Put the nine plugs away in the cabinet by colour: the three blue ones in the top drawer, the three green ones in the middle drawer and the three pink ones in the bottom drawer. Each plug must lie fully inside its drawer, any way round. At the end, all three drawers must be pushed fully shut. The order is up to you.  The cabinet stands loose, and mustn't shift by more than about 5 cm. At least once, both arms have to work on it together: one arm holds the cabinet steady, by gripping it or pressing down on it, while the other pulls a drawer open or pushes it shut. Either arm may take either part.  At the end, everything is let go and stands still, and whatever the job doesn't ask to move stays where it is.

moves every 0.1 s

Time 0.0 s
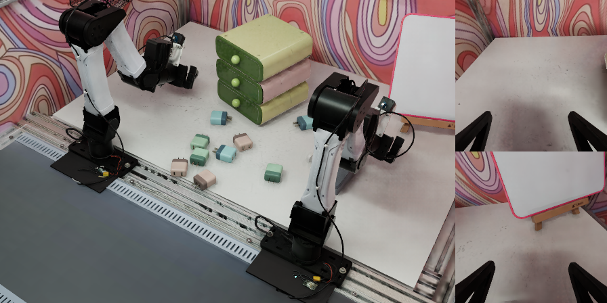C542 R599718516559535573575508435094 L464720600536539585590509458095

R493500501496498498500
R486500502493497496500
R474499502487495493500
R464496502483492490500
R460495500479491489494
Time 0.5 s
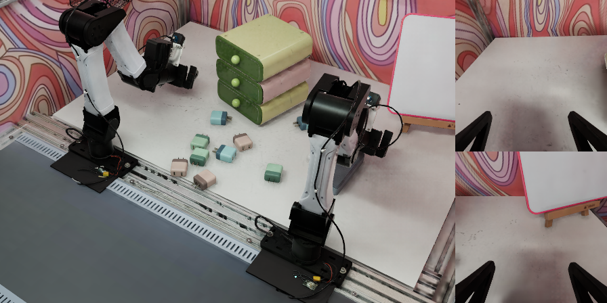C542 R590717518555539574581497441093 L464720600536539585590509458095

R461500496476492488494
R462503494474492488494
R463501495474492488500
R464496496476491488500
R464494496477490488500
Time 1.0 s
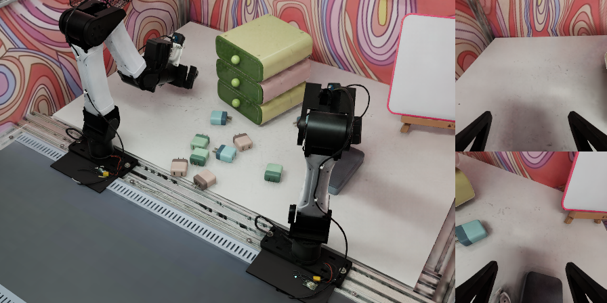C542 R571716520549552570587473460087 L464720600536539585590509458095

R463494494477489488495
R463495494476489488495
R462493494477488488495
R463492494478488488500
R463493493478487488495
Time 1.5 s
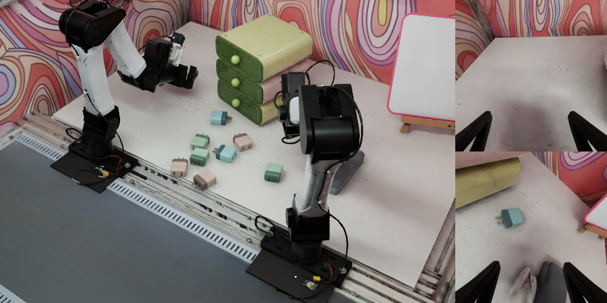C542 R553713522542564565588455487080 L464720600536539585590509458095

R463495493478486488500
R464498495478485489500
R464499495478485489500
R464499496479484489495
R463497498480483490495
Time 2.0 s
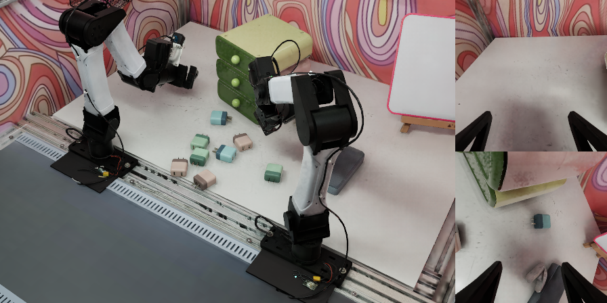C542 R535711524534574558583447519074 L464720600536539585590509458095

R464498499480482490495
R464498500480481491500
R463500501481479492500
R462502502481478493500
R463504504481477493495
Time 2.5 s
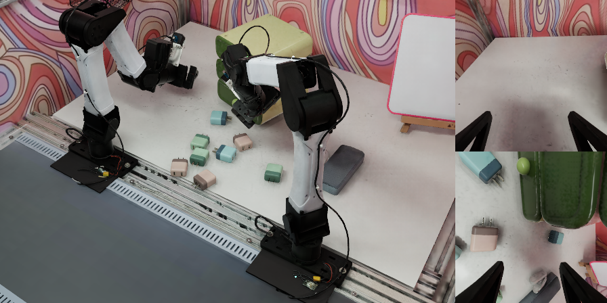C542 R519710528528582550569447548070 L464720600536539585590509458095

R462504506482477494494
R463505508482476495494
R464506508483475495500
R465508510483474495500
R465510511483473496500
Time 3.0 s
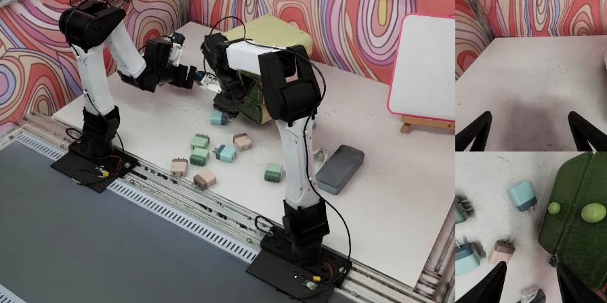C542 R504712536518589543550454574064 L464720600536539585590509458095

R466512514484473496495
R468513514485473497495
R478511505488480497500
R482511503488482498500
R485511502489483498500
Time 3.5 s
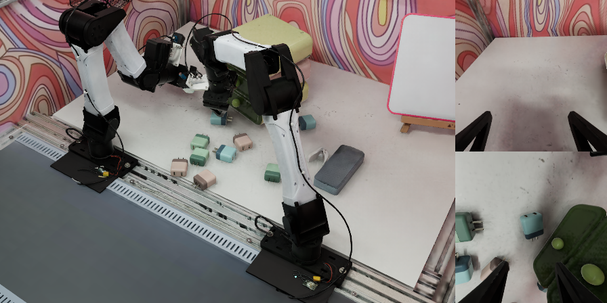C542 R494716545510593536528463588059 L464720600536539585590509458095

R484510506491484498500
R488512503491486498500
R493513499492490498500
R496512497493493499500
R498511496494495499500
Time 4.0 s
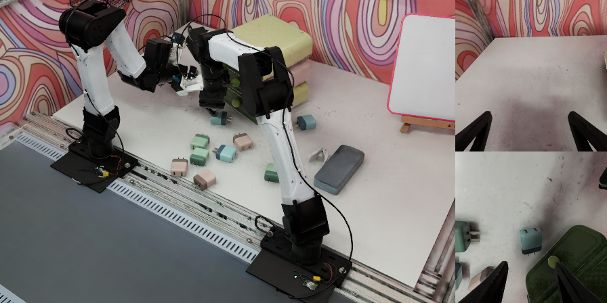C542 R489720548507594532516467593059 L464720600536539585590509458095

R498511498495496499500
R497510499496497500500
R498511500496498500500
R498509500497498500500
R497506499497498500500
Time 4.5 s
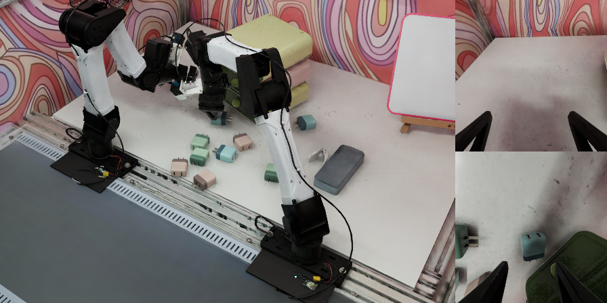C542 R489723549507595530514469594059 L464720600536539585590509458095

R498503499
R498502499
R498502498
R499503497
R499503497
R499503497
R499503497
R499503497
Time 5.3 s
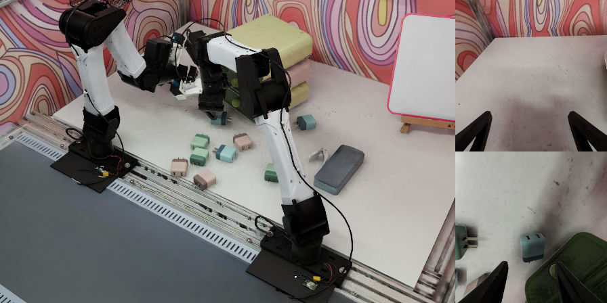C542 R488723549506595530513469594059 L464720600536539585590509458095

R499503498
R500502497
R501501497
R501501497
R501500498
R501500498
R501500498
R501501498
R501501498
R501501498
R501501498
R501501498
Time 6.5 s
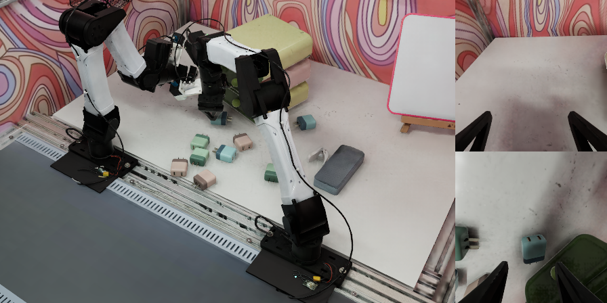C542 R488723549506596529513470595059 L464720600536539585590509458095

R501501498
hold
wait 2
R504493495503505500500
R508486490505509501500
R514475484509515502500
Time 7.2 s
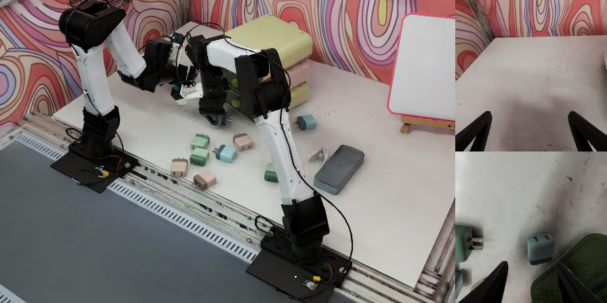C542 R490726545508596526516473595059 L464720600536539585590509458095

R517456483515520503500
R516443489521523505495
R513442493523525505495
R512452495522526505500
R512462496520526505500
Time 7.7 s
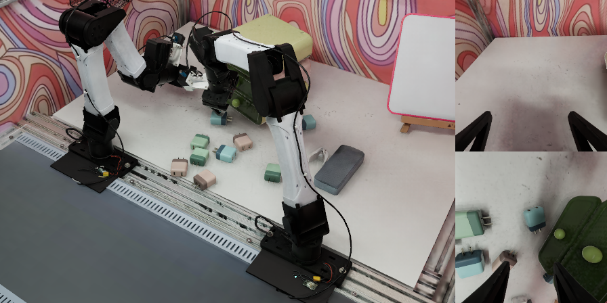C542 R495712539513591539539459583055 L464720600536539585590509458095

R512467497520526505500
R512466499521526505500
R510464502522526506500 L497501495498503503500
R509463504523526507500 L494503491497507505500
R509465505523526507500 L490503482495512509495
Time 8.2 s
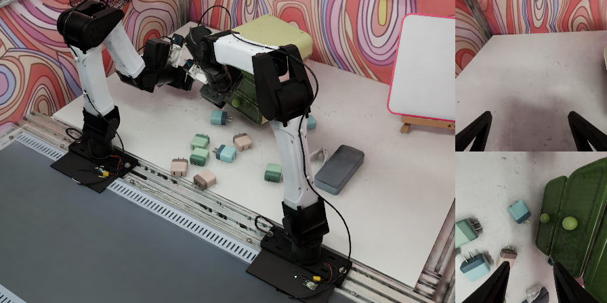C542 R498704538522584550560448561055 L463721598537542583589510455094

R509467506524526507500 L487503476494516511495
R508469507524526508500 L488504470494521513494
R507469508525525508500 L490509465492524514500
R507468509526525509495 L492513461491526515495
R507468509526524509495 L495513457491527514500
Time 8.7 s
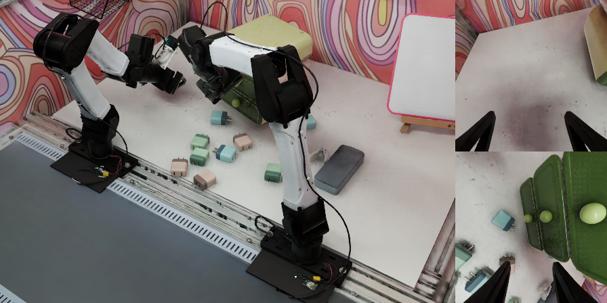C542 R498699540531574559576443532052 L457720589547551571575518437085

R506468509527524510500 L497513455492528513495
R506468510528523510500 L499512453492528512500
R506469510528523510500 L502512453492529511494
R506470509528522511500 L504509453492529510500
R506472509529521511500 L508505455494529508494
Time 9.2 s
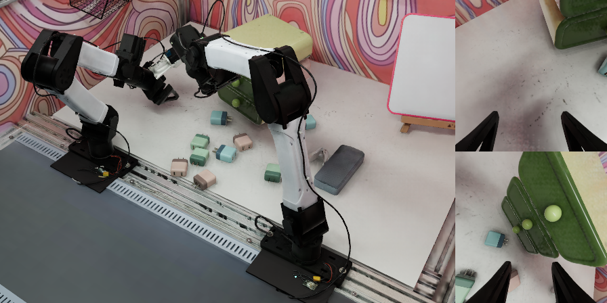C542 R499693542540562567584447500051 L457723574559564550549521416077

R506473508529520511500 L512499457495529506500
R507473507529520511500 L519493460497530504494
R507471506530519512500 L524491462497530502500
R508470504530518513500 L532490463496530501494
R509471501530516512500 L535490466496528500500
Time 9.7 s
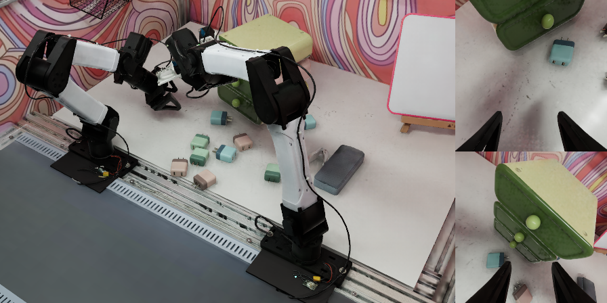C542 R499690545547549574587459472051 L464723560567569525517519403067

R508471500525513510500 L527491476497521499500
R507469499522510509495 L525490483497516498500
R506467499519508508495 L524490488498513497500
R507470497517507507500 L526490490498513497500
R507473496515507506500 L524489492498512496500
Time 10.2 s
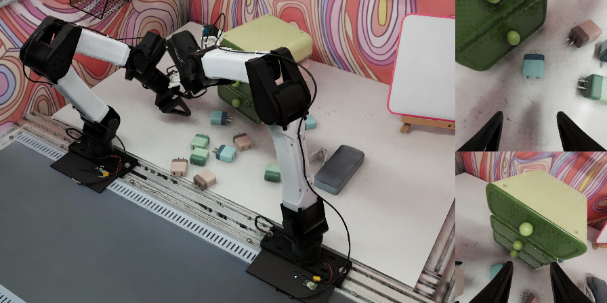C542 R500688545549541576587469461046 L473724554569571508498514401066

R507476496513506505500 L521490497500508496500
R506477496511505504500 L519491499501506495500
R506478496510504503500 L517493500501504496500
R506479495510504503500 L516494502501503496500
R506479495509504503500 L515494503501502496500
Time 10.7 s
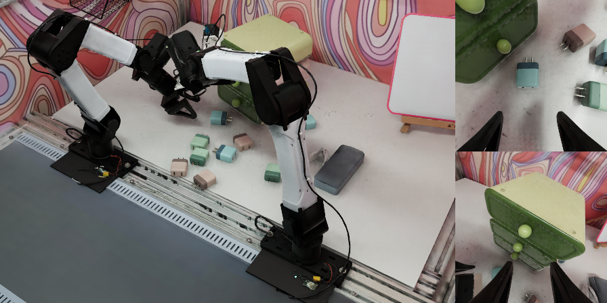C542 R500687546550540577587471459046 L477725552570571503492513401066

R506479495509504503500 L515494504501501496500
R506479495509504503500 L514493504501501496500
R506478495509504503500 L511492504501500496500
R506479495509504503500 L508491504501500497500
R506478495509504502500 L507491504501500497500
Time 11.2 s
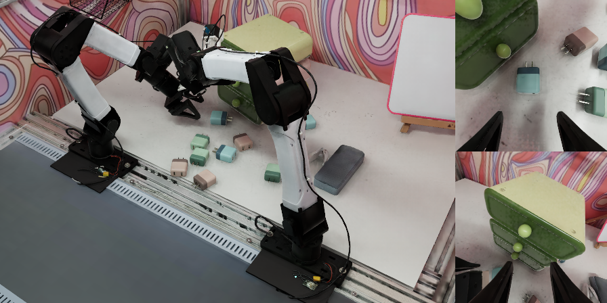C542 R500687545550540577587472459046 L479726552571570503491513401066

R506479495509504502500 L506492503
R506479495509504502500 L506492503
R505479495509503503500 L506492503
R505479495508503503500 L506492503
R505479495508503503500 L505492502
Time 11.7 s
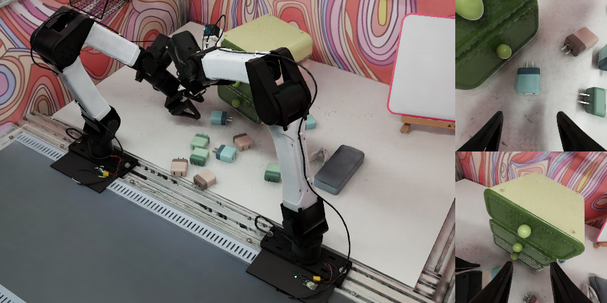C542 R500687545550540577586472458046 L480725553571570503491513401066

R505479495508503502500 L505492502
R506479495508503502500 L505492503
R505479495508503502500 L505492502
R506479495508503502500 L505492502
R506479495508503502500 L505492502
R505479495508503502500 L505492502
R505479495508503502500 L505492502
R505479495508503502500 L505493502
R505479495508503502500 L504494502
R505479495508503502500 L503497500
R505481496508503502500 L502498499
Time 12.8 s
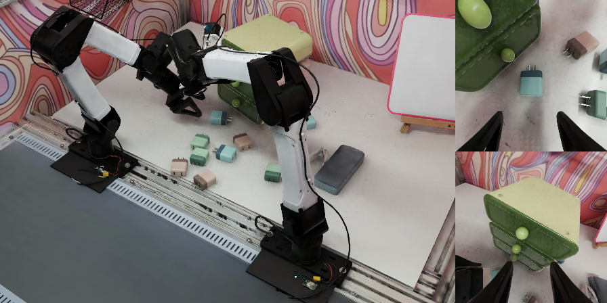C542 R501684545550537578586474457046 L481724553572569504492514401066

R504488498506503502500 L502498499
R502496500503502501500 L502498499
L501498500
R501502500 L501498500
R500503500 L501498500
R500503500 L501498500
R492504501503502503500 L510505501501502499500
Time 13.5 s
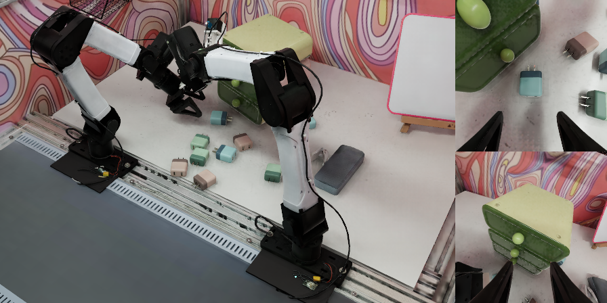C542 R501681544551535578586477454046 L481724553572569504491514401066

R483505502506504506500 L518513502501503499500
R471506502509505509500 L524519503501503499500
R463509504511507510500 L525520505
R474515508509507509500 L523515507504499497500
R489519512508507508500 L522512509504498497500
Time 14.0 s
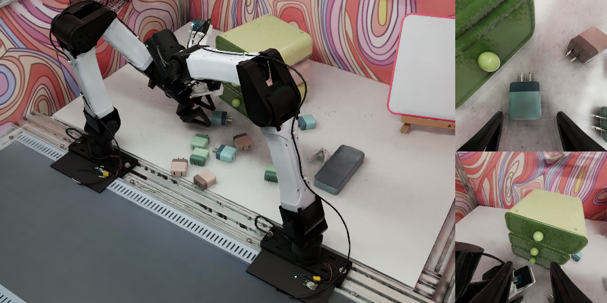C542 R489681545550530581586494449046 L488732552572570499486512402066

R508520516505506505500 L518509509504497497500
R519518522504505503500 L515509508503497498500
R517518518502504501500 L510504507503497499460
R509516512 L505503506503498500460
R500512507 L501503504502498501477
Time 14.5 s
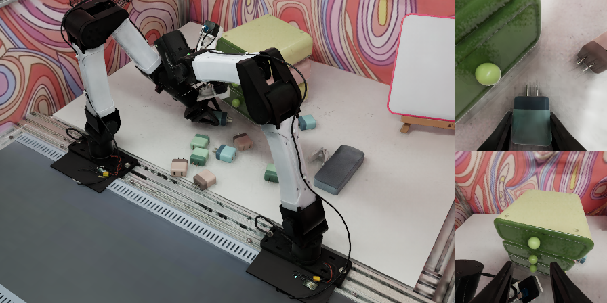C542 R495683549554528580583502444046 L493735553573568501488515402042

R497512505 L500503504501498501483
R498514504497499498500 L500503503501498501483
R498514503496499498500 L500503503501499501483
R498515503496499498500 L490493502
R498515503496499498500 L480483502
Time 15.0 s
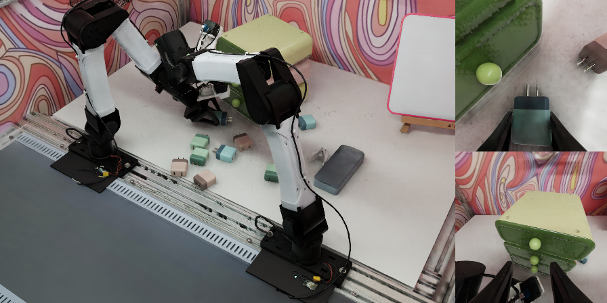C542 R495682549554528580583503444046 L492734553573568502488515402042

R498515503496499498500 L467477503502498500490
R498515503496499498500 L458477504504498500490
R498515503496499498500 L463491498
R498514503496499498500 L462500498500499505490
R498513503497499498500 L461502502500498506490
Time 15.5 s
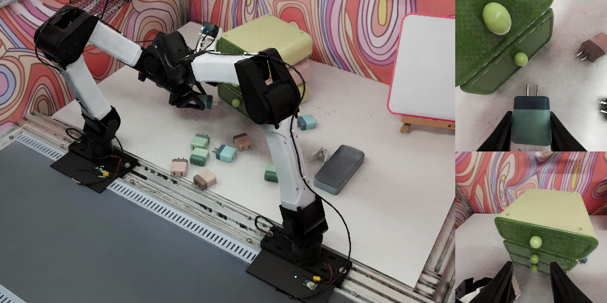C542 R494685550554528580583501444046 L481723559574566511495522402042

R499508502 L458497508502497505490
R499504501 L465489513503497505490
R499503501 L473484516503497507490
R499503501 L480478520504497507490
R499503501 L484469520506497507490
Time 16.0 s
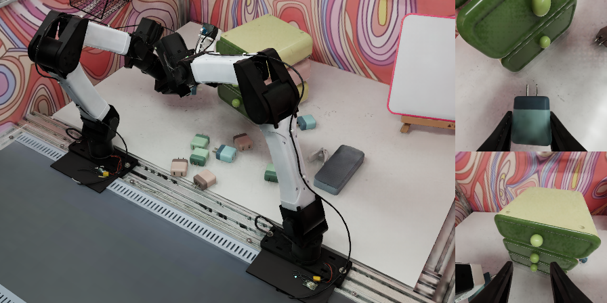C542 R494685550554528579583500444046 L471716568570568521502527404042

R499503501 L484467516508496509490
R499503501 L484467512508496510490
R500503501 L481468504508496510490
R500503501 L479472497508498509490
R499503501 L479478492507498508490
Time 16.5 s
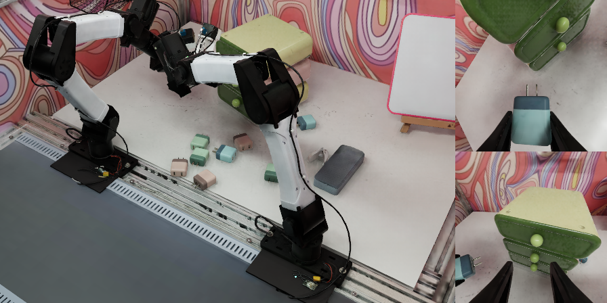C542 R494685550554528579583500444046 L467700573565569532503540408042

R499503501 L481482491506499508490
R499503501 L484488494504499507490
R499503501 L486491494503499506490
R499503500 L487493494503500505490
R499503501 L488493494504500504490
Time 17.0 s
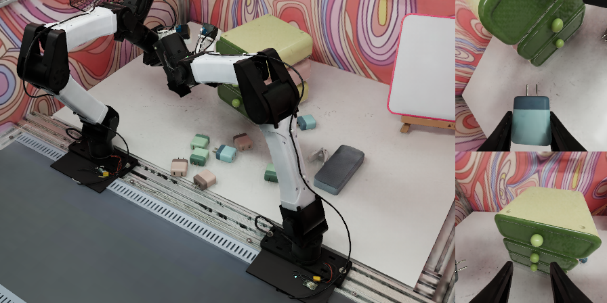C542 R494685550553529580583500444046 L463695570562570535501544410042

R499503501 L489492496504500503490
R500503501 L489492497504499503490
R499503500 L490492498504499503490
R500502500 L490492497504499503490
R499502500 L491494498503499503490
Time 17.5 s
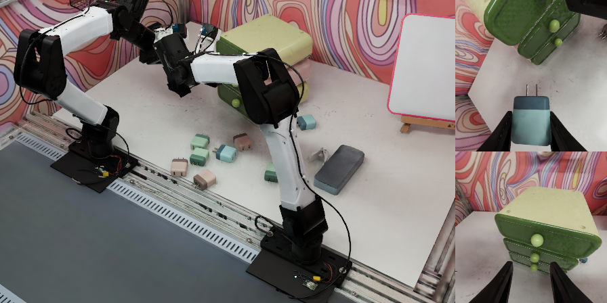C542 R494685550553529580583500444046 L461692568562569537500547412042

R500502500 L492496499502499502490
R500502500 L494498501
R500503500 L494499501
R500502500 L495498501
R500502500 L495498501
R500502501 L495498502
R500502500 L496498502
R500502500 L496498502
R500502500 L496498501
R500502501 L496498501
R500502500 L496498502
R500502500 L496498502
R500502500 L496498501
R500502500 L496498501
R500502500 L496498501
R500502500 L496498501
R500502500 L496498502
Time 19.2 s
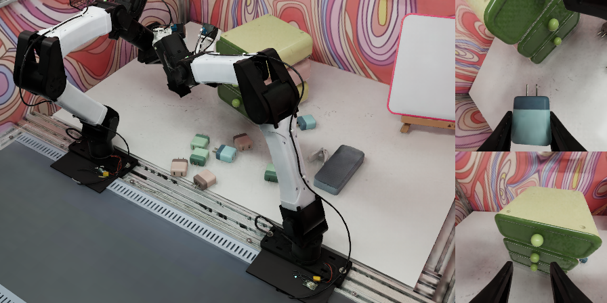C542 R494685550553529580583499444046 L461691568561570538500548412042

R500502500 L496498502
L497499502
L498499501
L498499501
L498499501
L498499501
L498499501
L498499501
R506504510 L498499501
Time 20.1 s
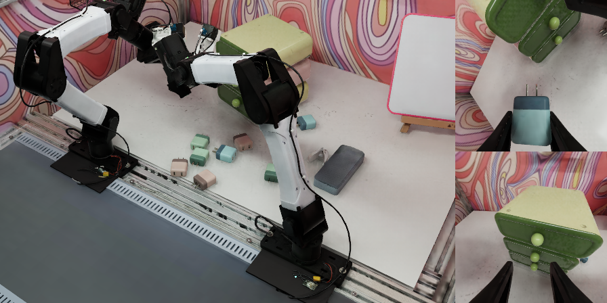C542 R494686550553529580583499445046 L460691568561570538500548413042

R513508520
R518510525
R522510526
R516505520
R509500515
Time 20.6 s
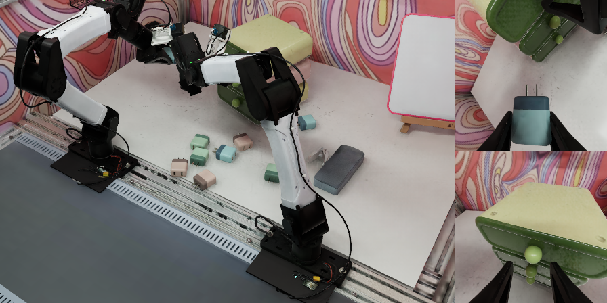C542 R501690557554529579583498444046 L460691568560570539500549413042

R506498512
R507498511
R507499508500499500466
R505500506500500500466
R504500504500500501482
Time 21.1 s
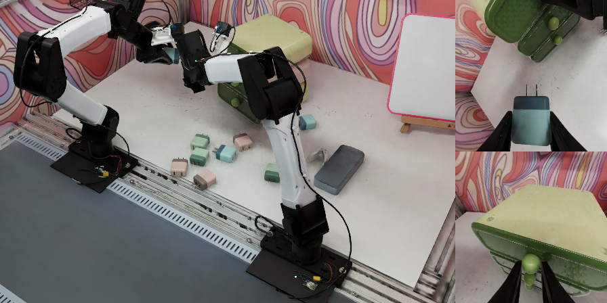C542 R503689560553529580583498445024 L460691568560570539500549413042

R502500504500500501489
R502500504500500501489
R502500504500500501489
R492500495
R482501487
R472501477
R466502470
R472502475
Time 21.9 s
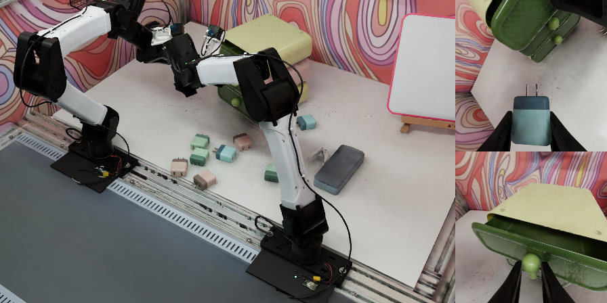C542 R496689554553529580584498445024 L460691568560570539500549413042

R472502474
R471503474
R476503478
R474504475
R472504472
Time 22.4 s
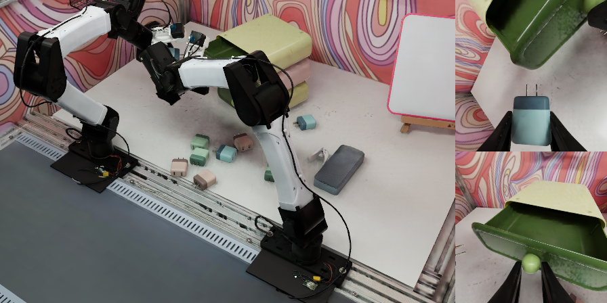C542 R486689546553528580583498445024 L460691568560570539500549413042

R478504477
R481504480
R485505482
R485505483
R485505482
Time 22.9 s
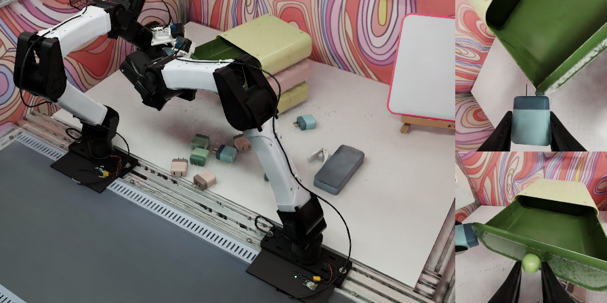C542 R478689540553528580583499445024 L459691568560570539500549413042

R490505486500501501523
R495505490500500501523
R499504494499500500517
R502500496
R494495488 L503486505500502502490
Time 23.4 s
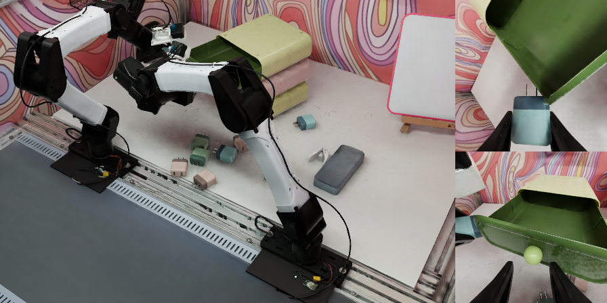C542 R475691538552529580584500445045 L459691569560570539500549413042

R488492479 L505473510499503504490
R491492471499501502500 L512463510498504506490
R499494465497502504500 L517466503496505508490
R510497463496503505500 L518473495494505510490
R512494474497503504500 L510489492494503509490
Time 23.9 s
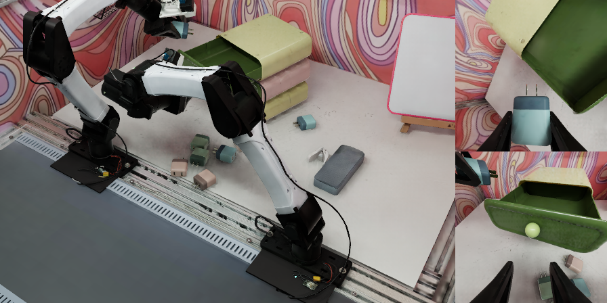C542 R471693529550534579584502446045 L467673573560571537492551414042

R519491472496503507500 L511494489493501510490
R526489467496503510500 L515495485492500510490
R530486461495503514500 L525487484493501510490
R524483469497503512500 L517492489494499508490
R523486474496503513505 L517497488494498509490
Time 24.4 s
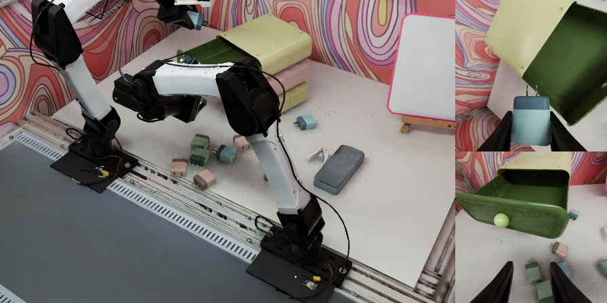C542 R479693519548545575581509442046 L477664568557576531483548414042

R528492476495503513505 L519500485493498510490
R535497474493504514500 L528496482494500511490
R524491481496503512500 L519501487495498509490
R528490489497504514500 L512509491495497509490
R535495491495505515500 L508516493495497510490
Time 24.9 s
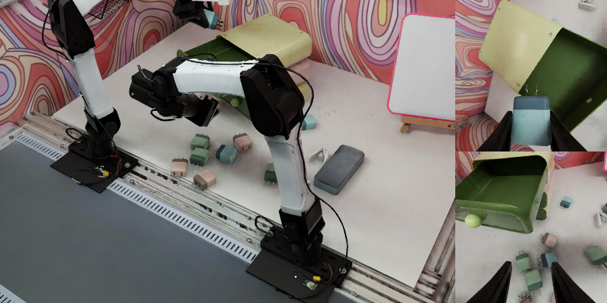C542 R488694512544558569577516438050 L487661563553581526477543413042

R539498490494505514500 L510515494496498509490
R539494495494504515500 L509521496497499507490
R537495499494503516500 L503526499498498505490
R537499500493503514500 L500528501498498504490
R538500503492503514505 L501521501499498503490
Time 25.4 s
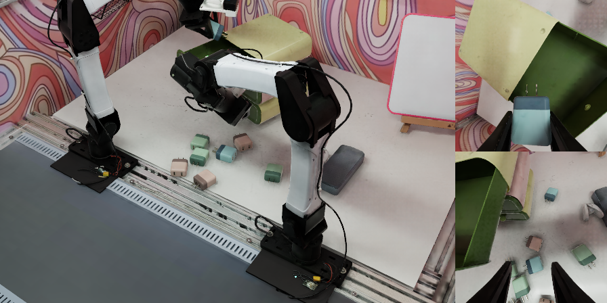C542 R506695512538571559566524429051 L489669561547586522474537411042

R535501506492502514505 L501508502
R536502507492502514500 L501502502
R535503509492501514500 L500502501
R533503511492501514500 L499503500
R532503513492501514500 L498503500
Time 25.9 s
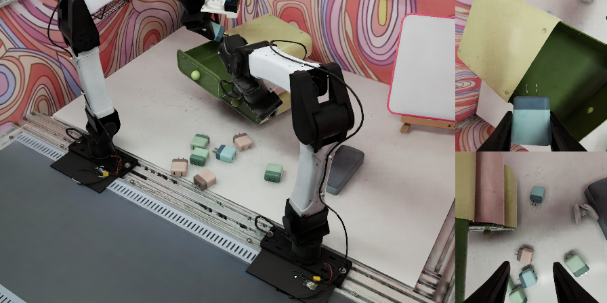C542 R524698517530583547554526420054 L490670562547585523474538411042

R519500508495499511500 L498503500
R516501511495499511500 L498503500
R518502517495500511500 L498503500
R525504522493502512500 L498503500
R520501517495501509500 L499503499
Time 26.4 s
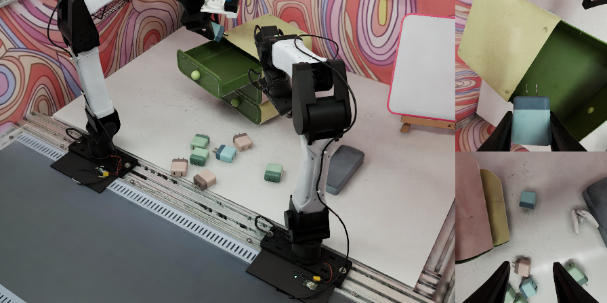C542 R536703523520591537544525414054 L490670562547585523475538411042

R516501517495500509505 L499503499
R517503518494501510505 L500502499
R523506523492503512500
R520505514493502509500
R516507512492502509500
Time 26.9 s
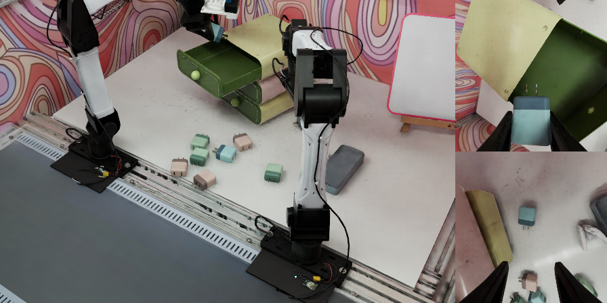C542 R547707532511595529536524410058 L490670562546585524475538411042

R515507514491502509500
R519510522490504511500
R515508512491503508500
R512510506490503508500
R506507504491502507500
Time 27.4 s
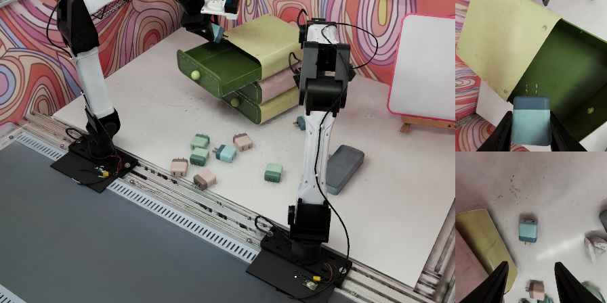C542 R554713540502598520528519406058 L490670562546585524475538411042

R506507509492502507500
R506509507492502507500
R506506500492502506500
R502504497494501504500
R499503496495500502500
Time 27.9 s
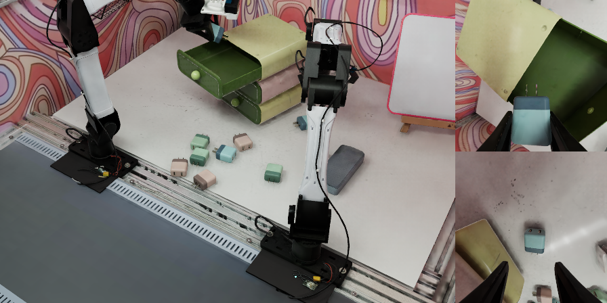C542 R557717546497599515524516404058 L490670562546585524475538411042

R497504496496500502500
R498505498497500501500
R499505498
R499504499
R499504499
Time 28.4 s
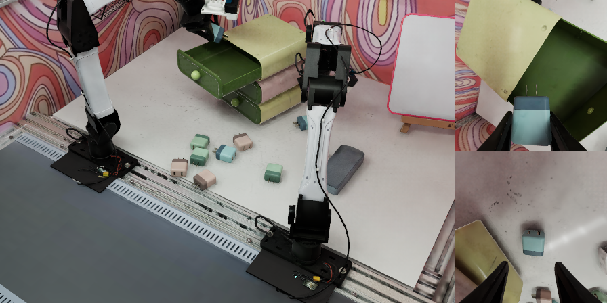C542 R557720546496599513524514404058 L490670562546585524475538411042

R499503499
R499502498
R499500497
R499499497
R499499497
R499499497
R499499497
R499500497
R499499497
R499499497
R499499497
R499499497
R499499497
R499499497
R499499498
R499498498
R499498498
R499498498
R499498498
R499498498
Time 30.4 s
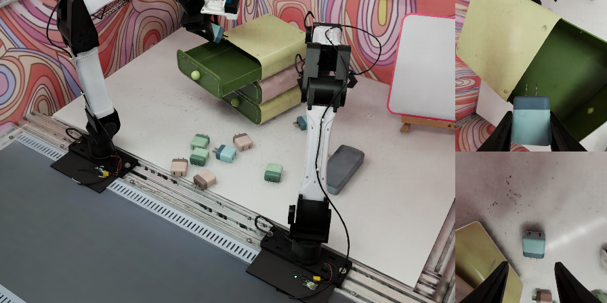C542 R557721546496599513524513404058 L490670562546585524475538411042

R499498498
R500498499
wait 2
R499509502500498500500 L501512502499501502490
R499520504501497500500 L502524503498501504490
R499530505501497500500 L503535504497501506490
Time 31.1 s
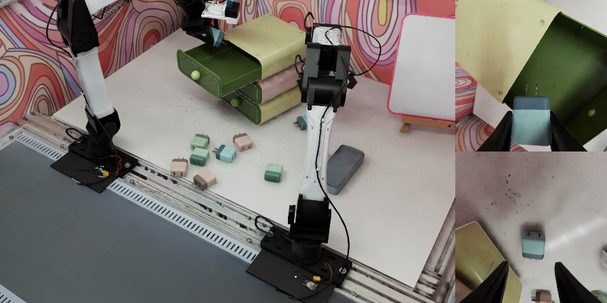C542 R557723546495599512525513404058 L489675562544587522474536410042

R499537504 L505538506497502506490
R499534506 L507534508497502506490
R499529507 L508532508497502506490
R499522507 L507528507497502505490
R499519505 L505526505497501505490
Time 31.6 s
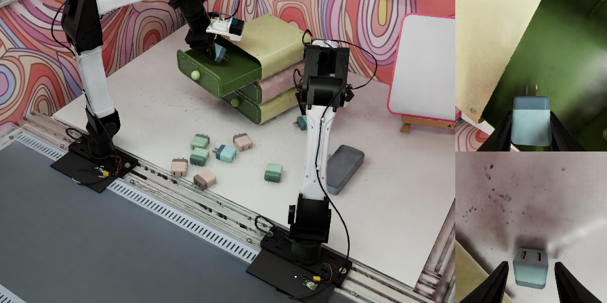C542 R557733547495599512525513404058 L491686562538591518471531409042

R499514504501499500465 L503517504498501503514
R499510502501499500465 L503511504499501502512
R499507501500499500481 L502508503499501502509
R499507501500499500483 L501508503
R499507501501499500483 L499494501500501500500
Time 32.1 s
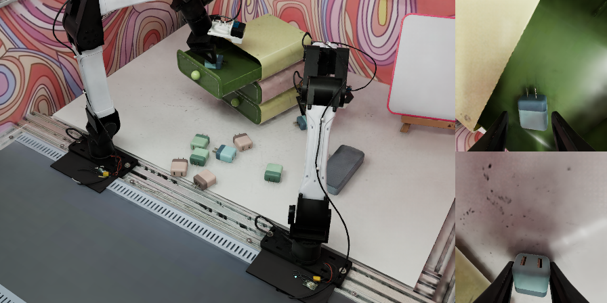C542 R557735547495599512525513404042 L492688563538591518471531409053

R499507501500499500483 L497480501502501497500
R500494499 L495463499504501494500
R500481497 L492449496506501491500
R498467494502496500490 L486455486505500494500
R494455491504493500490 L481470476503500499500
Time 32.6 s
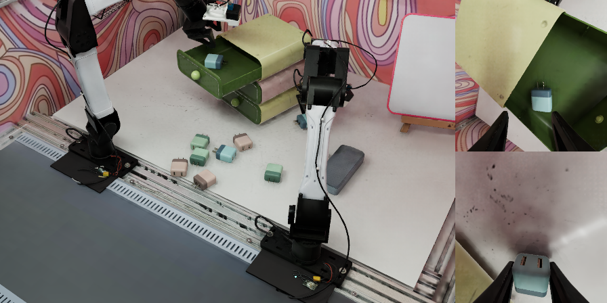C542 R557733547495599511527512404042 L490673562547585525474540412053

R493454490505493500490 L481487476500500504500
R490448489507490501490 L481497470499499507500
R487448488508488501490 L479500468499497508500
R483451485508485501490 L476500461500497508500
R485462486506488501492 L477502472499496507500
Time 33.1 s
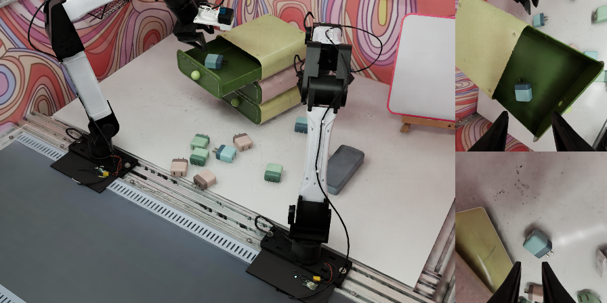C542 R554717544493598518537519409025 L485669547546585524470541414053

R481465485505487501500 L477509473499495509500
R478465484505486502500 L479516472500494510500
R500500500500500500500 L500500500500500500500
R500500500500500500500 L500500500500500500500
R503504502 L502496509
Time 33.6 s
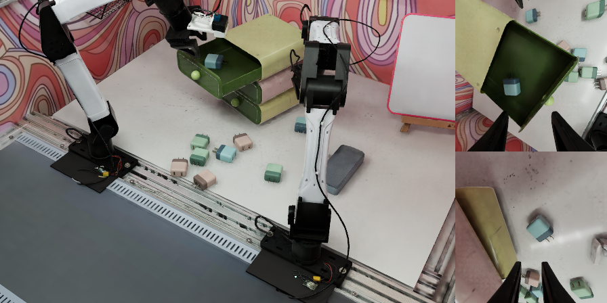C542 R550712542489598518544521413024 L482670542543587525471540413053

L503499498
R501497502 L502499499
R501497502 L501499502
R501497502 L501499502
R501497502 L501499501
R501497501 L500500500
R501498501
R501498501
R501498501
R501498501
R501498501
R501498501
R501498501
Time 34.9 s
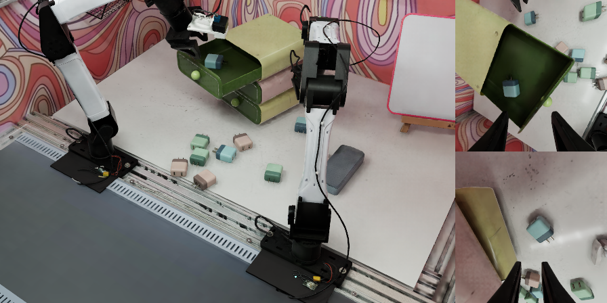C542 R550713542489598518544521413024 L482670541543587525470540413053

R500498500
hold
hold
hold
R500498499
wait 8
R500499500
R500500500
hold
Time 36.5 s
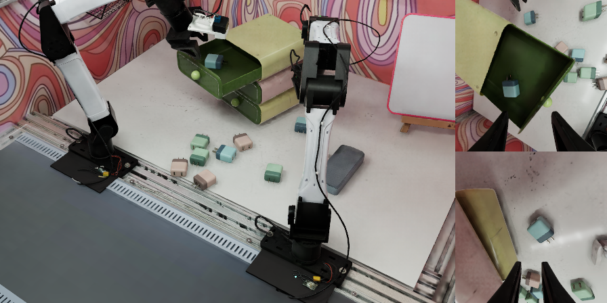C542 R550712542490598519544521413024 L482670541543587525470540413053

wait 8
R500503499502496499500 L496505486500499502500
R500504498504493497500 L492510473500499504500
R500503496506489495508 L491517463500498507500
R501498497509487494508 L489523464500495509500
R502496499511486493505 L489525467500493510500
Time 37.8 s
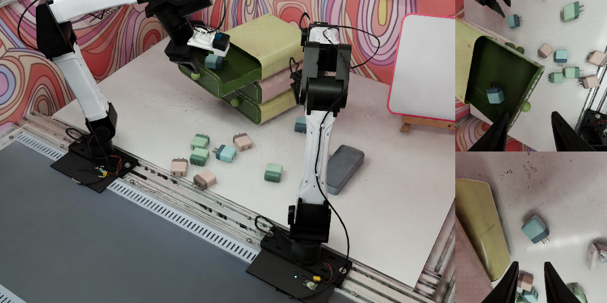C542 R550715539491597521551522417031 L482674527539589523462538416053

R502495502509488495500 L491520481501492508500
R502496502509488494507 L497525484501491510500
R501498501510487494507 L502529483501492511500
R501499496510486493500 L506534477502493513500
R501496500508488494500 L503527483501494510500
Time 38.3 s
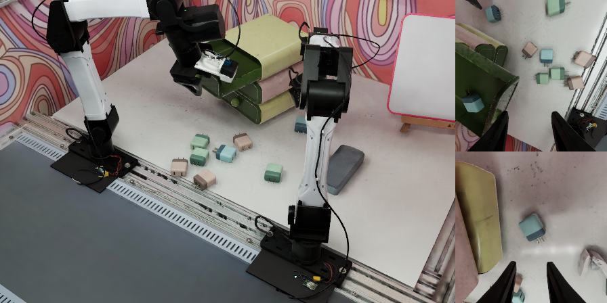C542 R550715535494596528563526427038 L484684516527593524459534415053

R502494503509488493506 L505527488502494510500
R501496502510487493506 L509528491502494510500
R501500496509486492500 L514534488502495512500
R501497499508489494500 L512526490501496509500
R501496503509488493506 L514525493500496508500
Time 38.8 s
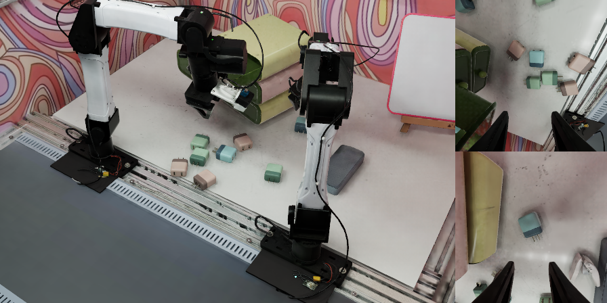C542 R550714532496594535573526437044 L489696511512596527457529414053

R501497504510488492506 L517525494499496508500
R501500500510486491500 L521532493498496510500
R502498502508489493500 L514528495498497509500
R502497506509488492507 L511530499497497509500
R501498507510488491507 L510530504497497510500
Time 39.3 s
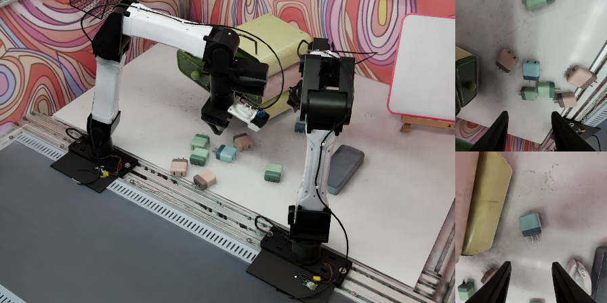C542 R551715530499591542583524449053 L496707508501597526456524413053

R501501505510487490500 L513535507496496511500
R501499506508489492500 L509530507497497510500
R500499511510488491506 L503527506497498507500
R500501513510487491506 L500521506498499504500
R499504512510487490500 L498521507498499503500
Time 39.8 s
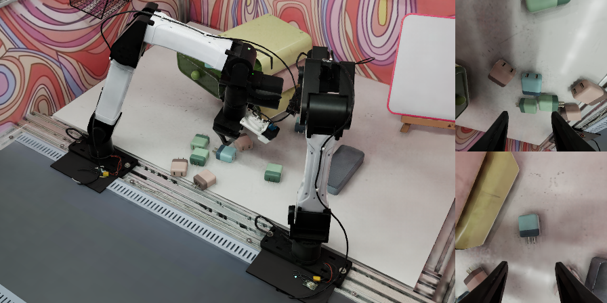C542 R551718529502588548590519461060 L500717510494597524457519412053

R499501513508489492500 L495521507499499504500
R499500515507492494500 L493517506499499505500
R499500517506494496500 L494511504500499504500
R499504516505496497500 L493508504500499504500
R499508514503496498500 L492507504500499505500
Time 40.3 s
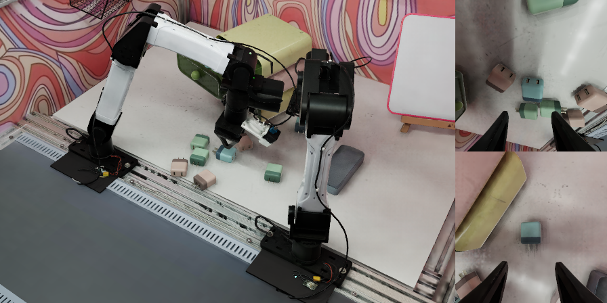C542 R551718533504584554594516469060 L501719510494597523457518412053

R498513512502497498500 L491507504500499505500
R498516511501497498500 L491507504500499505500
R498516511500497498500 L491507504500499505500
R498512510500497499500 L491507504500499505500
R498509508 L491507504499499505500
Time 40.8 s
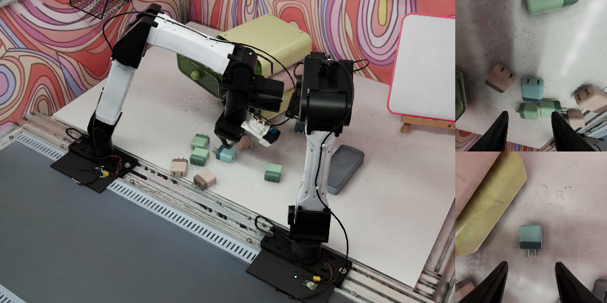C542 R551721534504584554594515470060 L501720510494597523457518412053

R498505507 L491507504499499505500
R498505507 L491507504500499505500
R498505507 L491507504500499505500
R498505507 L491507505500499505500
R498506506 L491507504500499505500
R498505506 L491507504500499505500
R498505506 L491507504500499505500
R498506506 L491507504500499505500
R498506506 L491507504500499505500
R498506506 L491506504500499504500
R498506506 L493504503500499504500
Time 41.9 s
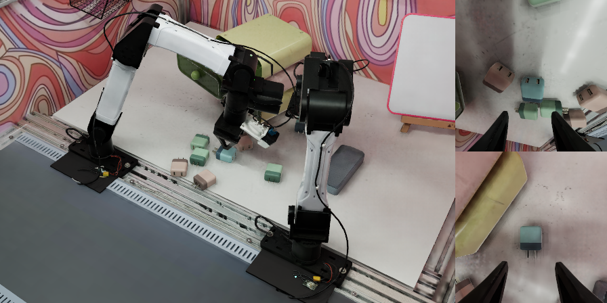C542 R552721535504584555594515470060 L500721511491597524457518412053

R498506506 L495502502
R498505505 L497500501
R498502504 L497499501
R498498504 L497499501
R499497503 L497499501
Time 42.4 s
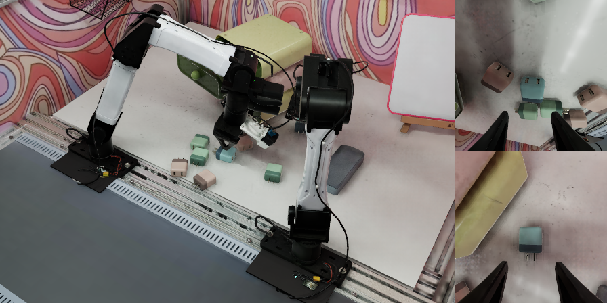C542 R551723535504584554595514471060 L499721511491597524457517412053

R499498503 L497499501
R499498502 L497499501
R499498502 L498499500
R499498502
R500498502
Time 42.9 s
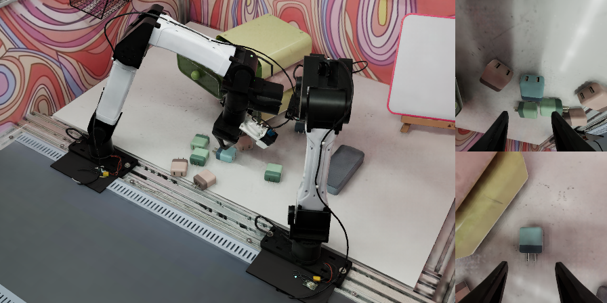C542 R551723536504584554595514471060 L499721512489597523457517411053

R500498502
R499498502
R500506509501500500500 L500510501500499499500
R499514516502500500500 L499520503500497498500
R500521521 L498529504500497498500
R500521524 L501531505500497497500
R501514524504501500500 L505527505499498495500
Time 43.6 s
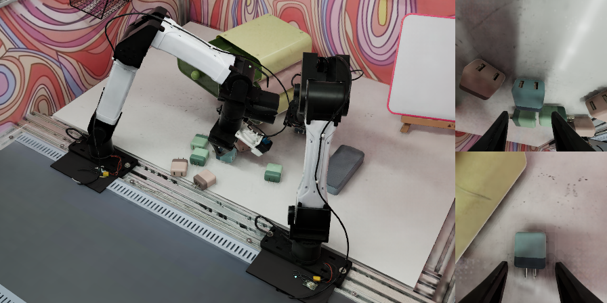C542 R551732539504585552595513472060 L495729513486596524457516411053

R501509523505501500500 L507525504499499495500
R500505520505501500500 L507521504499499495500
R500505517504501501500 L508518503500499496500
R500505511502501501464 L507512501500500496471
R500505505500501501464 L506507500500500497471
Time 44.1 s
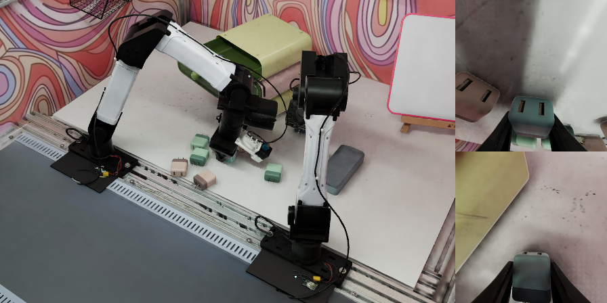C542 R552734546505582557595513473043 L496736514488597523459516410042

R500504501499501501480 L504504500500500497483
R500504500498501501483 L504505500500500497483
R500504500498501501483 L504504500500500497483
R499504500498501502483 L504504500
R499494492 L506490497
R499484486 L507477494
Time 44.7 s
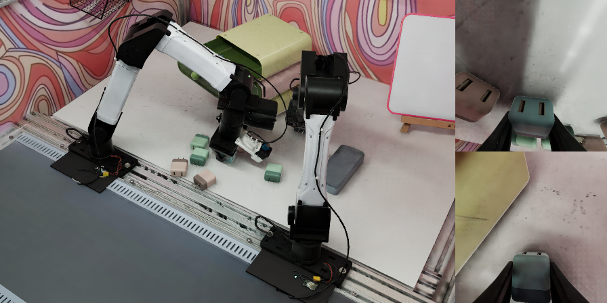C542 R552734546505582557595513473042 L496735514488597523459516410042

R497470479499501502490 L507455488500503494490
R495457474500500503490 L505438484500505491490
R485448479502499506490 L495425482500508487490
R476448485503498509490 L487416484500510483490
R464454493502497512490 L481415492500511482490
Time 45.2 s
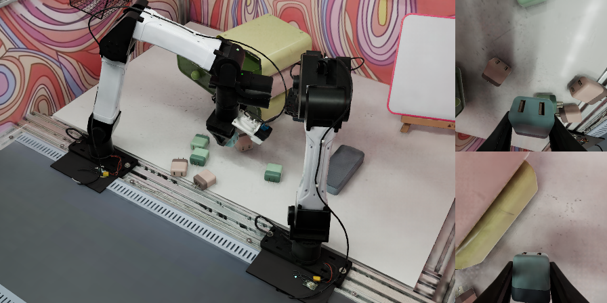C542 R548719540501581559595517475042 L496714508501598521454519413042

R456455501503497513490 L480417498501511481490
R463459504503498512490 L483429505502511484490
R473464501503500510490 L486440509502510486490
R483470498502501508490 L489447511503510487490
R490476497502501506490 L493461509503508490490
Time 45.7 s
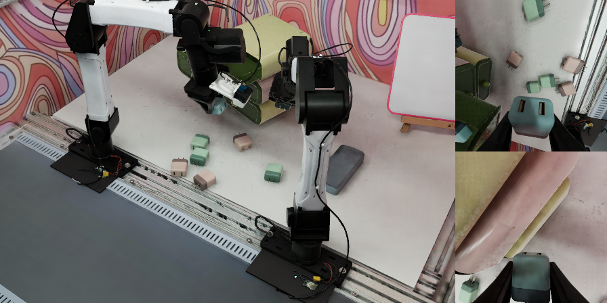C542 R536710542491579561594527479042 L489690509519596519448526419042

R495480498502501505490 L496461516503507489490
R496482498502501504490 L498459522502507488490
R496482499503501503490 L499453527502508486490
R497482500503501503490 L500459520502508487490
R497482500503500503490 L504463522502509488490
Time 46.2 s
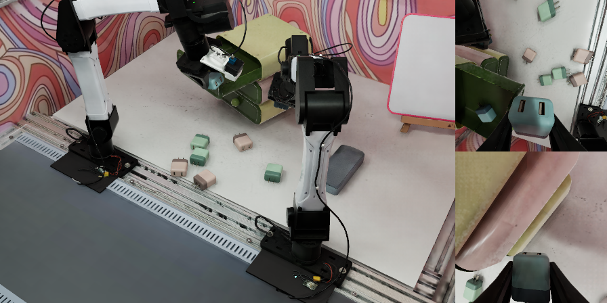C542 R535710541490579560593528478042 L488678518529594519445533423042

R498482500503500502490 L509469526502510490490
R498482500503500502490 L514468534502510489490
R498481501504501502490 L513473524502510490490
R498481501504501502490 L518479522502511492490
R498481501504501502490 L524484524502512493490
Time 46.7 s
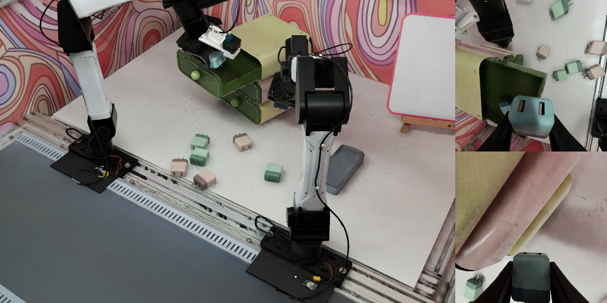C542 R535710541490579560593528478042 L490671530535592518441537428042

R498481501504501502490 L529484532502510493490
R499481501504501502490 L525486526502509493490
R499481501504501502490 L526487520502509492490
R499481501504501502490 L525488515502509492490
R499481501504501502490 L525489516502507492490
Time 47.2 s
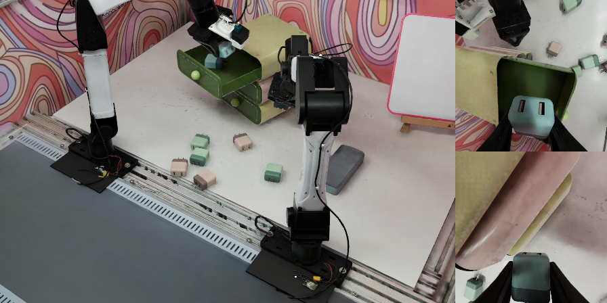C542 R535710541490579560593528478042 L496671540535592516436536432042

R498481501504501502490 L524489515503506492490
R499483501503500502490 L520489511502505492490
R499489501 L517491507502504492490
R499496500 L515493505502503492490
L515496504502502492490
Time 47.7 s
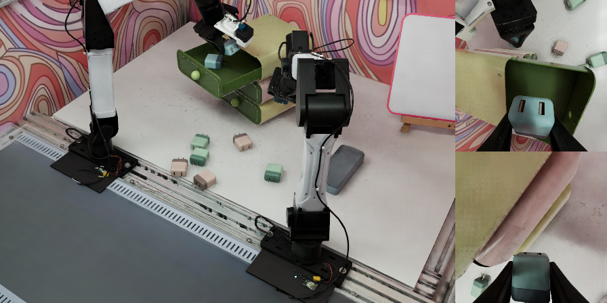C542 R535706542489577563593530479042 L500671543536592516433537436042

L514499504501502492490
L513501504501501493490
L513499504501501492490
L513495503501501491490
L511492502501501491490
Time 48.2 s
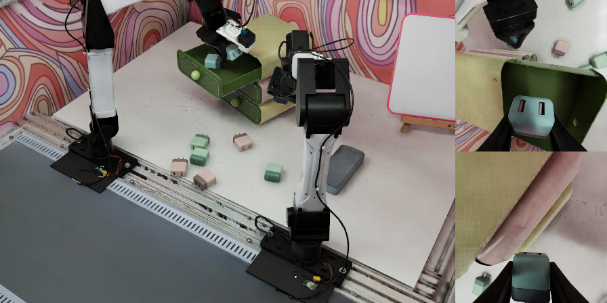C542 R534706541488577562593531479042 L501675544535592515432536436042

L510489502502501491490
L509488501502501492490
L509488501502501492490
L508488500501500492490
L508488501501500492490
L508487500501500492490
L508488500501500492490
L508488500501501492490
L508488500501501492490
L508488500501500492490
L508488501502500492490
L508488501502500492490
L508488501502500492490
L508488501502500492490
L508488501502500492490
L508488501502501492490
L508488501502500492490
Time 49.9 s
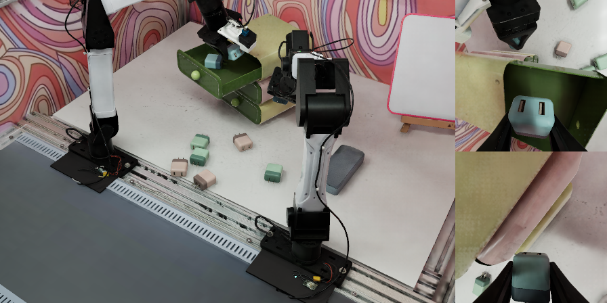C542 R534706541488577562593531479042 L502675545537592515433537436042

L506488500501500493490
L505489500501500494490
L504489499501500494490
L504489499501500494490
L504489499501501494490
L504489499501500494490
L504489500501500494490
L504489499501500494490
L504489499501500494490
L504489500501500494490
L504489499501501494490
L504489499501501494490
L504489500501500494490
L504489499501500494490
L504489499501500494490
L504489500501500494490
L504489500501500494490
L504489500501500494490
L504489499501501494490
L504489500501500494490
L504490499501500495490
L503491499501500495490
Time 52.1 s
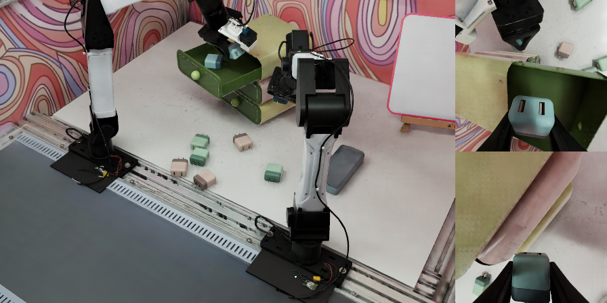C542 R534705541488577562593531479042 L503675545538591516433539436042

L503492499501500495490
L503492499501501495490
L503492499500500496490
L503492499500500496490
L503493499500501496490
L503493499500501496490
L503493499500500496490
L503493500501500496490
L503493500501500496490
L503493500501500496490
L503493500501500496490
L503493500501500496490
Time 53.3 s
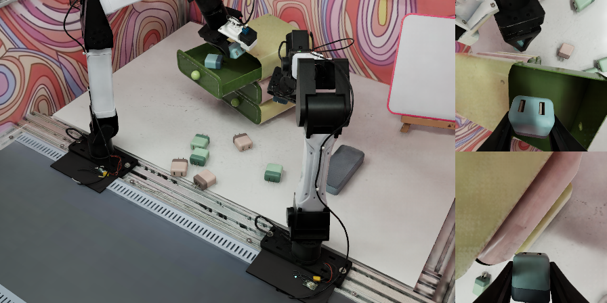C542 R534705541488577562593531479042 L503674545540590516434540437042

L502493500501500497490
L501495499
L501497499
L501498499
L501498499
L502510500499500502490
L502522500498500505490
L503534500496500509490
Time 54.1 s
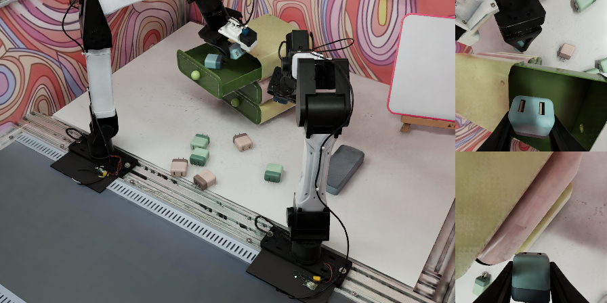C542 R534705541488577562593531479042 L503676545539591515434539436042

L504541501496500511490
L506540502496500510490
L506540502496500510490
L504533501496500509490
L504527501496500507490
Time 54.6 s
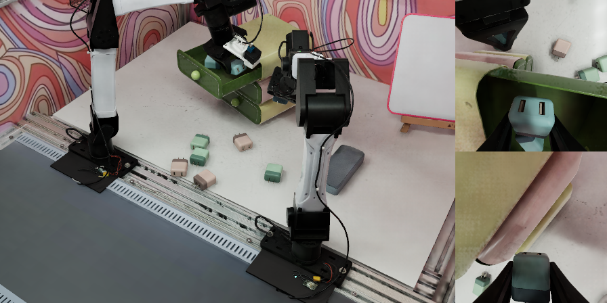C542 R534705541488577562593531479042 L504688545529595512430530435042

L502520501497500506514
L501515501498500505512
L501512501498500504509
L500511500498500504500
L499497500499500500500
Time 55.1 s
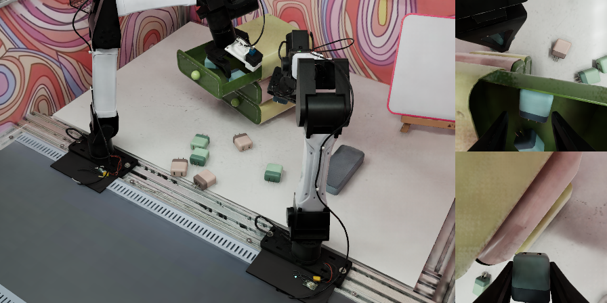C542 R534705541488577562593531479042 L504689545528595512430529435053

L499483500501500496500
L498468499502500492500
L498454499504499488500
L496454499503499488500
L492464497501492490500
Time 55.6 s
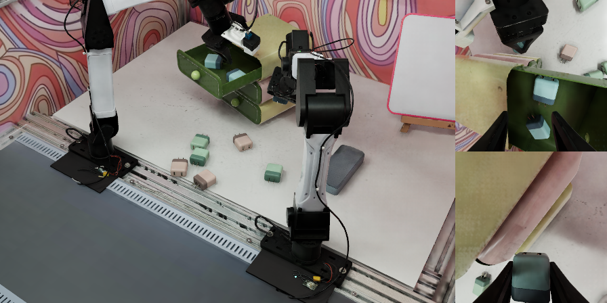C542 R534705541488577562593531479042 L505676545541590516435541436053

L488475495497485493500
L484485492495479494500
L480488492494475493500
L475493489494474492500
L473498489494473491500
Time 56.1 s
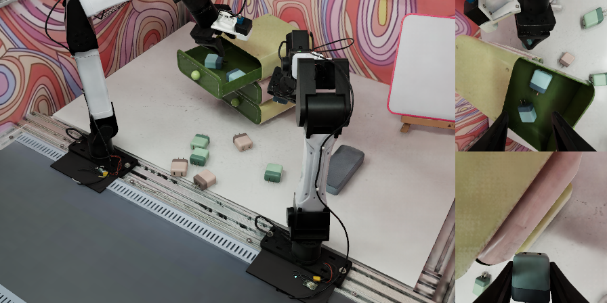C542 R534705541488577562593531479042 L497670542546586521456543421053

R497488492499500502490 L473502490494473490500
R495475485498499504490 L475504491494473489500
R490464481497498505490 L479506493495475489500
R484460479495498506490 L483506495496477490500
R481465477492497507490 L485506496496479490500
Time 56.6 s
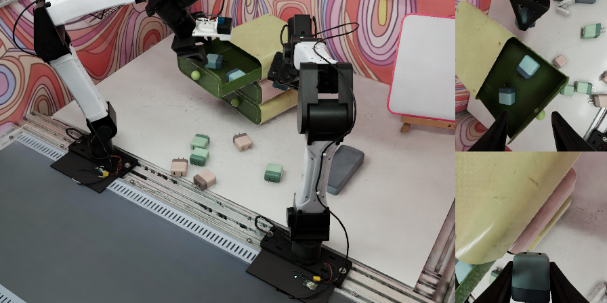C542 R533691539486574565592535481042 L485672537550582527484540410053

R483485478490498506490 L492504500498484493500
R480490479489498506490 L491505500498485493500
R476489481488498506490 L490506499498484492500
R471480484489498507490 L486510496497483492500
R478486488491498506490 L489505499498486493500
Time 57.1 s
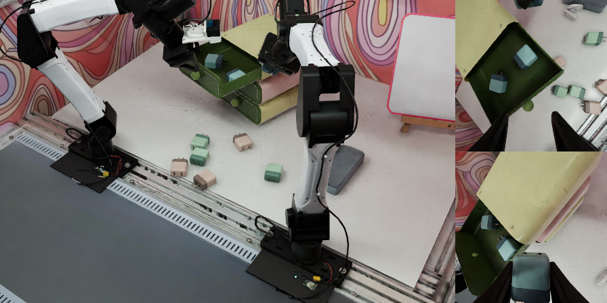C542 R524676536479574563590540483042 L479675534552579532501536407053

R477494490489499506490 L491504500498486493500
R474501491486499505490 L490507501498485492500
R467494494487498506490 L487511498498484492500
R474499495489499504490 L490507500499486493500
R474502497488499505490 L492504502498485492495
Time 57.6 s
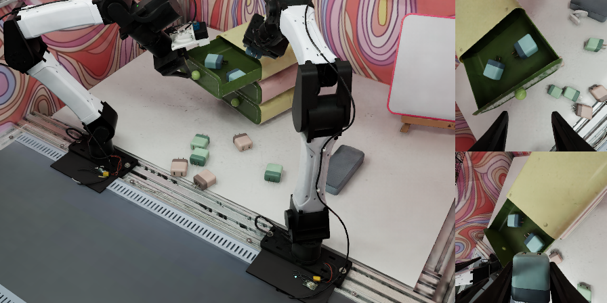C542 R514666536472574561587546484042 L473677532555576535517531407052

R471505501487499505490 L492507503498484492495
R463502506487499505490 L489511501497483491500
R471508502488499504490 L492507502499487493500
R472515504487499504490 L492507503498484490500
R471522508486499504490 L492509504497481488500
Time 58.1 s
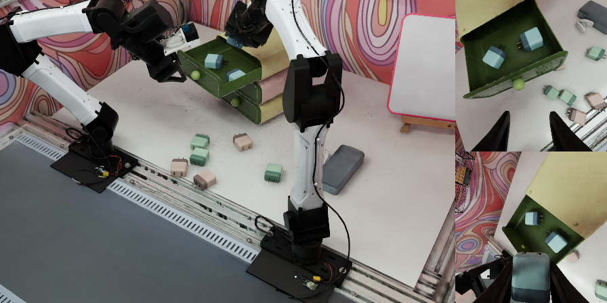C542 R503661539466575557585551483042 L469681530557572539533524408049

R475522510488499503490 L493509503498484490500
R478532509489499502490 L495507506497482489500
R485537506490499501490 L498505508497481487500
R489533506492500500490 L498506508497483489500
R491531506493499500490 L502506510497482487500
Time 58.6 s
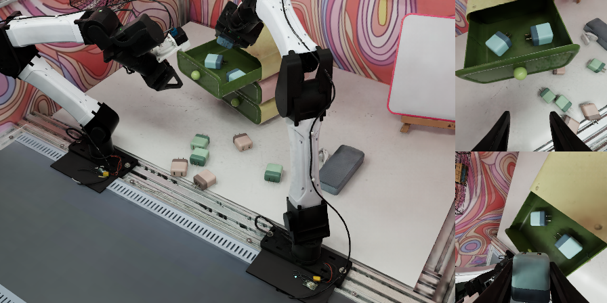C542 R497665543464577553583552481042 L466685530560567544550512414049

R493527505494499500490 L506505512496480485500
R495524504494499500490 L509505513497484488500
R495522503494499499490 L511503512499489491500
R495521503494499499490 L511499512501493494500
R496521503494499499490 L510500511501495496500
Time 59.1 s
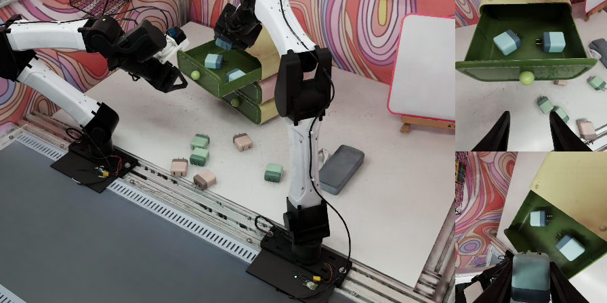C542 R496666543464577552583552480042 L468687533561563549562501422049

R496520503495499499490 L510501509501496497500
R496519502495499499490 L510504508
R496518502495499499490 L509505506
R496519502495499499490 L507504505
R496519502495499499490 L506503503
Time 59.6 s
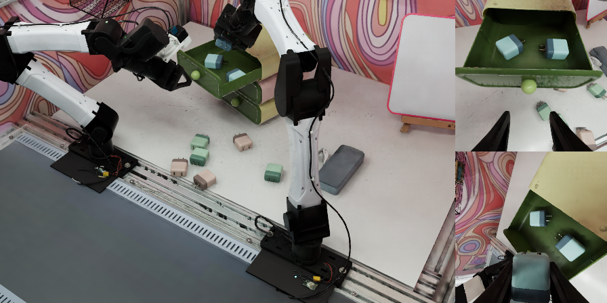C542 R496666543464577552583552480042 L470688535562561550564498423049

R496518502495499499490 L504502502
R496519502495499499490 L503503502
R496519502495499499490 L502503503502499502500
R496519502495499499490 L502503503502499502500
R496519502495499499490 L502503503502499502500
R496519502495499499490 L502504503502499502500
R496517501495499500490 L502504503502499502500
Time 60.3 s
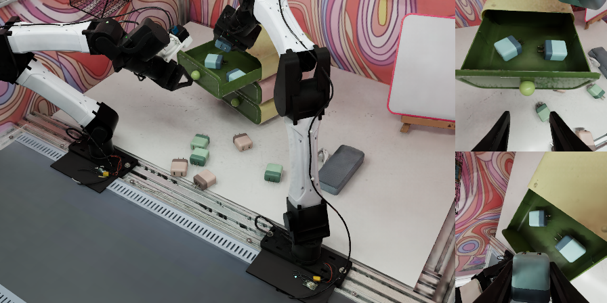C542 R496668544464578551583552480042 L471688535562561550564498423049

R497514500496499500490 L501503503502499502500
R498508499 L500502503
R499503499 L500501503
R499502500 L500501503
R499502500 L500501503
R500502500 L500501503
R500502500 L500501503
R500502500 L500501503
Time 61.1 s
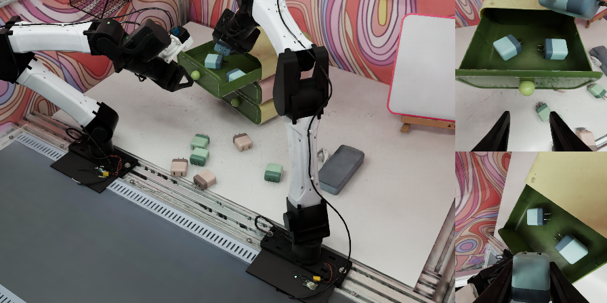C542 R495670544464579549583551479042 L471688535561561550564499423049

R500503500 L500501503
R500502500 L500500502
R500502500
R500502500
R500502500
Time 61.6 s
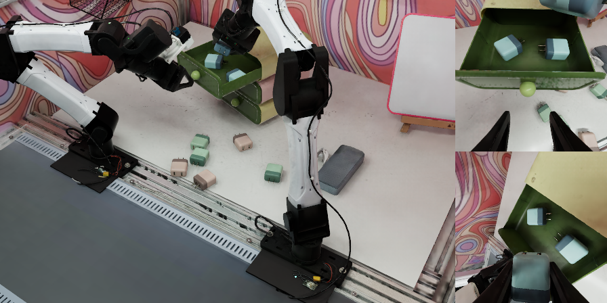C542 R495670544463579549583551479042 L471688535561561551564500423049

R500502500
R500502500
hold
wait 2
R496511505499500499490
R491522510498500498490
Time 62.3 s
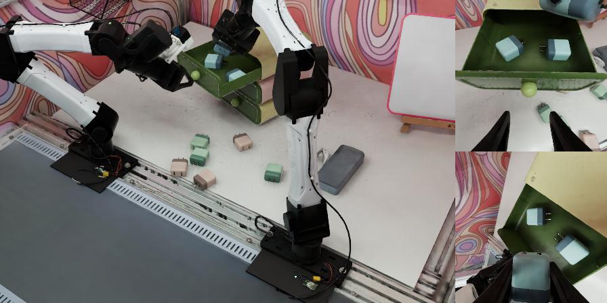C542 R495672545463580548583551479042 L471688536560561552565501424049

R486532516497499497490
R485538519497499496490
R487534518498500496490
R490525516499500497490
R493517513
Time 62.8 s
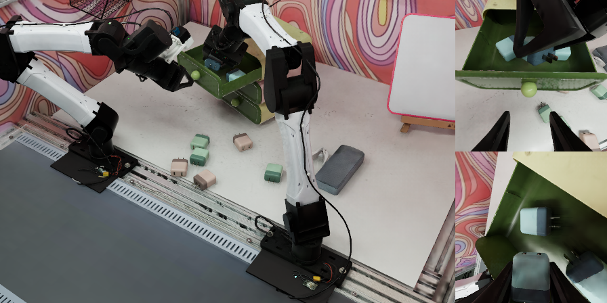C542 R488686550464584541585547478042 L471688536560561552565501424049

R495513512500501498490
R498505510501501498514
R499499507502501498511
R501494504503501499509
R501493503503501499500
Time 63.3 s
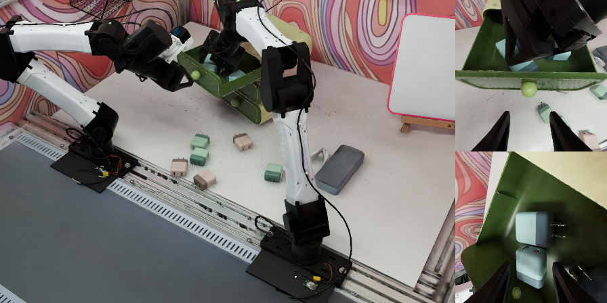C542 R487690552465584540586546478053 L471688536560561552565501424049

R507481497504502500500
R512470490506502500500
R518455482508502502500
R523441475511502503500
R526441471509502500500
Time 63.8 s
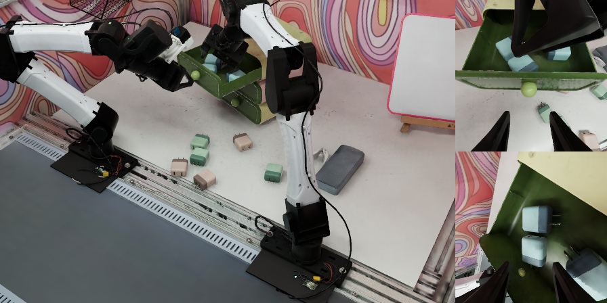C542 R490681548463581545585549480053 L471688536560561552565501424049

R529452470506502497500
R530479465501501492500
R531499460497501490500
R533508456496502488500
R533510456497502488500
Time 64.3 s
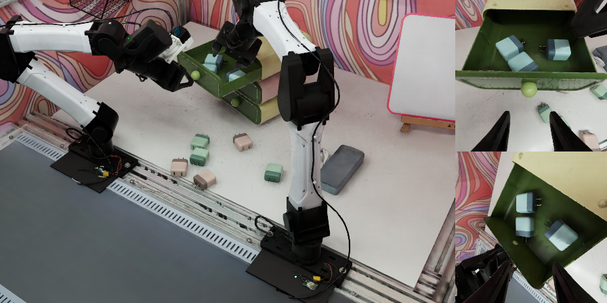C542 R498676535468583545587545479053 L471688536560561552565501424049

R532509458499502488500
R531511458500502489500
R524506471501502491500
R522507473502501491505
R521510473502501491505
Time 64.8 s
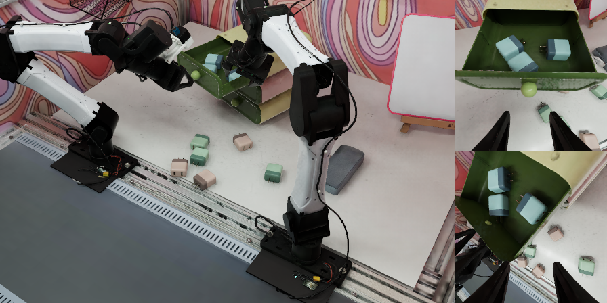C542 R506682522477587543591535476055 L471688536560561552565501424049

R524517466500501490500
R520509475502501492500
R519508477503501492500
R519512475503501491500
R522519468501501490500
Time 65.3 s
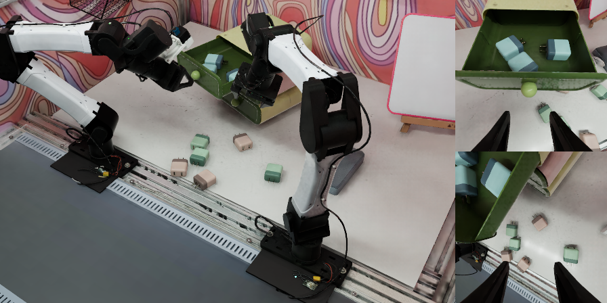C542 R512690510485590540593527474057 L471688536560561552565500424049

R518512476501501492500
R518512479502501491500
R518516478502501491500
R521524470500501489500
R518516477501501491500
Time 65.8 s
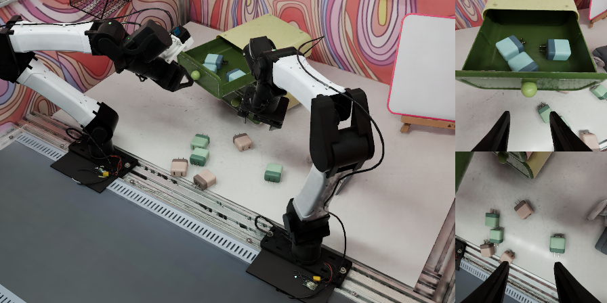C542 R517699499493592538595518474057 L471688536560561552565500424049

R518516481502501491500
R519520481501501490500
R521528476500501489500
R517519482501501490500
R516518488502501491505
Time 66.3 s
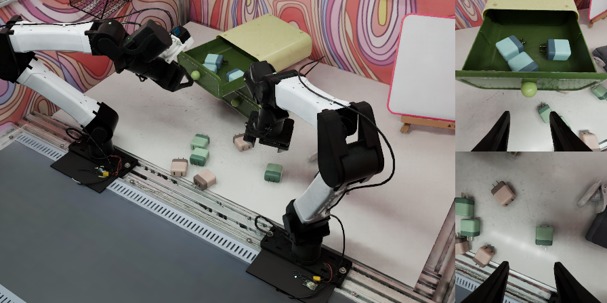C542 R521709491501594535596509474058 L471688536560561552565500424049

R514516494502501491505
R514520493501502491500
R513517494501501491500
R511511496502501493500
R510508500502502494500
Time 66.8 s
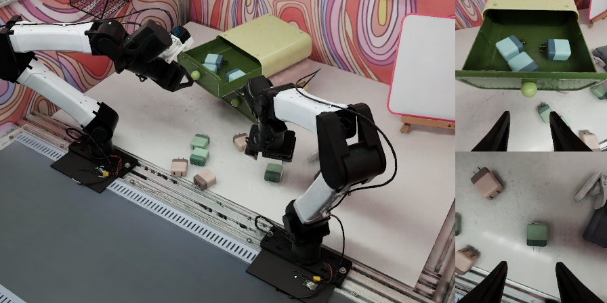C542 R524716488507594534597502474061 L471688536560561552565500424049

R508507503502502495500
R508507504502501496500
R508509503501501496500
R508509502501501496500
R507509502500501496500
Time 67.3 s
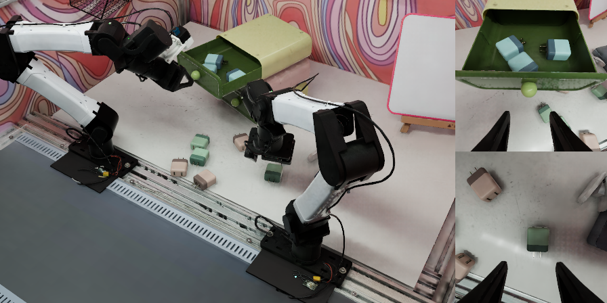C542 R523719490507593535597502474061 L471688536560561552565500424049

R508508502500501496500
R508505501500501496500
R508502500501501496500
R508501498500500496500
R509501497500500496500
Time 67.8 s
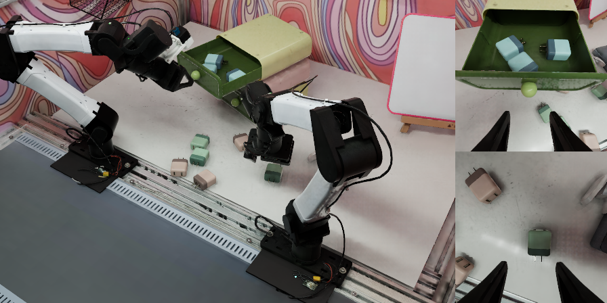C542 R523720491507593535597502474061 L471688536560561552565500424049

R509501497500500496500
R509501497500501496500
R509501497500501496500
R509500497500501496500
R509500497500501496500
R509501496500501496500
R509501497500501496500
R509500497500501496500
R509500497500501496500
R509500497500501496500
R509500497500501496500
R509500497500501496500
R509500497500501496500
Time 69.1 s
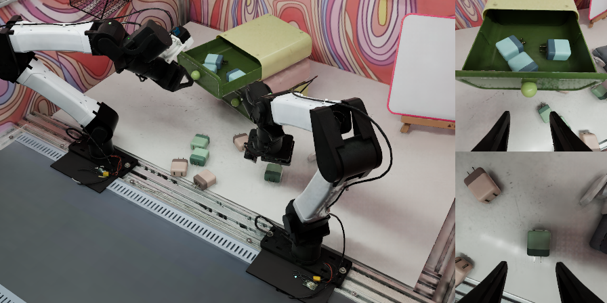C542 R524721491508593536597501474061 L471688536560561552565500424048

R508500497500501496500
R506500497
R504499497
R503499497
R502499496
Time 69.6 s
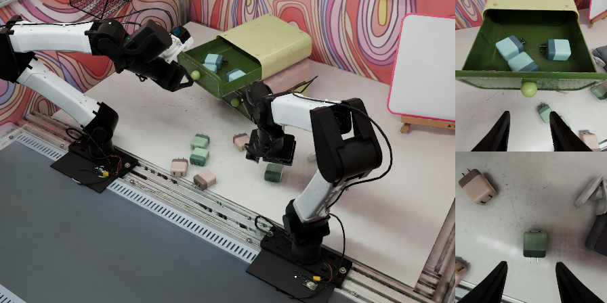C542 R525721491511593536596499473061 L471688536560561552565500424048

R502500496
R502500496
R502500496
R501500497
R501499497
R501500497
R501500497
R501500498
R501500498
R502509502500501500500 L507504507
R503519506500502501500 L515508515
R504526510 L521508519
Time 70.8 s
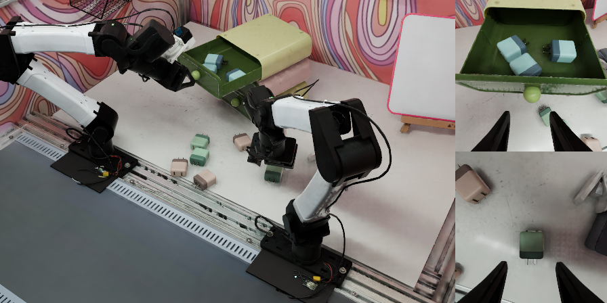C542 R527724490512593535596498472061 L472690539558562553567501426048

R502528514 L525505517500503500500
R498524516502499502500 L531498516501505498500
R496520517503498503500 L535495519501505498500
R495515515503498503500 L539492523501505497500
R494512514503498503500 L543486526501505495500
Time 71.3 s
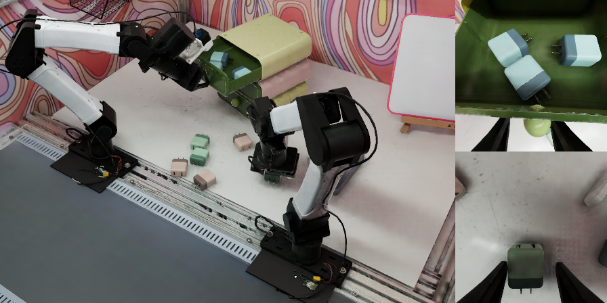C542 R529734493514593534596497471061 L482696547554567552567504426048

R494509510503498503500 L538480521502505493500
R494505507502499503463 L539478522503504492500
R495503505501499503463 L541478524503504492500
R495502504500499503480 L536479522503503493500
R496502503500499503484 L536479523503503493500
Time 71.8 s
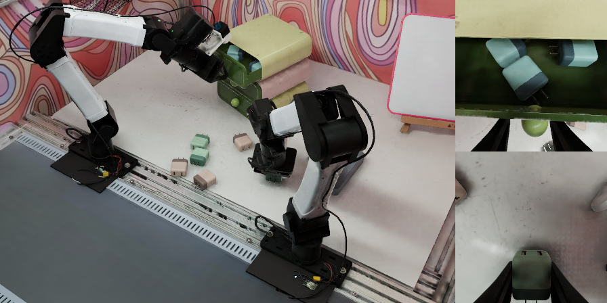C542 R528735495513592536596498472041 L494696556555566551566503425048

R496502502500499502484 L535479523503503493500
R495502502500499502484 L533477522503502492500
R495502502 L530475520504502491500
R494489497 L525473516505502490500
R493476492 L524473516505501490500
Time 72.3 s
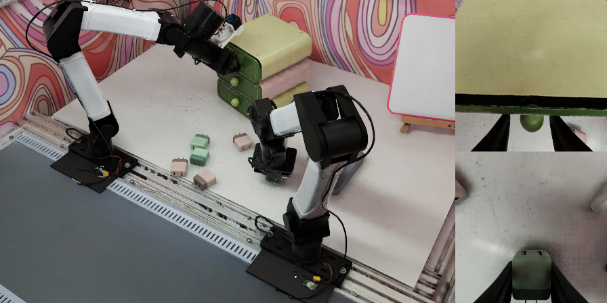C542 R528734494513593535596498472041 L502693562558564551566501425048

R491462491500496503490 L519476513505501491500
R488451495500493505490 L515479509504501493500
R490463497499493504490 L511480508504501493500
R488470502496488504490 L511480508503501493500
R485474508495483504490 L511480508503501493500
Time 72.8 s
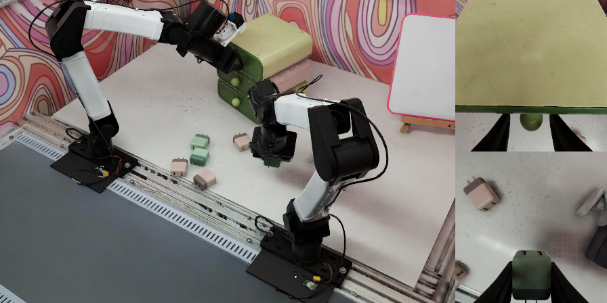C542 R526720495507592538598501479041 L504693563558563551565501424048

R484475512496483505490 L511481508503500493500
R481473522498482506490 L504483503503500494500
R480475524498480506490 L498485497503501495500
R480477525498481506490 L494486495502501496500
R478476529500480507490 L487490489502501497500
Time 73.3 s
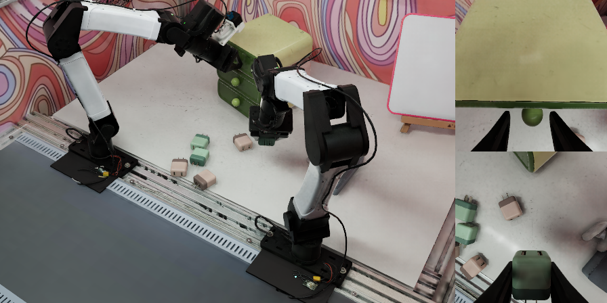C542 R521711504496593537600505498041 L503691562560562551565500424048

R477475530501479507490 L482495486
R478476530501480507490 L480501483500500501500
R477475532502480507490 L478507483503500497500
R476474532503479508490 L477511483507499493500
R477476530503480508490 L477513484508499491500
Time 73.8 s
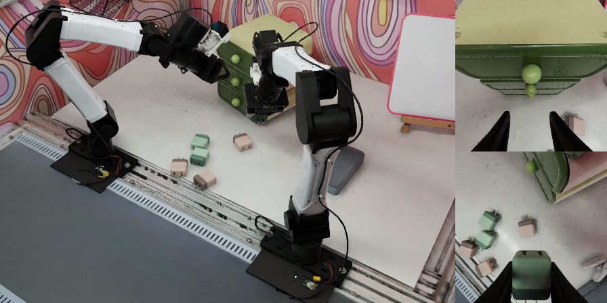C542 R516702518483591537598510519041 L493697554561560552563502423048

R477474530503479508490 L485508489510499487500
R477474528503480508490 L492502495511498484500
R477475526504480508490 L495502497511498484500
R482483515502485506490 L500494500509498487500
R484485510502487506490 L508491506509498486500
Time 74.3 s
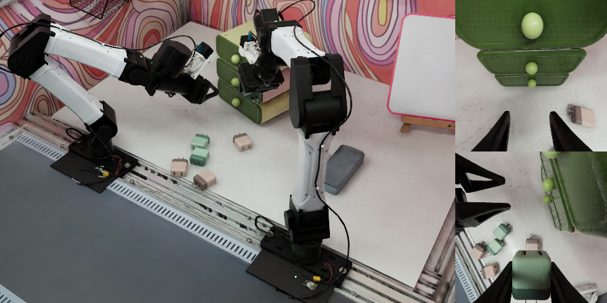C542 R511694528472588538592513538041 L487705550567549556564502423048

R485486509501488506490 L513491509509498486500
R485485511502489506490 L512497509509499487500
R487488509501492506490 L512496510507500491500
R490493504500494505490 L513489510506500491500
R491495501499496505490 L514485510505500492500
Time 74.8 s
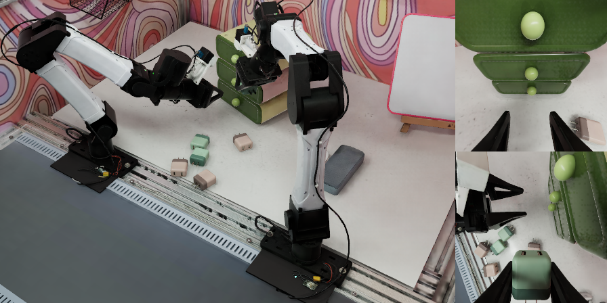C542 R509692531468587537588514546041 L491708553570540560565501424048

R492496502499497504490 L513488509504500494500
R492495503500497504490 L511491509503501495500
R492495503500497504490 L511492509503501496500
R492495503500498505490 L511490507503501496500
R492495503500498505490 L510489504502502496500
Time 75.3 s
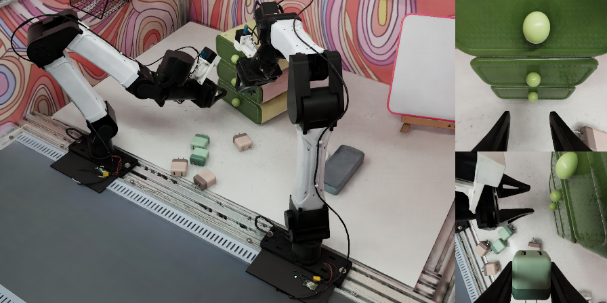C542 R509692531467587536588514546041 L493709555570538561565501424048

R492495503500498505490 L508487503502502496500
R492495503500498505490 L507486503502501496500
R492495503500498504490 L507487503502501496500
R493495503500498504490 L507487503502501496500
R494496503500498504490 L507487503502501497500
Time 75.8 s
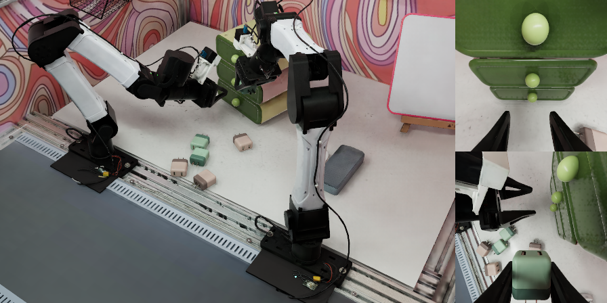C542 R508691531466587536587515547041 L493708555570538560565501424048

R494497502500498503490 L506488503502501497500
R495497502500498503490 L506488503502501497500
R495497502500499503490 L506488503502501497500
R495497502500499503490 L506488503502501497500
R495497502500499503490 L506488503502501497500
R495497502500499503490 L506489502502501497500
R495497502500499503490 L504493501
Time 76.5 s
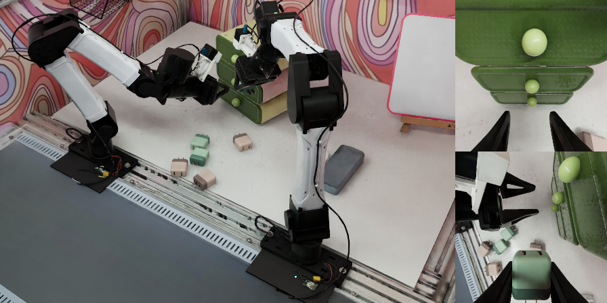C542 R508691531465587536587516547041 L494706556571535561565500424048

R496497502 L502497500
R497498502
R498499501
hold
hold
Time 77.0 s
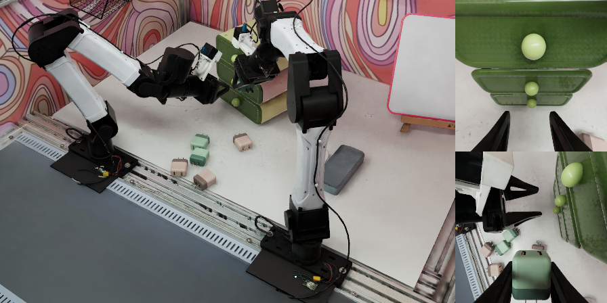C542 R507690531463586535586517548041 L495705556572534561565500424048

hold
L508504506
L516507511
L521508515
L522504514
L519497512501500497500
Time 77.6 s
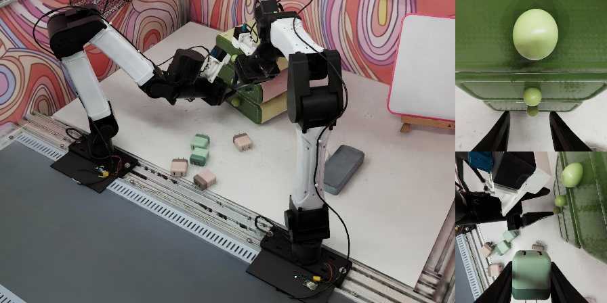C542 R507690531463586535586517548041 L500710560570537561565502424048

L515494509501500497500
L512494508501500497500
L511496508
L507499506500501499464
L504499502500501499464
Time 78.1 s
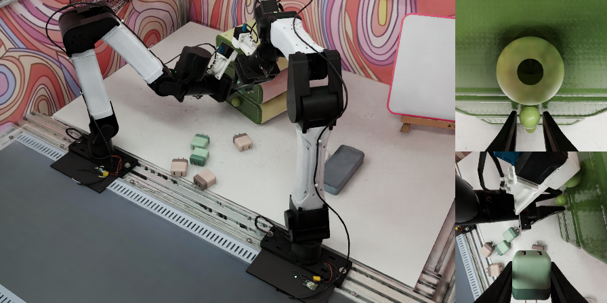C542 R507690531463586535586517548041 L505709563571535561565501424028

L501498501500500499481
L501498501500500499489
L501498501500500499489
L501497501500500499489
L491498492
L481499484499500501490
L470499474498500502490
L464500469496500504490
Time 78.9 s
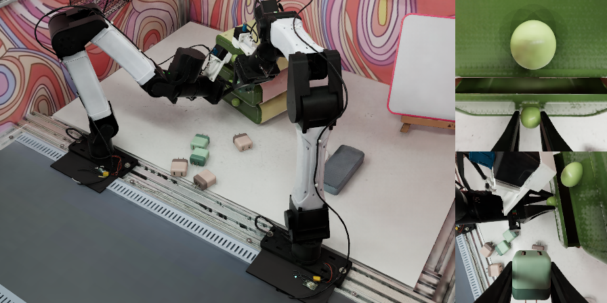C542 R507690531463586535586517548041 L499709559571537560565501424024

L473500476497499503490
L473502476496499504490
L470504474496499504490
L473504477496500504490
R493495508502496501490 L470505476496500505490
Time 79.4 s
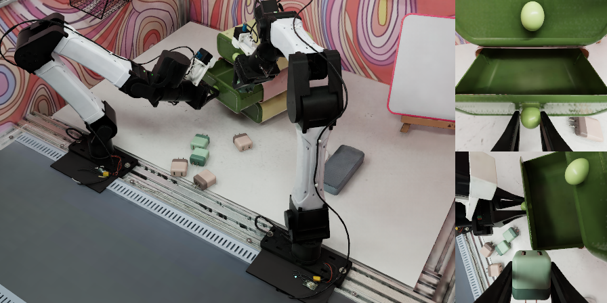C542 R507690532463586535586517548041 L489708551569541559565501424024

R485490516503491502490 L469507474495499506490
R486491514502492502490 L474509478496500505490
R482489515502488503490 L477510483496499505490
R478486514502486503490 L482511487497499504490
R477485514503485503490 L485511487497500504490
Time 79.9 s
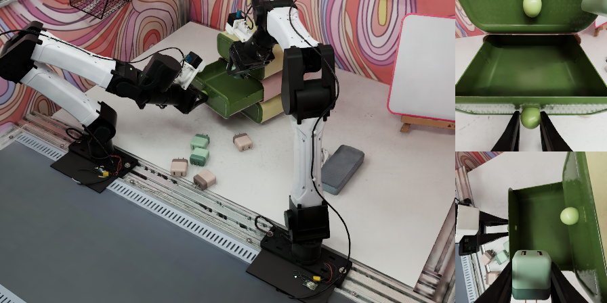C542 R502685542458583537581516556041 L481708544568545558565501424024

R476496510503485503490 L483509487498500503490
R478508505501485503490 L483507487498500503490
R480521503500488502490 L486506490498500502523
R482528503500491502490 L490506494499500502523
R487521501500494502490 L494505497499499501516
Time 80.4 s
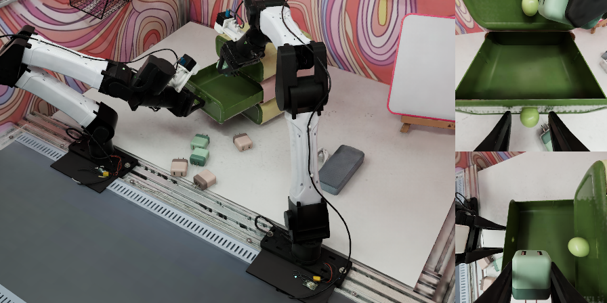C542 R496689546452581533574517565041 L478708541568546557564500423045

R491513500501496501490 L494508498499499503500
R494505501502497501490 L485505491500499504500
R495504499501497501490 L475501484501500506500
R495505497500497501490 L474499484504503512500
R495505496500497501490 L476499492508504518500
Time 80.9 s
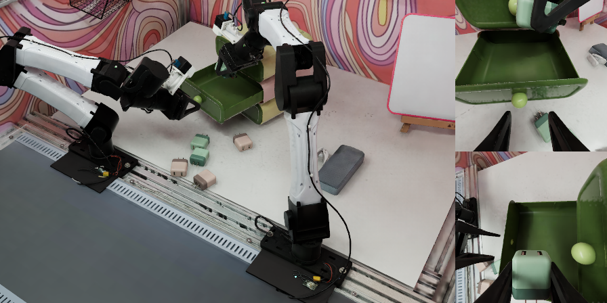C542 R496689547451580534573517566041 L475705534571547552559501419045

R495505496500497501490 L479503499511506523500
R495505496499497501490 L480509499512509527500
R495504496499497501490 L483510496513512528500
R495504496 L485509493512514528500
R496504496 L487509491512516528500
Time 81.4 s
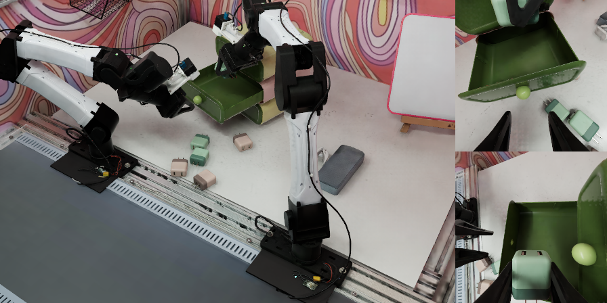C542 R495690547451580534573517566041 L472704533564557551546525415045

R496504496 L488508491511517527500
R496504496 L489507491510518526505
R496504496 L489506490510519526505
R496505496 L490506489509520526500
R496504496 L491506488509521525500
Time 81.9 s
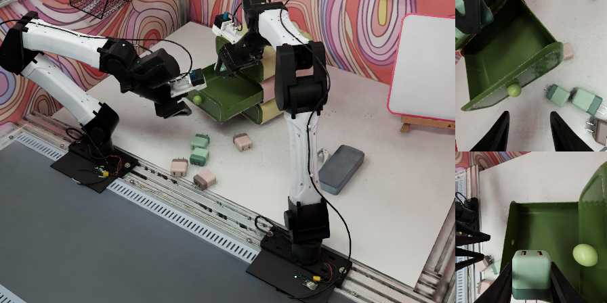C542 R495690547450580533572517567041 L472704529557568546518544412050

R497505496 L491507489509521525500
R498505497 L491507488508522524500
R498505497 L491507488508522524500
R498504497 L492505488507523523500
R498504497 L493506488507523523500
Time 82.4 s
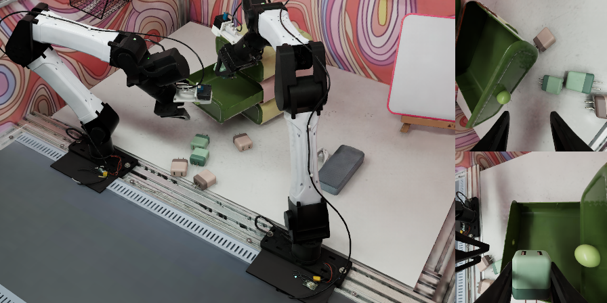C542 R495690547450580533572518567041 L474705525549578539484552416050

R498504497 L492506488506523523500
R498504497 L492507488506524522500
R498504497 L492507488505524522500
R498503498 L492507489505525522505
L493506489504525522505
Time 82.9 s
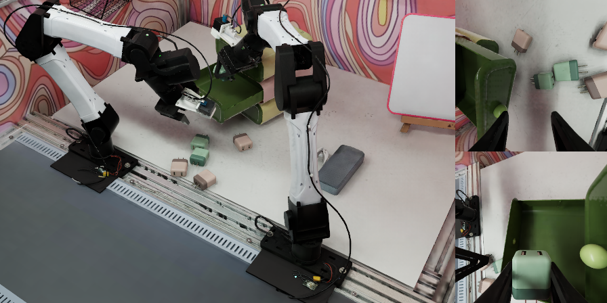C542 R494691546450580532572518567041 L476706520541586531450550429053

L493507489503526521500
L492507489503526521500
L491508491502526520500
L491508491502526520500
L491508492501526520500
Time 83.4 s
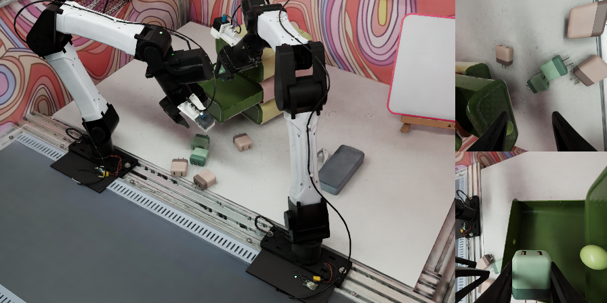C542 R494691546449580532571518568041 L478708516533592523423540451055

L491508491501526520500
L490509492500526519500
L489509492499527519500
L488509493499527518505
L488509493498527518505
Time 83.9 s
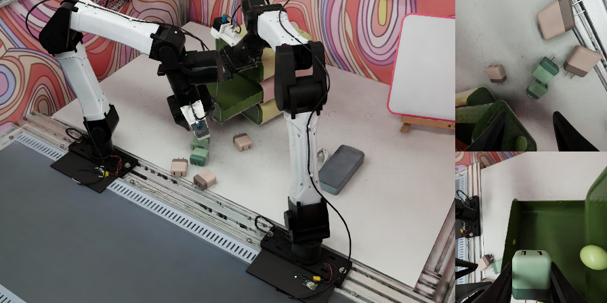C542 R494691546449580532571518568041 L481710513524596515406526478058

L488510492497528518500
L487510493497528518500
L486511493496528517500
L485511493495528517500
L484511494494528517500
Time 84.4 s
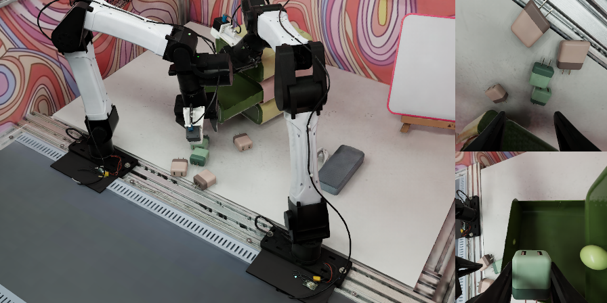C542 R494691546449580532571518568041 L482714511514599506401514509059

L484512494494529517500
L483513495494522514500
L483513495496515512500
L483512495496509510500
L483513496497506509500
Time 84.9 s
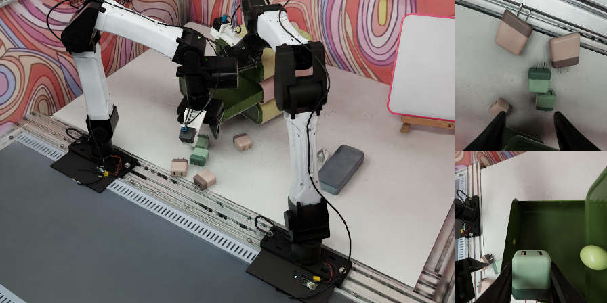C542 R494691546449580532571518568041 L483717510508600501405508530059

L483514496497504509500
L482516497498503509500
L481515497498502509500
L481512498498501509500
L481509498498500509500
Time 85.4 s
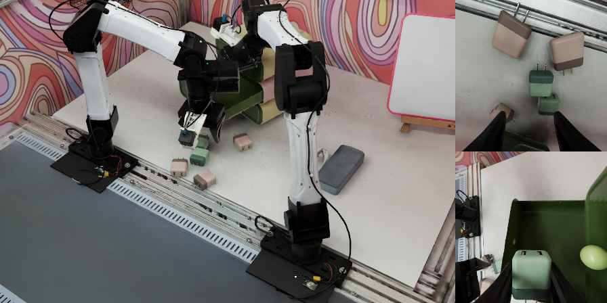C542 R494691546449580532571518568041 L483719510508600500406508533059

L481508498498500509500
L480508497498500509500
L480507497498500509500
L480507498499500509500
L479507498499500509500
L479507498499500509500
L479507498499500509500
L479507498499500509500
L479507498499500509500
L481506498499500509500
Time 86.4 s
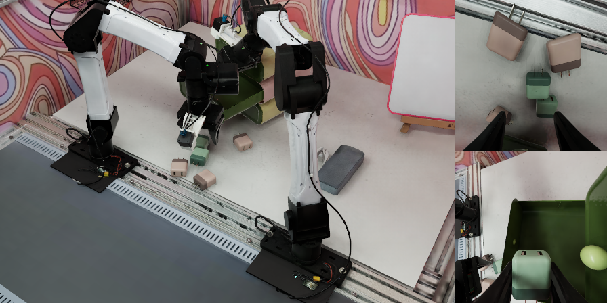C542 R494691546449580532571518568041 L482721510505600499406505533059

L485504498499500507500
L490502498499500505500
L493502498499500504500
L494502499499500503500
L495501499
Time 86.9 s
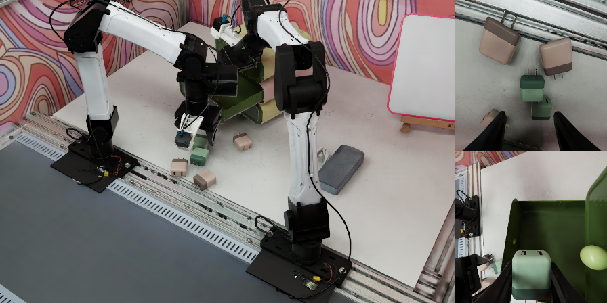C542 R494691546449580532571518568041 L480721509502600499406503533059

L495501499
L495501499
L495501499
L495501499
L495501500
L496501500
L497501500
hold
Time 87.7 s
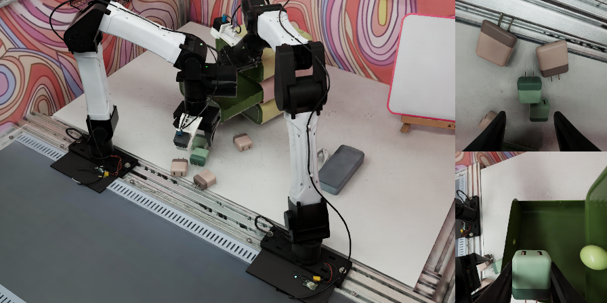C542 R494691546449580532571518568041 L479721509500600498406501533059

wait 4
R497511502
R494522505501500500490
R491533507
R489535510
R489531513504501500490 L503510501500499499500
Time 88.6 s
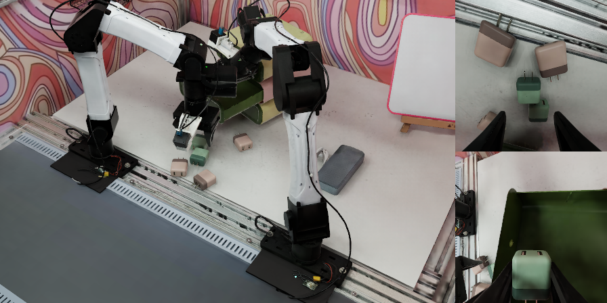C542 R492700545449580530570519569041 L478722509500600498406501533059

R491529515504502500490 L505521503500497499500
R493528515502502500490 L507529503500497498500
R495527514 L511531503500498497500
R498521511500503499514 L514527501500499495500
R500515508500503498513 L514523501500499494500
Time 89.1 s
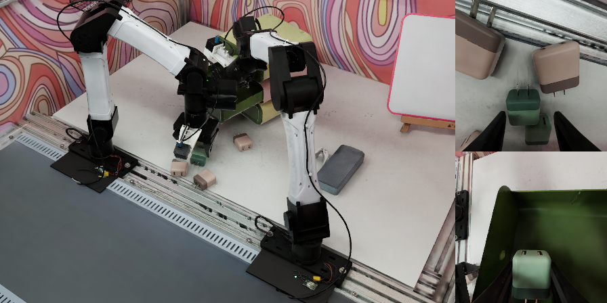C542 R489707548448579533570518570047 L477732510498600498405499532059

R501511506500502498510 L511521501500499496500
R501511505499502498500 L510518501500499496500
R506499502498502498500 L512510501500499495465
R509486499498502498500 L510504501500499496465
R512472497498502498500 L507502501500499497481
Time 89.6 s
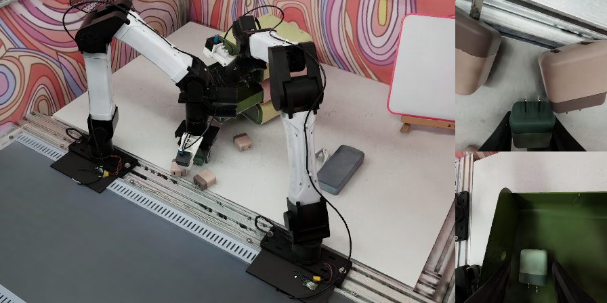C542 R489705548448579532570518570052 L478737510499600498405500532041

R513459495499502498500 L506502501500499497484
R514459494 L506502501500499498484
R517457489496505498500 L506502501500499497484
R517456485493507497500 L506501501
R518456483491509497500 L506501501
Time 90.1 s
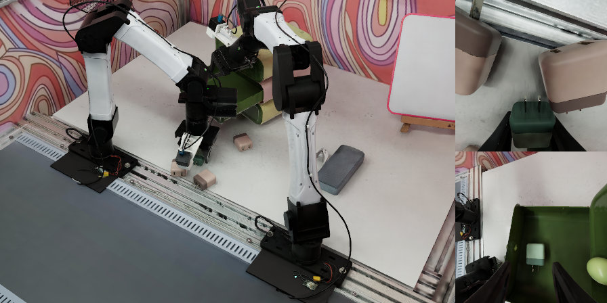C542 R491689547448579533571518568052 L478737510499600498405500532041

R527462477489511496500 L506486501
R536472471487514496500 L506472501
R544490469488514495505 L503457502501495497490
R545500470492513495505 L501447503502490495490
R542508472495512495500 L496446504502487495490
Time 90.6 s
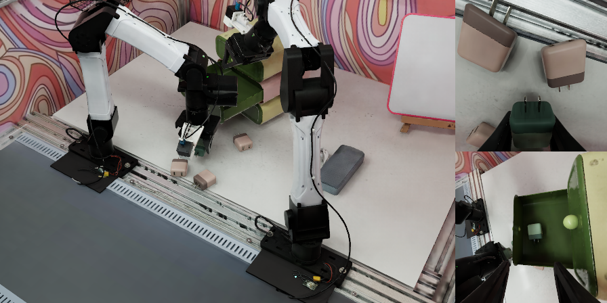C542 R503680538454583532579522557056 L479727510502600498404503529041

R538519476497510495500 L491451509503484496490
R536524483501509496500 L490454513504482496490
R535528488503509496500 L492455517504481496490
R526517497505507496500 L495466515504485496490
R522516500508506496500 L498467518504484496490
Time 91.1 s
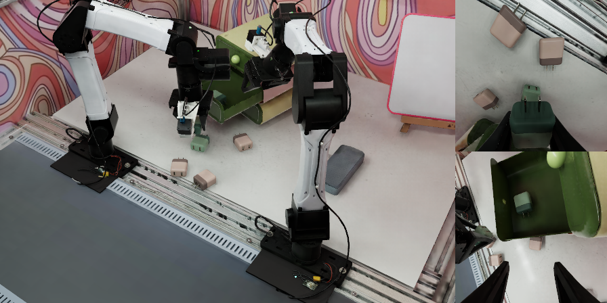C542 R514691528459585533585522548056 L477712513505600500401505512041

R521521500509505495500 L498467522504483495490
R525531493508506495500 L501461527504481494490
R521520499507505495500 L502467522504486493490
R517520501509505495505 L503468524504486494490
R515523502510506494505 L503469527504485494490
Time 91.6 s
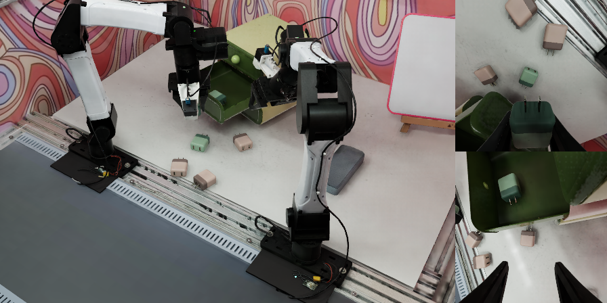C542 R520702523463585539587518545060 L476703521508600503401508494041

R517533495509507494500 L505465534504482493490
R515522500508506495500 L505473526504487494490
R513515506508506495500 L505476528503487494490
R510510509509506496500 L507476531502485495490
R509515504508507496500 L510472539502482493490
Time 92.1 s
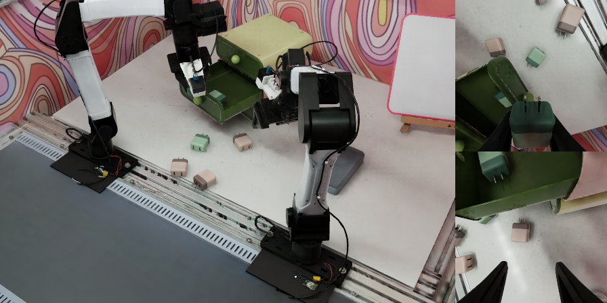C542 R522713519468584545590512543061 L478693533513599506404514475041

R508511503505506496500 L514473541502482493490
R507503506504505497500 L514477541502483493490
R506496510504504498500 L514479540501483493490
R505496508503504498500 L516482542501482492490
R505497505502504498500 L517484543500481492490
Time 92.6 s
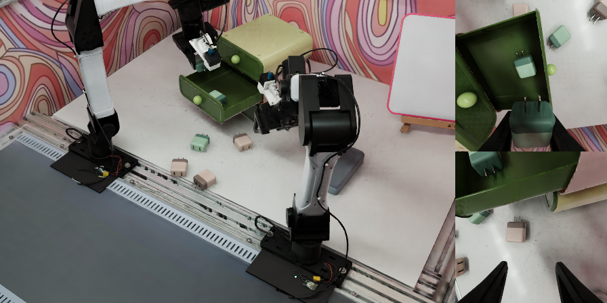C542 R523715519470583548591509541061 L482687550516598510413519454041

R505498504501503498500 L518487540500482492490
R505498504501503498500 L517495534500483492490
R505498503501503498500 L516500527500485492490
R505498503501503498500 L516501523501486492490
R505499503501503498500 L516500520502489492490
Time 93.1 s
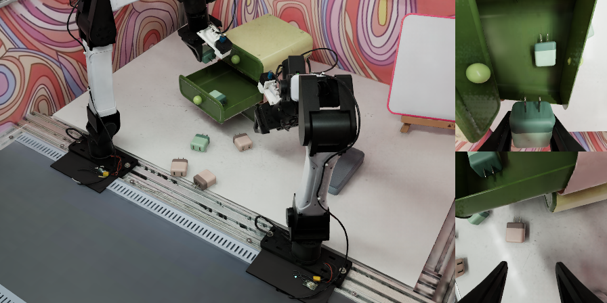C542 R523715519470582548591509541061 L484688560517598510424520438041

R505499503501503498500 L515502516502492493490
R505498504501503498500 L513503512503494493490
R505499503501503498500 L511505509502495494490
R505499503501503498500 L510506508502496495490
R505499503501503498500 L511503509503497495490
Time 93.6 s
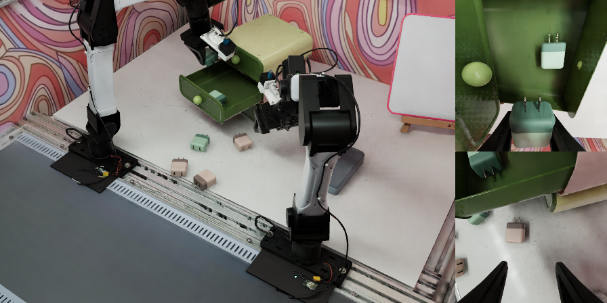C542 R523715519470582548591509541061 L486692562518598510427520435041

R505499503501503498500 L510503509503497495490
R505499503501503498500 L510504508503497495490
R504499502 L509501508503497495490
R503499502 L509498508503497495490
L509494508504497494490
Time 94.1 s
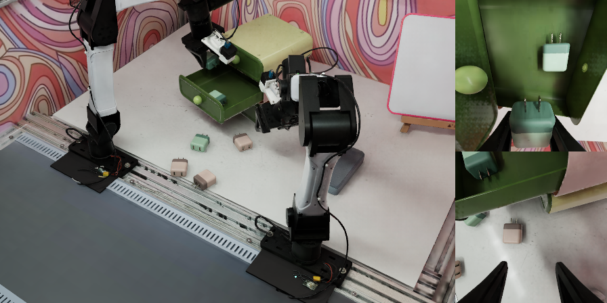C542 R524715520473582550592507539061 L486694562518598510428520434041

L508495507503497495490
L507495507503498495490
L507494507503498495490
L507494507503498495490
L507494506503498495490
L507494506503498495490
L507494506503498495490
L507493506503498495490
L507493506503498495490
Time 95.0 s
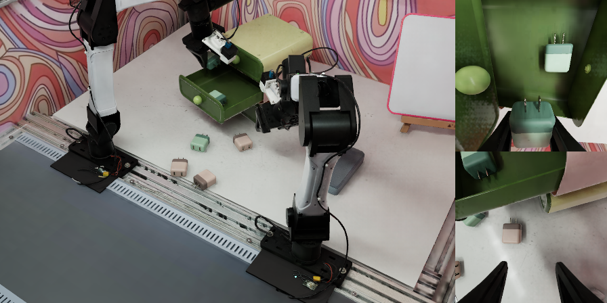C542 R525715520473582550592507538061 L487694563519598511428521434041

L506494505503498496490
L505494505503498496490
L504494505503498497490
L504494504502499497490
L504494504502499497490
L504494504502499497490
L504494504502499497490
L504494504502499497490
L504494504502499497490
L504494504502499497490
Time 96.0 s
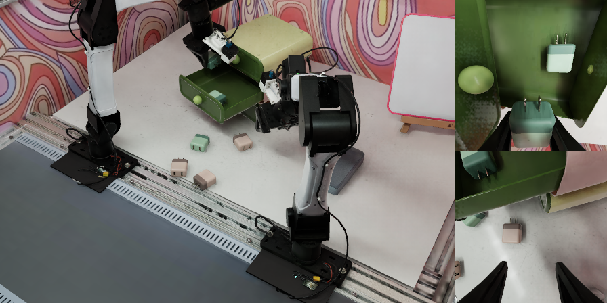C542 R525715520473582550592507538061 L487694563520597511429522434041

L504494504502499497490
L503495503502499497490
L502495502
L502495501
L501496501
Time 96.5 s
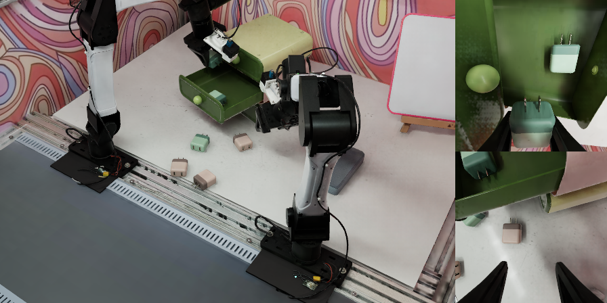C542 R525715520473582550592507538061 L488694564521597512430524433041

L500496500
L500496500
L501507500
L502518500
L503530499
L504535500
L506530501503500497490
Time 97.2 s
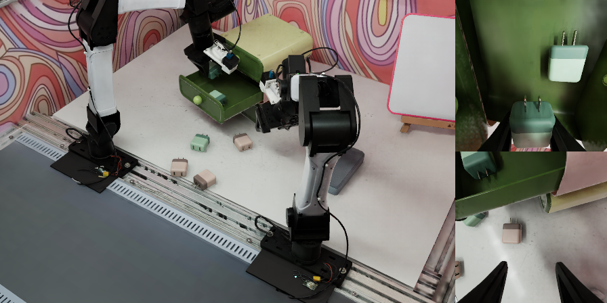C542 R525715520473582550592507538061 L488704563519597511430522433041

L508524502503500496490
L508517502503500496490
L507513502503500496490
L505508500503501497514
L503504499502501498513
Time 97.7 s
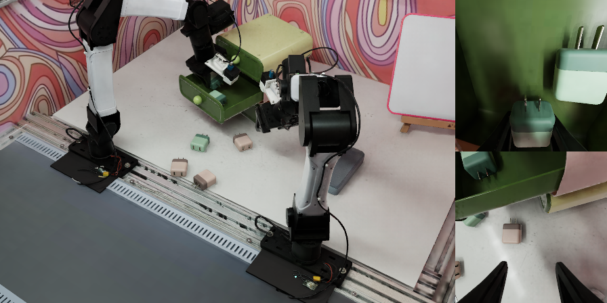C542 R525714520473582550592507538061 L489711564522597513430525432047

L503499499502501499510
L502499498
L500484497
L499470497
L499453497
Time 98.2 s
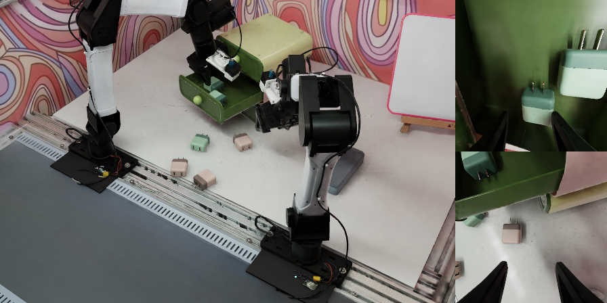C542 R525714520473582550592507538061 L490706565524596514431527433053

L497444495501502501500
L490454485502510505500
L484468476503517509500
L478484463503523513500
L475489458505526513500
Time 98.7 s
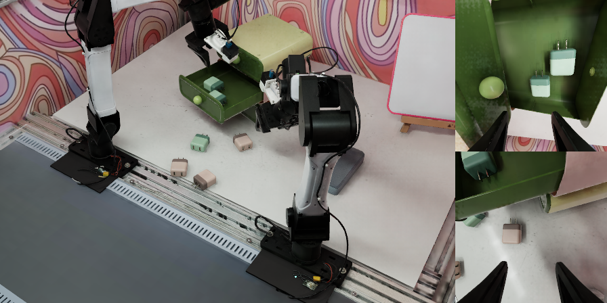C542 R525714520473582550592507538061 L490691560524596514422528444053

L474492455507526511500
L473497455507525511500
L476503465506520510500
L478509468505519511505
L479514467506519511505
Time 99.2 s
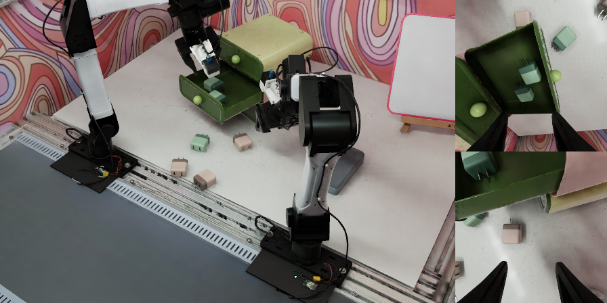C542 R525714520473582550592507538061 L484689544522597514408525469056

L480513470505517510500
L481514467506518509500
L481516468506519508500
L482517473506517508500
L485520474506518508500
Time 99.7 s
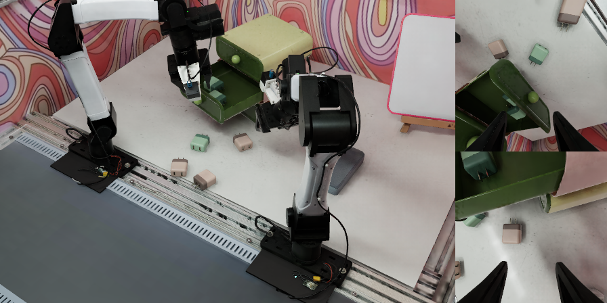C542 R525714520473582550592507538061 L478695529516598513402517493057

L488524475507519508500
L490522480506516507500
L493526482506518507500
L496530485506520506500
L496526489506517505500
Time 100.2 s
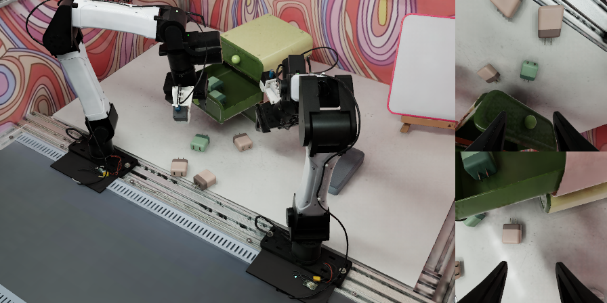C542 R525714520473582550592507538061 L475705520512598514401509514057

L499527493505517506505
L504526498505516505505
L504529500505516506500
L502528499505515506500
L502523501504511505500
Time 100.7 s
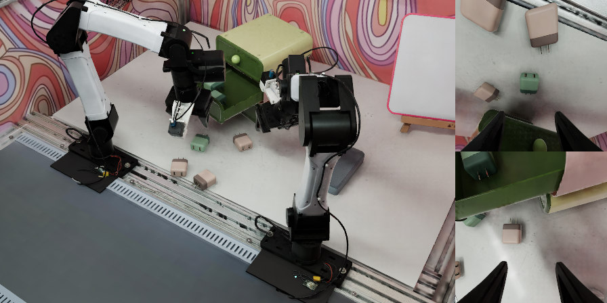C542 R525714520473582550592507538061 L476714518510598514405505530062

L501519502504508504500
L500517503503506504500
L498517504503505504500
L497516504503505504500
L497516503503504504500
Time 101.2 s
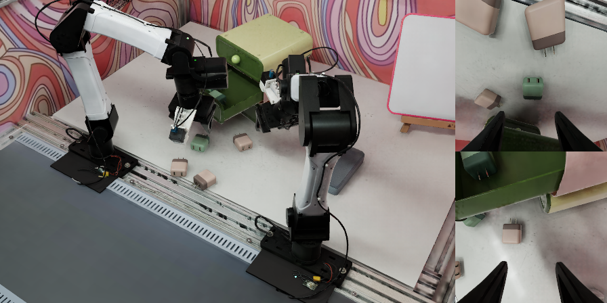C542 R525714520473582550592507538061 L478718518511598514406505534062

L497516504503504504500
L496513504503503504500
L495511504503503504500
L494508504503502504500
L493508504503502505500
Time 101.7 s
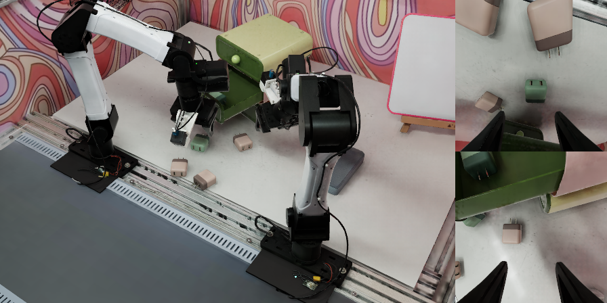C542 R525714520473582550592507538061 L479720518512598514407506536062

L492507504503502505500
L492507504503502505500
L492507504503502505500
L492507504503502505500
L492507504503502505500
L492507504503502505500
L491507504503502505500
L492506504502501504500
L494504503502501503500
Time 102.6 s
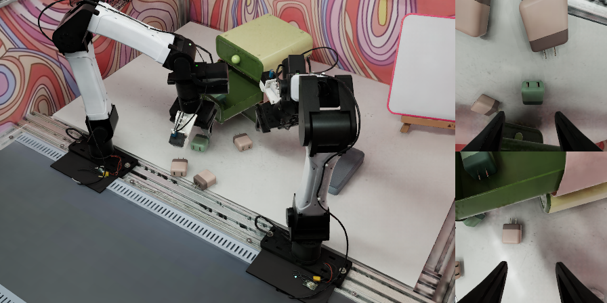C542 R525714520473582550592507538061 L478721518510598516407503537062

L496502502
L496502502
L496502501
L496502501
L496502501
L496502501
L496502501
L496502501
L497502500
L497501500
L498501500
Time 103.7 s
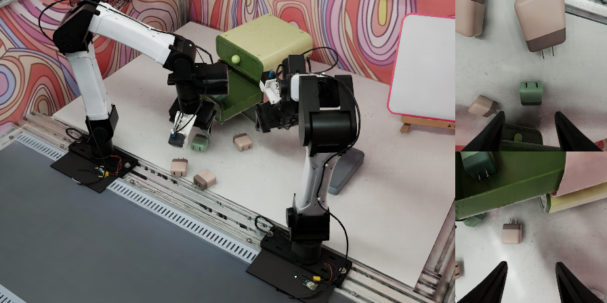C542 R525714520473582550592507538061 L477722519509598516407502537062

L498500500
L498500500
L499506503498499496500
L501511507496498491500
L504516510495497487495
L513514509494498483495
L520517505495500484500
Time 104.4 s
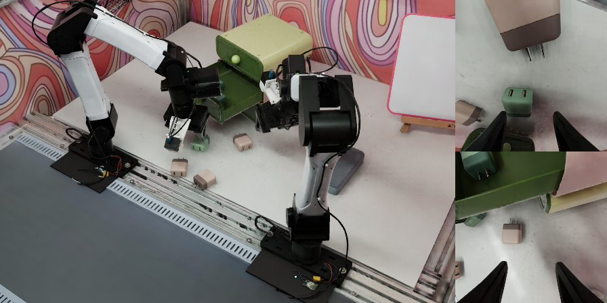C542 R525714520473582550592507538061 L474729523512598515406507533057

L523521502496501488500
L523519500497502490500
L517522500498501494500
L505518500498500499467
L503509499498500499467
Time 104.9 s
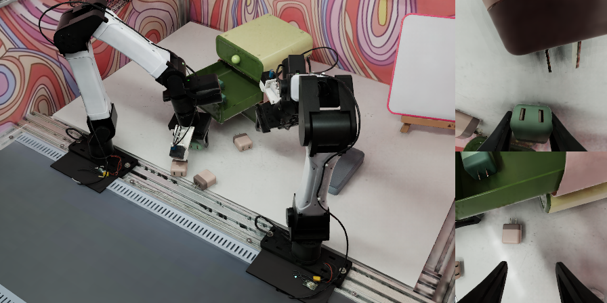C542 R525714520473582550592507538061 L478736524518597514407513534042

L508499498498500496482
L508499498498500496483
L506499498498500497483
L506498497498500497490
L503484495498500497490
L500470493498500497490
L497448487497496495490
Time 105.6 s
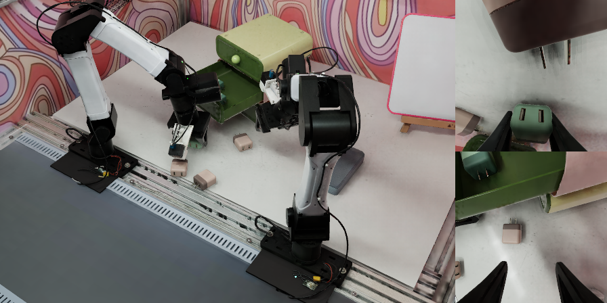C542 R525714520473582550592507538061 L477733524519597513407513534042

L495431482496491492490
L494423482494486491490
L489423487492482493490
L494426499491480496490
L499428507490480496490
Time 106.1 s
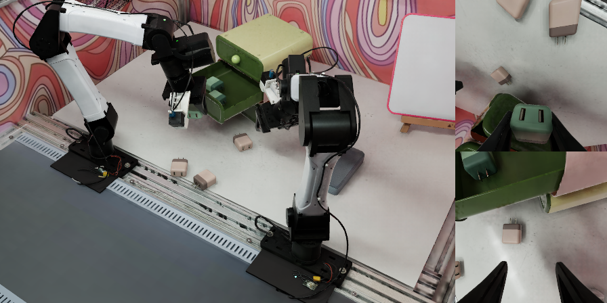C542 R525714520473582550592507538061 L479703521529595512406526519042

L510434519489481496490
L518443528488481497490
L524462529488484498490
L526476525488488497490
L527484521489490496490
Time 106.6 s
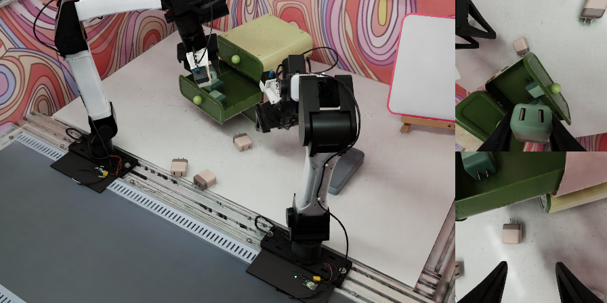C542 R525714520473582550592507538061 L488686534529595509405529494042

L522487513491494495490
L524490512492495493490
L523494510493495493490
L526496512494494492490
L527496511495495492490
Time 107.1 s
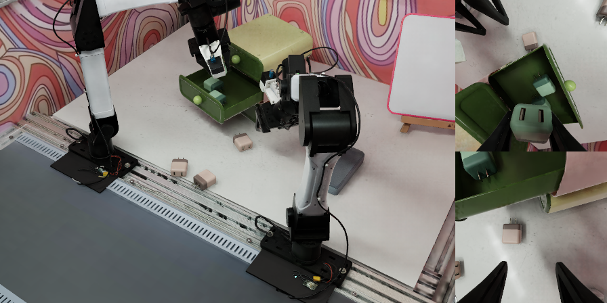C542 R525714520473582550592507538061 L494687541528596505405528484042

L523493508496496491490
L520493505497497491490
L517494503497497491490
L516497501498498492490
L515500501498498493490
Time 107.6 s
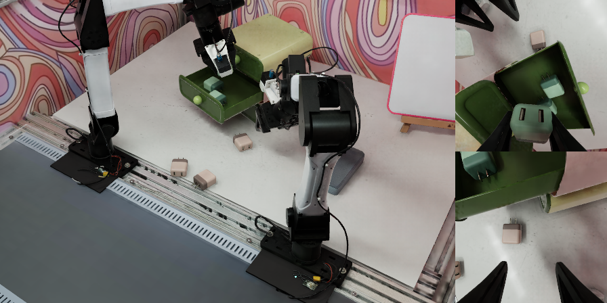C542 R525714520473582550592507538061 L497688543531595504407531482042

L514503501497498495490
L514504501497498495490
L513503501497498495490
L511500500498498495490
L510497500498498494490
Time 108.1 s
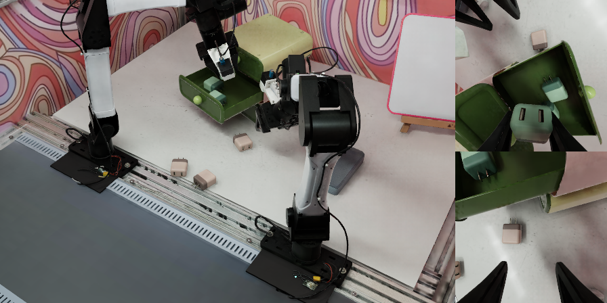C542 R525714520473582550592507538061 L499691543531595503407531481042

L509496499498498494490
L509496499498499495490
L509494499498499495490
L509494499498499495490
L509494499498499495490
L509494499498499495490
L509494499498499495490
L509494499498499495490
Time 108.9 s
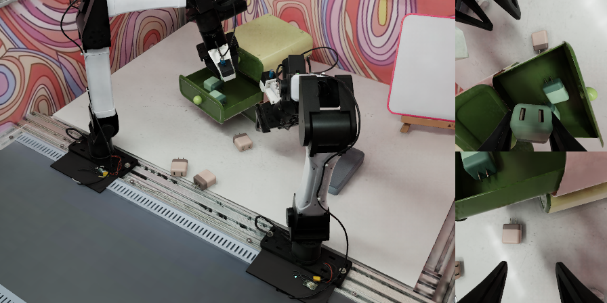C542 R525714520473582550592507538061 L499692543532595503407532481042

L508494500499499495490
L506494500499499496490
L504495501500499497490
L503496501
L503496501
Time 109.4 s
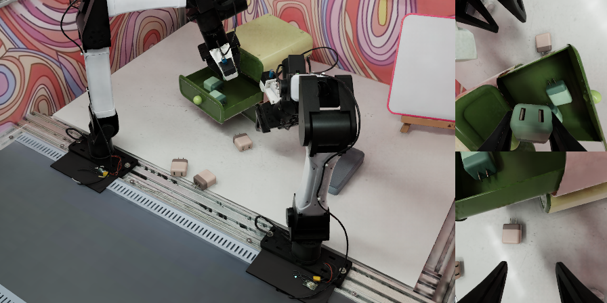C542 R525714520473582550592507538061 L501691543534594502408533480042

L502496501
L502496501
L502496501
L502496501
L502496500
L502496501
L502496500
L502496500
L501496500
L501496500
L505507501
L508518502501499498490
L511530502501498498490
L512537501502498499490
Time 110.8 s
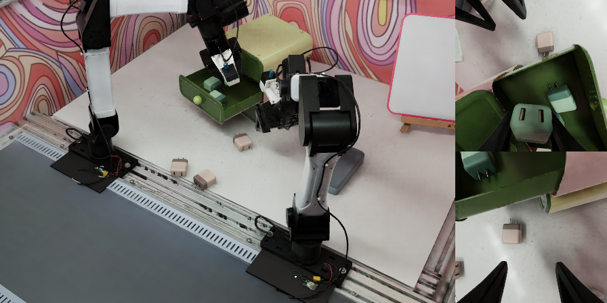C542 R525714520473582550592507538061 L502697543534594502408534478042

L514532502503498498490
L515527503503498497490
L513521503503499497490
L510518502503499498490
L507512501503500499514
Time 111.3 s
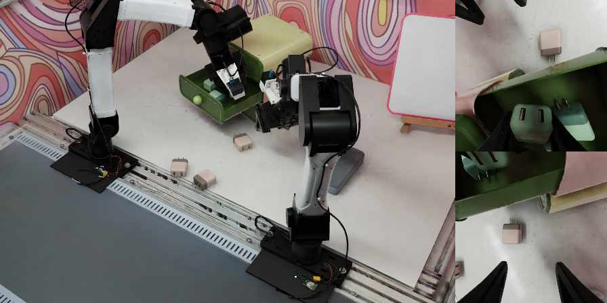C542 R525714520473582550592507538061 L505707544536593503410536476042

L504507500503500499512
L502504500503500500509
L500504499
L496490498
L492475497
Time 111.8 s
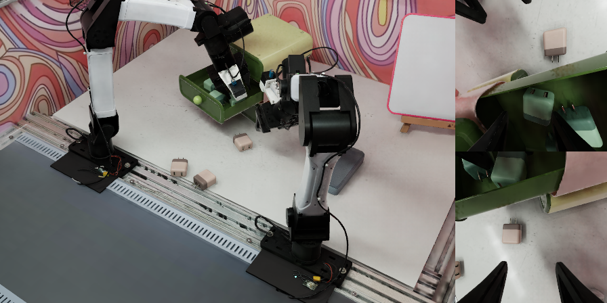C542 R525714520473582550592507538061 L506707545537593504410537476053

L489461497502499501500
L486452496502497500500
L483459495501497501500
L481468494500490500500
L481476494499483498500
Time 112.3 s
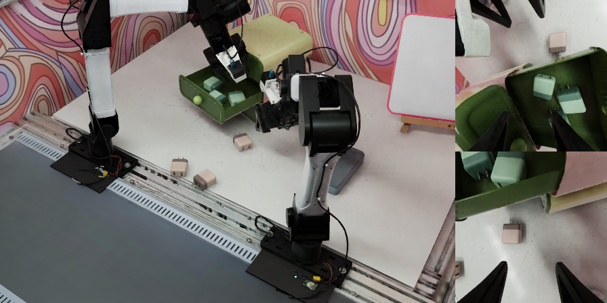C542 R525714520473582550592507538061 L505693544539592506413539471053

L480482493498477496500
L480484493498475494500
R490504497500500499500 L477490492497473493500
R480508494500499497500 L478493494497472492500
R470513492500499496500 L479495494497472491500
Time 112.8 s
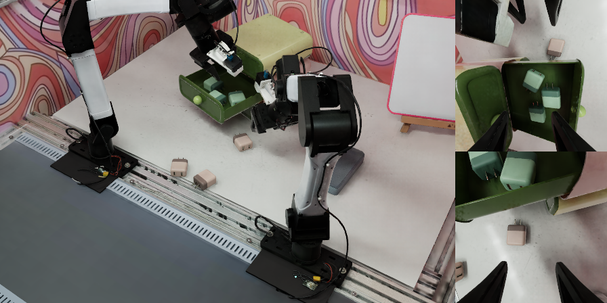C542 R520715519473583549591506541061 L497689541542590513428542445053

R468518490500501494500 L481495494498472489500
R477521497500503494500 L480497494498472488500
R484522504501505495500 L480499494498472487500
R496517507501505497500 L480500495497472486500
R502510505502505498500 L480501496497472485500
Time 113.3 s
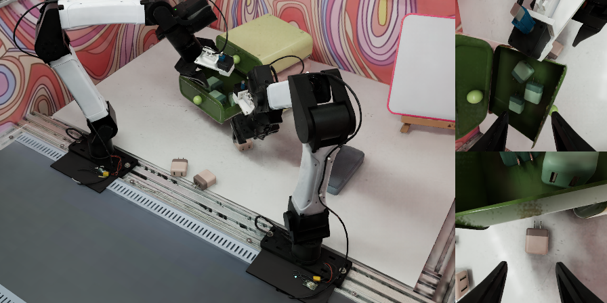C542 R510722518476585548590502543061 L488690537547586522453545424053

R504503503502504499500 L480503496497472484500
R503502502502503499500 L480504496497472483500
R503503500 L481504497496473483500
R503503499 L482505498496472482500
R503504498 L483505499496472482500
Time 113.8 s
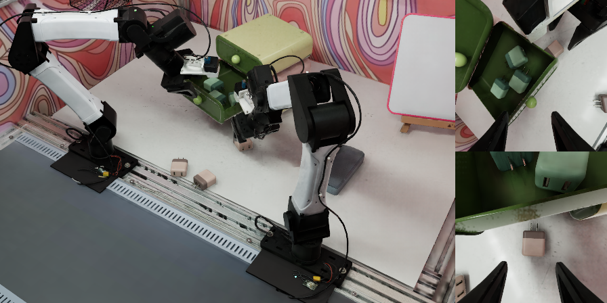C542 R510721519477584549591501541061 L478695533552580530485543411053

R502504498 L483507499496473481500
R502504498 L484506502495473481495
R502504498 L485506503495473480495
R502504498 L488505504495473479500
R502504498 L489506504495473479500
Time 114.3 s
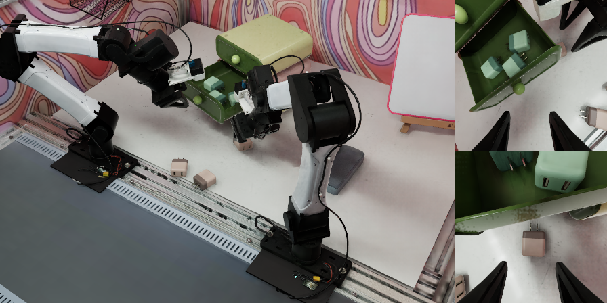C542 R510721519477584550591501541061 L471700530557573538517535408048

R502504498 L491505506494473478500
R502504498 L492504508494473478500
R502503498 L495503510494474477500
L497502511494475476500
L502500513494475476500
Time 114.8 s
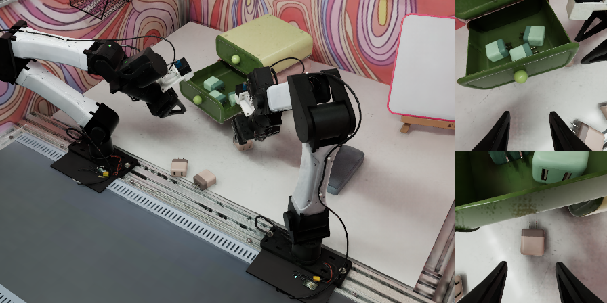C542 R511723518478584549592500540061 L467705530561565546546517413048

L505499514494476475500
L509497515496481480500
L510496514499487485500
L510494513501492489500
L509496513502494492500
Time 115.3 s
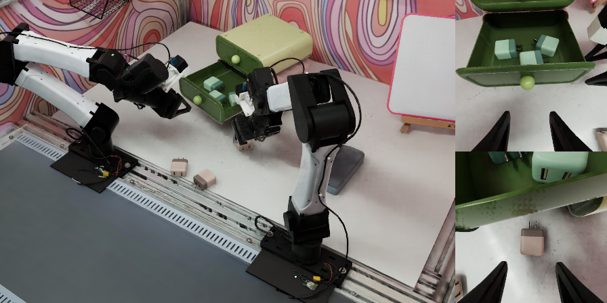C542 R511723518478584550592500540061 L469706533563558552562502422048

L508498512502496494500
L509500509502497496500
L508500507503499497500
L506499504503500498500
L503498504503500498500
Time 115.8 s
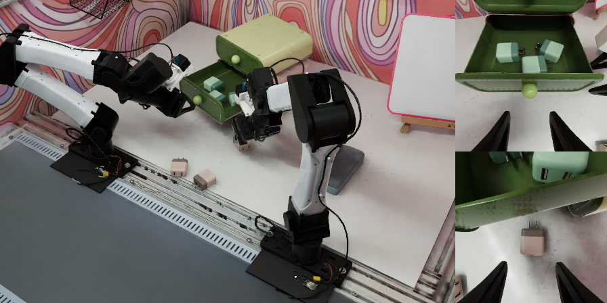C542 R511723518478584550592500540061 L472707535563557553564499423048

L501497503503499498500
L500498504503499498500
L500498504504499498500
L500498504504499498500
L500498504504499499500
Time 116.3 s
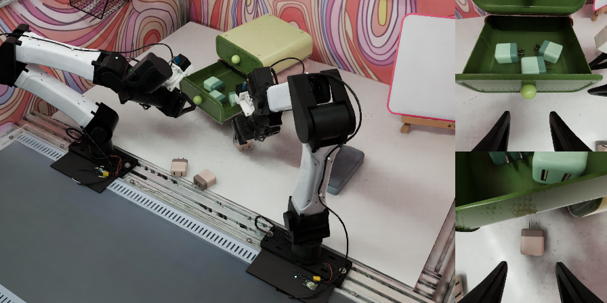C542 R511722518478584550592500540061 L472707535564556553564499423048

L500497504504499499500
L499497504504499499500
L499497504504499499500
L499497504503499499500
L499497504504499499500
L499497504504499499500
L499497504504499499500
L499497504504499499500
L499497504504499499500
L499497504503499499500
L499498503503499499500
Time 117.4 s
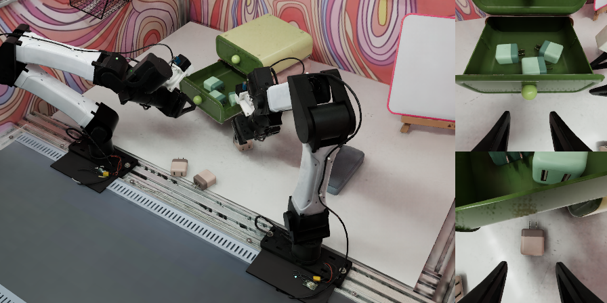C542 R511722518478584550592500540061 L472707536564556553564500423048

L500498502
L500499502
L500499502
L499499502
hold
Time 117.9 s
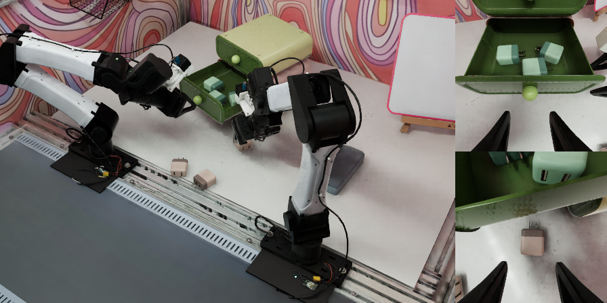C542 R511722518478584550592500540061 L472707536564555554564501423048

hold
L507503507
L514508513
L519507517
L523505514
L530498514501504495500
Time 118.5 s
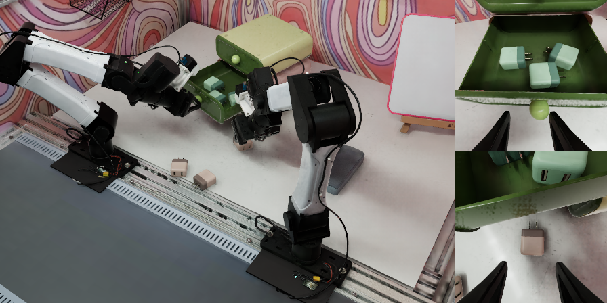C542 R511722518478584550592500540061 L476710542560556558567504426048

L535493517503504491500
L540491521506504488500
L544489524508504485500
L536486518507505486500
L538481519507505484500
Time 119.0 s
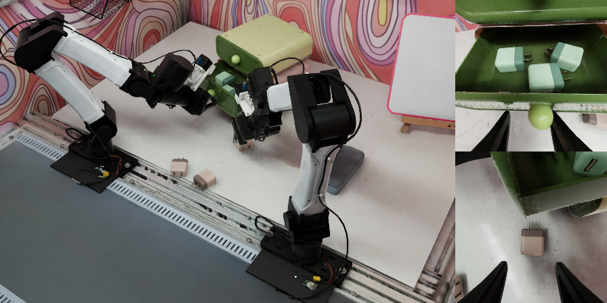C542 R511722518478584550592500540061 L486713551563549560567505426048

L540478521508504483500
L534481518507503485500
L537479520508503484500
L540474523509504482500
L539473523508503483500
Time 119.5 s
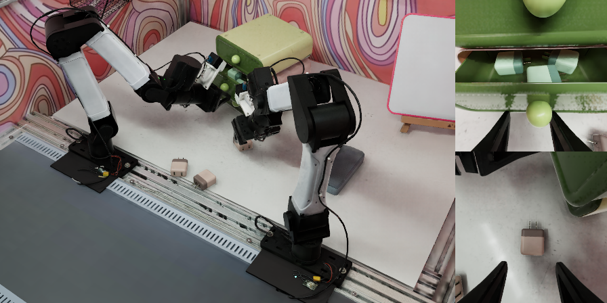C542 R511722518478584550592500540061 L496715559567540562567504426048

L536469520508503484500
L531464515507503485500
L528467513505503486500
L520474509503502490500
L515481505502502492500
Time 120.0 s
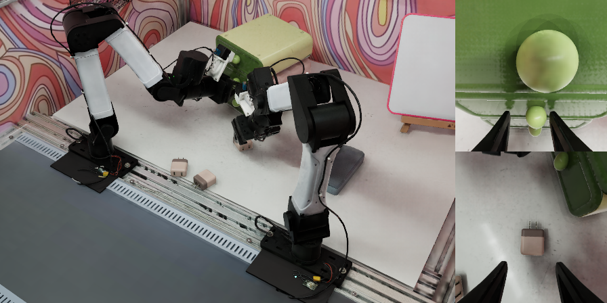C542 R511722518478584550592500540061 L504709564571530564567502426048

L510485503502502494500
L510486503501502494500
L500489495501502495500
L491491486500502496500
L482496480500502496500
L477501477499502496500
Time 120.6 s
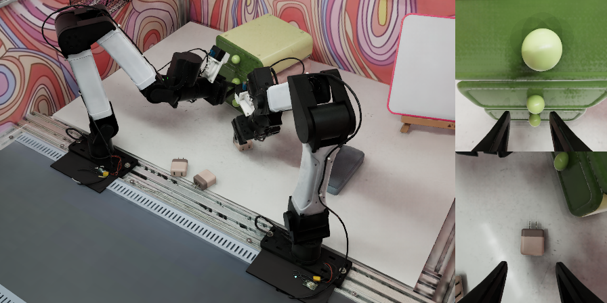C542 R511722518478584550592500540061 L500709560572529563565502424048

L483512489499501496500
L491517501499501494500
L498515507499501492500
L502506507499501492500
L505497505500502490500
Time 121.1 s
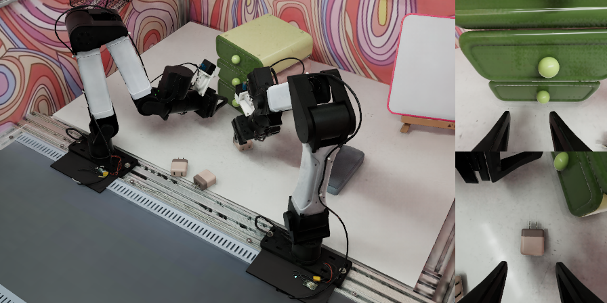C542 R511722518478584550592500540061 L494718560571530564566502425048

L508493505500503489500
L506500505499502492500
L504502504499502493500
L505500502499503493500
L504500503499503493500
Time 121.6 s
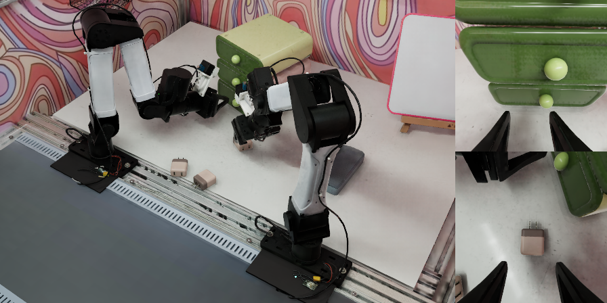C542 R511722518478584550592500540061 L494720563572527564566499425048

L504501503499503494500
L504500502499502494500
L504498500499502495500
L504496499499502495500
L504496499499502496500
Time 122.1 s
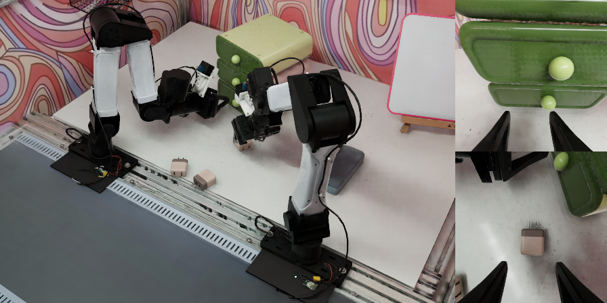C542 R511722518478584550592500540061 L495721564573525564566497425048

L503498499499502496500
L503499499499502497500
L502500499499502497500
L502499498498502498500
L502500498498502498500
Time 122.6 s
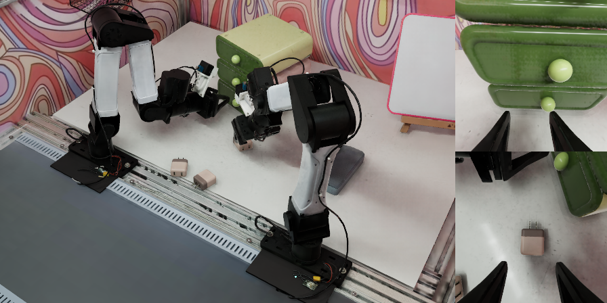C542 R511722518478584550592500540061 L495721564574523564566497425048

L502500498498502498500
L502500498498502498500
L502500498498502498500
L502500499498502498500
L502500499498502498500
L502500499
L502500498
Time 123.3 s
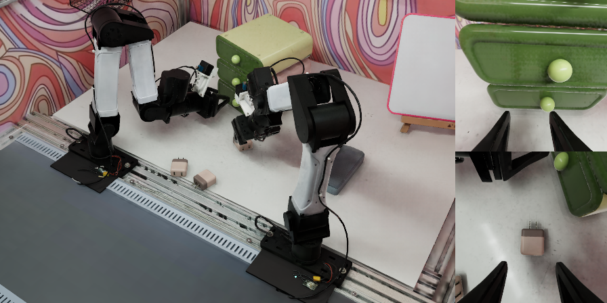C542 R511722518478584550592500540061 L495721564574524563565496424048

L502500499
L502500499
L502500499
L502500499
hold
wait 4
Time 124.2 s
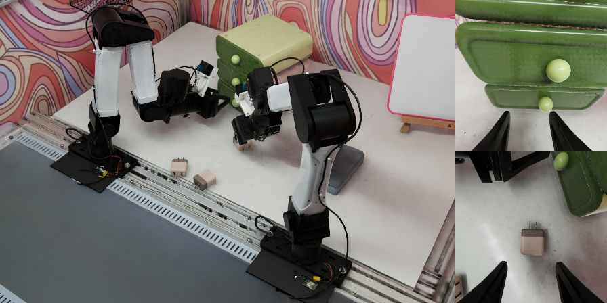C542 R511722518478584550592500540061 L495721563575523562564494424048

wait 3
R498508506500501500500
R495517512501502500500
R493525516
R493531518
R494528517
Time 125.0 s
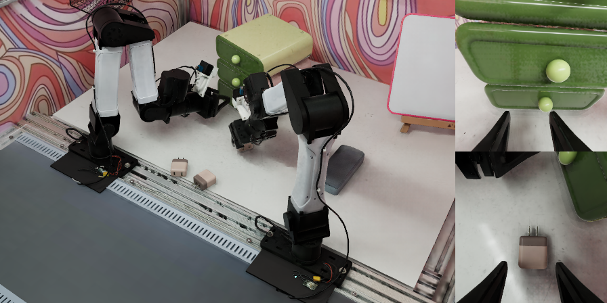C542 R509729522479584550592500539061 L496721563575523562564494424048

R495523517
R494517515
R495514514
R496509510501501501463
R497505508501501501463
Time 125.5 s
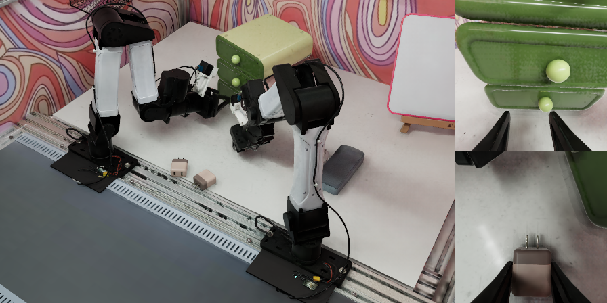C542 R508735525479584550592500539043 L496721563575523562564494424048

R498502507501501501480
R498503506501501500484
R498503505501500500484
R498503505500500500484
R502492498 L504503495501499503500
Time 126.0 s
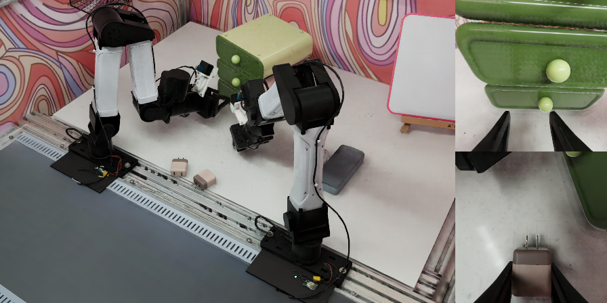C542 R508735525479584551592500538041 L496721563575523562565494424048

R505480491 L509507489501499505500
R508466487498501497490 L511511486501499507500
R508456486496501495490 L511515484501499508500
R507466489495501494490 L504514491500497508500
R505469500491501491490 L500510496500497506500
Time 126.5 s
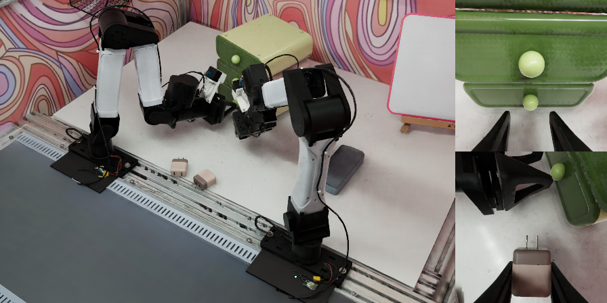C542 R509721523482584551593498538041 L500723559574526562564498423048

R504471505487501487490 L498506500500497504500
R503473509487501487490 L498504499500498503500
R503479511486501486490 L499503498
R506490505484501486490 L499503498
R506494504483501486490 L500502498
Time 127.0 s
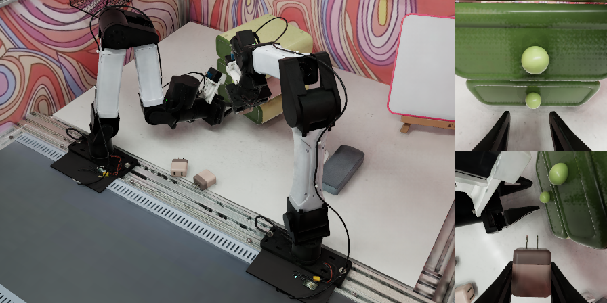C542 R508708532492590543592490537041 L499724559573527563566499425048

R506494503486501488490 L500502497
R506495500488500489490 L500502497
R505497498489500491490 L500502497
R505499498490500492490 L500502497
R504499498491500493490 L500502497
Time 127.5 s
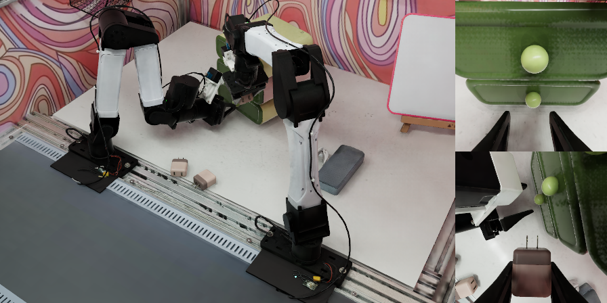C542 R508703535500594535592486537041 L499724559573527563566500425048

R504499498492500493490 L500501498
R503499499493500493490
R503499500493500494490
R503500499494500494490
R504503498494500495490
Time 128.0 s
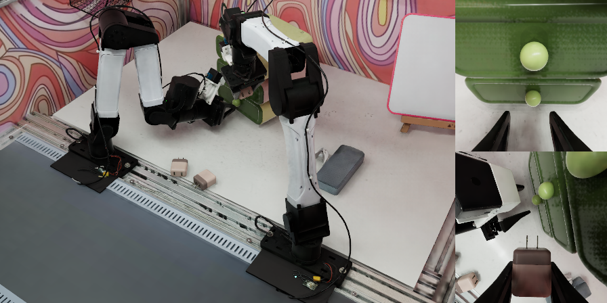C542 R508700536505595531591483538041 L499725559572528563566500425048

R504505496495500496490
R503506497496500497490 L501498499
R502506498496500497490 L501497500
R502506499497500497490 L501497500
R502505500497500497490 L500497500
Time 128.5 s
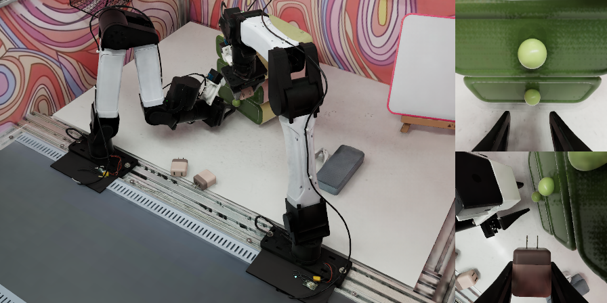C542 R509700535506595530591483538041 L499725559572529563566501425048

R502505500497499498490 L500497500
R501505500497499498490 L500497500
R501505500497500498490 L500497500
R501505500497500498490 L501497500
R501505500497500498490 L501497500
R501505501497500498490 L501497500
R501505501498500498490 L500497500
R501505501498499498490 L500497500
R501505500498499498490 L500497500
R501505500498500498490 L500498500
R501505501498500498490
R501505501498500498490
R501505500498499498490
R501505500498500498490
R501505500498500498490
R501505501498500498490
R501505500497500498490
R501505500498500498490
R501505501498499498490
R501505501498499498490 L506502505
R501505501498500498490 L511504510
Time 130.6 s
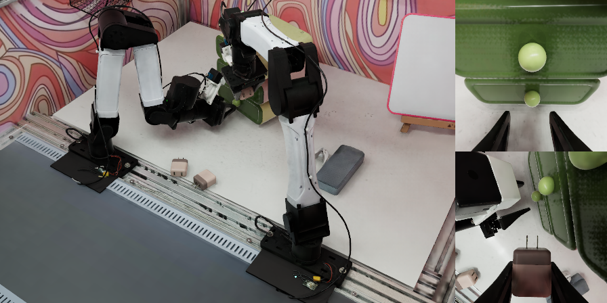C542 R509700535506595529591483538041 L500724559572528563566500425048

R501505500498500498490 L515504511
R501505500498500498490 L513507511
R501505501498499498490 L510507510
R501505501498499498490 L510508509
R501505500498500498490 L507508507500501502464
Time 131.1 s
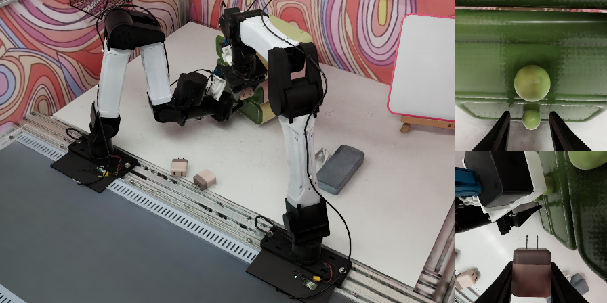C542 R509700535506595529591483538041 L505723563572526564567499426039

R501505501498500498490 L504510504500501503464
R501505501498500498490 L500511502500501504482
R501505500498499498490 L500513501499502504500
R501505500498499498490 L500513500499502505500
R501505501498500498490 L500513500499502505500
R501505501498500498490 L490514492497502507500
R501505501498500498490 L480514484495502509500
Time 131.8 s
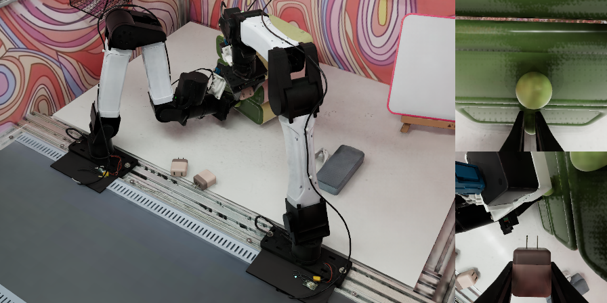C542 R509700535506595529591483538041 L505722563572525564567498425013

R501505501498500498490 L469515474491502514500
R501505500498499498490 L464515469488501517500
R501505500498500498490 L472514477490500515500
R501505501498500498490 L467522478488499518500
R501505501498500498490 L460532476486498523500
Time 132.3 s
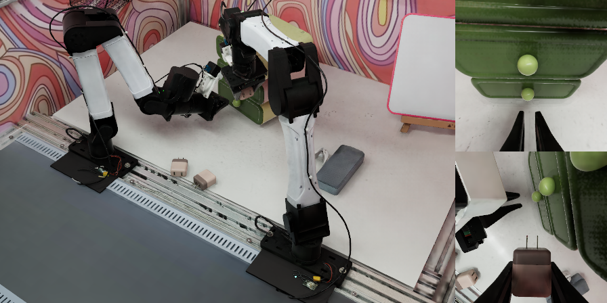C542 R509700535506595529591483538041 L496720554572538559564497424013

R501505500498499498490 L463530477488499521500
R501505500498499498490 L461527476488498521500
R501505501498500498490 L457531475487498524500
R501505501498500498490 L458528476488498523500
R501505500498500498490 L463522481491498519500
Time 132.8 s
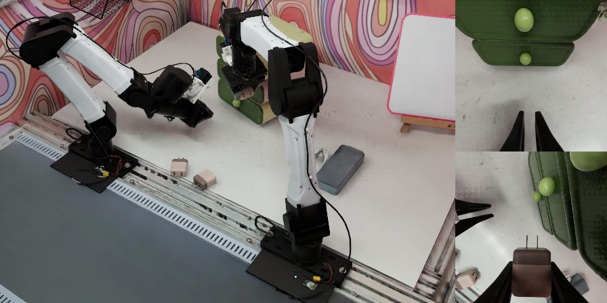C542 R509700535506595529591483538041 L485723543565556551564497423013

R501505500498499498490 L469519487493497516500
R501505501498499498490 L472516488495497514500
R501505500498500498490 L480511493497497510533
R501505501498500498490 L487506498499498507533
R501505501498500498490 L492504502500498505518
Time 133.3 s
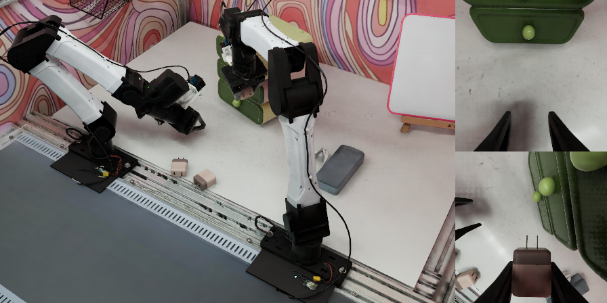C542 R509700535506595529591483538041 L478727539558565548564499423045

R501505500498500498490 L495503502501498504500
R494508505497500495490 L487497493499498503500
R488510509496501492490 L478492485498497503500
R483514512496502490490 L474490480492494505500
R483518511495504488490 L472494482486489508500
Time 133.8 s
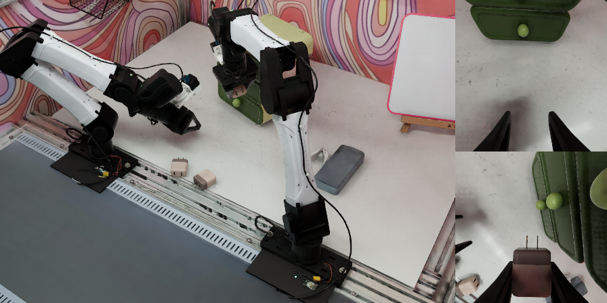C542 R503702539510595529590479539041 L475722533560566545564493424046

R493522507494505488490 L472501484482485513500
R500524507495505488490 L472506483479485515500
R507519502495504490490 L474509480478485516506
R508512500497503493490 L476509478477485516506
R507505499498503495490 L478509475477485516505
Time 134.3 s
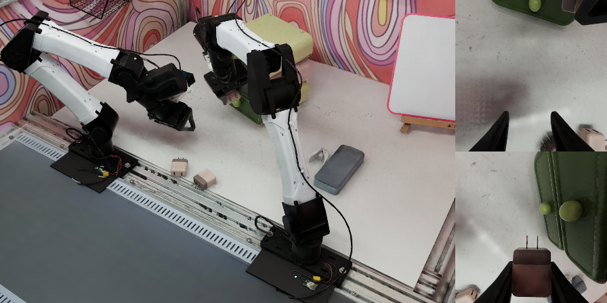C542 R501708541519595526588472537041 L470721526545582535577484438052

R506503499498502496490 L480507475477484516500
R505503499498502497490 L482506475478484516500
R504503499498501497490 L483505474478483516500
R504504499498501497490 L484505474479483517500
R504503499498501497490 L484505473479483518500
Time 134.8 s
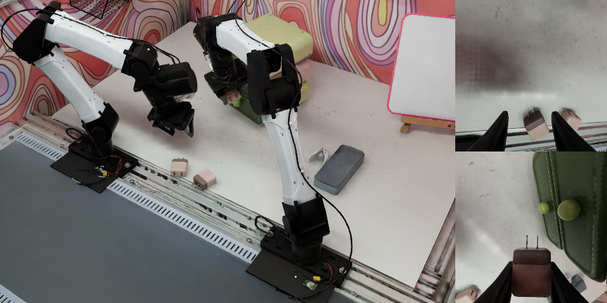C542 R501708541520595525589472537041 L468721517529594519589480459053

R504503499498501497490 L484504474480483519506
R504504499498501497490 L483504475482484518506
R504504499498501497490 L483503481486488516500
R504504499498501497490 L483503483489489515500
R504503499498501497490 L483503485490491515500
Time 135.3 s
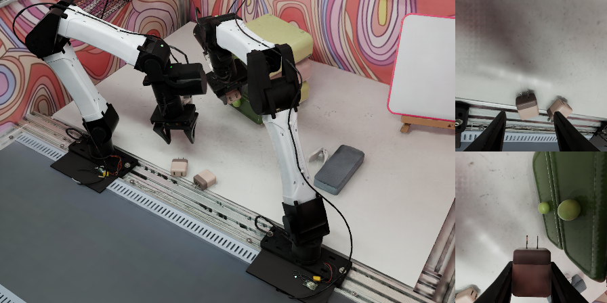C542 R501708541520595525589472537041 L467721509516599504596485478059

R504504499498501497490 L484502486491491514500
R504504500498501497490 L484502487492492514500
R503504500498501498490 L484501491494494512500
R503504500498501498490 L485501491494494513500
R503505499498501498490 L484501490494494513500
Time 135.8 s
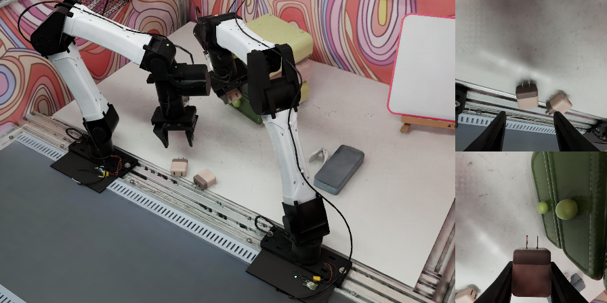C542 R501707541520595526589471536041 L466720505509600496599490487059

R503505499498501498490 L485502492495495513500
R503505499498501498490 L485502494496496511500
R503505499498501498490 L485502497498498510500
R503505499498501498490 L486502498499499509500
R503505500 L487502499499499509500
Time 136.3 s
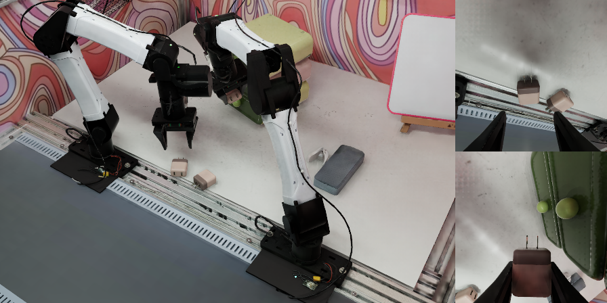C542 R501708541521595525589471536041 L466720504506600493599493491059

R502504500 L487502499499500508500
L487502500500500508500
L487502500500500508500
L487502500500500508500
L487502500500500508500
L487502500500500508500
L487502500500500508500
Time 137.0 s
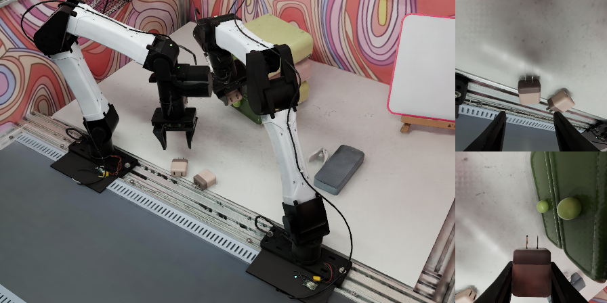C542 R502709541522595524588470536041 L465720504504600493599495491059

L489502500500500507500
L492501500500500505500
L495500500500500503500
L497500500
L497500500
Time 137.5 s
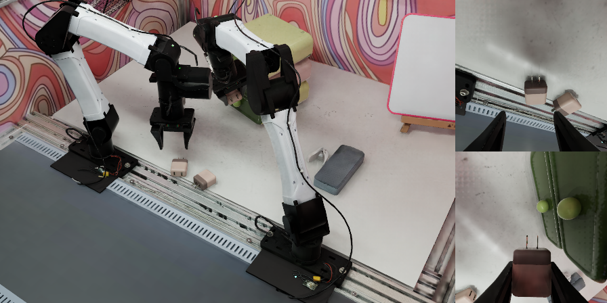C542 R502709541522595524588470536041 L463720504500600493600499491059

L498500500
L498500500
L498500500
L498500500
hold
R502511503
R503523506
R505535508
R506543510
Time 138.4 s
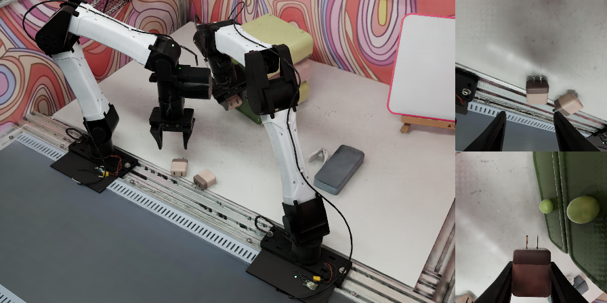C542 R502715541523595523588470536041 L462720504499600493600500491059

R506540513502499501490
R505534513503499501490
R503525512503499502490
R501521512503498502490
R501515508502498501514
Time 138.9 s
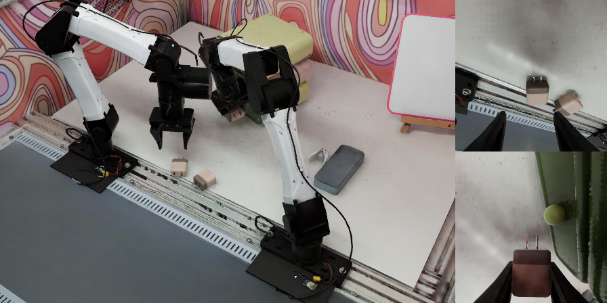C542 R504725545522594524589470535042 L462720504499600493600500491059

R501511504501499501512
R500507502500499501510
R501507500
R499493496
R497480493
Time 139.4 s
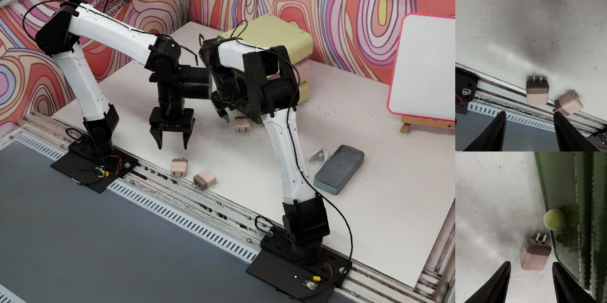C542 R504726545522594525589470535052 L462720504499600493600500491059

R495466490
R494454488
R496459487
R504464479499494500500
R514468471497488499500
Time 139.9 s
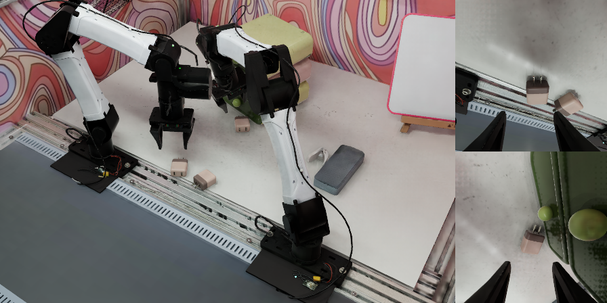C542 R503715543522594524588470538052 L462720504499600493600500491059

R522471463496482499500
R523474460496477499500
R518482469497481500500
R515488471498480500500
R512492469498478501500
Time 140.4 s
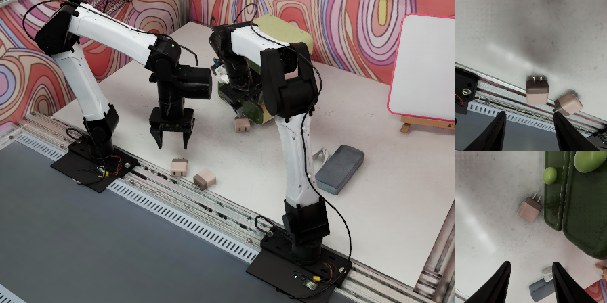C542 R512709529521595522576469557052 L462720504499600493600500491059

R509495471498481501500
R509492470499479501500
R507492469500477501500
R506496471500481501500
R504497468500480501500
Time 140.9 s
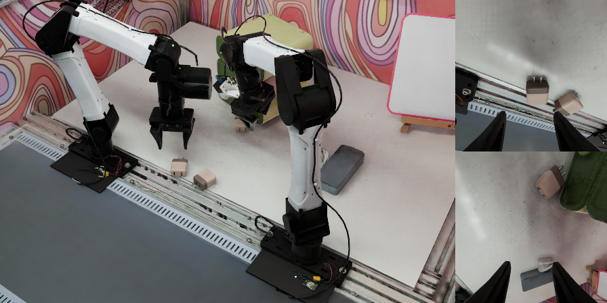C542 R517708516520595523560470574052 L462720504499600493600500491059

R502499467500478501500
R501501471499481501500
R499501468499479500505
R495503465498477500505
R495504469498481500500
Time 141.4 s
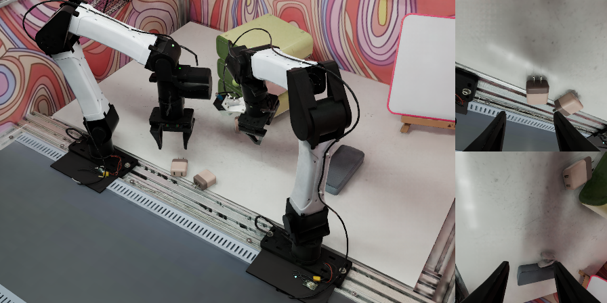C542 R519709504518595524541471586056 L462720504499600493600500491059

R493504468498480499500
R491505466497478498500
R488510458495474497500 L505509495495498501500
R486509457495473496500 L511517490491497502500
R483509459495473496500 L513526487490496501500
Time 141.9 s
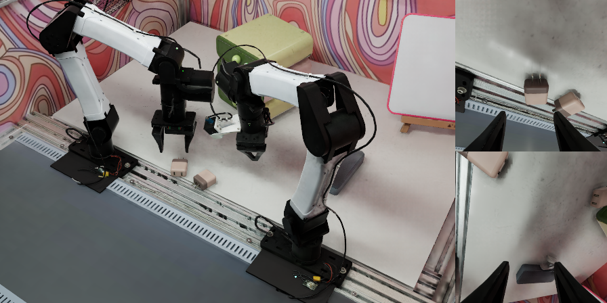C542 R513711491514596525514473595057 L464723502497599489600502491059

R481509461494474495500 L513531487490496500500
R480509464493475494500 L508532489493497499500
R479509467492476493500 L506531491496498498500
R476509470491476492505 L505526494497498498500
R473510473490476491505 L504522495498498497500
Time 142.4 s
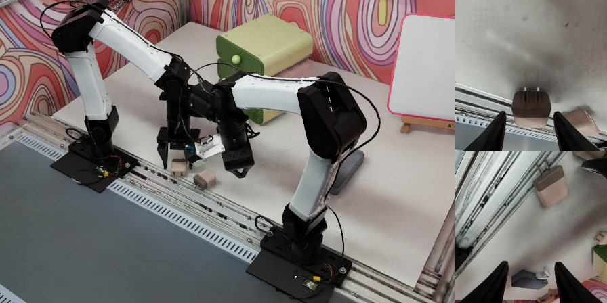C542 R502715480514596523480480596060 L465734499495598483600504494059

R468506480490477492500 L504514496499499498465
R464501484491477493500 L502509498499500498465
R470500487491481494500 L501506499499500499482
R478500488491484495500 L500506499499500499484
R492500489492490496500 L499505499500500499484
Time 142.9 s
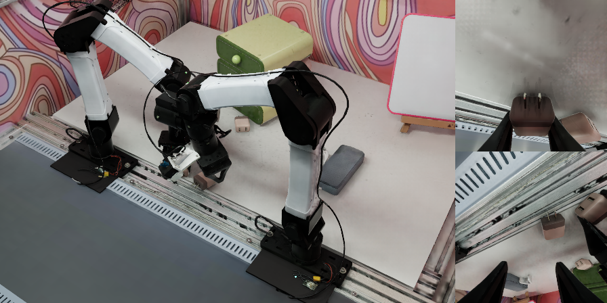C542 R488716477517596520456489589061 L466735498497598482600502494041

R500500490494494498500 L499505499500500499484
R503500489495496499500 L499491502
R504501489495497499500 L499478505
R504500490495497499500 L501465513502499499490
R504500490495497499500 L503457519504498497490
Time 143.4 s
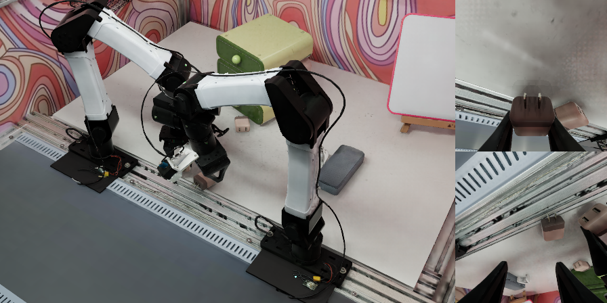C542 R487716477518596520454491588061 L468729499499598482600500496041

R503501490495498499500 L499467519505498498490
R503501490496498500500 L496474526507498500490
R503500491496498500500 L497479534510498500490
R503501491496498500500 L503476542512496498490
R503501491496498500500 L502481533510498497490
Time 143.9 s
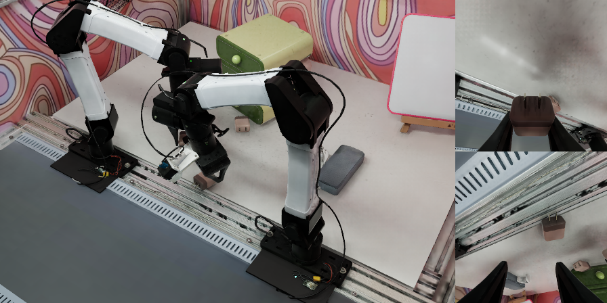C542 R488716477518596520453491588061 L471719508503599489600497502041

R503501491496498500500 L502482534510499497490
R503501491496498500500 L503482538510499497490
R503501491496498500500 L507479545511498496490
R503500491496498500500 L506483536510499496490
R503500493497499500500 L506485535510500497490
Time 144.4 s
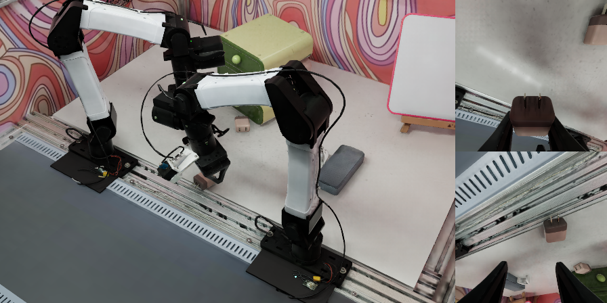C542 R487716476517597518452493588061 L475712521509600499599491506041

R503500494 L506487537510499498490
R503500496 L510483545511498496490
R503500496 L508488537510499497490
R504500497 L507489537510499497490
R504500497 L509490540510499497490
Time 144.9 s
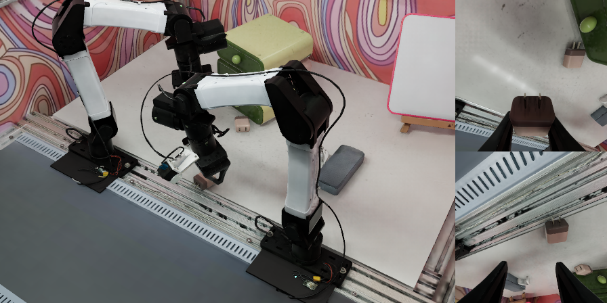C542 R487716475517597517452493588061 L478707533513599507599487510041

R503499497 L513487548511497495490
R503499497 L511489539510499496490
R503499497 L513490539511499495490
R503499497 L515490542512499494490
R503499497 L516490547513498494490
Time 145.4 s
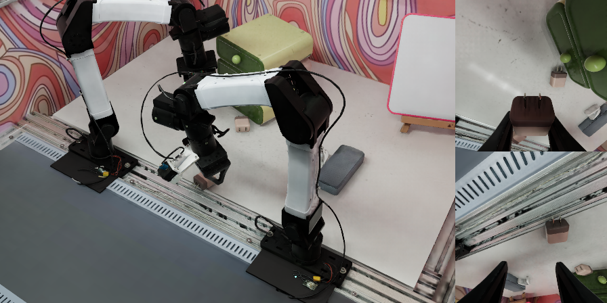C542 R487716475517597517452494588061 L481704546516598515597482513041

R503499497 L515491541512498494490
R503499498 L514495535511499494490
R502499499 L513499531511499494490
L512501531510498494490
L509502526509498496490
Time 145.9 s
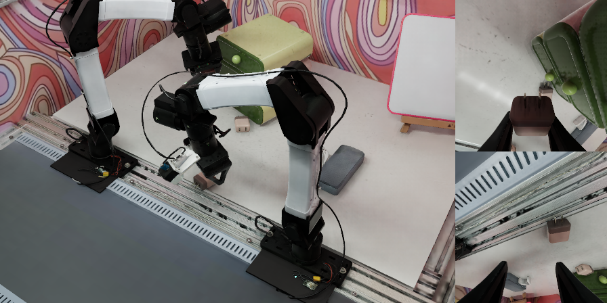C542 R488716475517597516452494588061 L486703556521595524596475514041

L506507520507499498490
L504510515506500499490
L502512513505500499490
L502512512505500499490
L502511513505499499490
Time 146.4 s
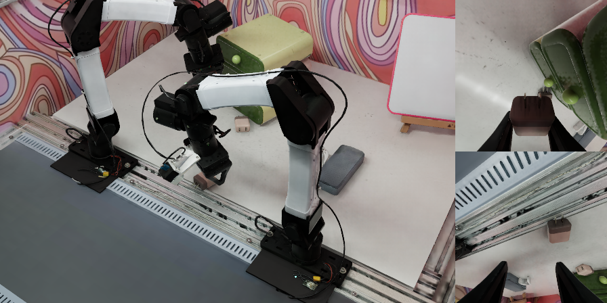C542 R488716475517597516452494587061 L487706558522594525596474514041

L503510512505499499490
L503509512505499499490
L502506511504499499490
L501504511504499499490
L500503510504499499490
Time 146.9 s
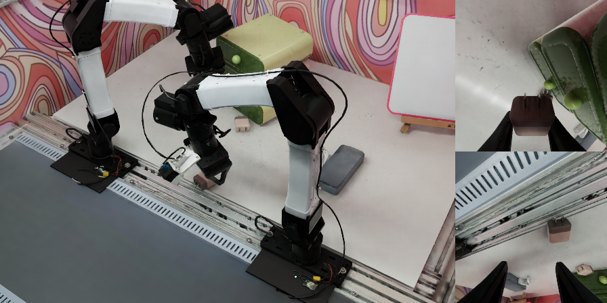C542 R488716475517597516452494587061 L488708558523594526595473514041

L500502510504499500490
L499503510504500500490
L499502510504500500490
L499502510504499500490
L500502509504499500490
L500502509504499500490
L500502509504499500490
L500502509504499500490
L500502509504499500490
L499502508503500500490
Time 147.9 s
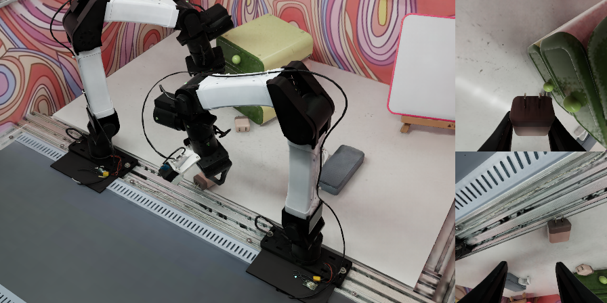C542 R488716475517597516452494587061 L488709559523593528595473514041

L499501506
L499501504
L500500502
hold
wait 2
R501500503502504500500 L491504506497502502490
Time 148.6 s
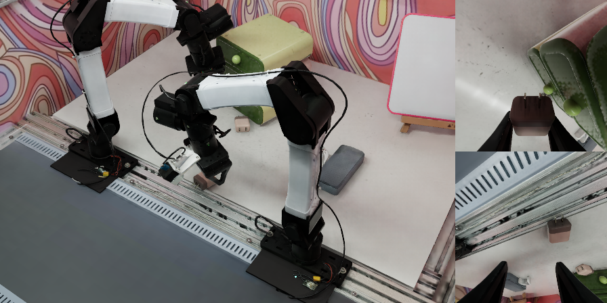C542 R488716475517597516452494587061 L487709561523593529595473513041

R502501507504507501500 L482507510494504505490
R504501513506513502500 L471509515489507508490
R504501518509517504500 L465509513485511511490
R503500520510516505500 L471505507485512509490
R502500522511517506500 L472500506484513507490
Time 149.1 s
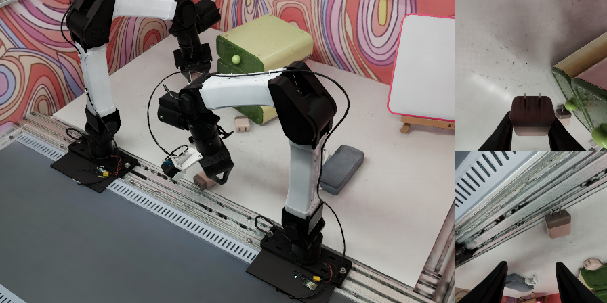C542 R490716477518597518464490593061 L476713570512598518598485512041

R502499523512518506500 L470499505483514507490
R501499523512517506500 L471499505484513506490
R502499525513518506500 L469502505482514507490
R502498527513520507500 L467504503480515507490
R501497524512517506500 L474503501483513506490
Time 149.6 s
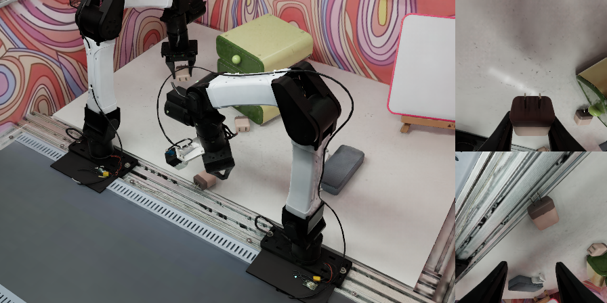C542 R493717483517596524483479596061 L463715578504600500600496503041

R502497526513519507500 L477509497482512506490
R503497527514520508500 L480514493481513506490
R505497531515523510500 L487524490484510504490
R505495534517524511500 L492532487489507501490
R504495534517525512500 L498532483493504499490
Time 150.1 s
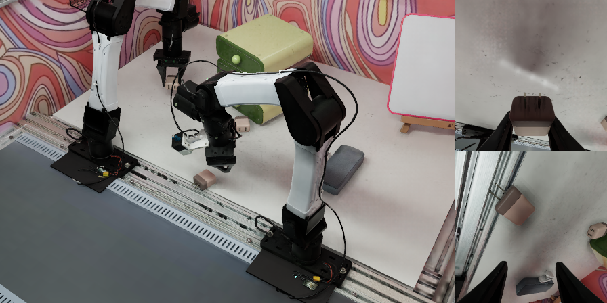C542 R496717490517594531508468594061 L456725578494599485600505492041

R503494535517525512500 L503532485496502498490
R503494535517525513500 L506526491498501497490
R503494536518525513500 L507522493499501497490
R504494535518524514500 L507513494498500497523
R503493536518524514500 L507506494498500497523
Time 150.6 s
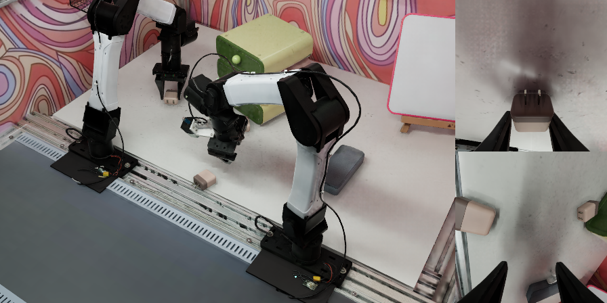C542 R500717498516591539537458583061 L455734577494599485600504491054

R503492536518524515500 L506501493497500497517
R502492537518524516500 L505501491496501498500
R503492537518524516500 L504486493496501499500
R503492537518524517500 L504472495496500499500
R502492537519524517500 L505459498498502496500
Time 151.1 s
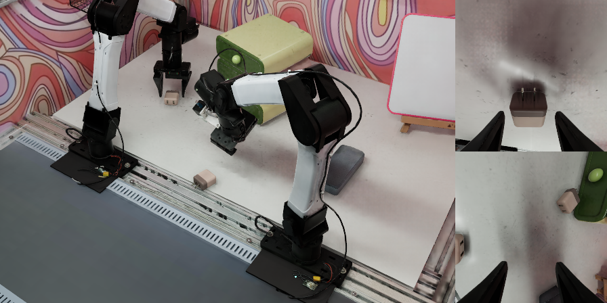C542 R503717507514587547563456564061 L456731579496599486600503491062

R502493537519524518500 L504453498500503494500
R502493537519524518500 L504460492504507490500
R502493538519524519500 L504466490508509486500
R501495538518523519496 L507476488511510483500
R501497538518523519500 L510484490513511482500
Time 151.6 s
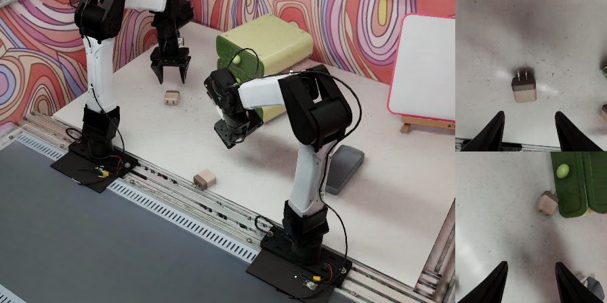C542 R506717515511582556584462539059 L457721578506600497598493482062

R500500537518523519500 L517489492515511482495
R500502536517522520500 L521490495517512481495
R500503536517522520500 L525491495518512481500
R500503537518522521500 L529491495520513480500
R498506539516518517500 L533492494521513480500
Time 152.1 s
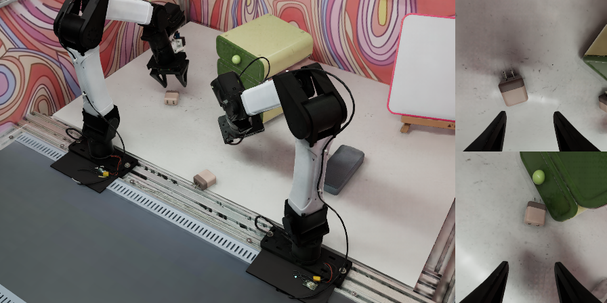C542 R508722523510577563596476514058 L460721575524596514593482467058

R498510541513514513500 L534492494522513480500
R498504535511509509500 L535492495523512481495
R497497527510506507500 L536491496523512481495
R494488522510504507500 L537490496524511481500
R494487519509503506500 L537489497526510481500
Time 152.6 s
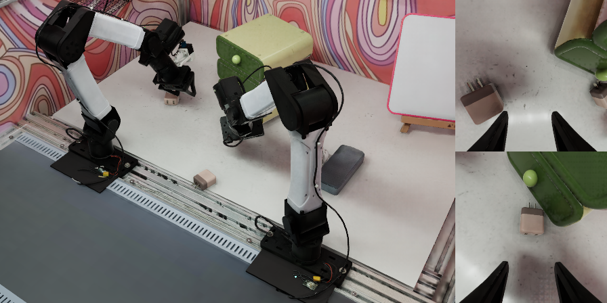C542 R509726528511575565598481506058 L469725569542586530583477449053

R495489517508503505500 L537488497527510482500
R496489517508503505500 L536485499528508482500
R496490517508503504500 L536481501528507482495
R496490516508503504500 L533478502526506482495
R496490516507503504500 L529476505523504483500
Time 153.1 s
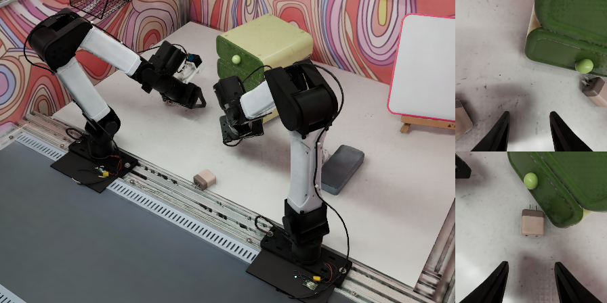C542 R508726528510575566598481506058 L477728564556570544574482435049

R497491515507503504500 L526474506521503485500
R497491515507503504500 L523476504518503487500
R497491515507503504500 L521480501516503488500
R497491515507503504500 L518483500515503489500
R497491515507503504500 L516484500512503491500
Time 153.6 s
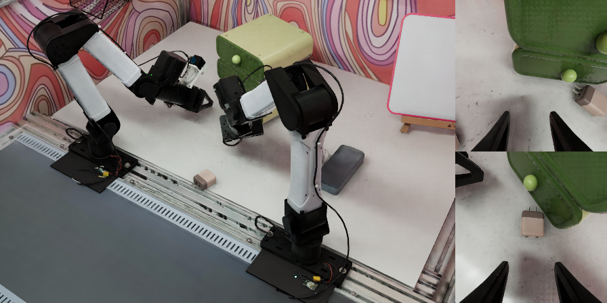C542 R508725529510574567598482505058 L483726564563556553570487430049

R497492514506503503500 L516482500513503490500
R497494511505502502500 L516481499513503490500
R498495508504502501500 L513484498510503491500
R499495506503501501500 L511484499508503492500
R500496505 L510482501506502493500
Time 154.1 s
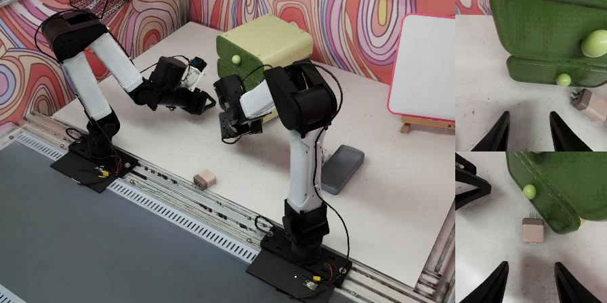C542 R507724531509572569599485503058 L485724564566548557569491428049

R500497504 L508485500504502494500
R500497504 L507489498503502495500
R500497504 L507489498502502495500
R500498504 L507490498502502496500
R500498504 L507491497502503496500
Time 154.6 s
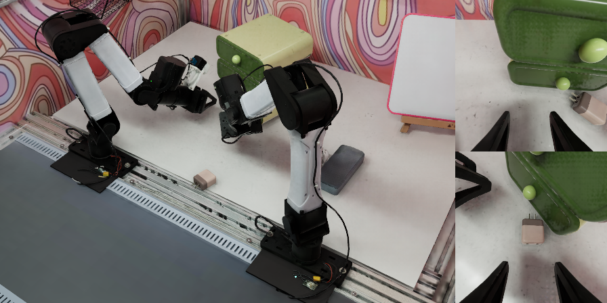C542 R508724531509571569599485503058 L485723564567546558569492428049

R500498504 L507491497502503496500
R500498503 L507491497502503496500
R500498503 L507491497502503496500
R500498503 L507491497501503496500
R500499502 L506492497501503496500
R500498502 L506493496501503497500
R500498503 L506493496501502497500
R500499502 L506494496501502497500
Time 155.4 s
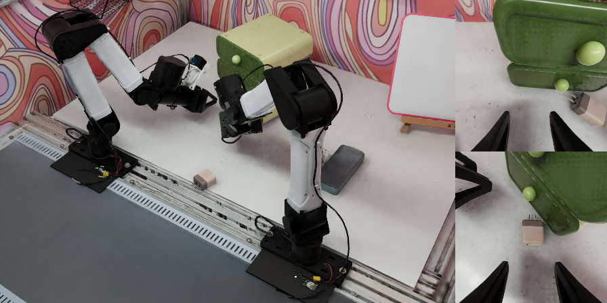C542 R507724532509571570599485503058 L486723564567545558568492427049

R500498502 L505494497501502497500
R500499502 L504494498501502497500
R500499502 L504494498500502497500
R500499502 L504494498500502497500
R500498502 L504494498500502497500
R500499502 L505494497500502497500
R500499502 L505494497500502497500
R500499502 L505494497500502497500
R500499502 L504494498500502497500
R501506511501499500500 L504494498500502497500
R501512521501498500500 L504495498500502497500
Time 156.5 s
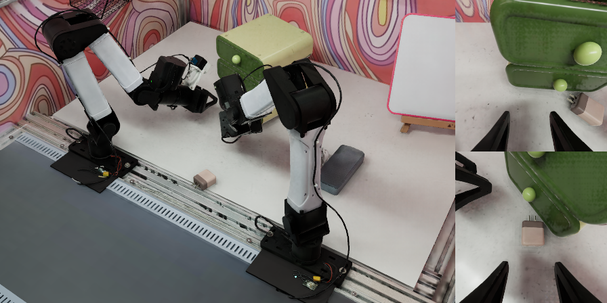C542 R508725533509571570599485502058 L486723564568545558568492427049

R501518527501497500500 L504494498501502497500
R499519527501496501500 L504494498501501497500
R496516524502496501500 L504495498
R495513521503496501500 L503496498
R494510518503496501500 L503496498
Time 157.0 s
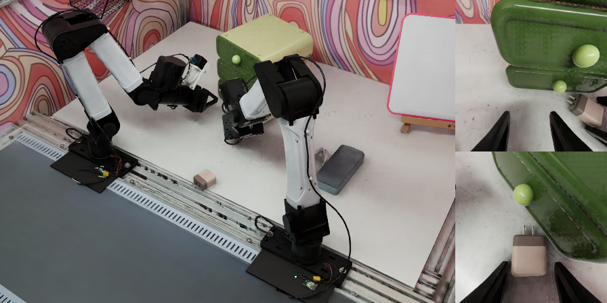C542 R509734542509571570599485502058 L486722564568544558568491427049

R495508515502496501500 L503497498
R497507508500497500466 L503497498
R498507502498497500466 L503497498
R498506498498497499482 L503497498
R498507497498497499483 L503497498
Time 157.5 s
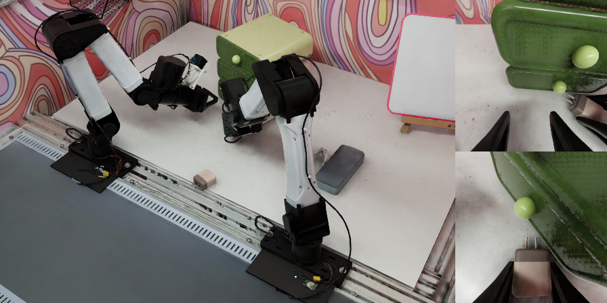C542 R509734546508569572599486503042 L486722564568544558568491427049

R498506497498498499483 L503497497
R498506497498498499490 L503497498
R498497489498498499490 L503497498
R498489481498498500490 L503497498
R498477472496497498490 L502497498
R500465467494497496490 L502497498
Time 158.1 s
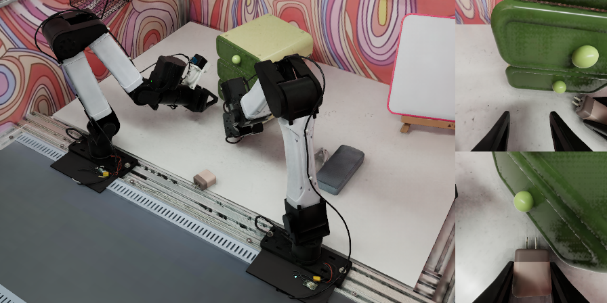C542 R509731542508570571599485504042 L486722564568544558568491427049

R498466474495497497490 L502497498
R502467476492497493490 L502497498
R506468477487496490490 L502497498
R506471480488496490490 L502497498
R509464483487494489490 L511499492503501498500
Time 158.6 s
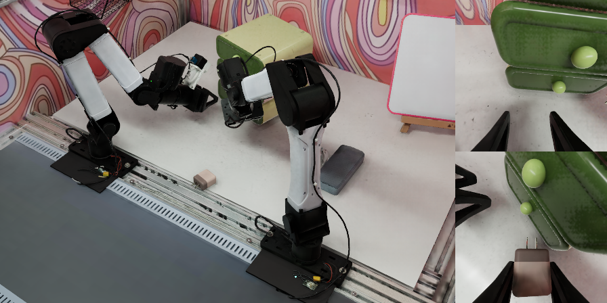C542 R509718538509575565598481508042 L487722564569543558567491427049

R514464483484493487490 L519501486507501497500
R514467483483493487490 L526505483511501496500
R513472482484493488490 L525504488513498495500
R512488480486495491490 L517495498511495494500
R510500480489496493490 L517488510511494492500
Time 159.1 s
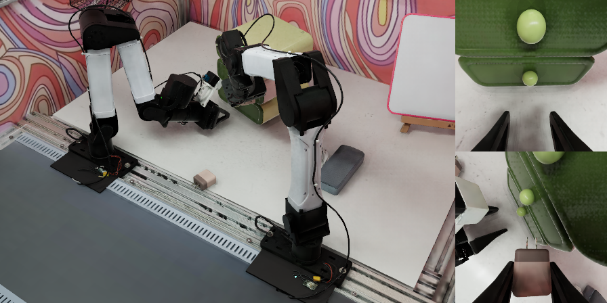C542 R511705537514581557595472517042 L496727555573539557562497422049

R507505483492497495490 L518486517510494491500
R504503488494497497490 L520493518509496494500
R503502490496498498490 L514494513507497496500
R503500492497498498490 L512491513506497496500
R502500493497498499490 L510493514504497497500
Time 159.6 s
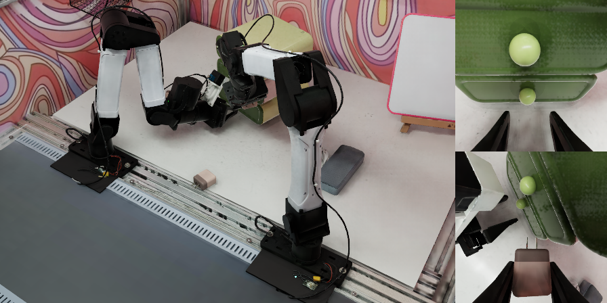C542 R512706535515583554594471519042 L501726558574530561564499423049

R502500493497498499490 L510497514503498499500
R502500493498498499490 L507500513502498500500
R502499493 L507501512
R501499494 L508502511
R501499494 L508502512
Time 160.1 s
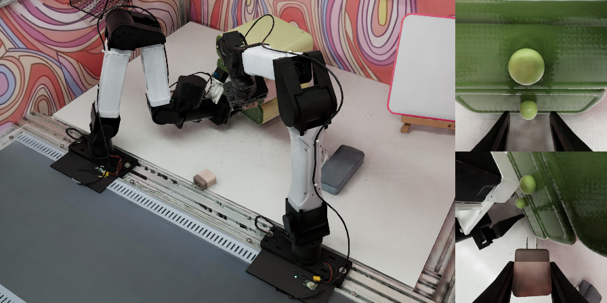C542 R512706535515583554594471519042 L504725561573528562565499424049

R501499494 L506502510
R501499494 L504503508
R501499494 L502503506
R501499494 L501504505
R501499494 L501504505
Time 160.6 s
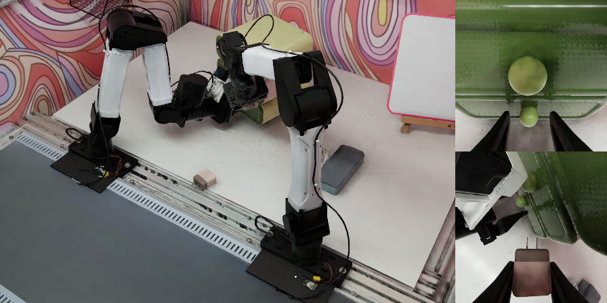C542 R512707534515584553593470521042 L505724562573527563565499424049

R501499495 L501504505
R501498497 L501504505
R501499497 L501504505
R501500497 L501504504
R501500497 L500504503
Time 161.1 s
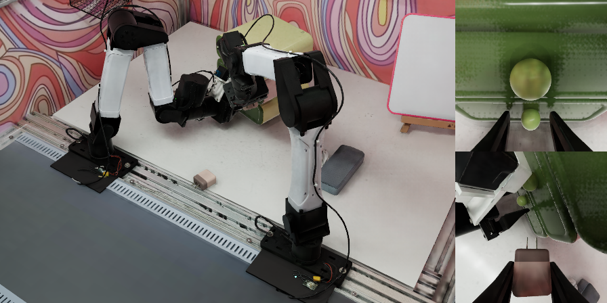C542 R512706534515584552593470521042 L505725563573527563566499425049

R501500497 L500503501
R501499498 L500503501
R501499498 L500503500
R501499498 L500503500
R501499498 L499504500
R501499498 L499504500
R501499498 L499503500
R501499498 L500503500
L499503500
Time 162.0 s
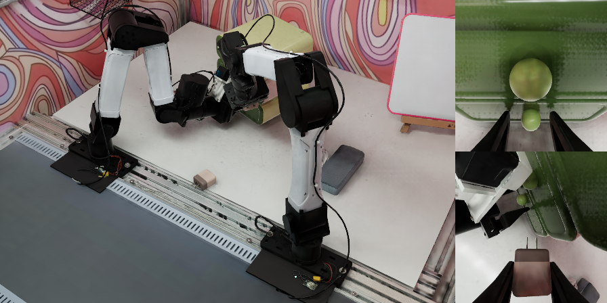C542 R512706533515584552593470521042 L506725563573527563566500425049

L500503500
L500503500
L500503500
L500503501
L500502500
L499502500
L499502500
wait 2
L500504501
L501506502
L501505502500500501461
L501501501500500500461
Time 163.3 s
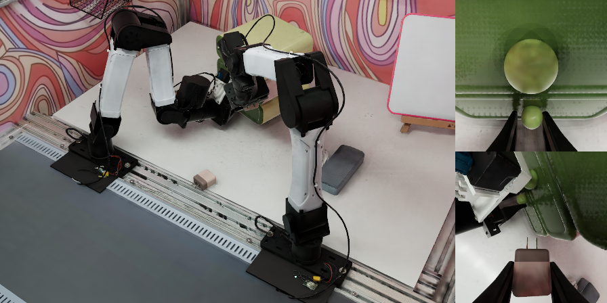C542 R512706533515584552593470521042 L505727563572529563566501425027

L501497501501500498481
L501497500501500498487
L501497501501500498487
L501496500501500498487
L501496500
L501497500
L497496496500500499490
L492496492
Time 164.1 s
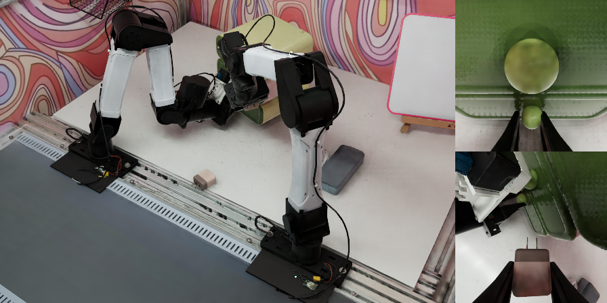C542 R512706533515584552593470521042 L505728563572529563566501425024

L484496485497500502490
L476497480494500506490
L469497474491499510490
L466498470489499512490
L476498478491499509490
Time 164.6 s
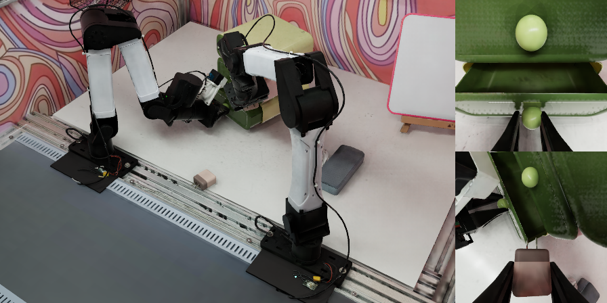C542 R512706533515584552593470521042 L496727556568542560565502424024

L475500477490499510490
L472503474489499512490
L477502478491499509490
L475500477491499509490
L473503476489499510490
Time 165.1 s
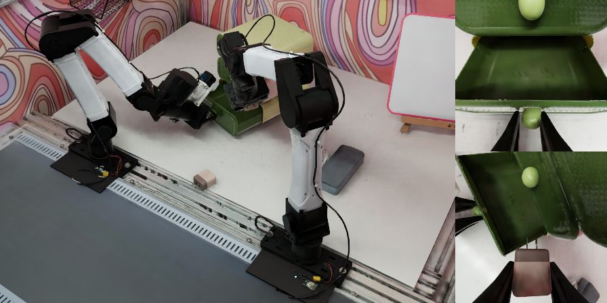C542 R512706533515584552593470521042 L486727548562557555565502424024

L474501476490499510490
L479498480493499507490
L484497483495499505490
L485496485496499503490
L489496489497499502523
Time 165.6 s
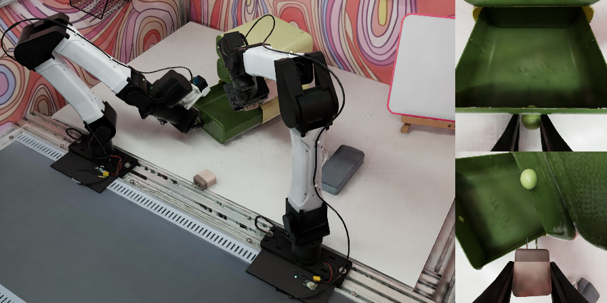C542 R512706533515584552593470521042 L478728541556566550565502424026

L494496493498499501523
L498496497499499500517
L499497498
R491495504496501499490 L489492490498498499500
R482490507492501497490 L480487482497498499500
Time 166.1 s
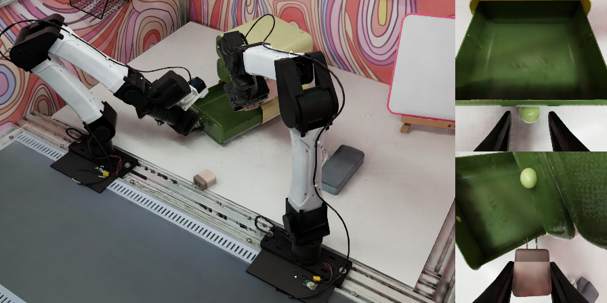C542 R512705533515584551593470522042 L476727538556568548564501423045

R471483512488501496490 L474483485491495501500
R466486510484501495490 L471485494485490505500
R476503503482501493490 L469490506481486509500
R488518497481502493490 L468494510477487512500
R501533495484502493490 L469494516476488513506
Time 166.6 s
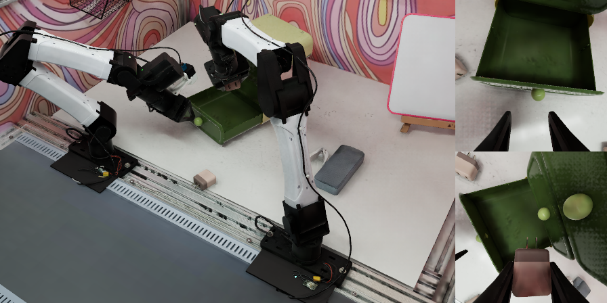C542 R500698541517589543592471525042 L469719540549577542574489434047

R504539498488502495490 L473492518475490512506
R504531498492501497490 L477491520475492512505
R503522500495501498490 L480493520475495512500
R500517501496501498490 L486496508481499509500
R498514502497500499490 L488495509482500508500
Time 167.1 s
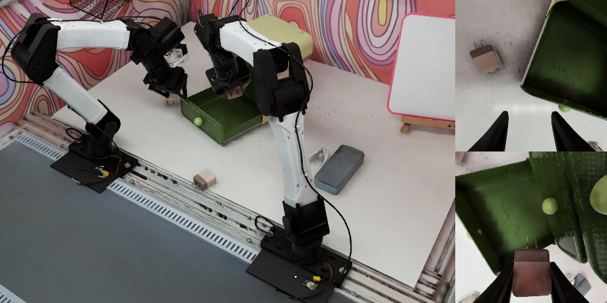C542 R502703540519591537592470526042 L462715553532591527586484452053

R498514502497500499490 L488492513482498508500
R498514502497500499490 L489492515485496507500
R498514502497500499490 L489493518485495508500
R498514502497500498490 L488494517483494509500
R499512502 L490495514486495508500
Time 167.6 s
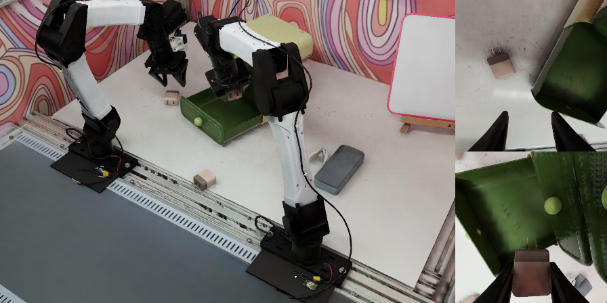C542 R502705540519591536592470527042 L460712565522597513592484464053

R499509502 L489497516485493509506
R499507502 L488498515483492511506
R499507502 L488500522480489514500
R499507502 L488504521480488515500
R499506501 L487504504484491512500
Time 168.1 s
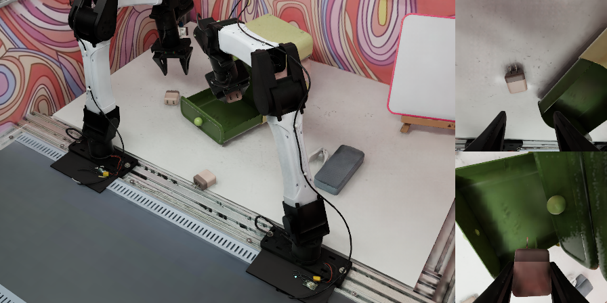C542 R502707540520592534591470527042 L460713579510599498597490477058

R499502501 L486507496484490513500
R499498501 L486508493484489513500
R499497501 L488509496486490513500
R499497501 L488511492489492511500
R499497501 L488508488492494509500
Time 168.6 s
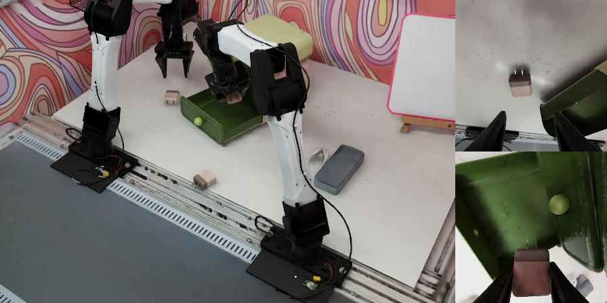C542 R502707540520592534591470528042 L459717581502599486599496486058

R499497501 L490506488494495507500
R499497501 L490508488494496506500
R500498501 L491510488494497506500
L491512488494497506500
L491513489495498506500
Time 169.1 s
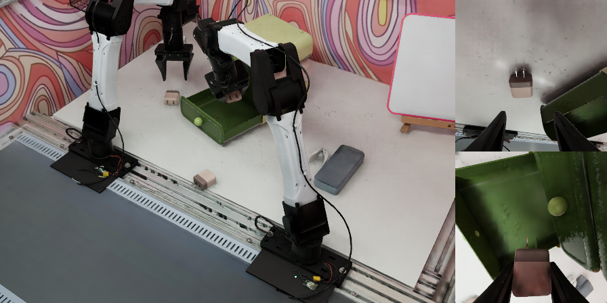C542 R501707541520592534591470527042 L459719580501599485599497488058

L492510489495498506500
L492507490496498505500
L492504491496498505500
L492503490496498505500
L492503489496498505500
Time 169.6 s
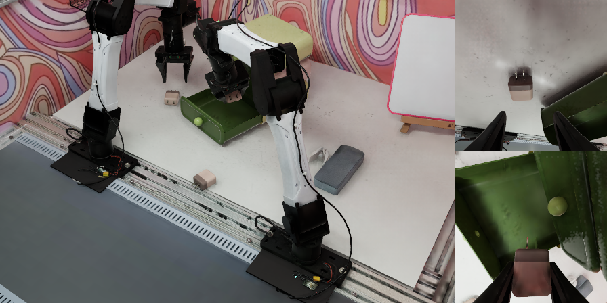C542 R501707541520592534591470527042 L459721580501599484599498489058

L492503489496498505500
L491503489496499505500
L491502489496499505500
L491502489495499505500
L491502489496499505500
L491502489496499505500
L491502489496499505500
L491502489496499505500
L491502489496499505500
L492501490496499505500
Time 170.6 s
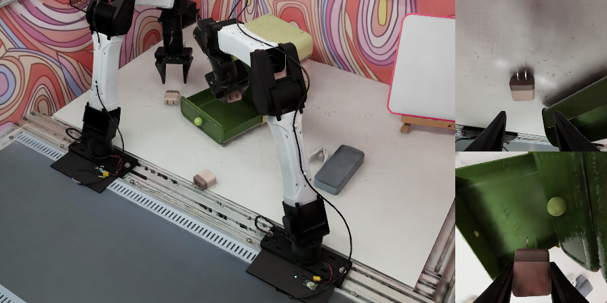C542 R502707541520592535591469527042 L458721579499599483599499489058

L494500492496499504500
L496500494497499503500
L498500495
L498500496
L499500496
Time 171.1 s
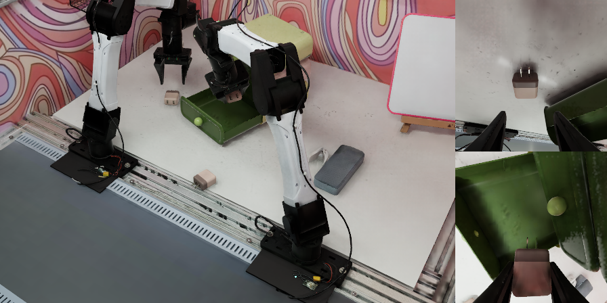C542 R502707541520592534591469527042 L457721578497598482600501490058

L499500496
L499500496
L499500497
L499500497
L499500497
L499500498
hold
R501511504
R503522509501501501490
R504533513 L498510500
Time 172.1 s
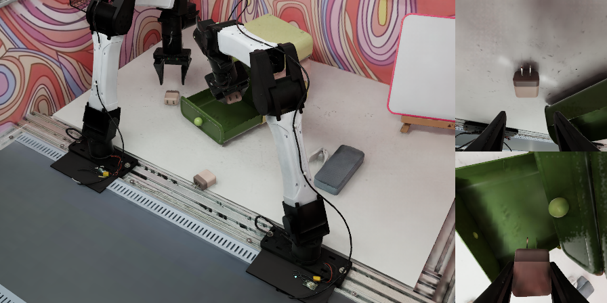C542 R502709541520592534591469527042 L457721578497598481600502491058

R507541516 L496520502500499500500
R506538517 L496529502
R503531517502499502490 L498532503
R501523515503498502490 L501529506503500498500
R500519513503498502490 L502525507504500497500
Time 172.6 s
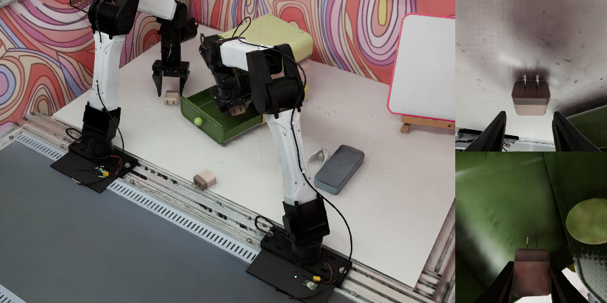C542 R505722546522592534592469525042 L455731575495597478600503491058

R499514508502498502514 L503521507504500497500
R499510505501498502511 L503518506504500498500
R499507503500498502509 L503512506503500498465
R499506501 L502507506503500498465
R497494495 L502503505503500498482
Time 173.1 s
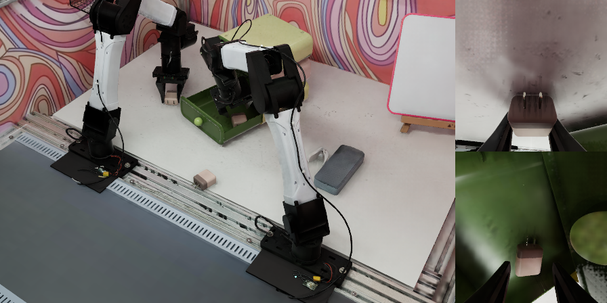C542 R505723547521591536592469525053 L455736575495598479600503491041

R495480490 L502503505503500498484
R493467485 L502503505503500498484
R491453484500497501500 L502503505503500498484
R490451485501497502500 L502503505503500498490
R491455484500491499500 L503488508503500498490
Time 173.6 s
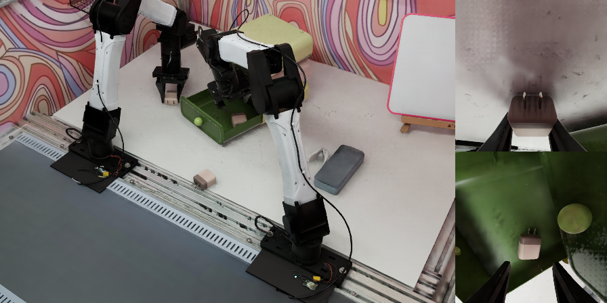C542 R503715545521592534591469527053 L455736575495598480600503491041

R494464482497486495500 L503473511502500498490
R498476485497487495500 L503473511
R497480483496484493500 L506463508506498497490
R496480481496482493500 L507459500507496496490
R496479483498484494500 L508459497507496496490
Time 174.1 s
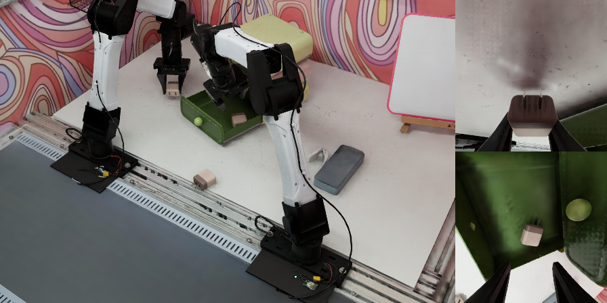C542 R500710540523592531583465543053 L456728578498599484600501493041

R495478483498484494500 L517456494511494494490
R496480482498484494500 L525458489512493493490
R496483479497483494500 L530459484513492492490
R497485483498486495500 L522468488510492493490
R498487480498486495500 L522472487510491493490
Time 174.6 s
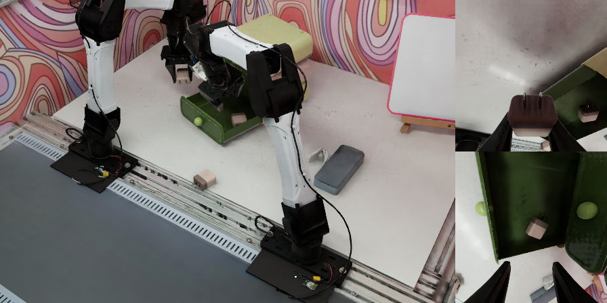C542 R498707535523592532572461558053 L465715573506600497600494499041

R497489479497486495500 L526474487511490492490
R496490475496485494500 L531471484513490491490
R496490479497487495500 L528473488512492491490
R497490477497487495500 L529474490512490490490
R497491475496486494500 L530476489513489489490
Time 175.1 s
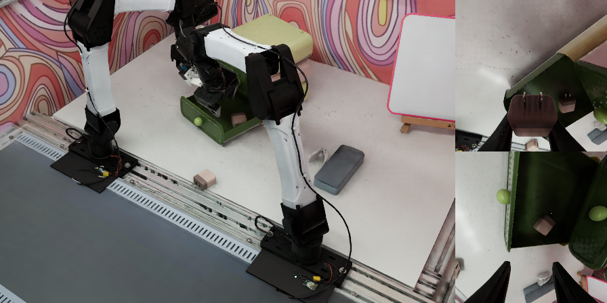C542 R495706529524592532560460569053 L475708566512599508599487506041

R497492472495484494500 L535475486514488488490
R498492477497487495500 L529478490512491489490
R496493472496484494500 L526483497512490488490
R494494467495481493500 L525491500513489488490
R491495459493478491505 L521503503511491490490
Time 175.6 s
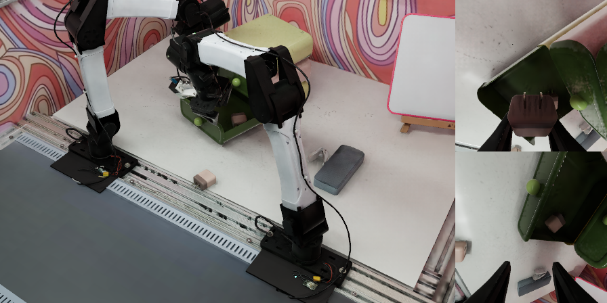C542 R491706520525591531542460581053 L484707559518596520597479512041

R490496455492476491505 L520510505509494491490
R492497456492476490500 L514504511507495491490
R494499456492475490500 L511496512506497492490
R495501457491475490500 L511490510506498493490
R495502457491475490500 L509489509505499494490
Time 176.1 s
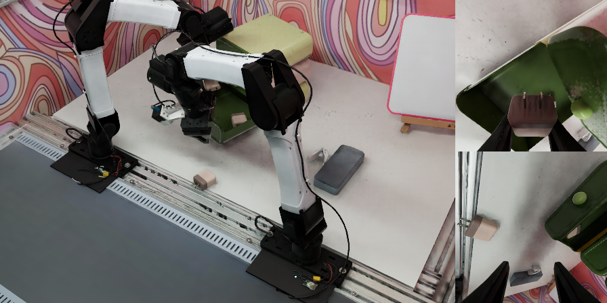C542 R484708504527591530511466593057 L487711559521595524596475514041

R495502459491476490500 L507490507504499495490
R496503460491476490500 L506490506504499496490
R498504463490475490500 L506491506504499496490
R500505465490475490500 L506491506504499496490
R501505468490475490500 L506491506504499496490
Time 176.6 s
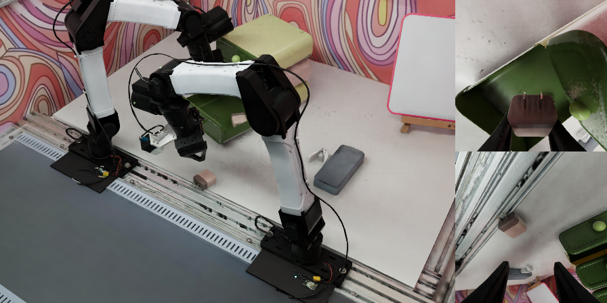C542 R479712491528591530479476595057 L487711560521595525596475515041

R501505469489475490500 L506491506504500496490
R502506473489475490500 L506491505503500496490
R504508476488475490500 L506491505503500496490
R507511482487475489505 L506491505503500496490
R508513486487474489505 L506491505503500496490
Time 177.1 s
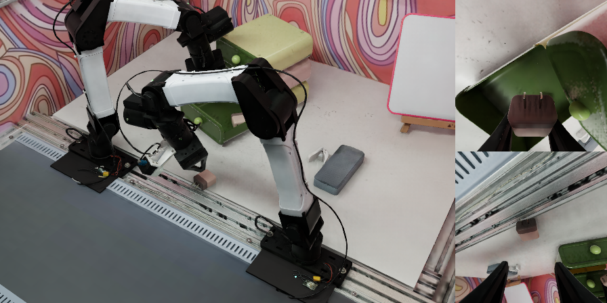C542 R477715485530591529451488586060 L487711560521594525596474515041

R508514491489480492500 L506491505503500496490
R507516493491486494500 L505491505503500496490
R506515495493492497500 L504492504503500497490
R505515496494494498500 L503492503503500497490
R505515495494495498500 L502493503502500498490
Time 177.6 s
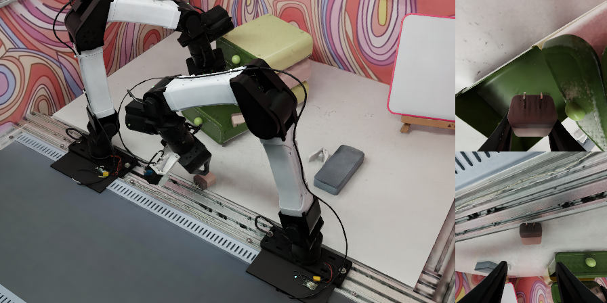C542 R478718484530591529439495579061 L488711560523594526595473515041

R506515496494496498500 L502493502
R506513496495497498500 L501493502
R507511495495498498500 L501493502
R506509494495499498500 L501493502
R506508494495499498500 L501493502
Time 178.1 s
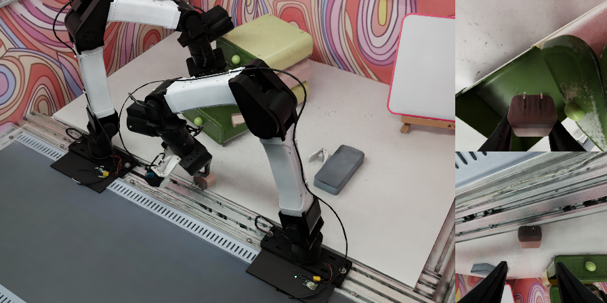C542 R478720485529591529438495578061 L488711560523594526595473515041

R506507494495499497500 L501493502
R506507494495499497500 L501493502
R507506494495499498500 L501494502
R506505494495499498500 L501496502
R506504494495499498500 L501498501
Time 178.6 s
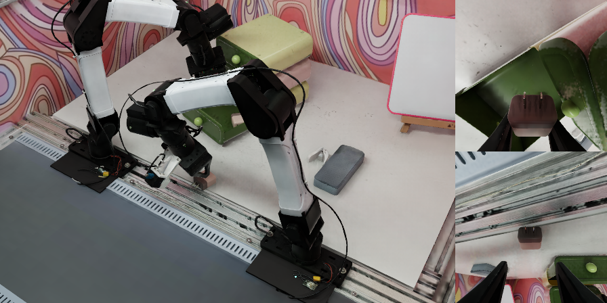C542 R478721485530591529438495578061 L488709561524593527595471515041

R506504493495499498500
R506504493495499498500
R506504493495499498500
R506504493495499498500
R506504493495499498500
R506504494496499498500
R506504495497499498500
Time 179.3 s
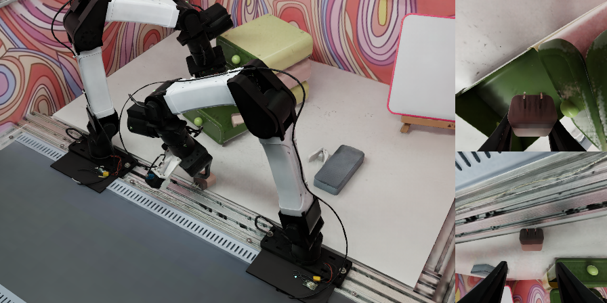C542 R479721484530592527437497578061 L489709561524593527595471515041

R506502496498499498500
R504501497
R503500498
R503500498
R503500498
R503500498
R503500498
R503500498
R503500498
R503499498
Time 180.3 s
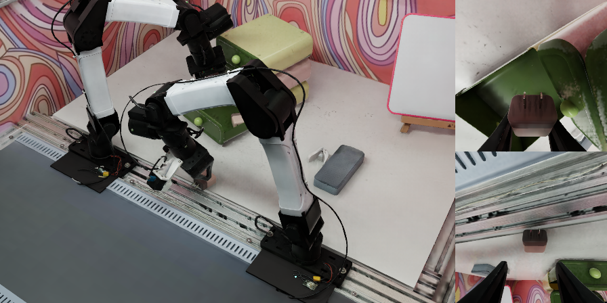C542 R479722484531592526437499577061 L489709561524593527595471514041

R502499499
R501499499
R501498499
R503507506500499500500 L502511501
R505516513500497501500 L504522501
R506524516501497501500 L504534502500500499490
R503527518502497502500 L503546500
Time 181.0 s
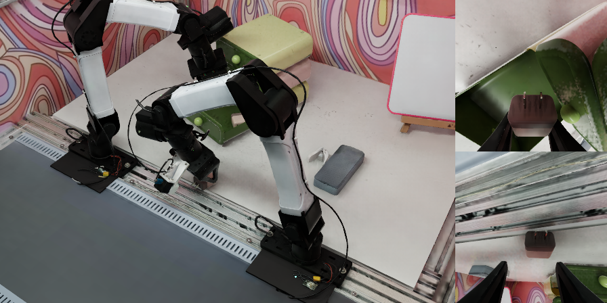C542 R483727485532591524436502577061 L490713561526592528594469514041

R498526516502497503500 L503545501
R497525515503497503500 L505539502
R497521513503498503500 L505531502
R496517511503499503500 L504527501
R495511509503499502463 L501522500500500500514
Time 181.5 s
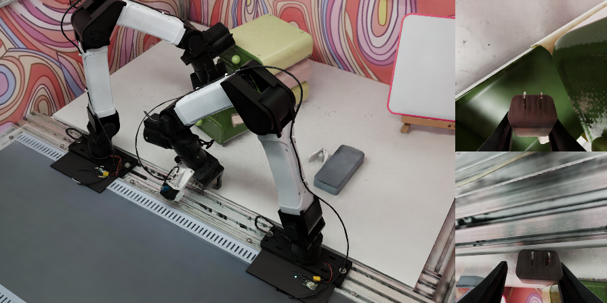C542 R485735488531592525435501576053 L492723562527592529594468514041

R495506507503499502463 L499517499499500501513
R496503505503499501479 L497514498499500502510
R496503505502499501484 L496513497498500503500
R496503505502500501484 L493499495498500503500
R496503505503500501484 L491484493498500504500
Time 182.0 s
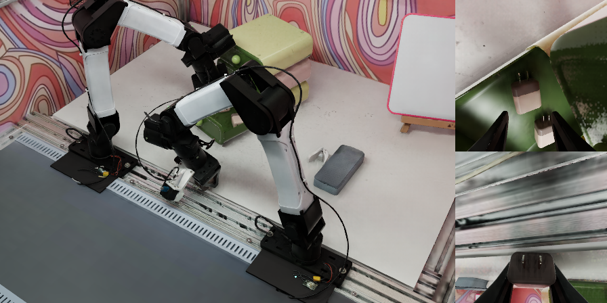C542 R485735489530592525434501575041 L492723563528591529593467514053

R496503505503500502490 L492485493498500504500
R492489501 L491470492499501502500
R488476498 L487463490499502502500
R486465500503500503490 L478465486502509503500
R485455503503500505490 L472470484506515503500
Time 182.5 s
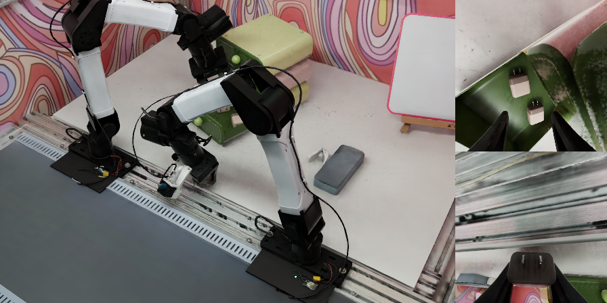C542 R483732489530592525434501575041 L491708562532589532593463509053

R492455515503500508490 L466487481507518504500
R499457525502501509490 L463503482507519506500
R503462531502500509490 L465512484506518507500
R504466537502499509490 L468516486506517506500
R503468537502497510490 L472515486506517505500
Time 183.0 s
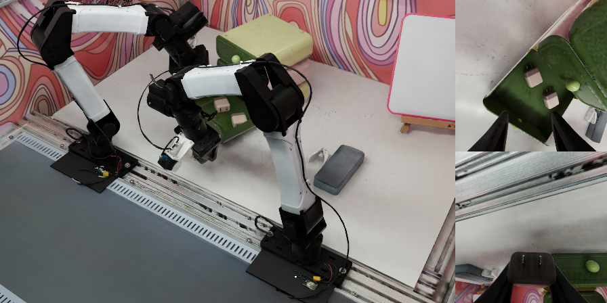C542 R484720499523594526436494577041 L478704558537586536593466486053

R501468539502496510490 L474515486507517503500
R498473531503496509490 L483513489505514502500
R498474532503496509490 L484514490505514501495
R499478533502496508490 L484517490505515501495
R499476541502497510490 L479520489506516501500
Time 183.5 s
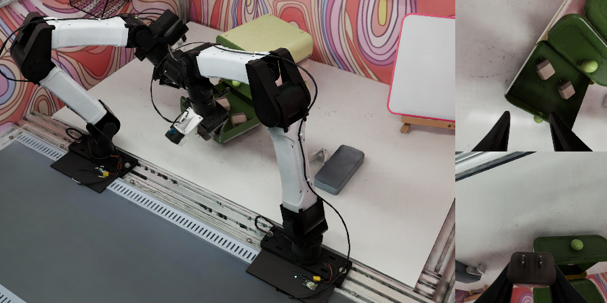C542 R487712513513595527436487576041 L469708555541583538590470469048

R499482535502498508490 L485516490505514500500
R499487533501497507490 L489516491506514500500
R499488533500496507490 L491519492506515500500
R499484541501497508490 L488524492507516500500
R499486534502498507490 L492519493505513500500
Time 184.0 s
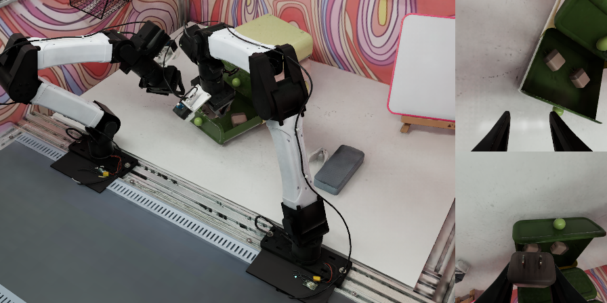C542 R490707527506596528438481576041 L461713554546579541585474454048

R501487534502498508490 L497515494505513499500
R500489534501497508490 L502513496504512499500
R499488539501497509490 L501515496504511499500
R499490534501497508490 L502513496503509499500
R499496527501497507490 L504509496501507498500
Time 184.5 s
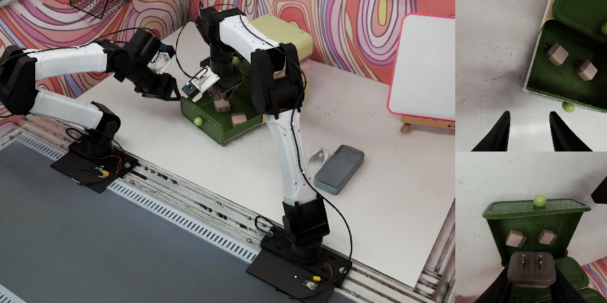C542 R493704541498596529439476576041 L459716553549577541580478445048

R496500520500497507490 L505507496500505498500
R495501520501497507490 L504506496499504499500
R494500517502498506490 L504507496498503499500
R494501513502499505490 L503507495498503499500
R492502509503499504490 L503507495497502499500
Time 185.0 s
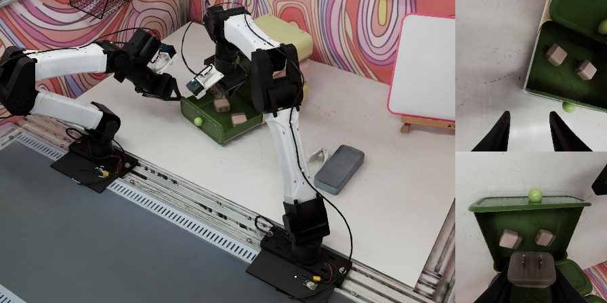C542 R494706545494596526439475575041 L460716554550576542579479443048

R492503509503499504490 L503507495497502499500
R493506509503499503490 L503507495497502499500
R493507509503499503490 L503507495497502499500
R493508510504500503490 L503507496497502499500
R493506510504500503490 L503507496498502499500
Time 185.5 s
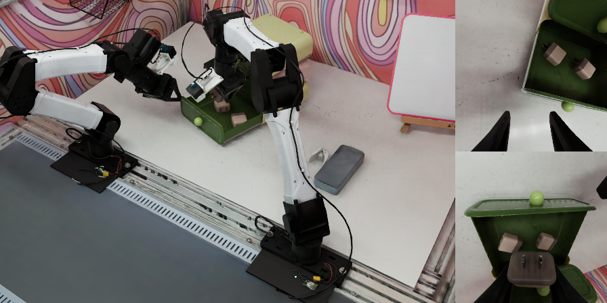C542 R494709545493597525438476575041 L460716553551576541579478442048

R494503510504500503490 L502505497
R493498510504500503490 L502503498
R494497510504500503490 L502503498
R494497509504500503490 L502503498
R494497509504500503490 L502503498
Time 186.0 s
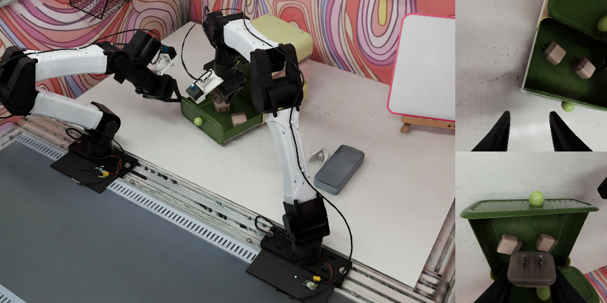C542 R493710545493596526438475575041 L460716553551576540579478442048

R494497508504500503490 L502503498
R494498508503500503490 L501503498
R495498508503500503490 L501503498
R495497508503500503490 L502503498
R495497508503500502490 L501504498
R495497508503500502490 L501503498
R495497508503500502490 L501503498
R495497508503500502490 L501503498
R494497508503500502490 L501504498
R495497508504500502490 L501504498
R495497507503500502490 L501503498
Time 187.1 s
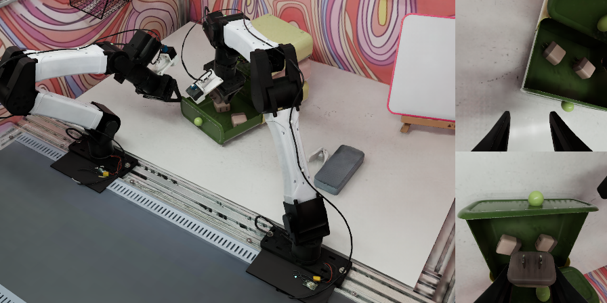C542 R493710546492596526439475575041 L460716553551576540578478442048

R495496507503500502490 L501503498
R495496507503500502490 L501503498
R495496506503500502490 L501503498
R495496506503500502490 L501503498
R495496507503500502490 L501503499
R495496506503500502490 L501502499
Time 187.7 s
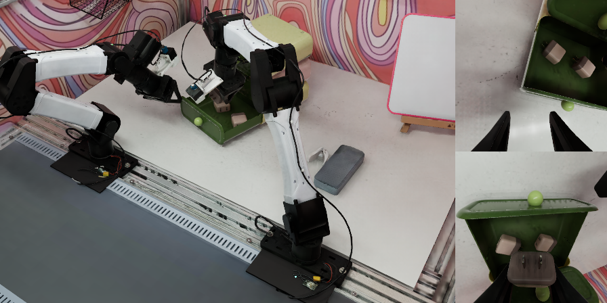C542 R493710546492596526439475575041 L460717553552576539578477442048

R495496506503500502490
R495496506503500502490
R495496507503500502490
R493508509503500502490
R492520510503500502490
R490534511503500502490
R490543511
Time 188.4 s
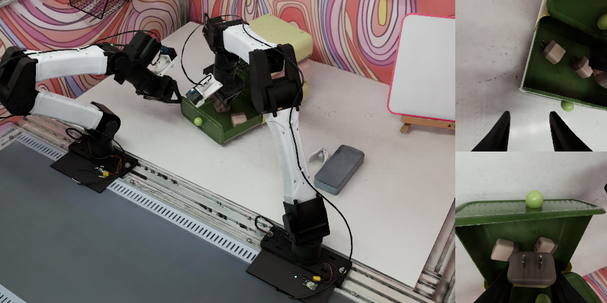C542 R493716547492596527439474575041 L460717553552576539578477442048

R490539512503500502490
R490532514504500503490
R491523512505500503490
R492518511504500503490
R493512508503500502514
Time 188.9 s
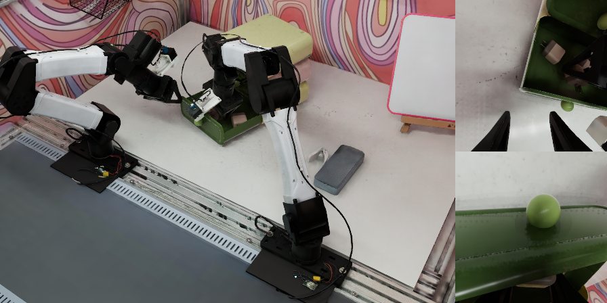C542 R492728549491596528439473574041 L460717553552576539578477442048

R494507506502500502513
R495504503502500501510
R496504502
R497489500
R498474498
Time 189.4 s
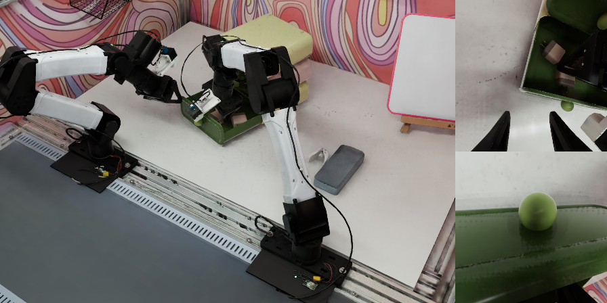C542 R491728550491595529439471574052 L460717553552576539578477442048

R498459497
R499448496502501502500
R500449494
R502446491504508504494
R504441492507515506494
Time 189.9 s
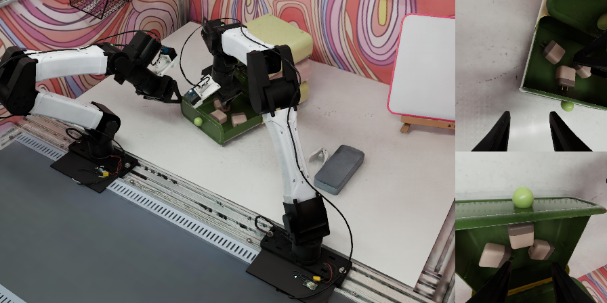C542 R491716550491595530441470575049 L460717553552576539578477442048

R503448494508515506500
R507446499510517507493 L503502493503502500500
R510447502510518508493 L506504485505504501500
R510454503509517507500 L506504485506504501500
R512449505511517508494 L504502481509502501500
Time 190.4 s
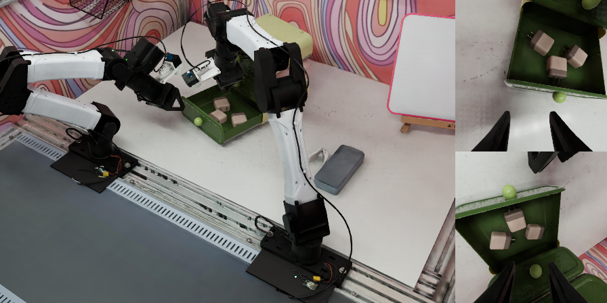C542 R493702549490592538457461582040 L463719546555575537572479434048

R516444509512518509494 L503502476512501502500
R518445510512518509500 L503503474512501502500
R520442512513518510493 L500503480513498503500
R522442511513519511493 L497506487514494504500
R520447510512517511500 L496506490513494504500
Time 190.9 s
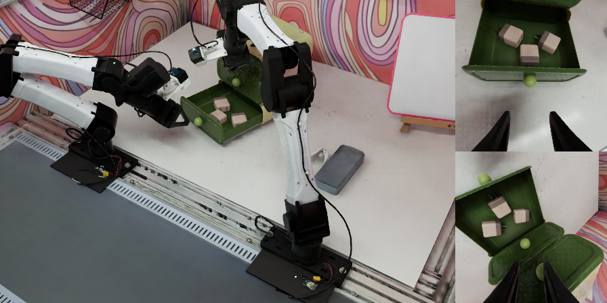C542 R499688554490587549478450584029 L468720531560570538561490422048

R523446512512517512493 L499507500512493503500
R524446514513518513493 L503505511512492501500
R521450512512516512500 L505504513510493500500
R523453514513516514493 L512503515507495499500
R525454517514517515493 L517502518505496497500
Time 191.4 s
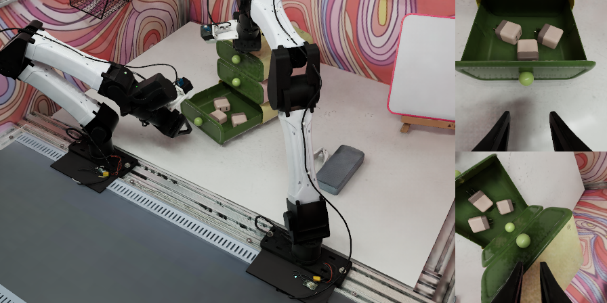C542 R507679558489582557499443582019 L469724532556569546564500423048

R524456517514515513500 L514501517504497498500
R530462523517517513492 L509499510503499498500
R527471524518516514492 L506496503502501498500
R517487520516513513495 L504496502
R510497518515509511500 L501498503
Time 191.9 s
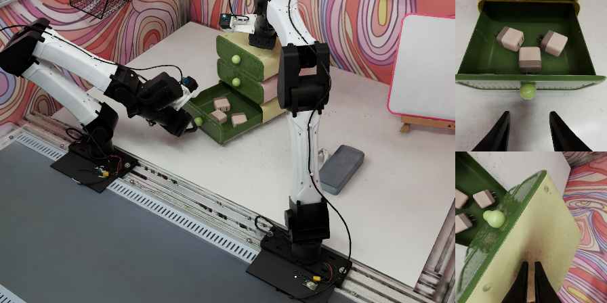C542 R519678564493575565521437575007 L473725534556567548565500424048

R502497515514505508500 L500499503
R498499511511503506500 L498499503
R498506507505502504500 L498500503
R500513501500502503500 L498500503
R501518495496502502500 L498500503
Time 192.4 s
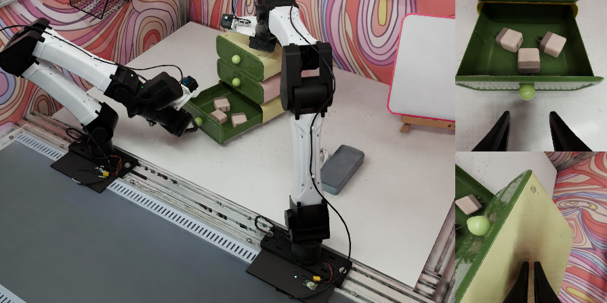C542 R519678567491568573525431567006 L473724534557567548565500424048

R501523491492502501500 L498500503
R502526489490502501500 L498500503
R502527489490501500500 L498500503
R502529488489501500500 L498500503
R502532487488501500500 L498500503
R502534486487501500500 L498500502
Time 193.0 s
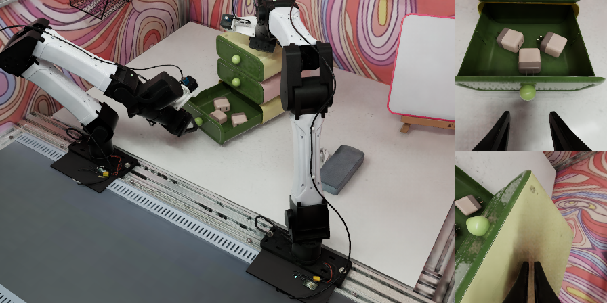C542 R519678567491567573526430567006 L473724535556567548565500424048

R503537484486501500500 L498500502
R503539483485501499500 L498500502
R503539483485502499500 L498500502
R503539483485502499500
R503539483485502499500
R503539483485502499500
R503539483485502499500
R503539483485502499500
R503539483485502499500
R503539483485502499500
R503539483485502499500
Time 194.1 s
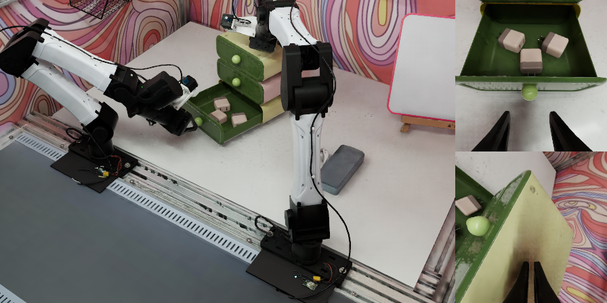C542 R519678567491567573526430567006 L472724535556567549565501424048

R503539483485502499500
R503539483485502499500
R503539483485502499500
R503539483485502499500 L508504506
R503539483485502499500 L515509512
R503539483485502499500 L522508515
R503539483485502499500 L527505512499503498500
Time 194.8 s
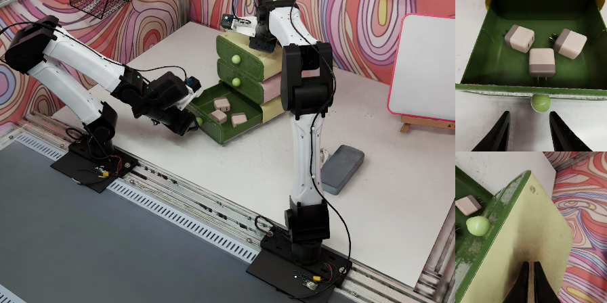C542 R519678567491567573526430567006 L473729541550569552568506427048

R503539483485502499500 L535496513503505491500
R503539483485502499500 L544488517506505484500
R503539483485502499500 L550486522510505480500
R503539483485502499500 L552484525512505478500
R503539483485502499500 L546481519510505479500
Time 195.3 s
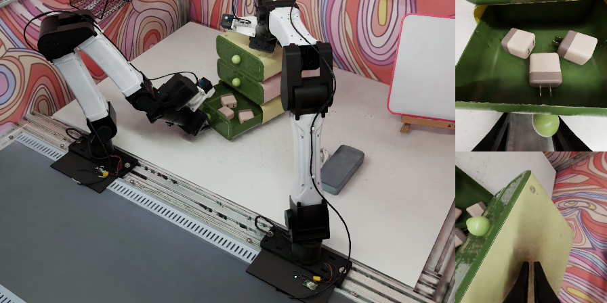C542 R519678567491567573526430567006 L483733549554562557568508427048

R503539484485502499500 L548475521512505476500
R503539483485502499500 L550472523513505474500
R503539483485502499500 L544475519511505477500
R503539483485502499500 L543472518511505478500
R503539483485502499500 L544467516511505477500
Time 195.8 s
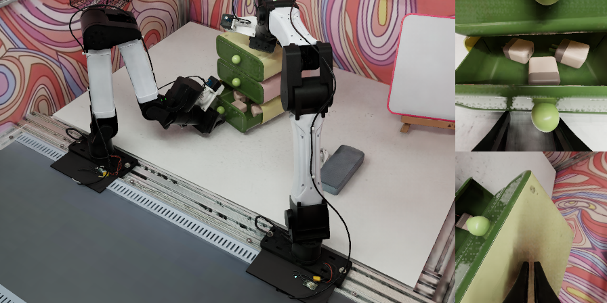C542 R519678567491567573526430567006 L493733557563547562568507427048

R503539483485502499500 L543469517511505478500
R503539483485502499500 L536471513509505481500
R503539483485502499500 L531470510507504482500
R503539483485502499500 L528471507506504484500
R503539483485502499500 L526475506504504487500
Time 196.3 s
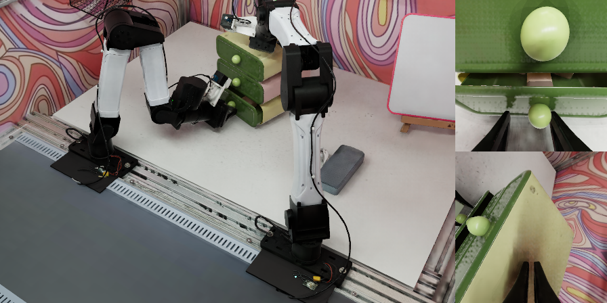C542 R519678567491567573526430567006 L501729562568534565568504427048

R503539483485502499500 L521480504503504490500
R503539483485502499500 L519483503502504491500
R503539483485502499500 L518485503502504492500
R503539483485502499500 L519486504502503492500
R503539483485502499500 L519485504502503492500
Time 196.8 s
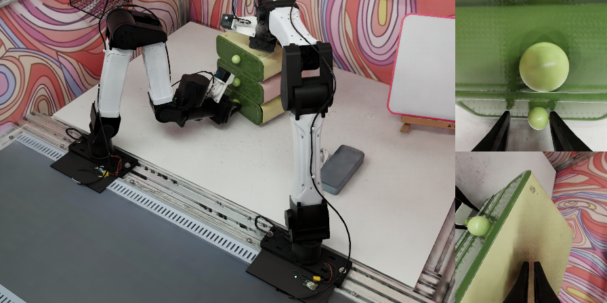C542 R519678567491567573526430567006 L504727564569531565568502427048

R503539483485502499500 L517486503502503492500
R503539483485502499500 L514487501501504493500
R503539483485502499500 L513488500501504493500
R503539483485502499500 L513488501501503493500
R503539483485502499500 L513488501502503493500
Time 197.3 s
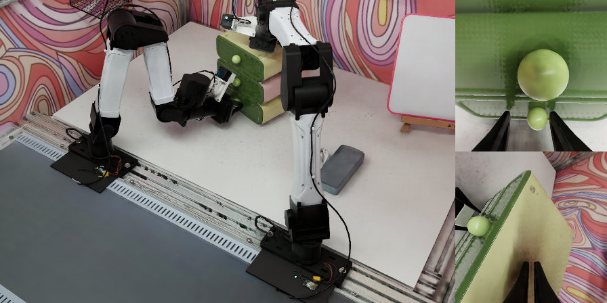C542 R519678567491567573526430567006 L504726565570530565568502427048

R502539483485501499500 L513488501502503493500
R503539483485501499500 L513487501502503493500
R502539483485501499500 L513487501501503493500
R502539483485501499500 L513487501501503493500
R502539483485502499500 L513487501501503493500
R502528487488501499500 L504489495501502495500
R502517492492501500500 L495491490501502496500
R501505495496500500500 L487493484500501497500
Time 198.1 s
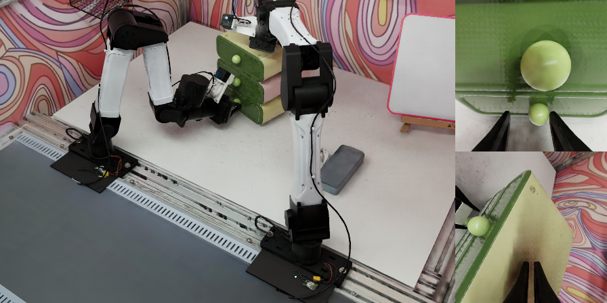C542 R519678567491567573526430567005 L502728564569531565568503427048

R500493499500500500500 L481493480500501498500
R501480496 L480487476501501497500
R502465493 L478486474501501496500
R502457488502500501511 L475483472500500496500
R503459482502500501511 L475484472499500496500
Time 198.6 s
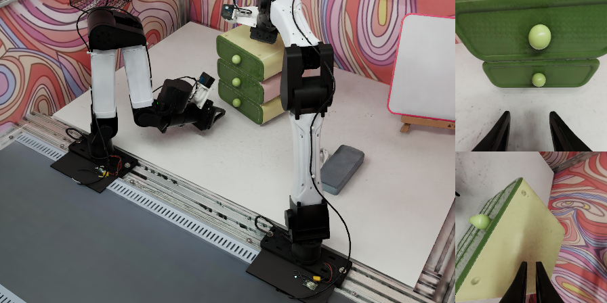C542 R519670564491568572525431568013 L491724554569531565567506426048

R503474482500500500506 L482486479499500496500
R504474477501500501518 L485492484499499497500
R505466476504501501518 L488498487
R505462475506501501510 L489499487
R504465477506501501500 L492496489
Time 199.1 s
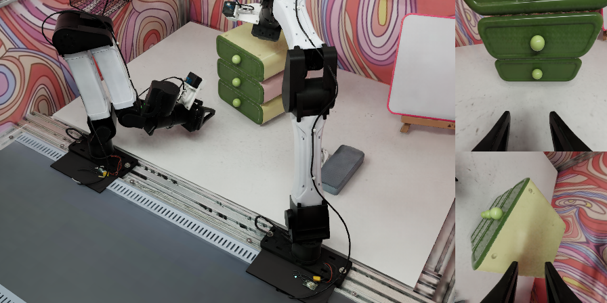C542 R520665557491571570525433570033 L484720549569528566568505427048

R504473481505501501513 L496499493
R503481485504501501513 L499501495
R503485488503501501507 L501502496
R503484489503501501500 L502501495
R503481489504501501500 L503499495498502498500
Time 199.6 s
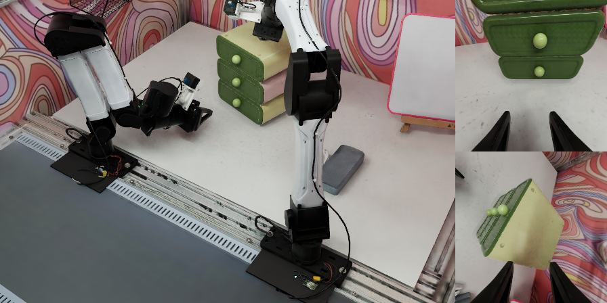C542 R521663553491571570525434571045 L482721548568529567569506428048

R503479488505501501500 L504498495498502498500
R503478489506501501500 L504498495498502498500
R502480491505501501500 L504498495498502497500
R502483494505501501500 L505498495498502497500
R501486497505501501500 L505497495498502497500
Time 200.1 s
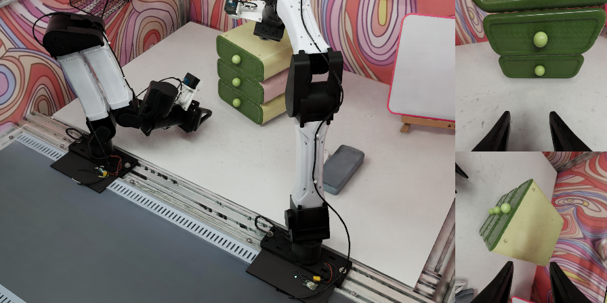C542 R521661550491571570525434571045 L482721548568530567569506428048

R501485498505501501500 L505497495498502497500
R501485498505501501500 L505497495498502497500
R501484498505501501500 L505497495498502497500
R501484498505501501500 L505496495498502497500
R501484498505501501500 L505497496499502497500
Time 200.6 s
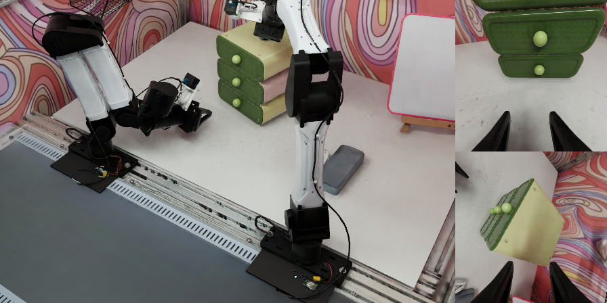C542 R521661550491572569524434571045 L482721548568530567569505428048

R501484498506501501500 L505497496499502497500
R501484499506501501500 L505497496499502497500
R501484499506501501500 L505497496499502497500
R501486500505501501500 L505497496499502497500
R501487500505501501500 L505497496499502497500
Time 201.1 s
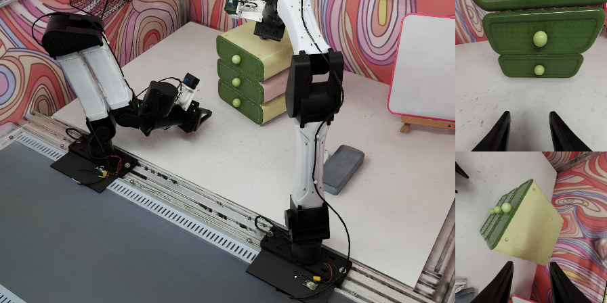C542 R521660549491571570525434571045 L482721548568530567569505428048

R501487500505501501500 L505497496499502497500
R501487500505501501500 L505497496499502497500
R501487500505501501500 L505497497499502498500
R501487500505501501500 L504497498
R501488501505501501500 L503498498
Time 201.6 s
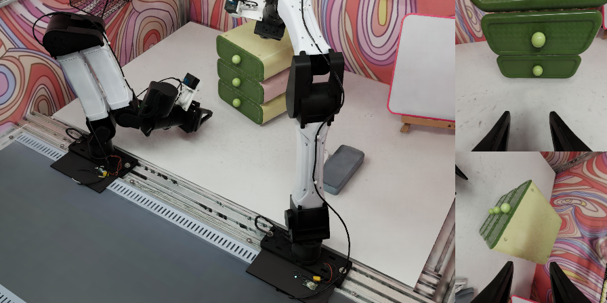C542 R521658549491570571525432569045 L483721548569530566569504427048

R501492502504501501500 L503498499
R501497502 L503498499
R501501503 L503498499
R501501503 L503498499
R500500502 L503497499
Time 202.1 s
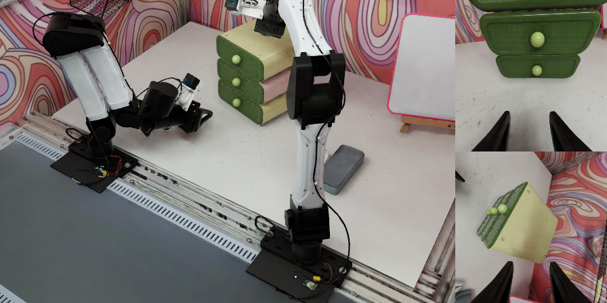C542 R522657549491568573525431568045 L483721547569530566568504427048

R501501502 L502497499
R501501502 L502497499
R501500502 L502498500
R501500502 L502499500
R501499502 L502498500
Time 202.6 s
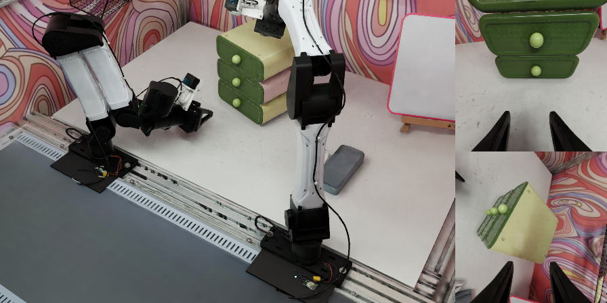C542 R521657549491568573525431568045 L483721547569530565568503427048

R501500502 L502498500
R501499502 L502498500
R501499502 L501499500
R501500502 L501498500
R501500502 L501498500
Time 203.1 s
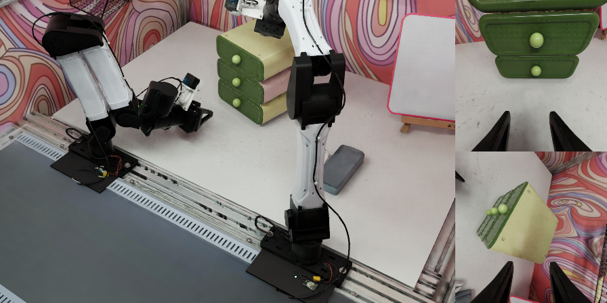C542 R521657549491568573525431568045 L483721547569530565568503427048

R501499502 L501499500
R501500502 L501499500
R500500502 L502498500
R501500502 L501499500
R501499502
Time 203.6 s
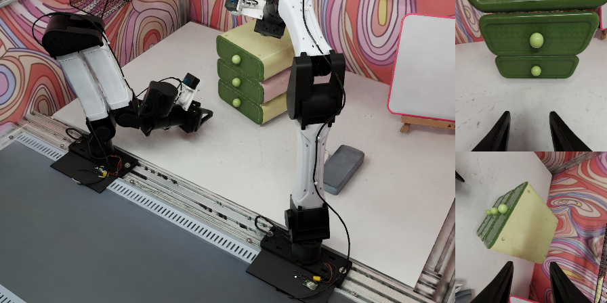C542 R521657549491568573525431568045 L483721547569530565568503427048

done
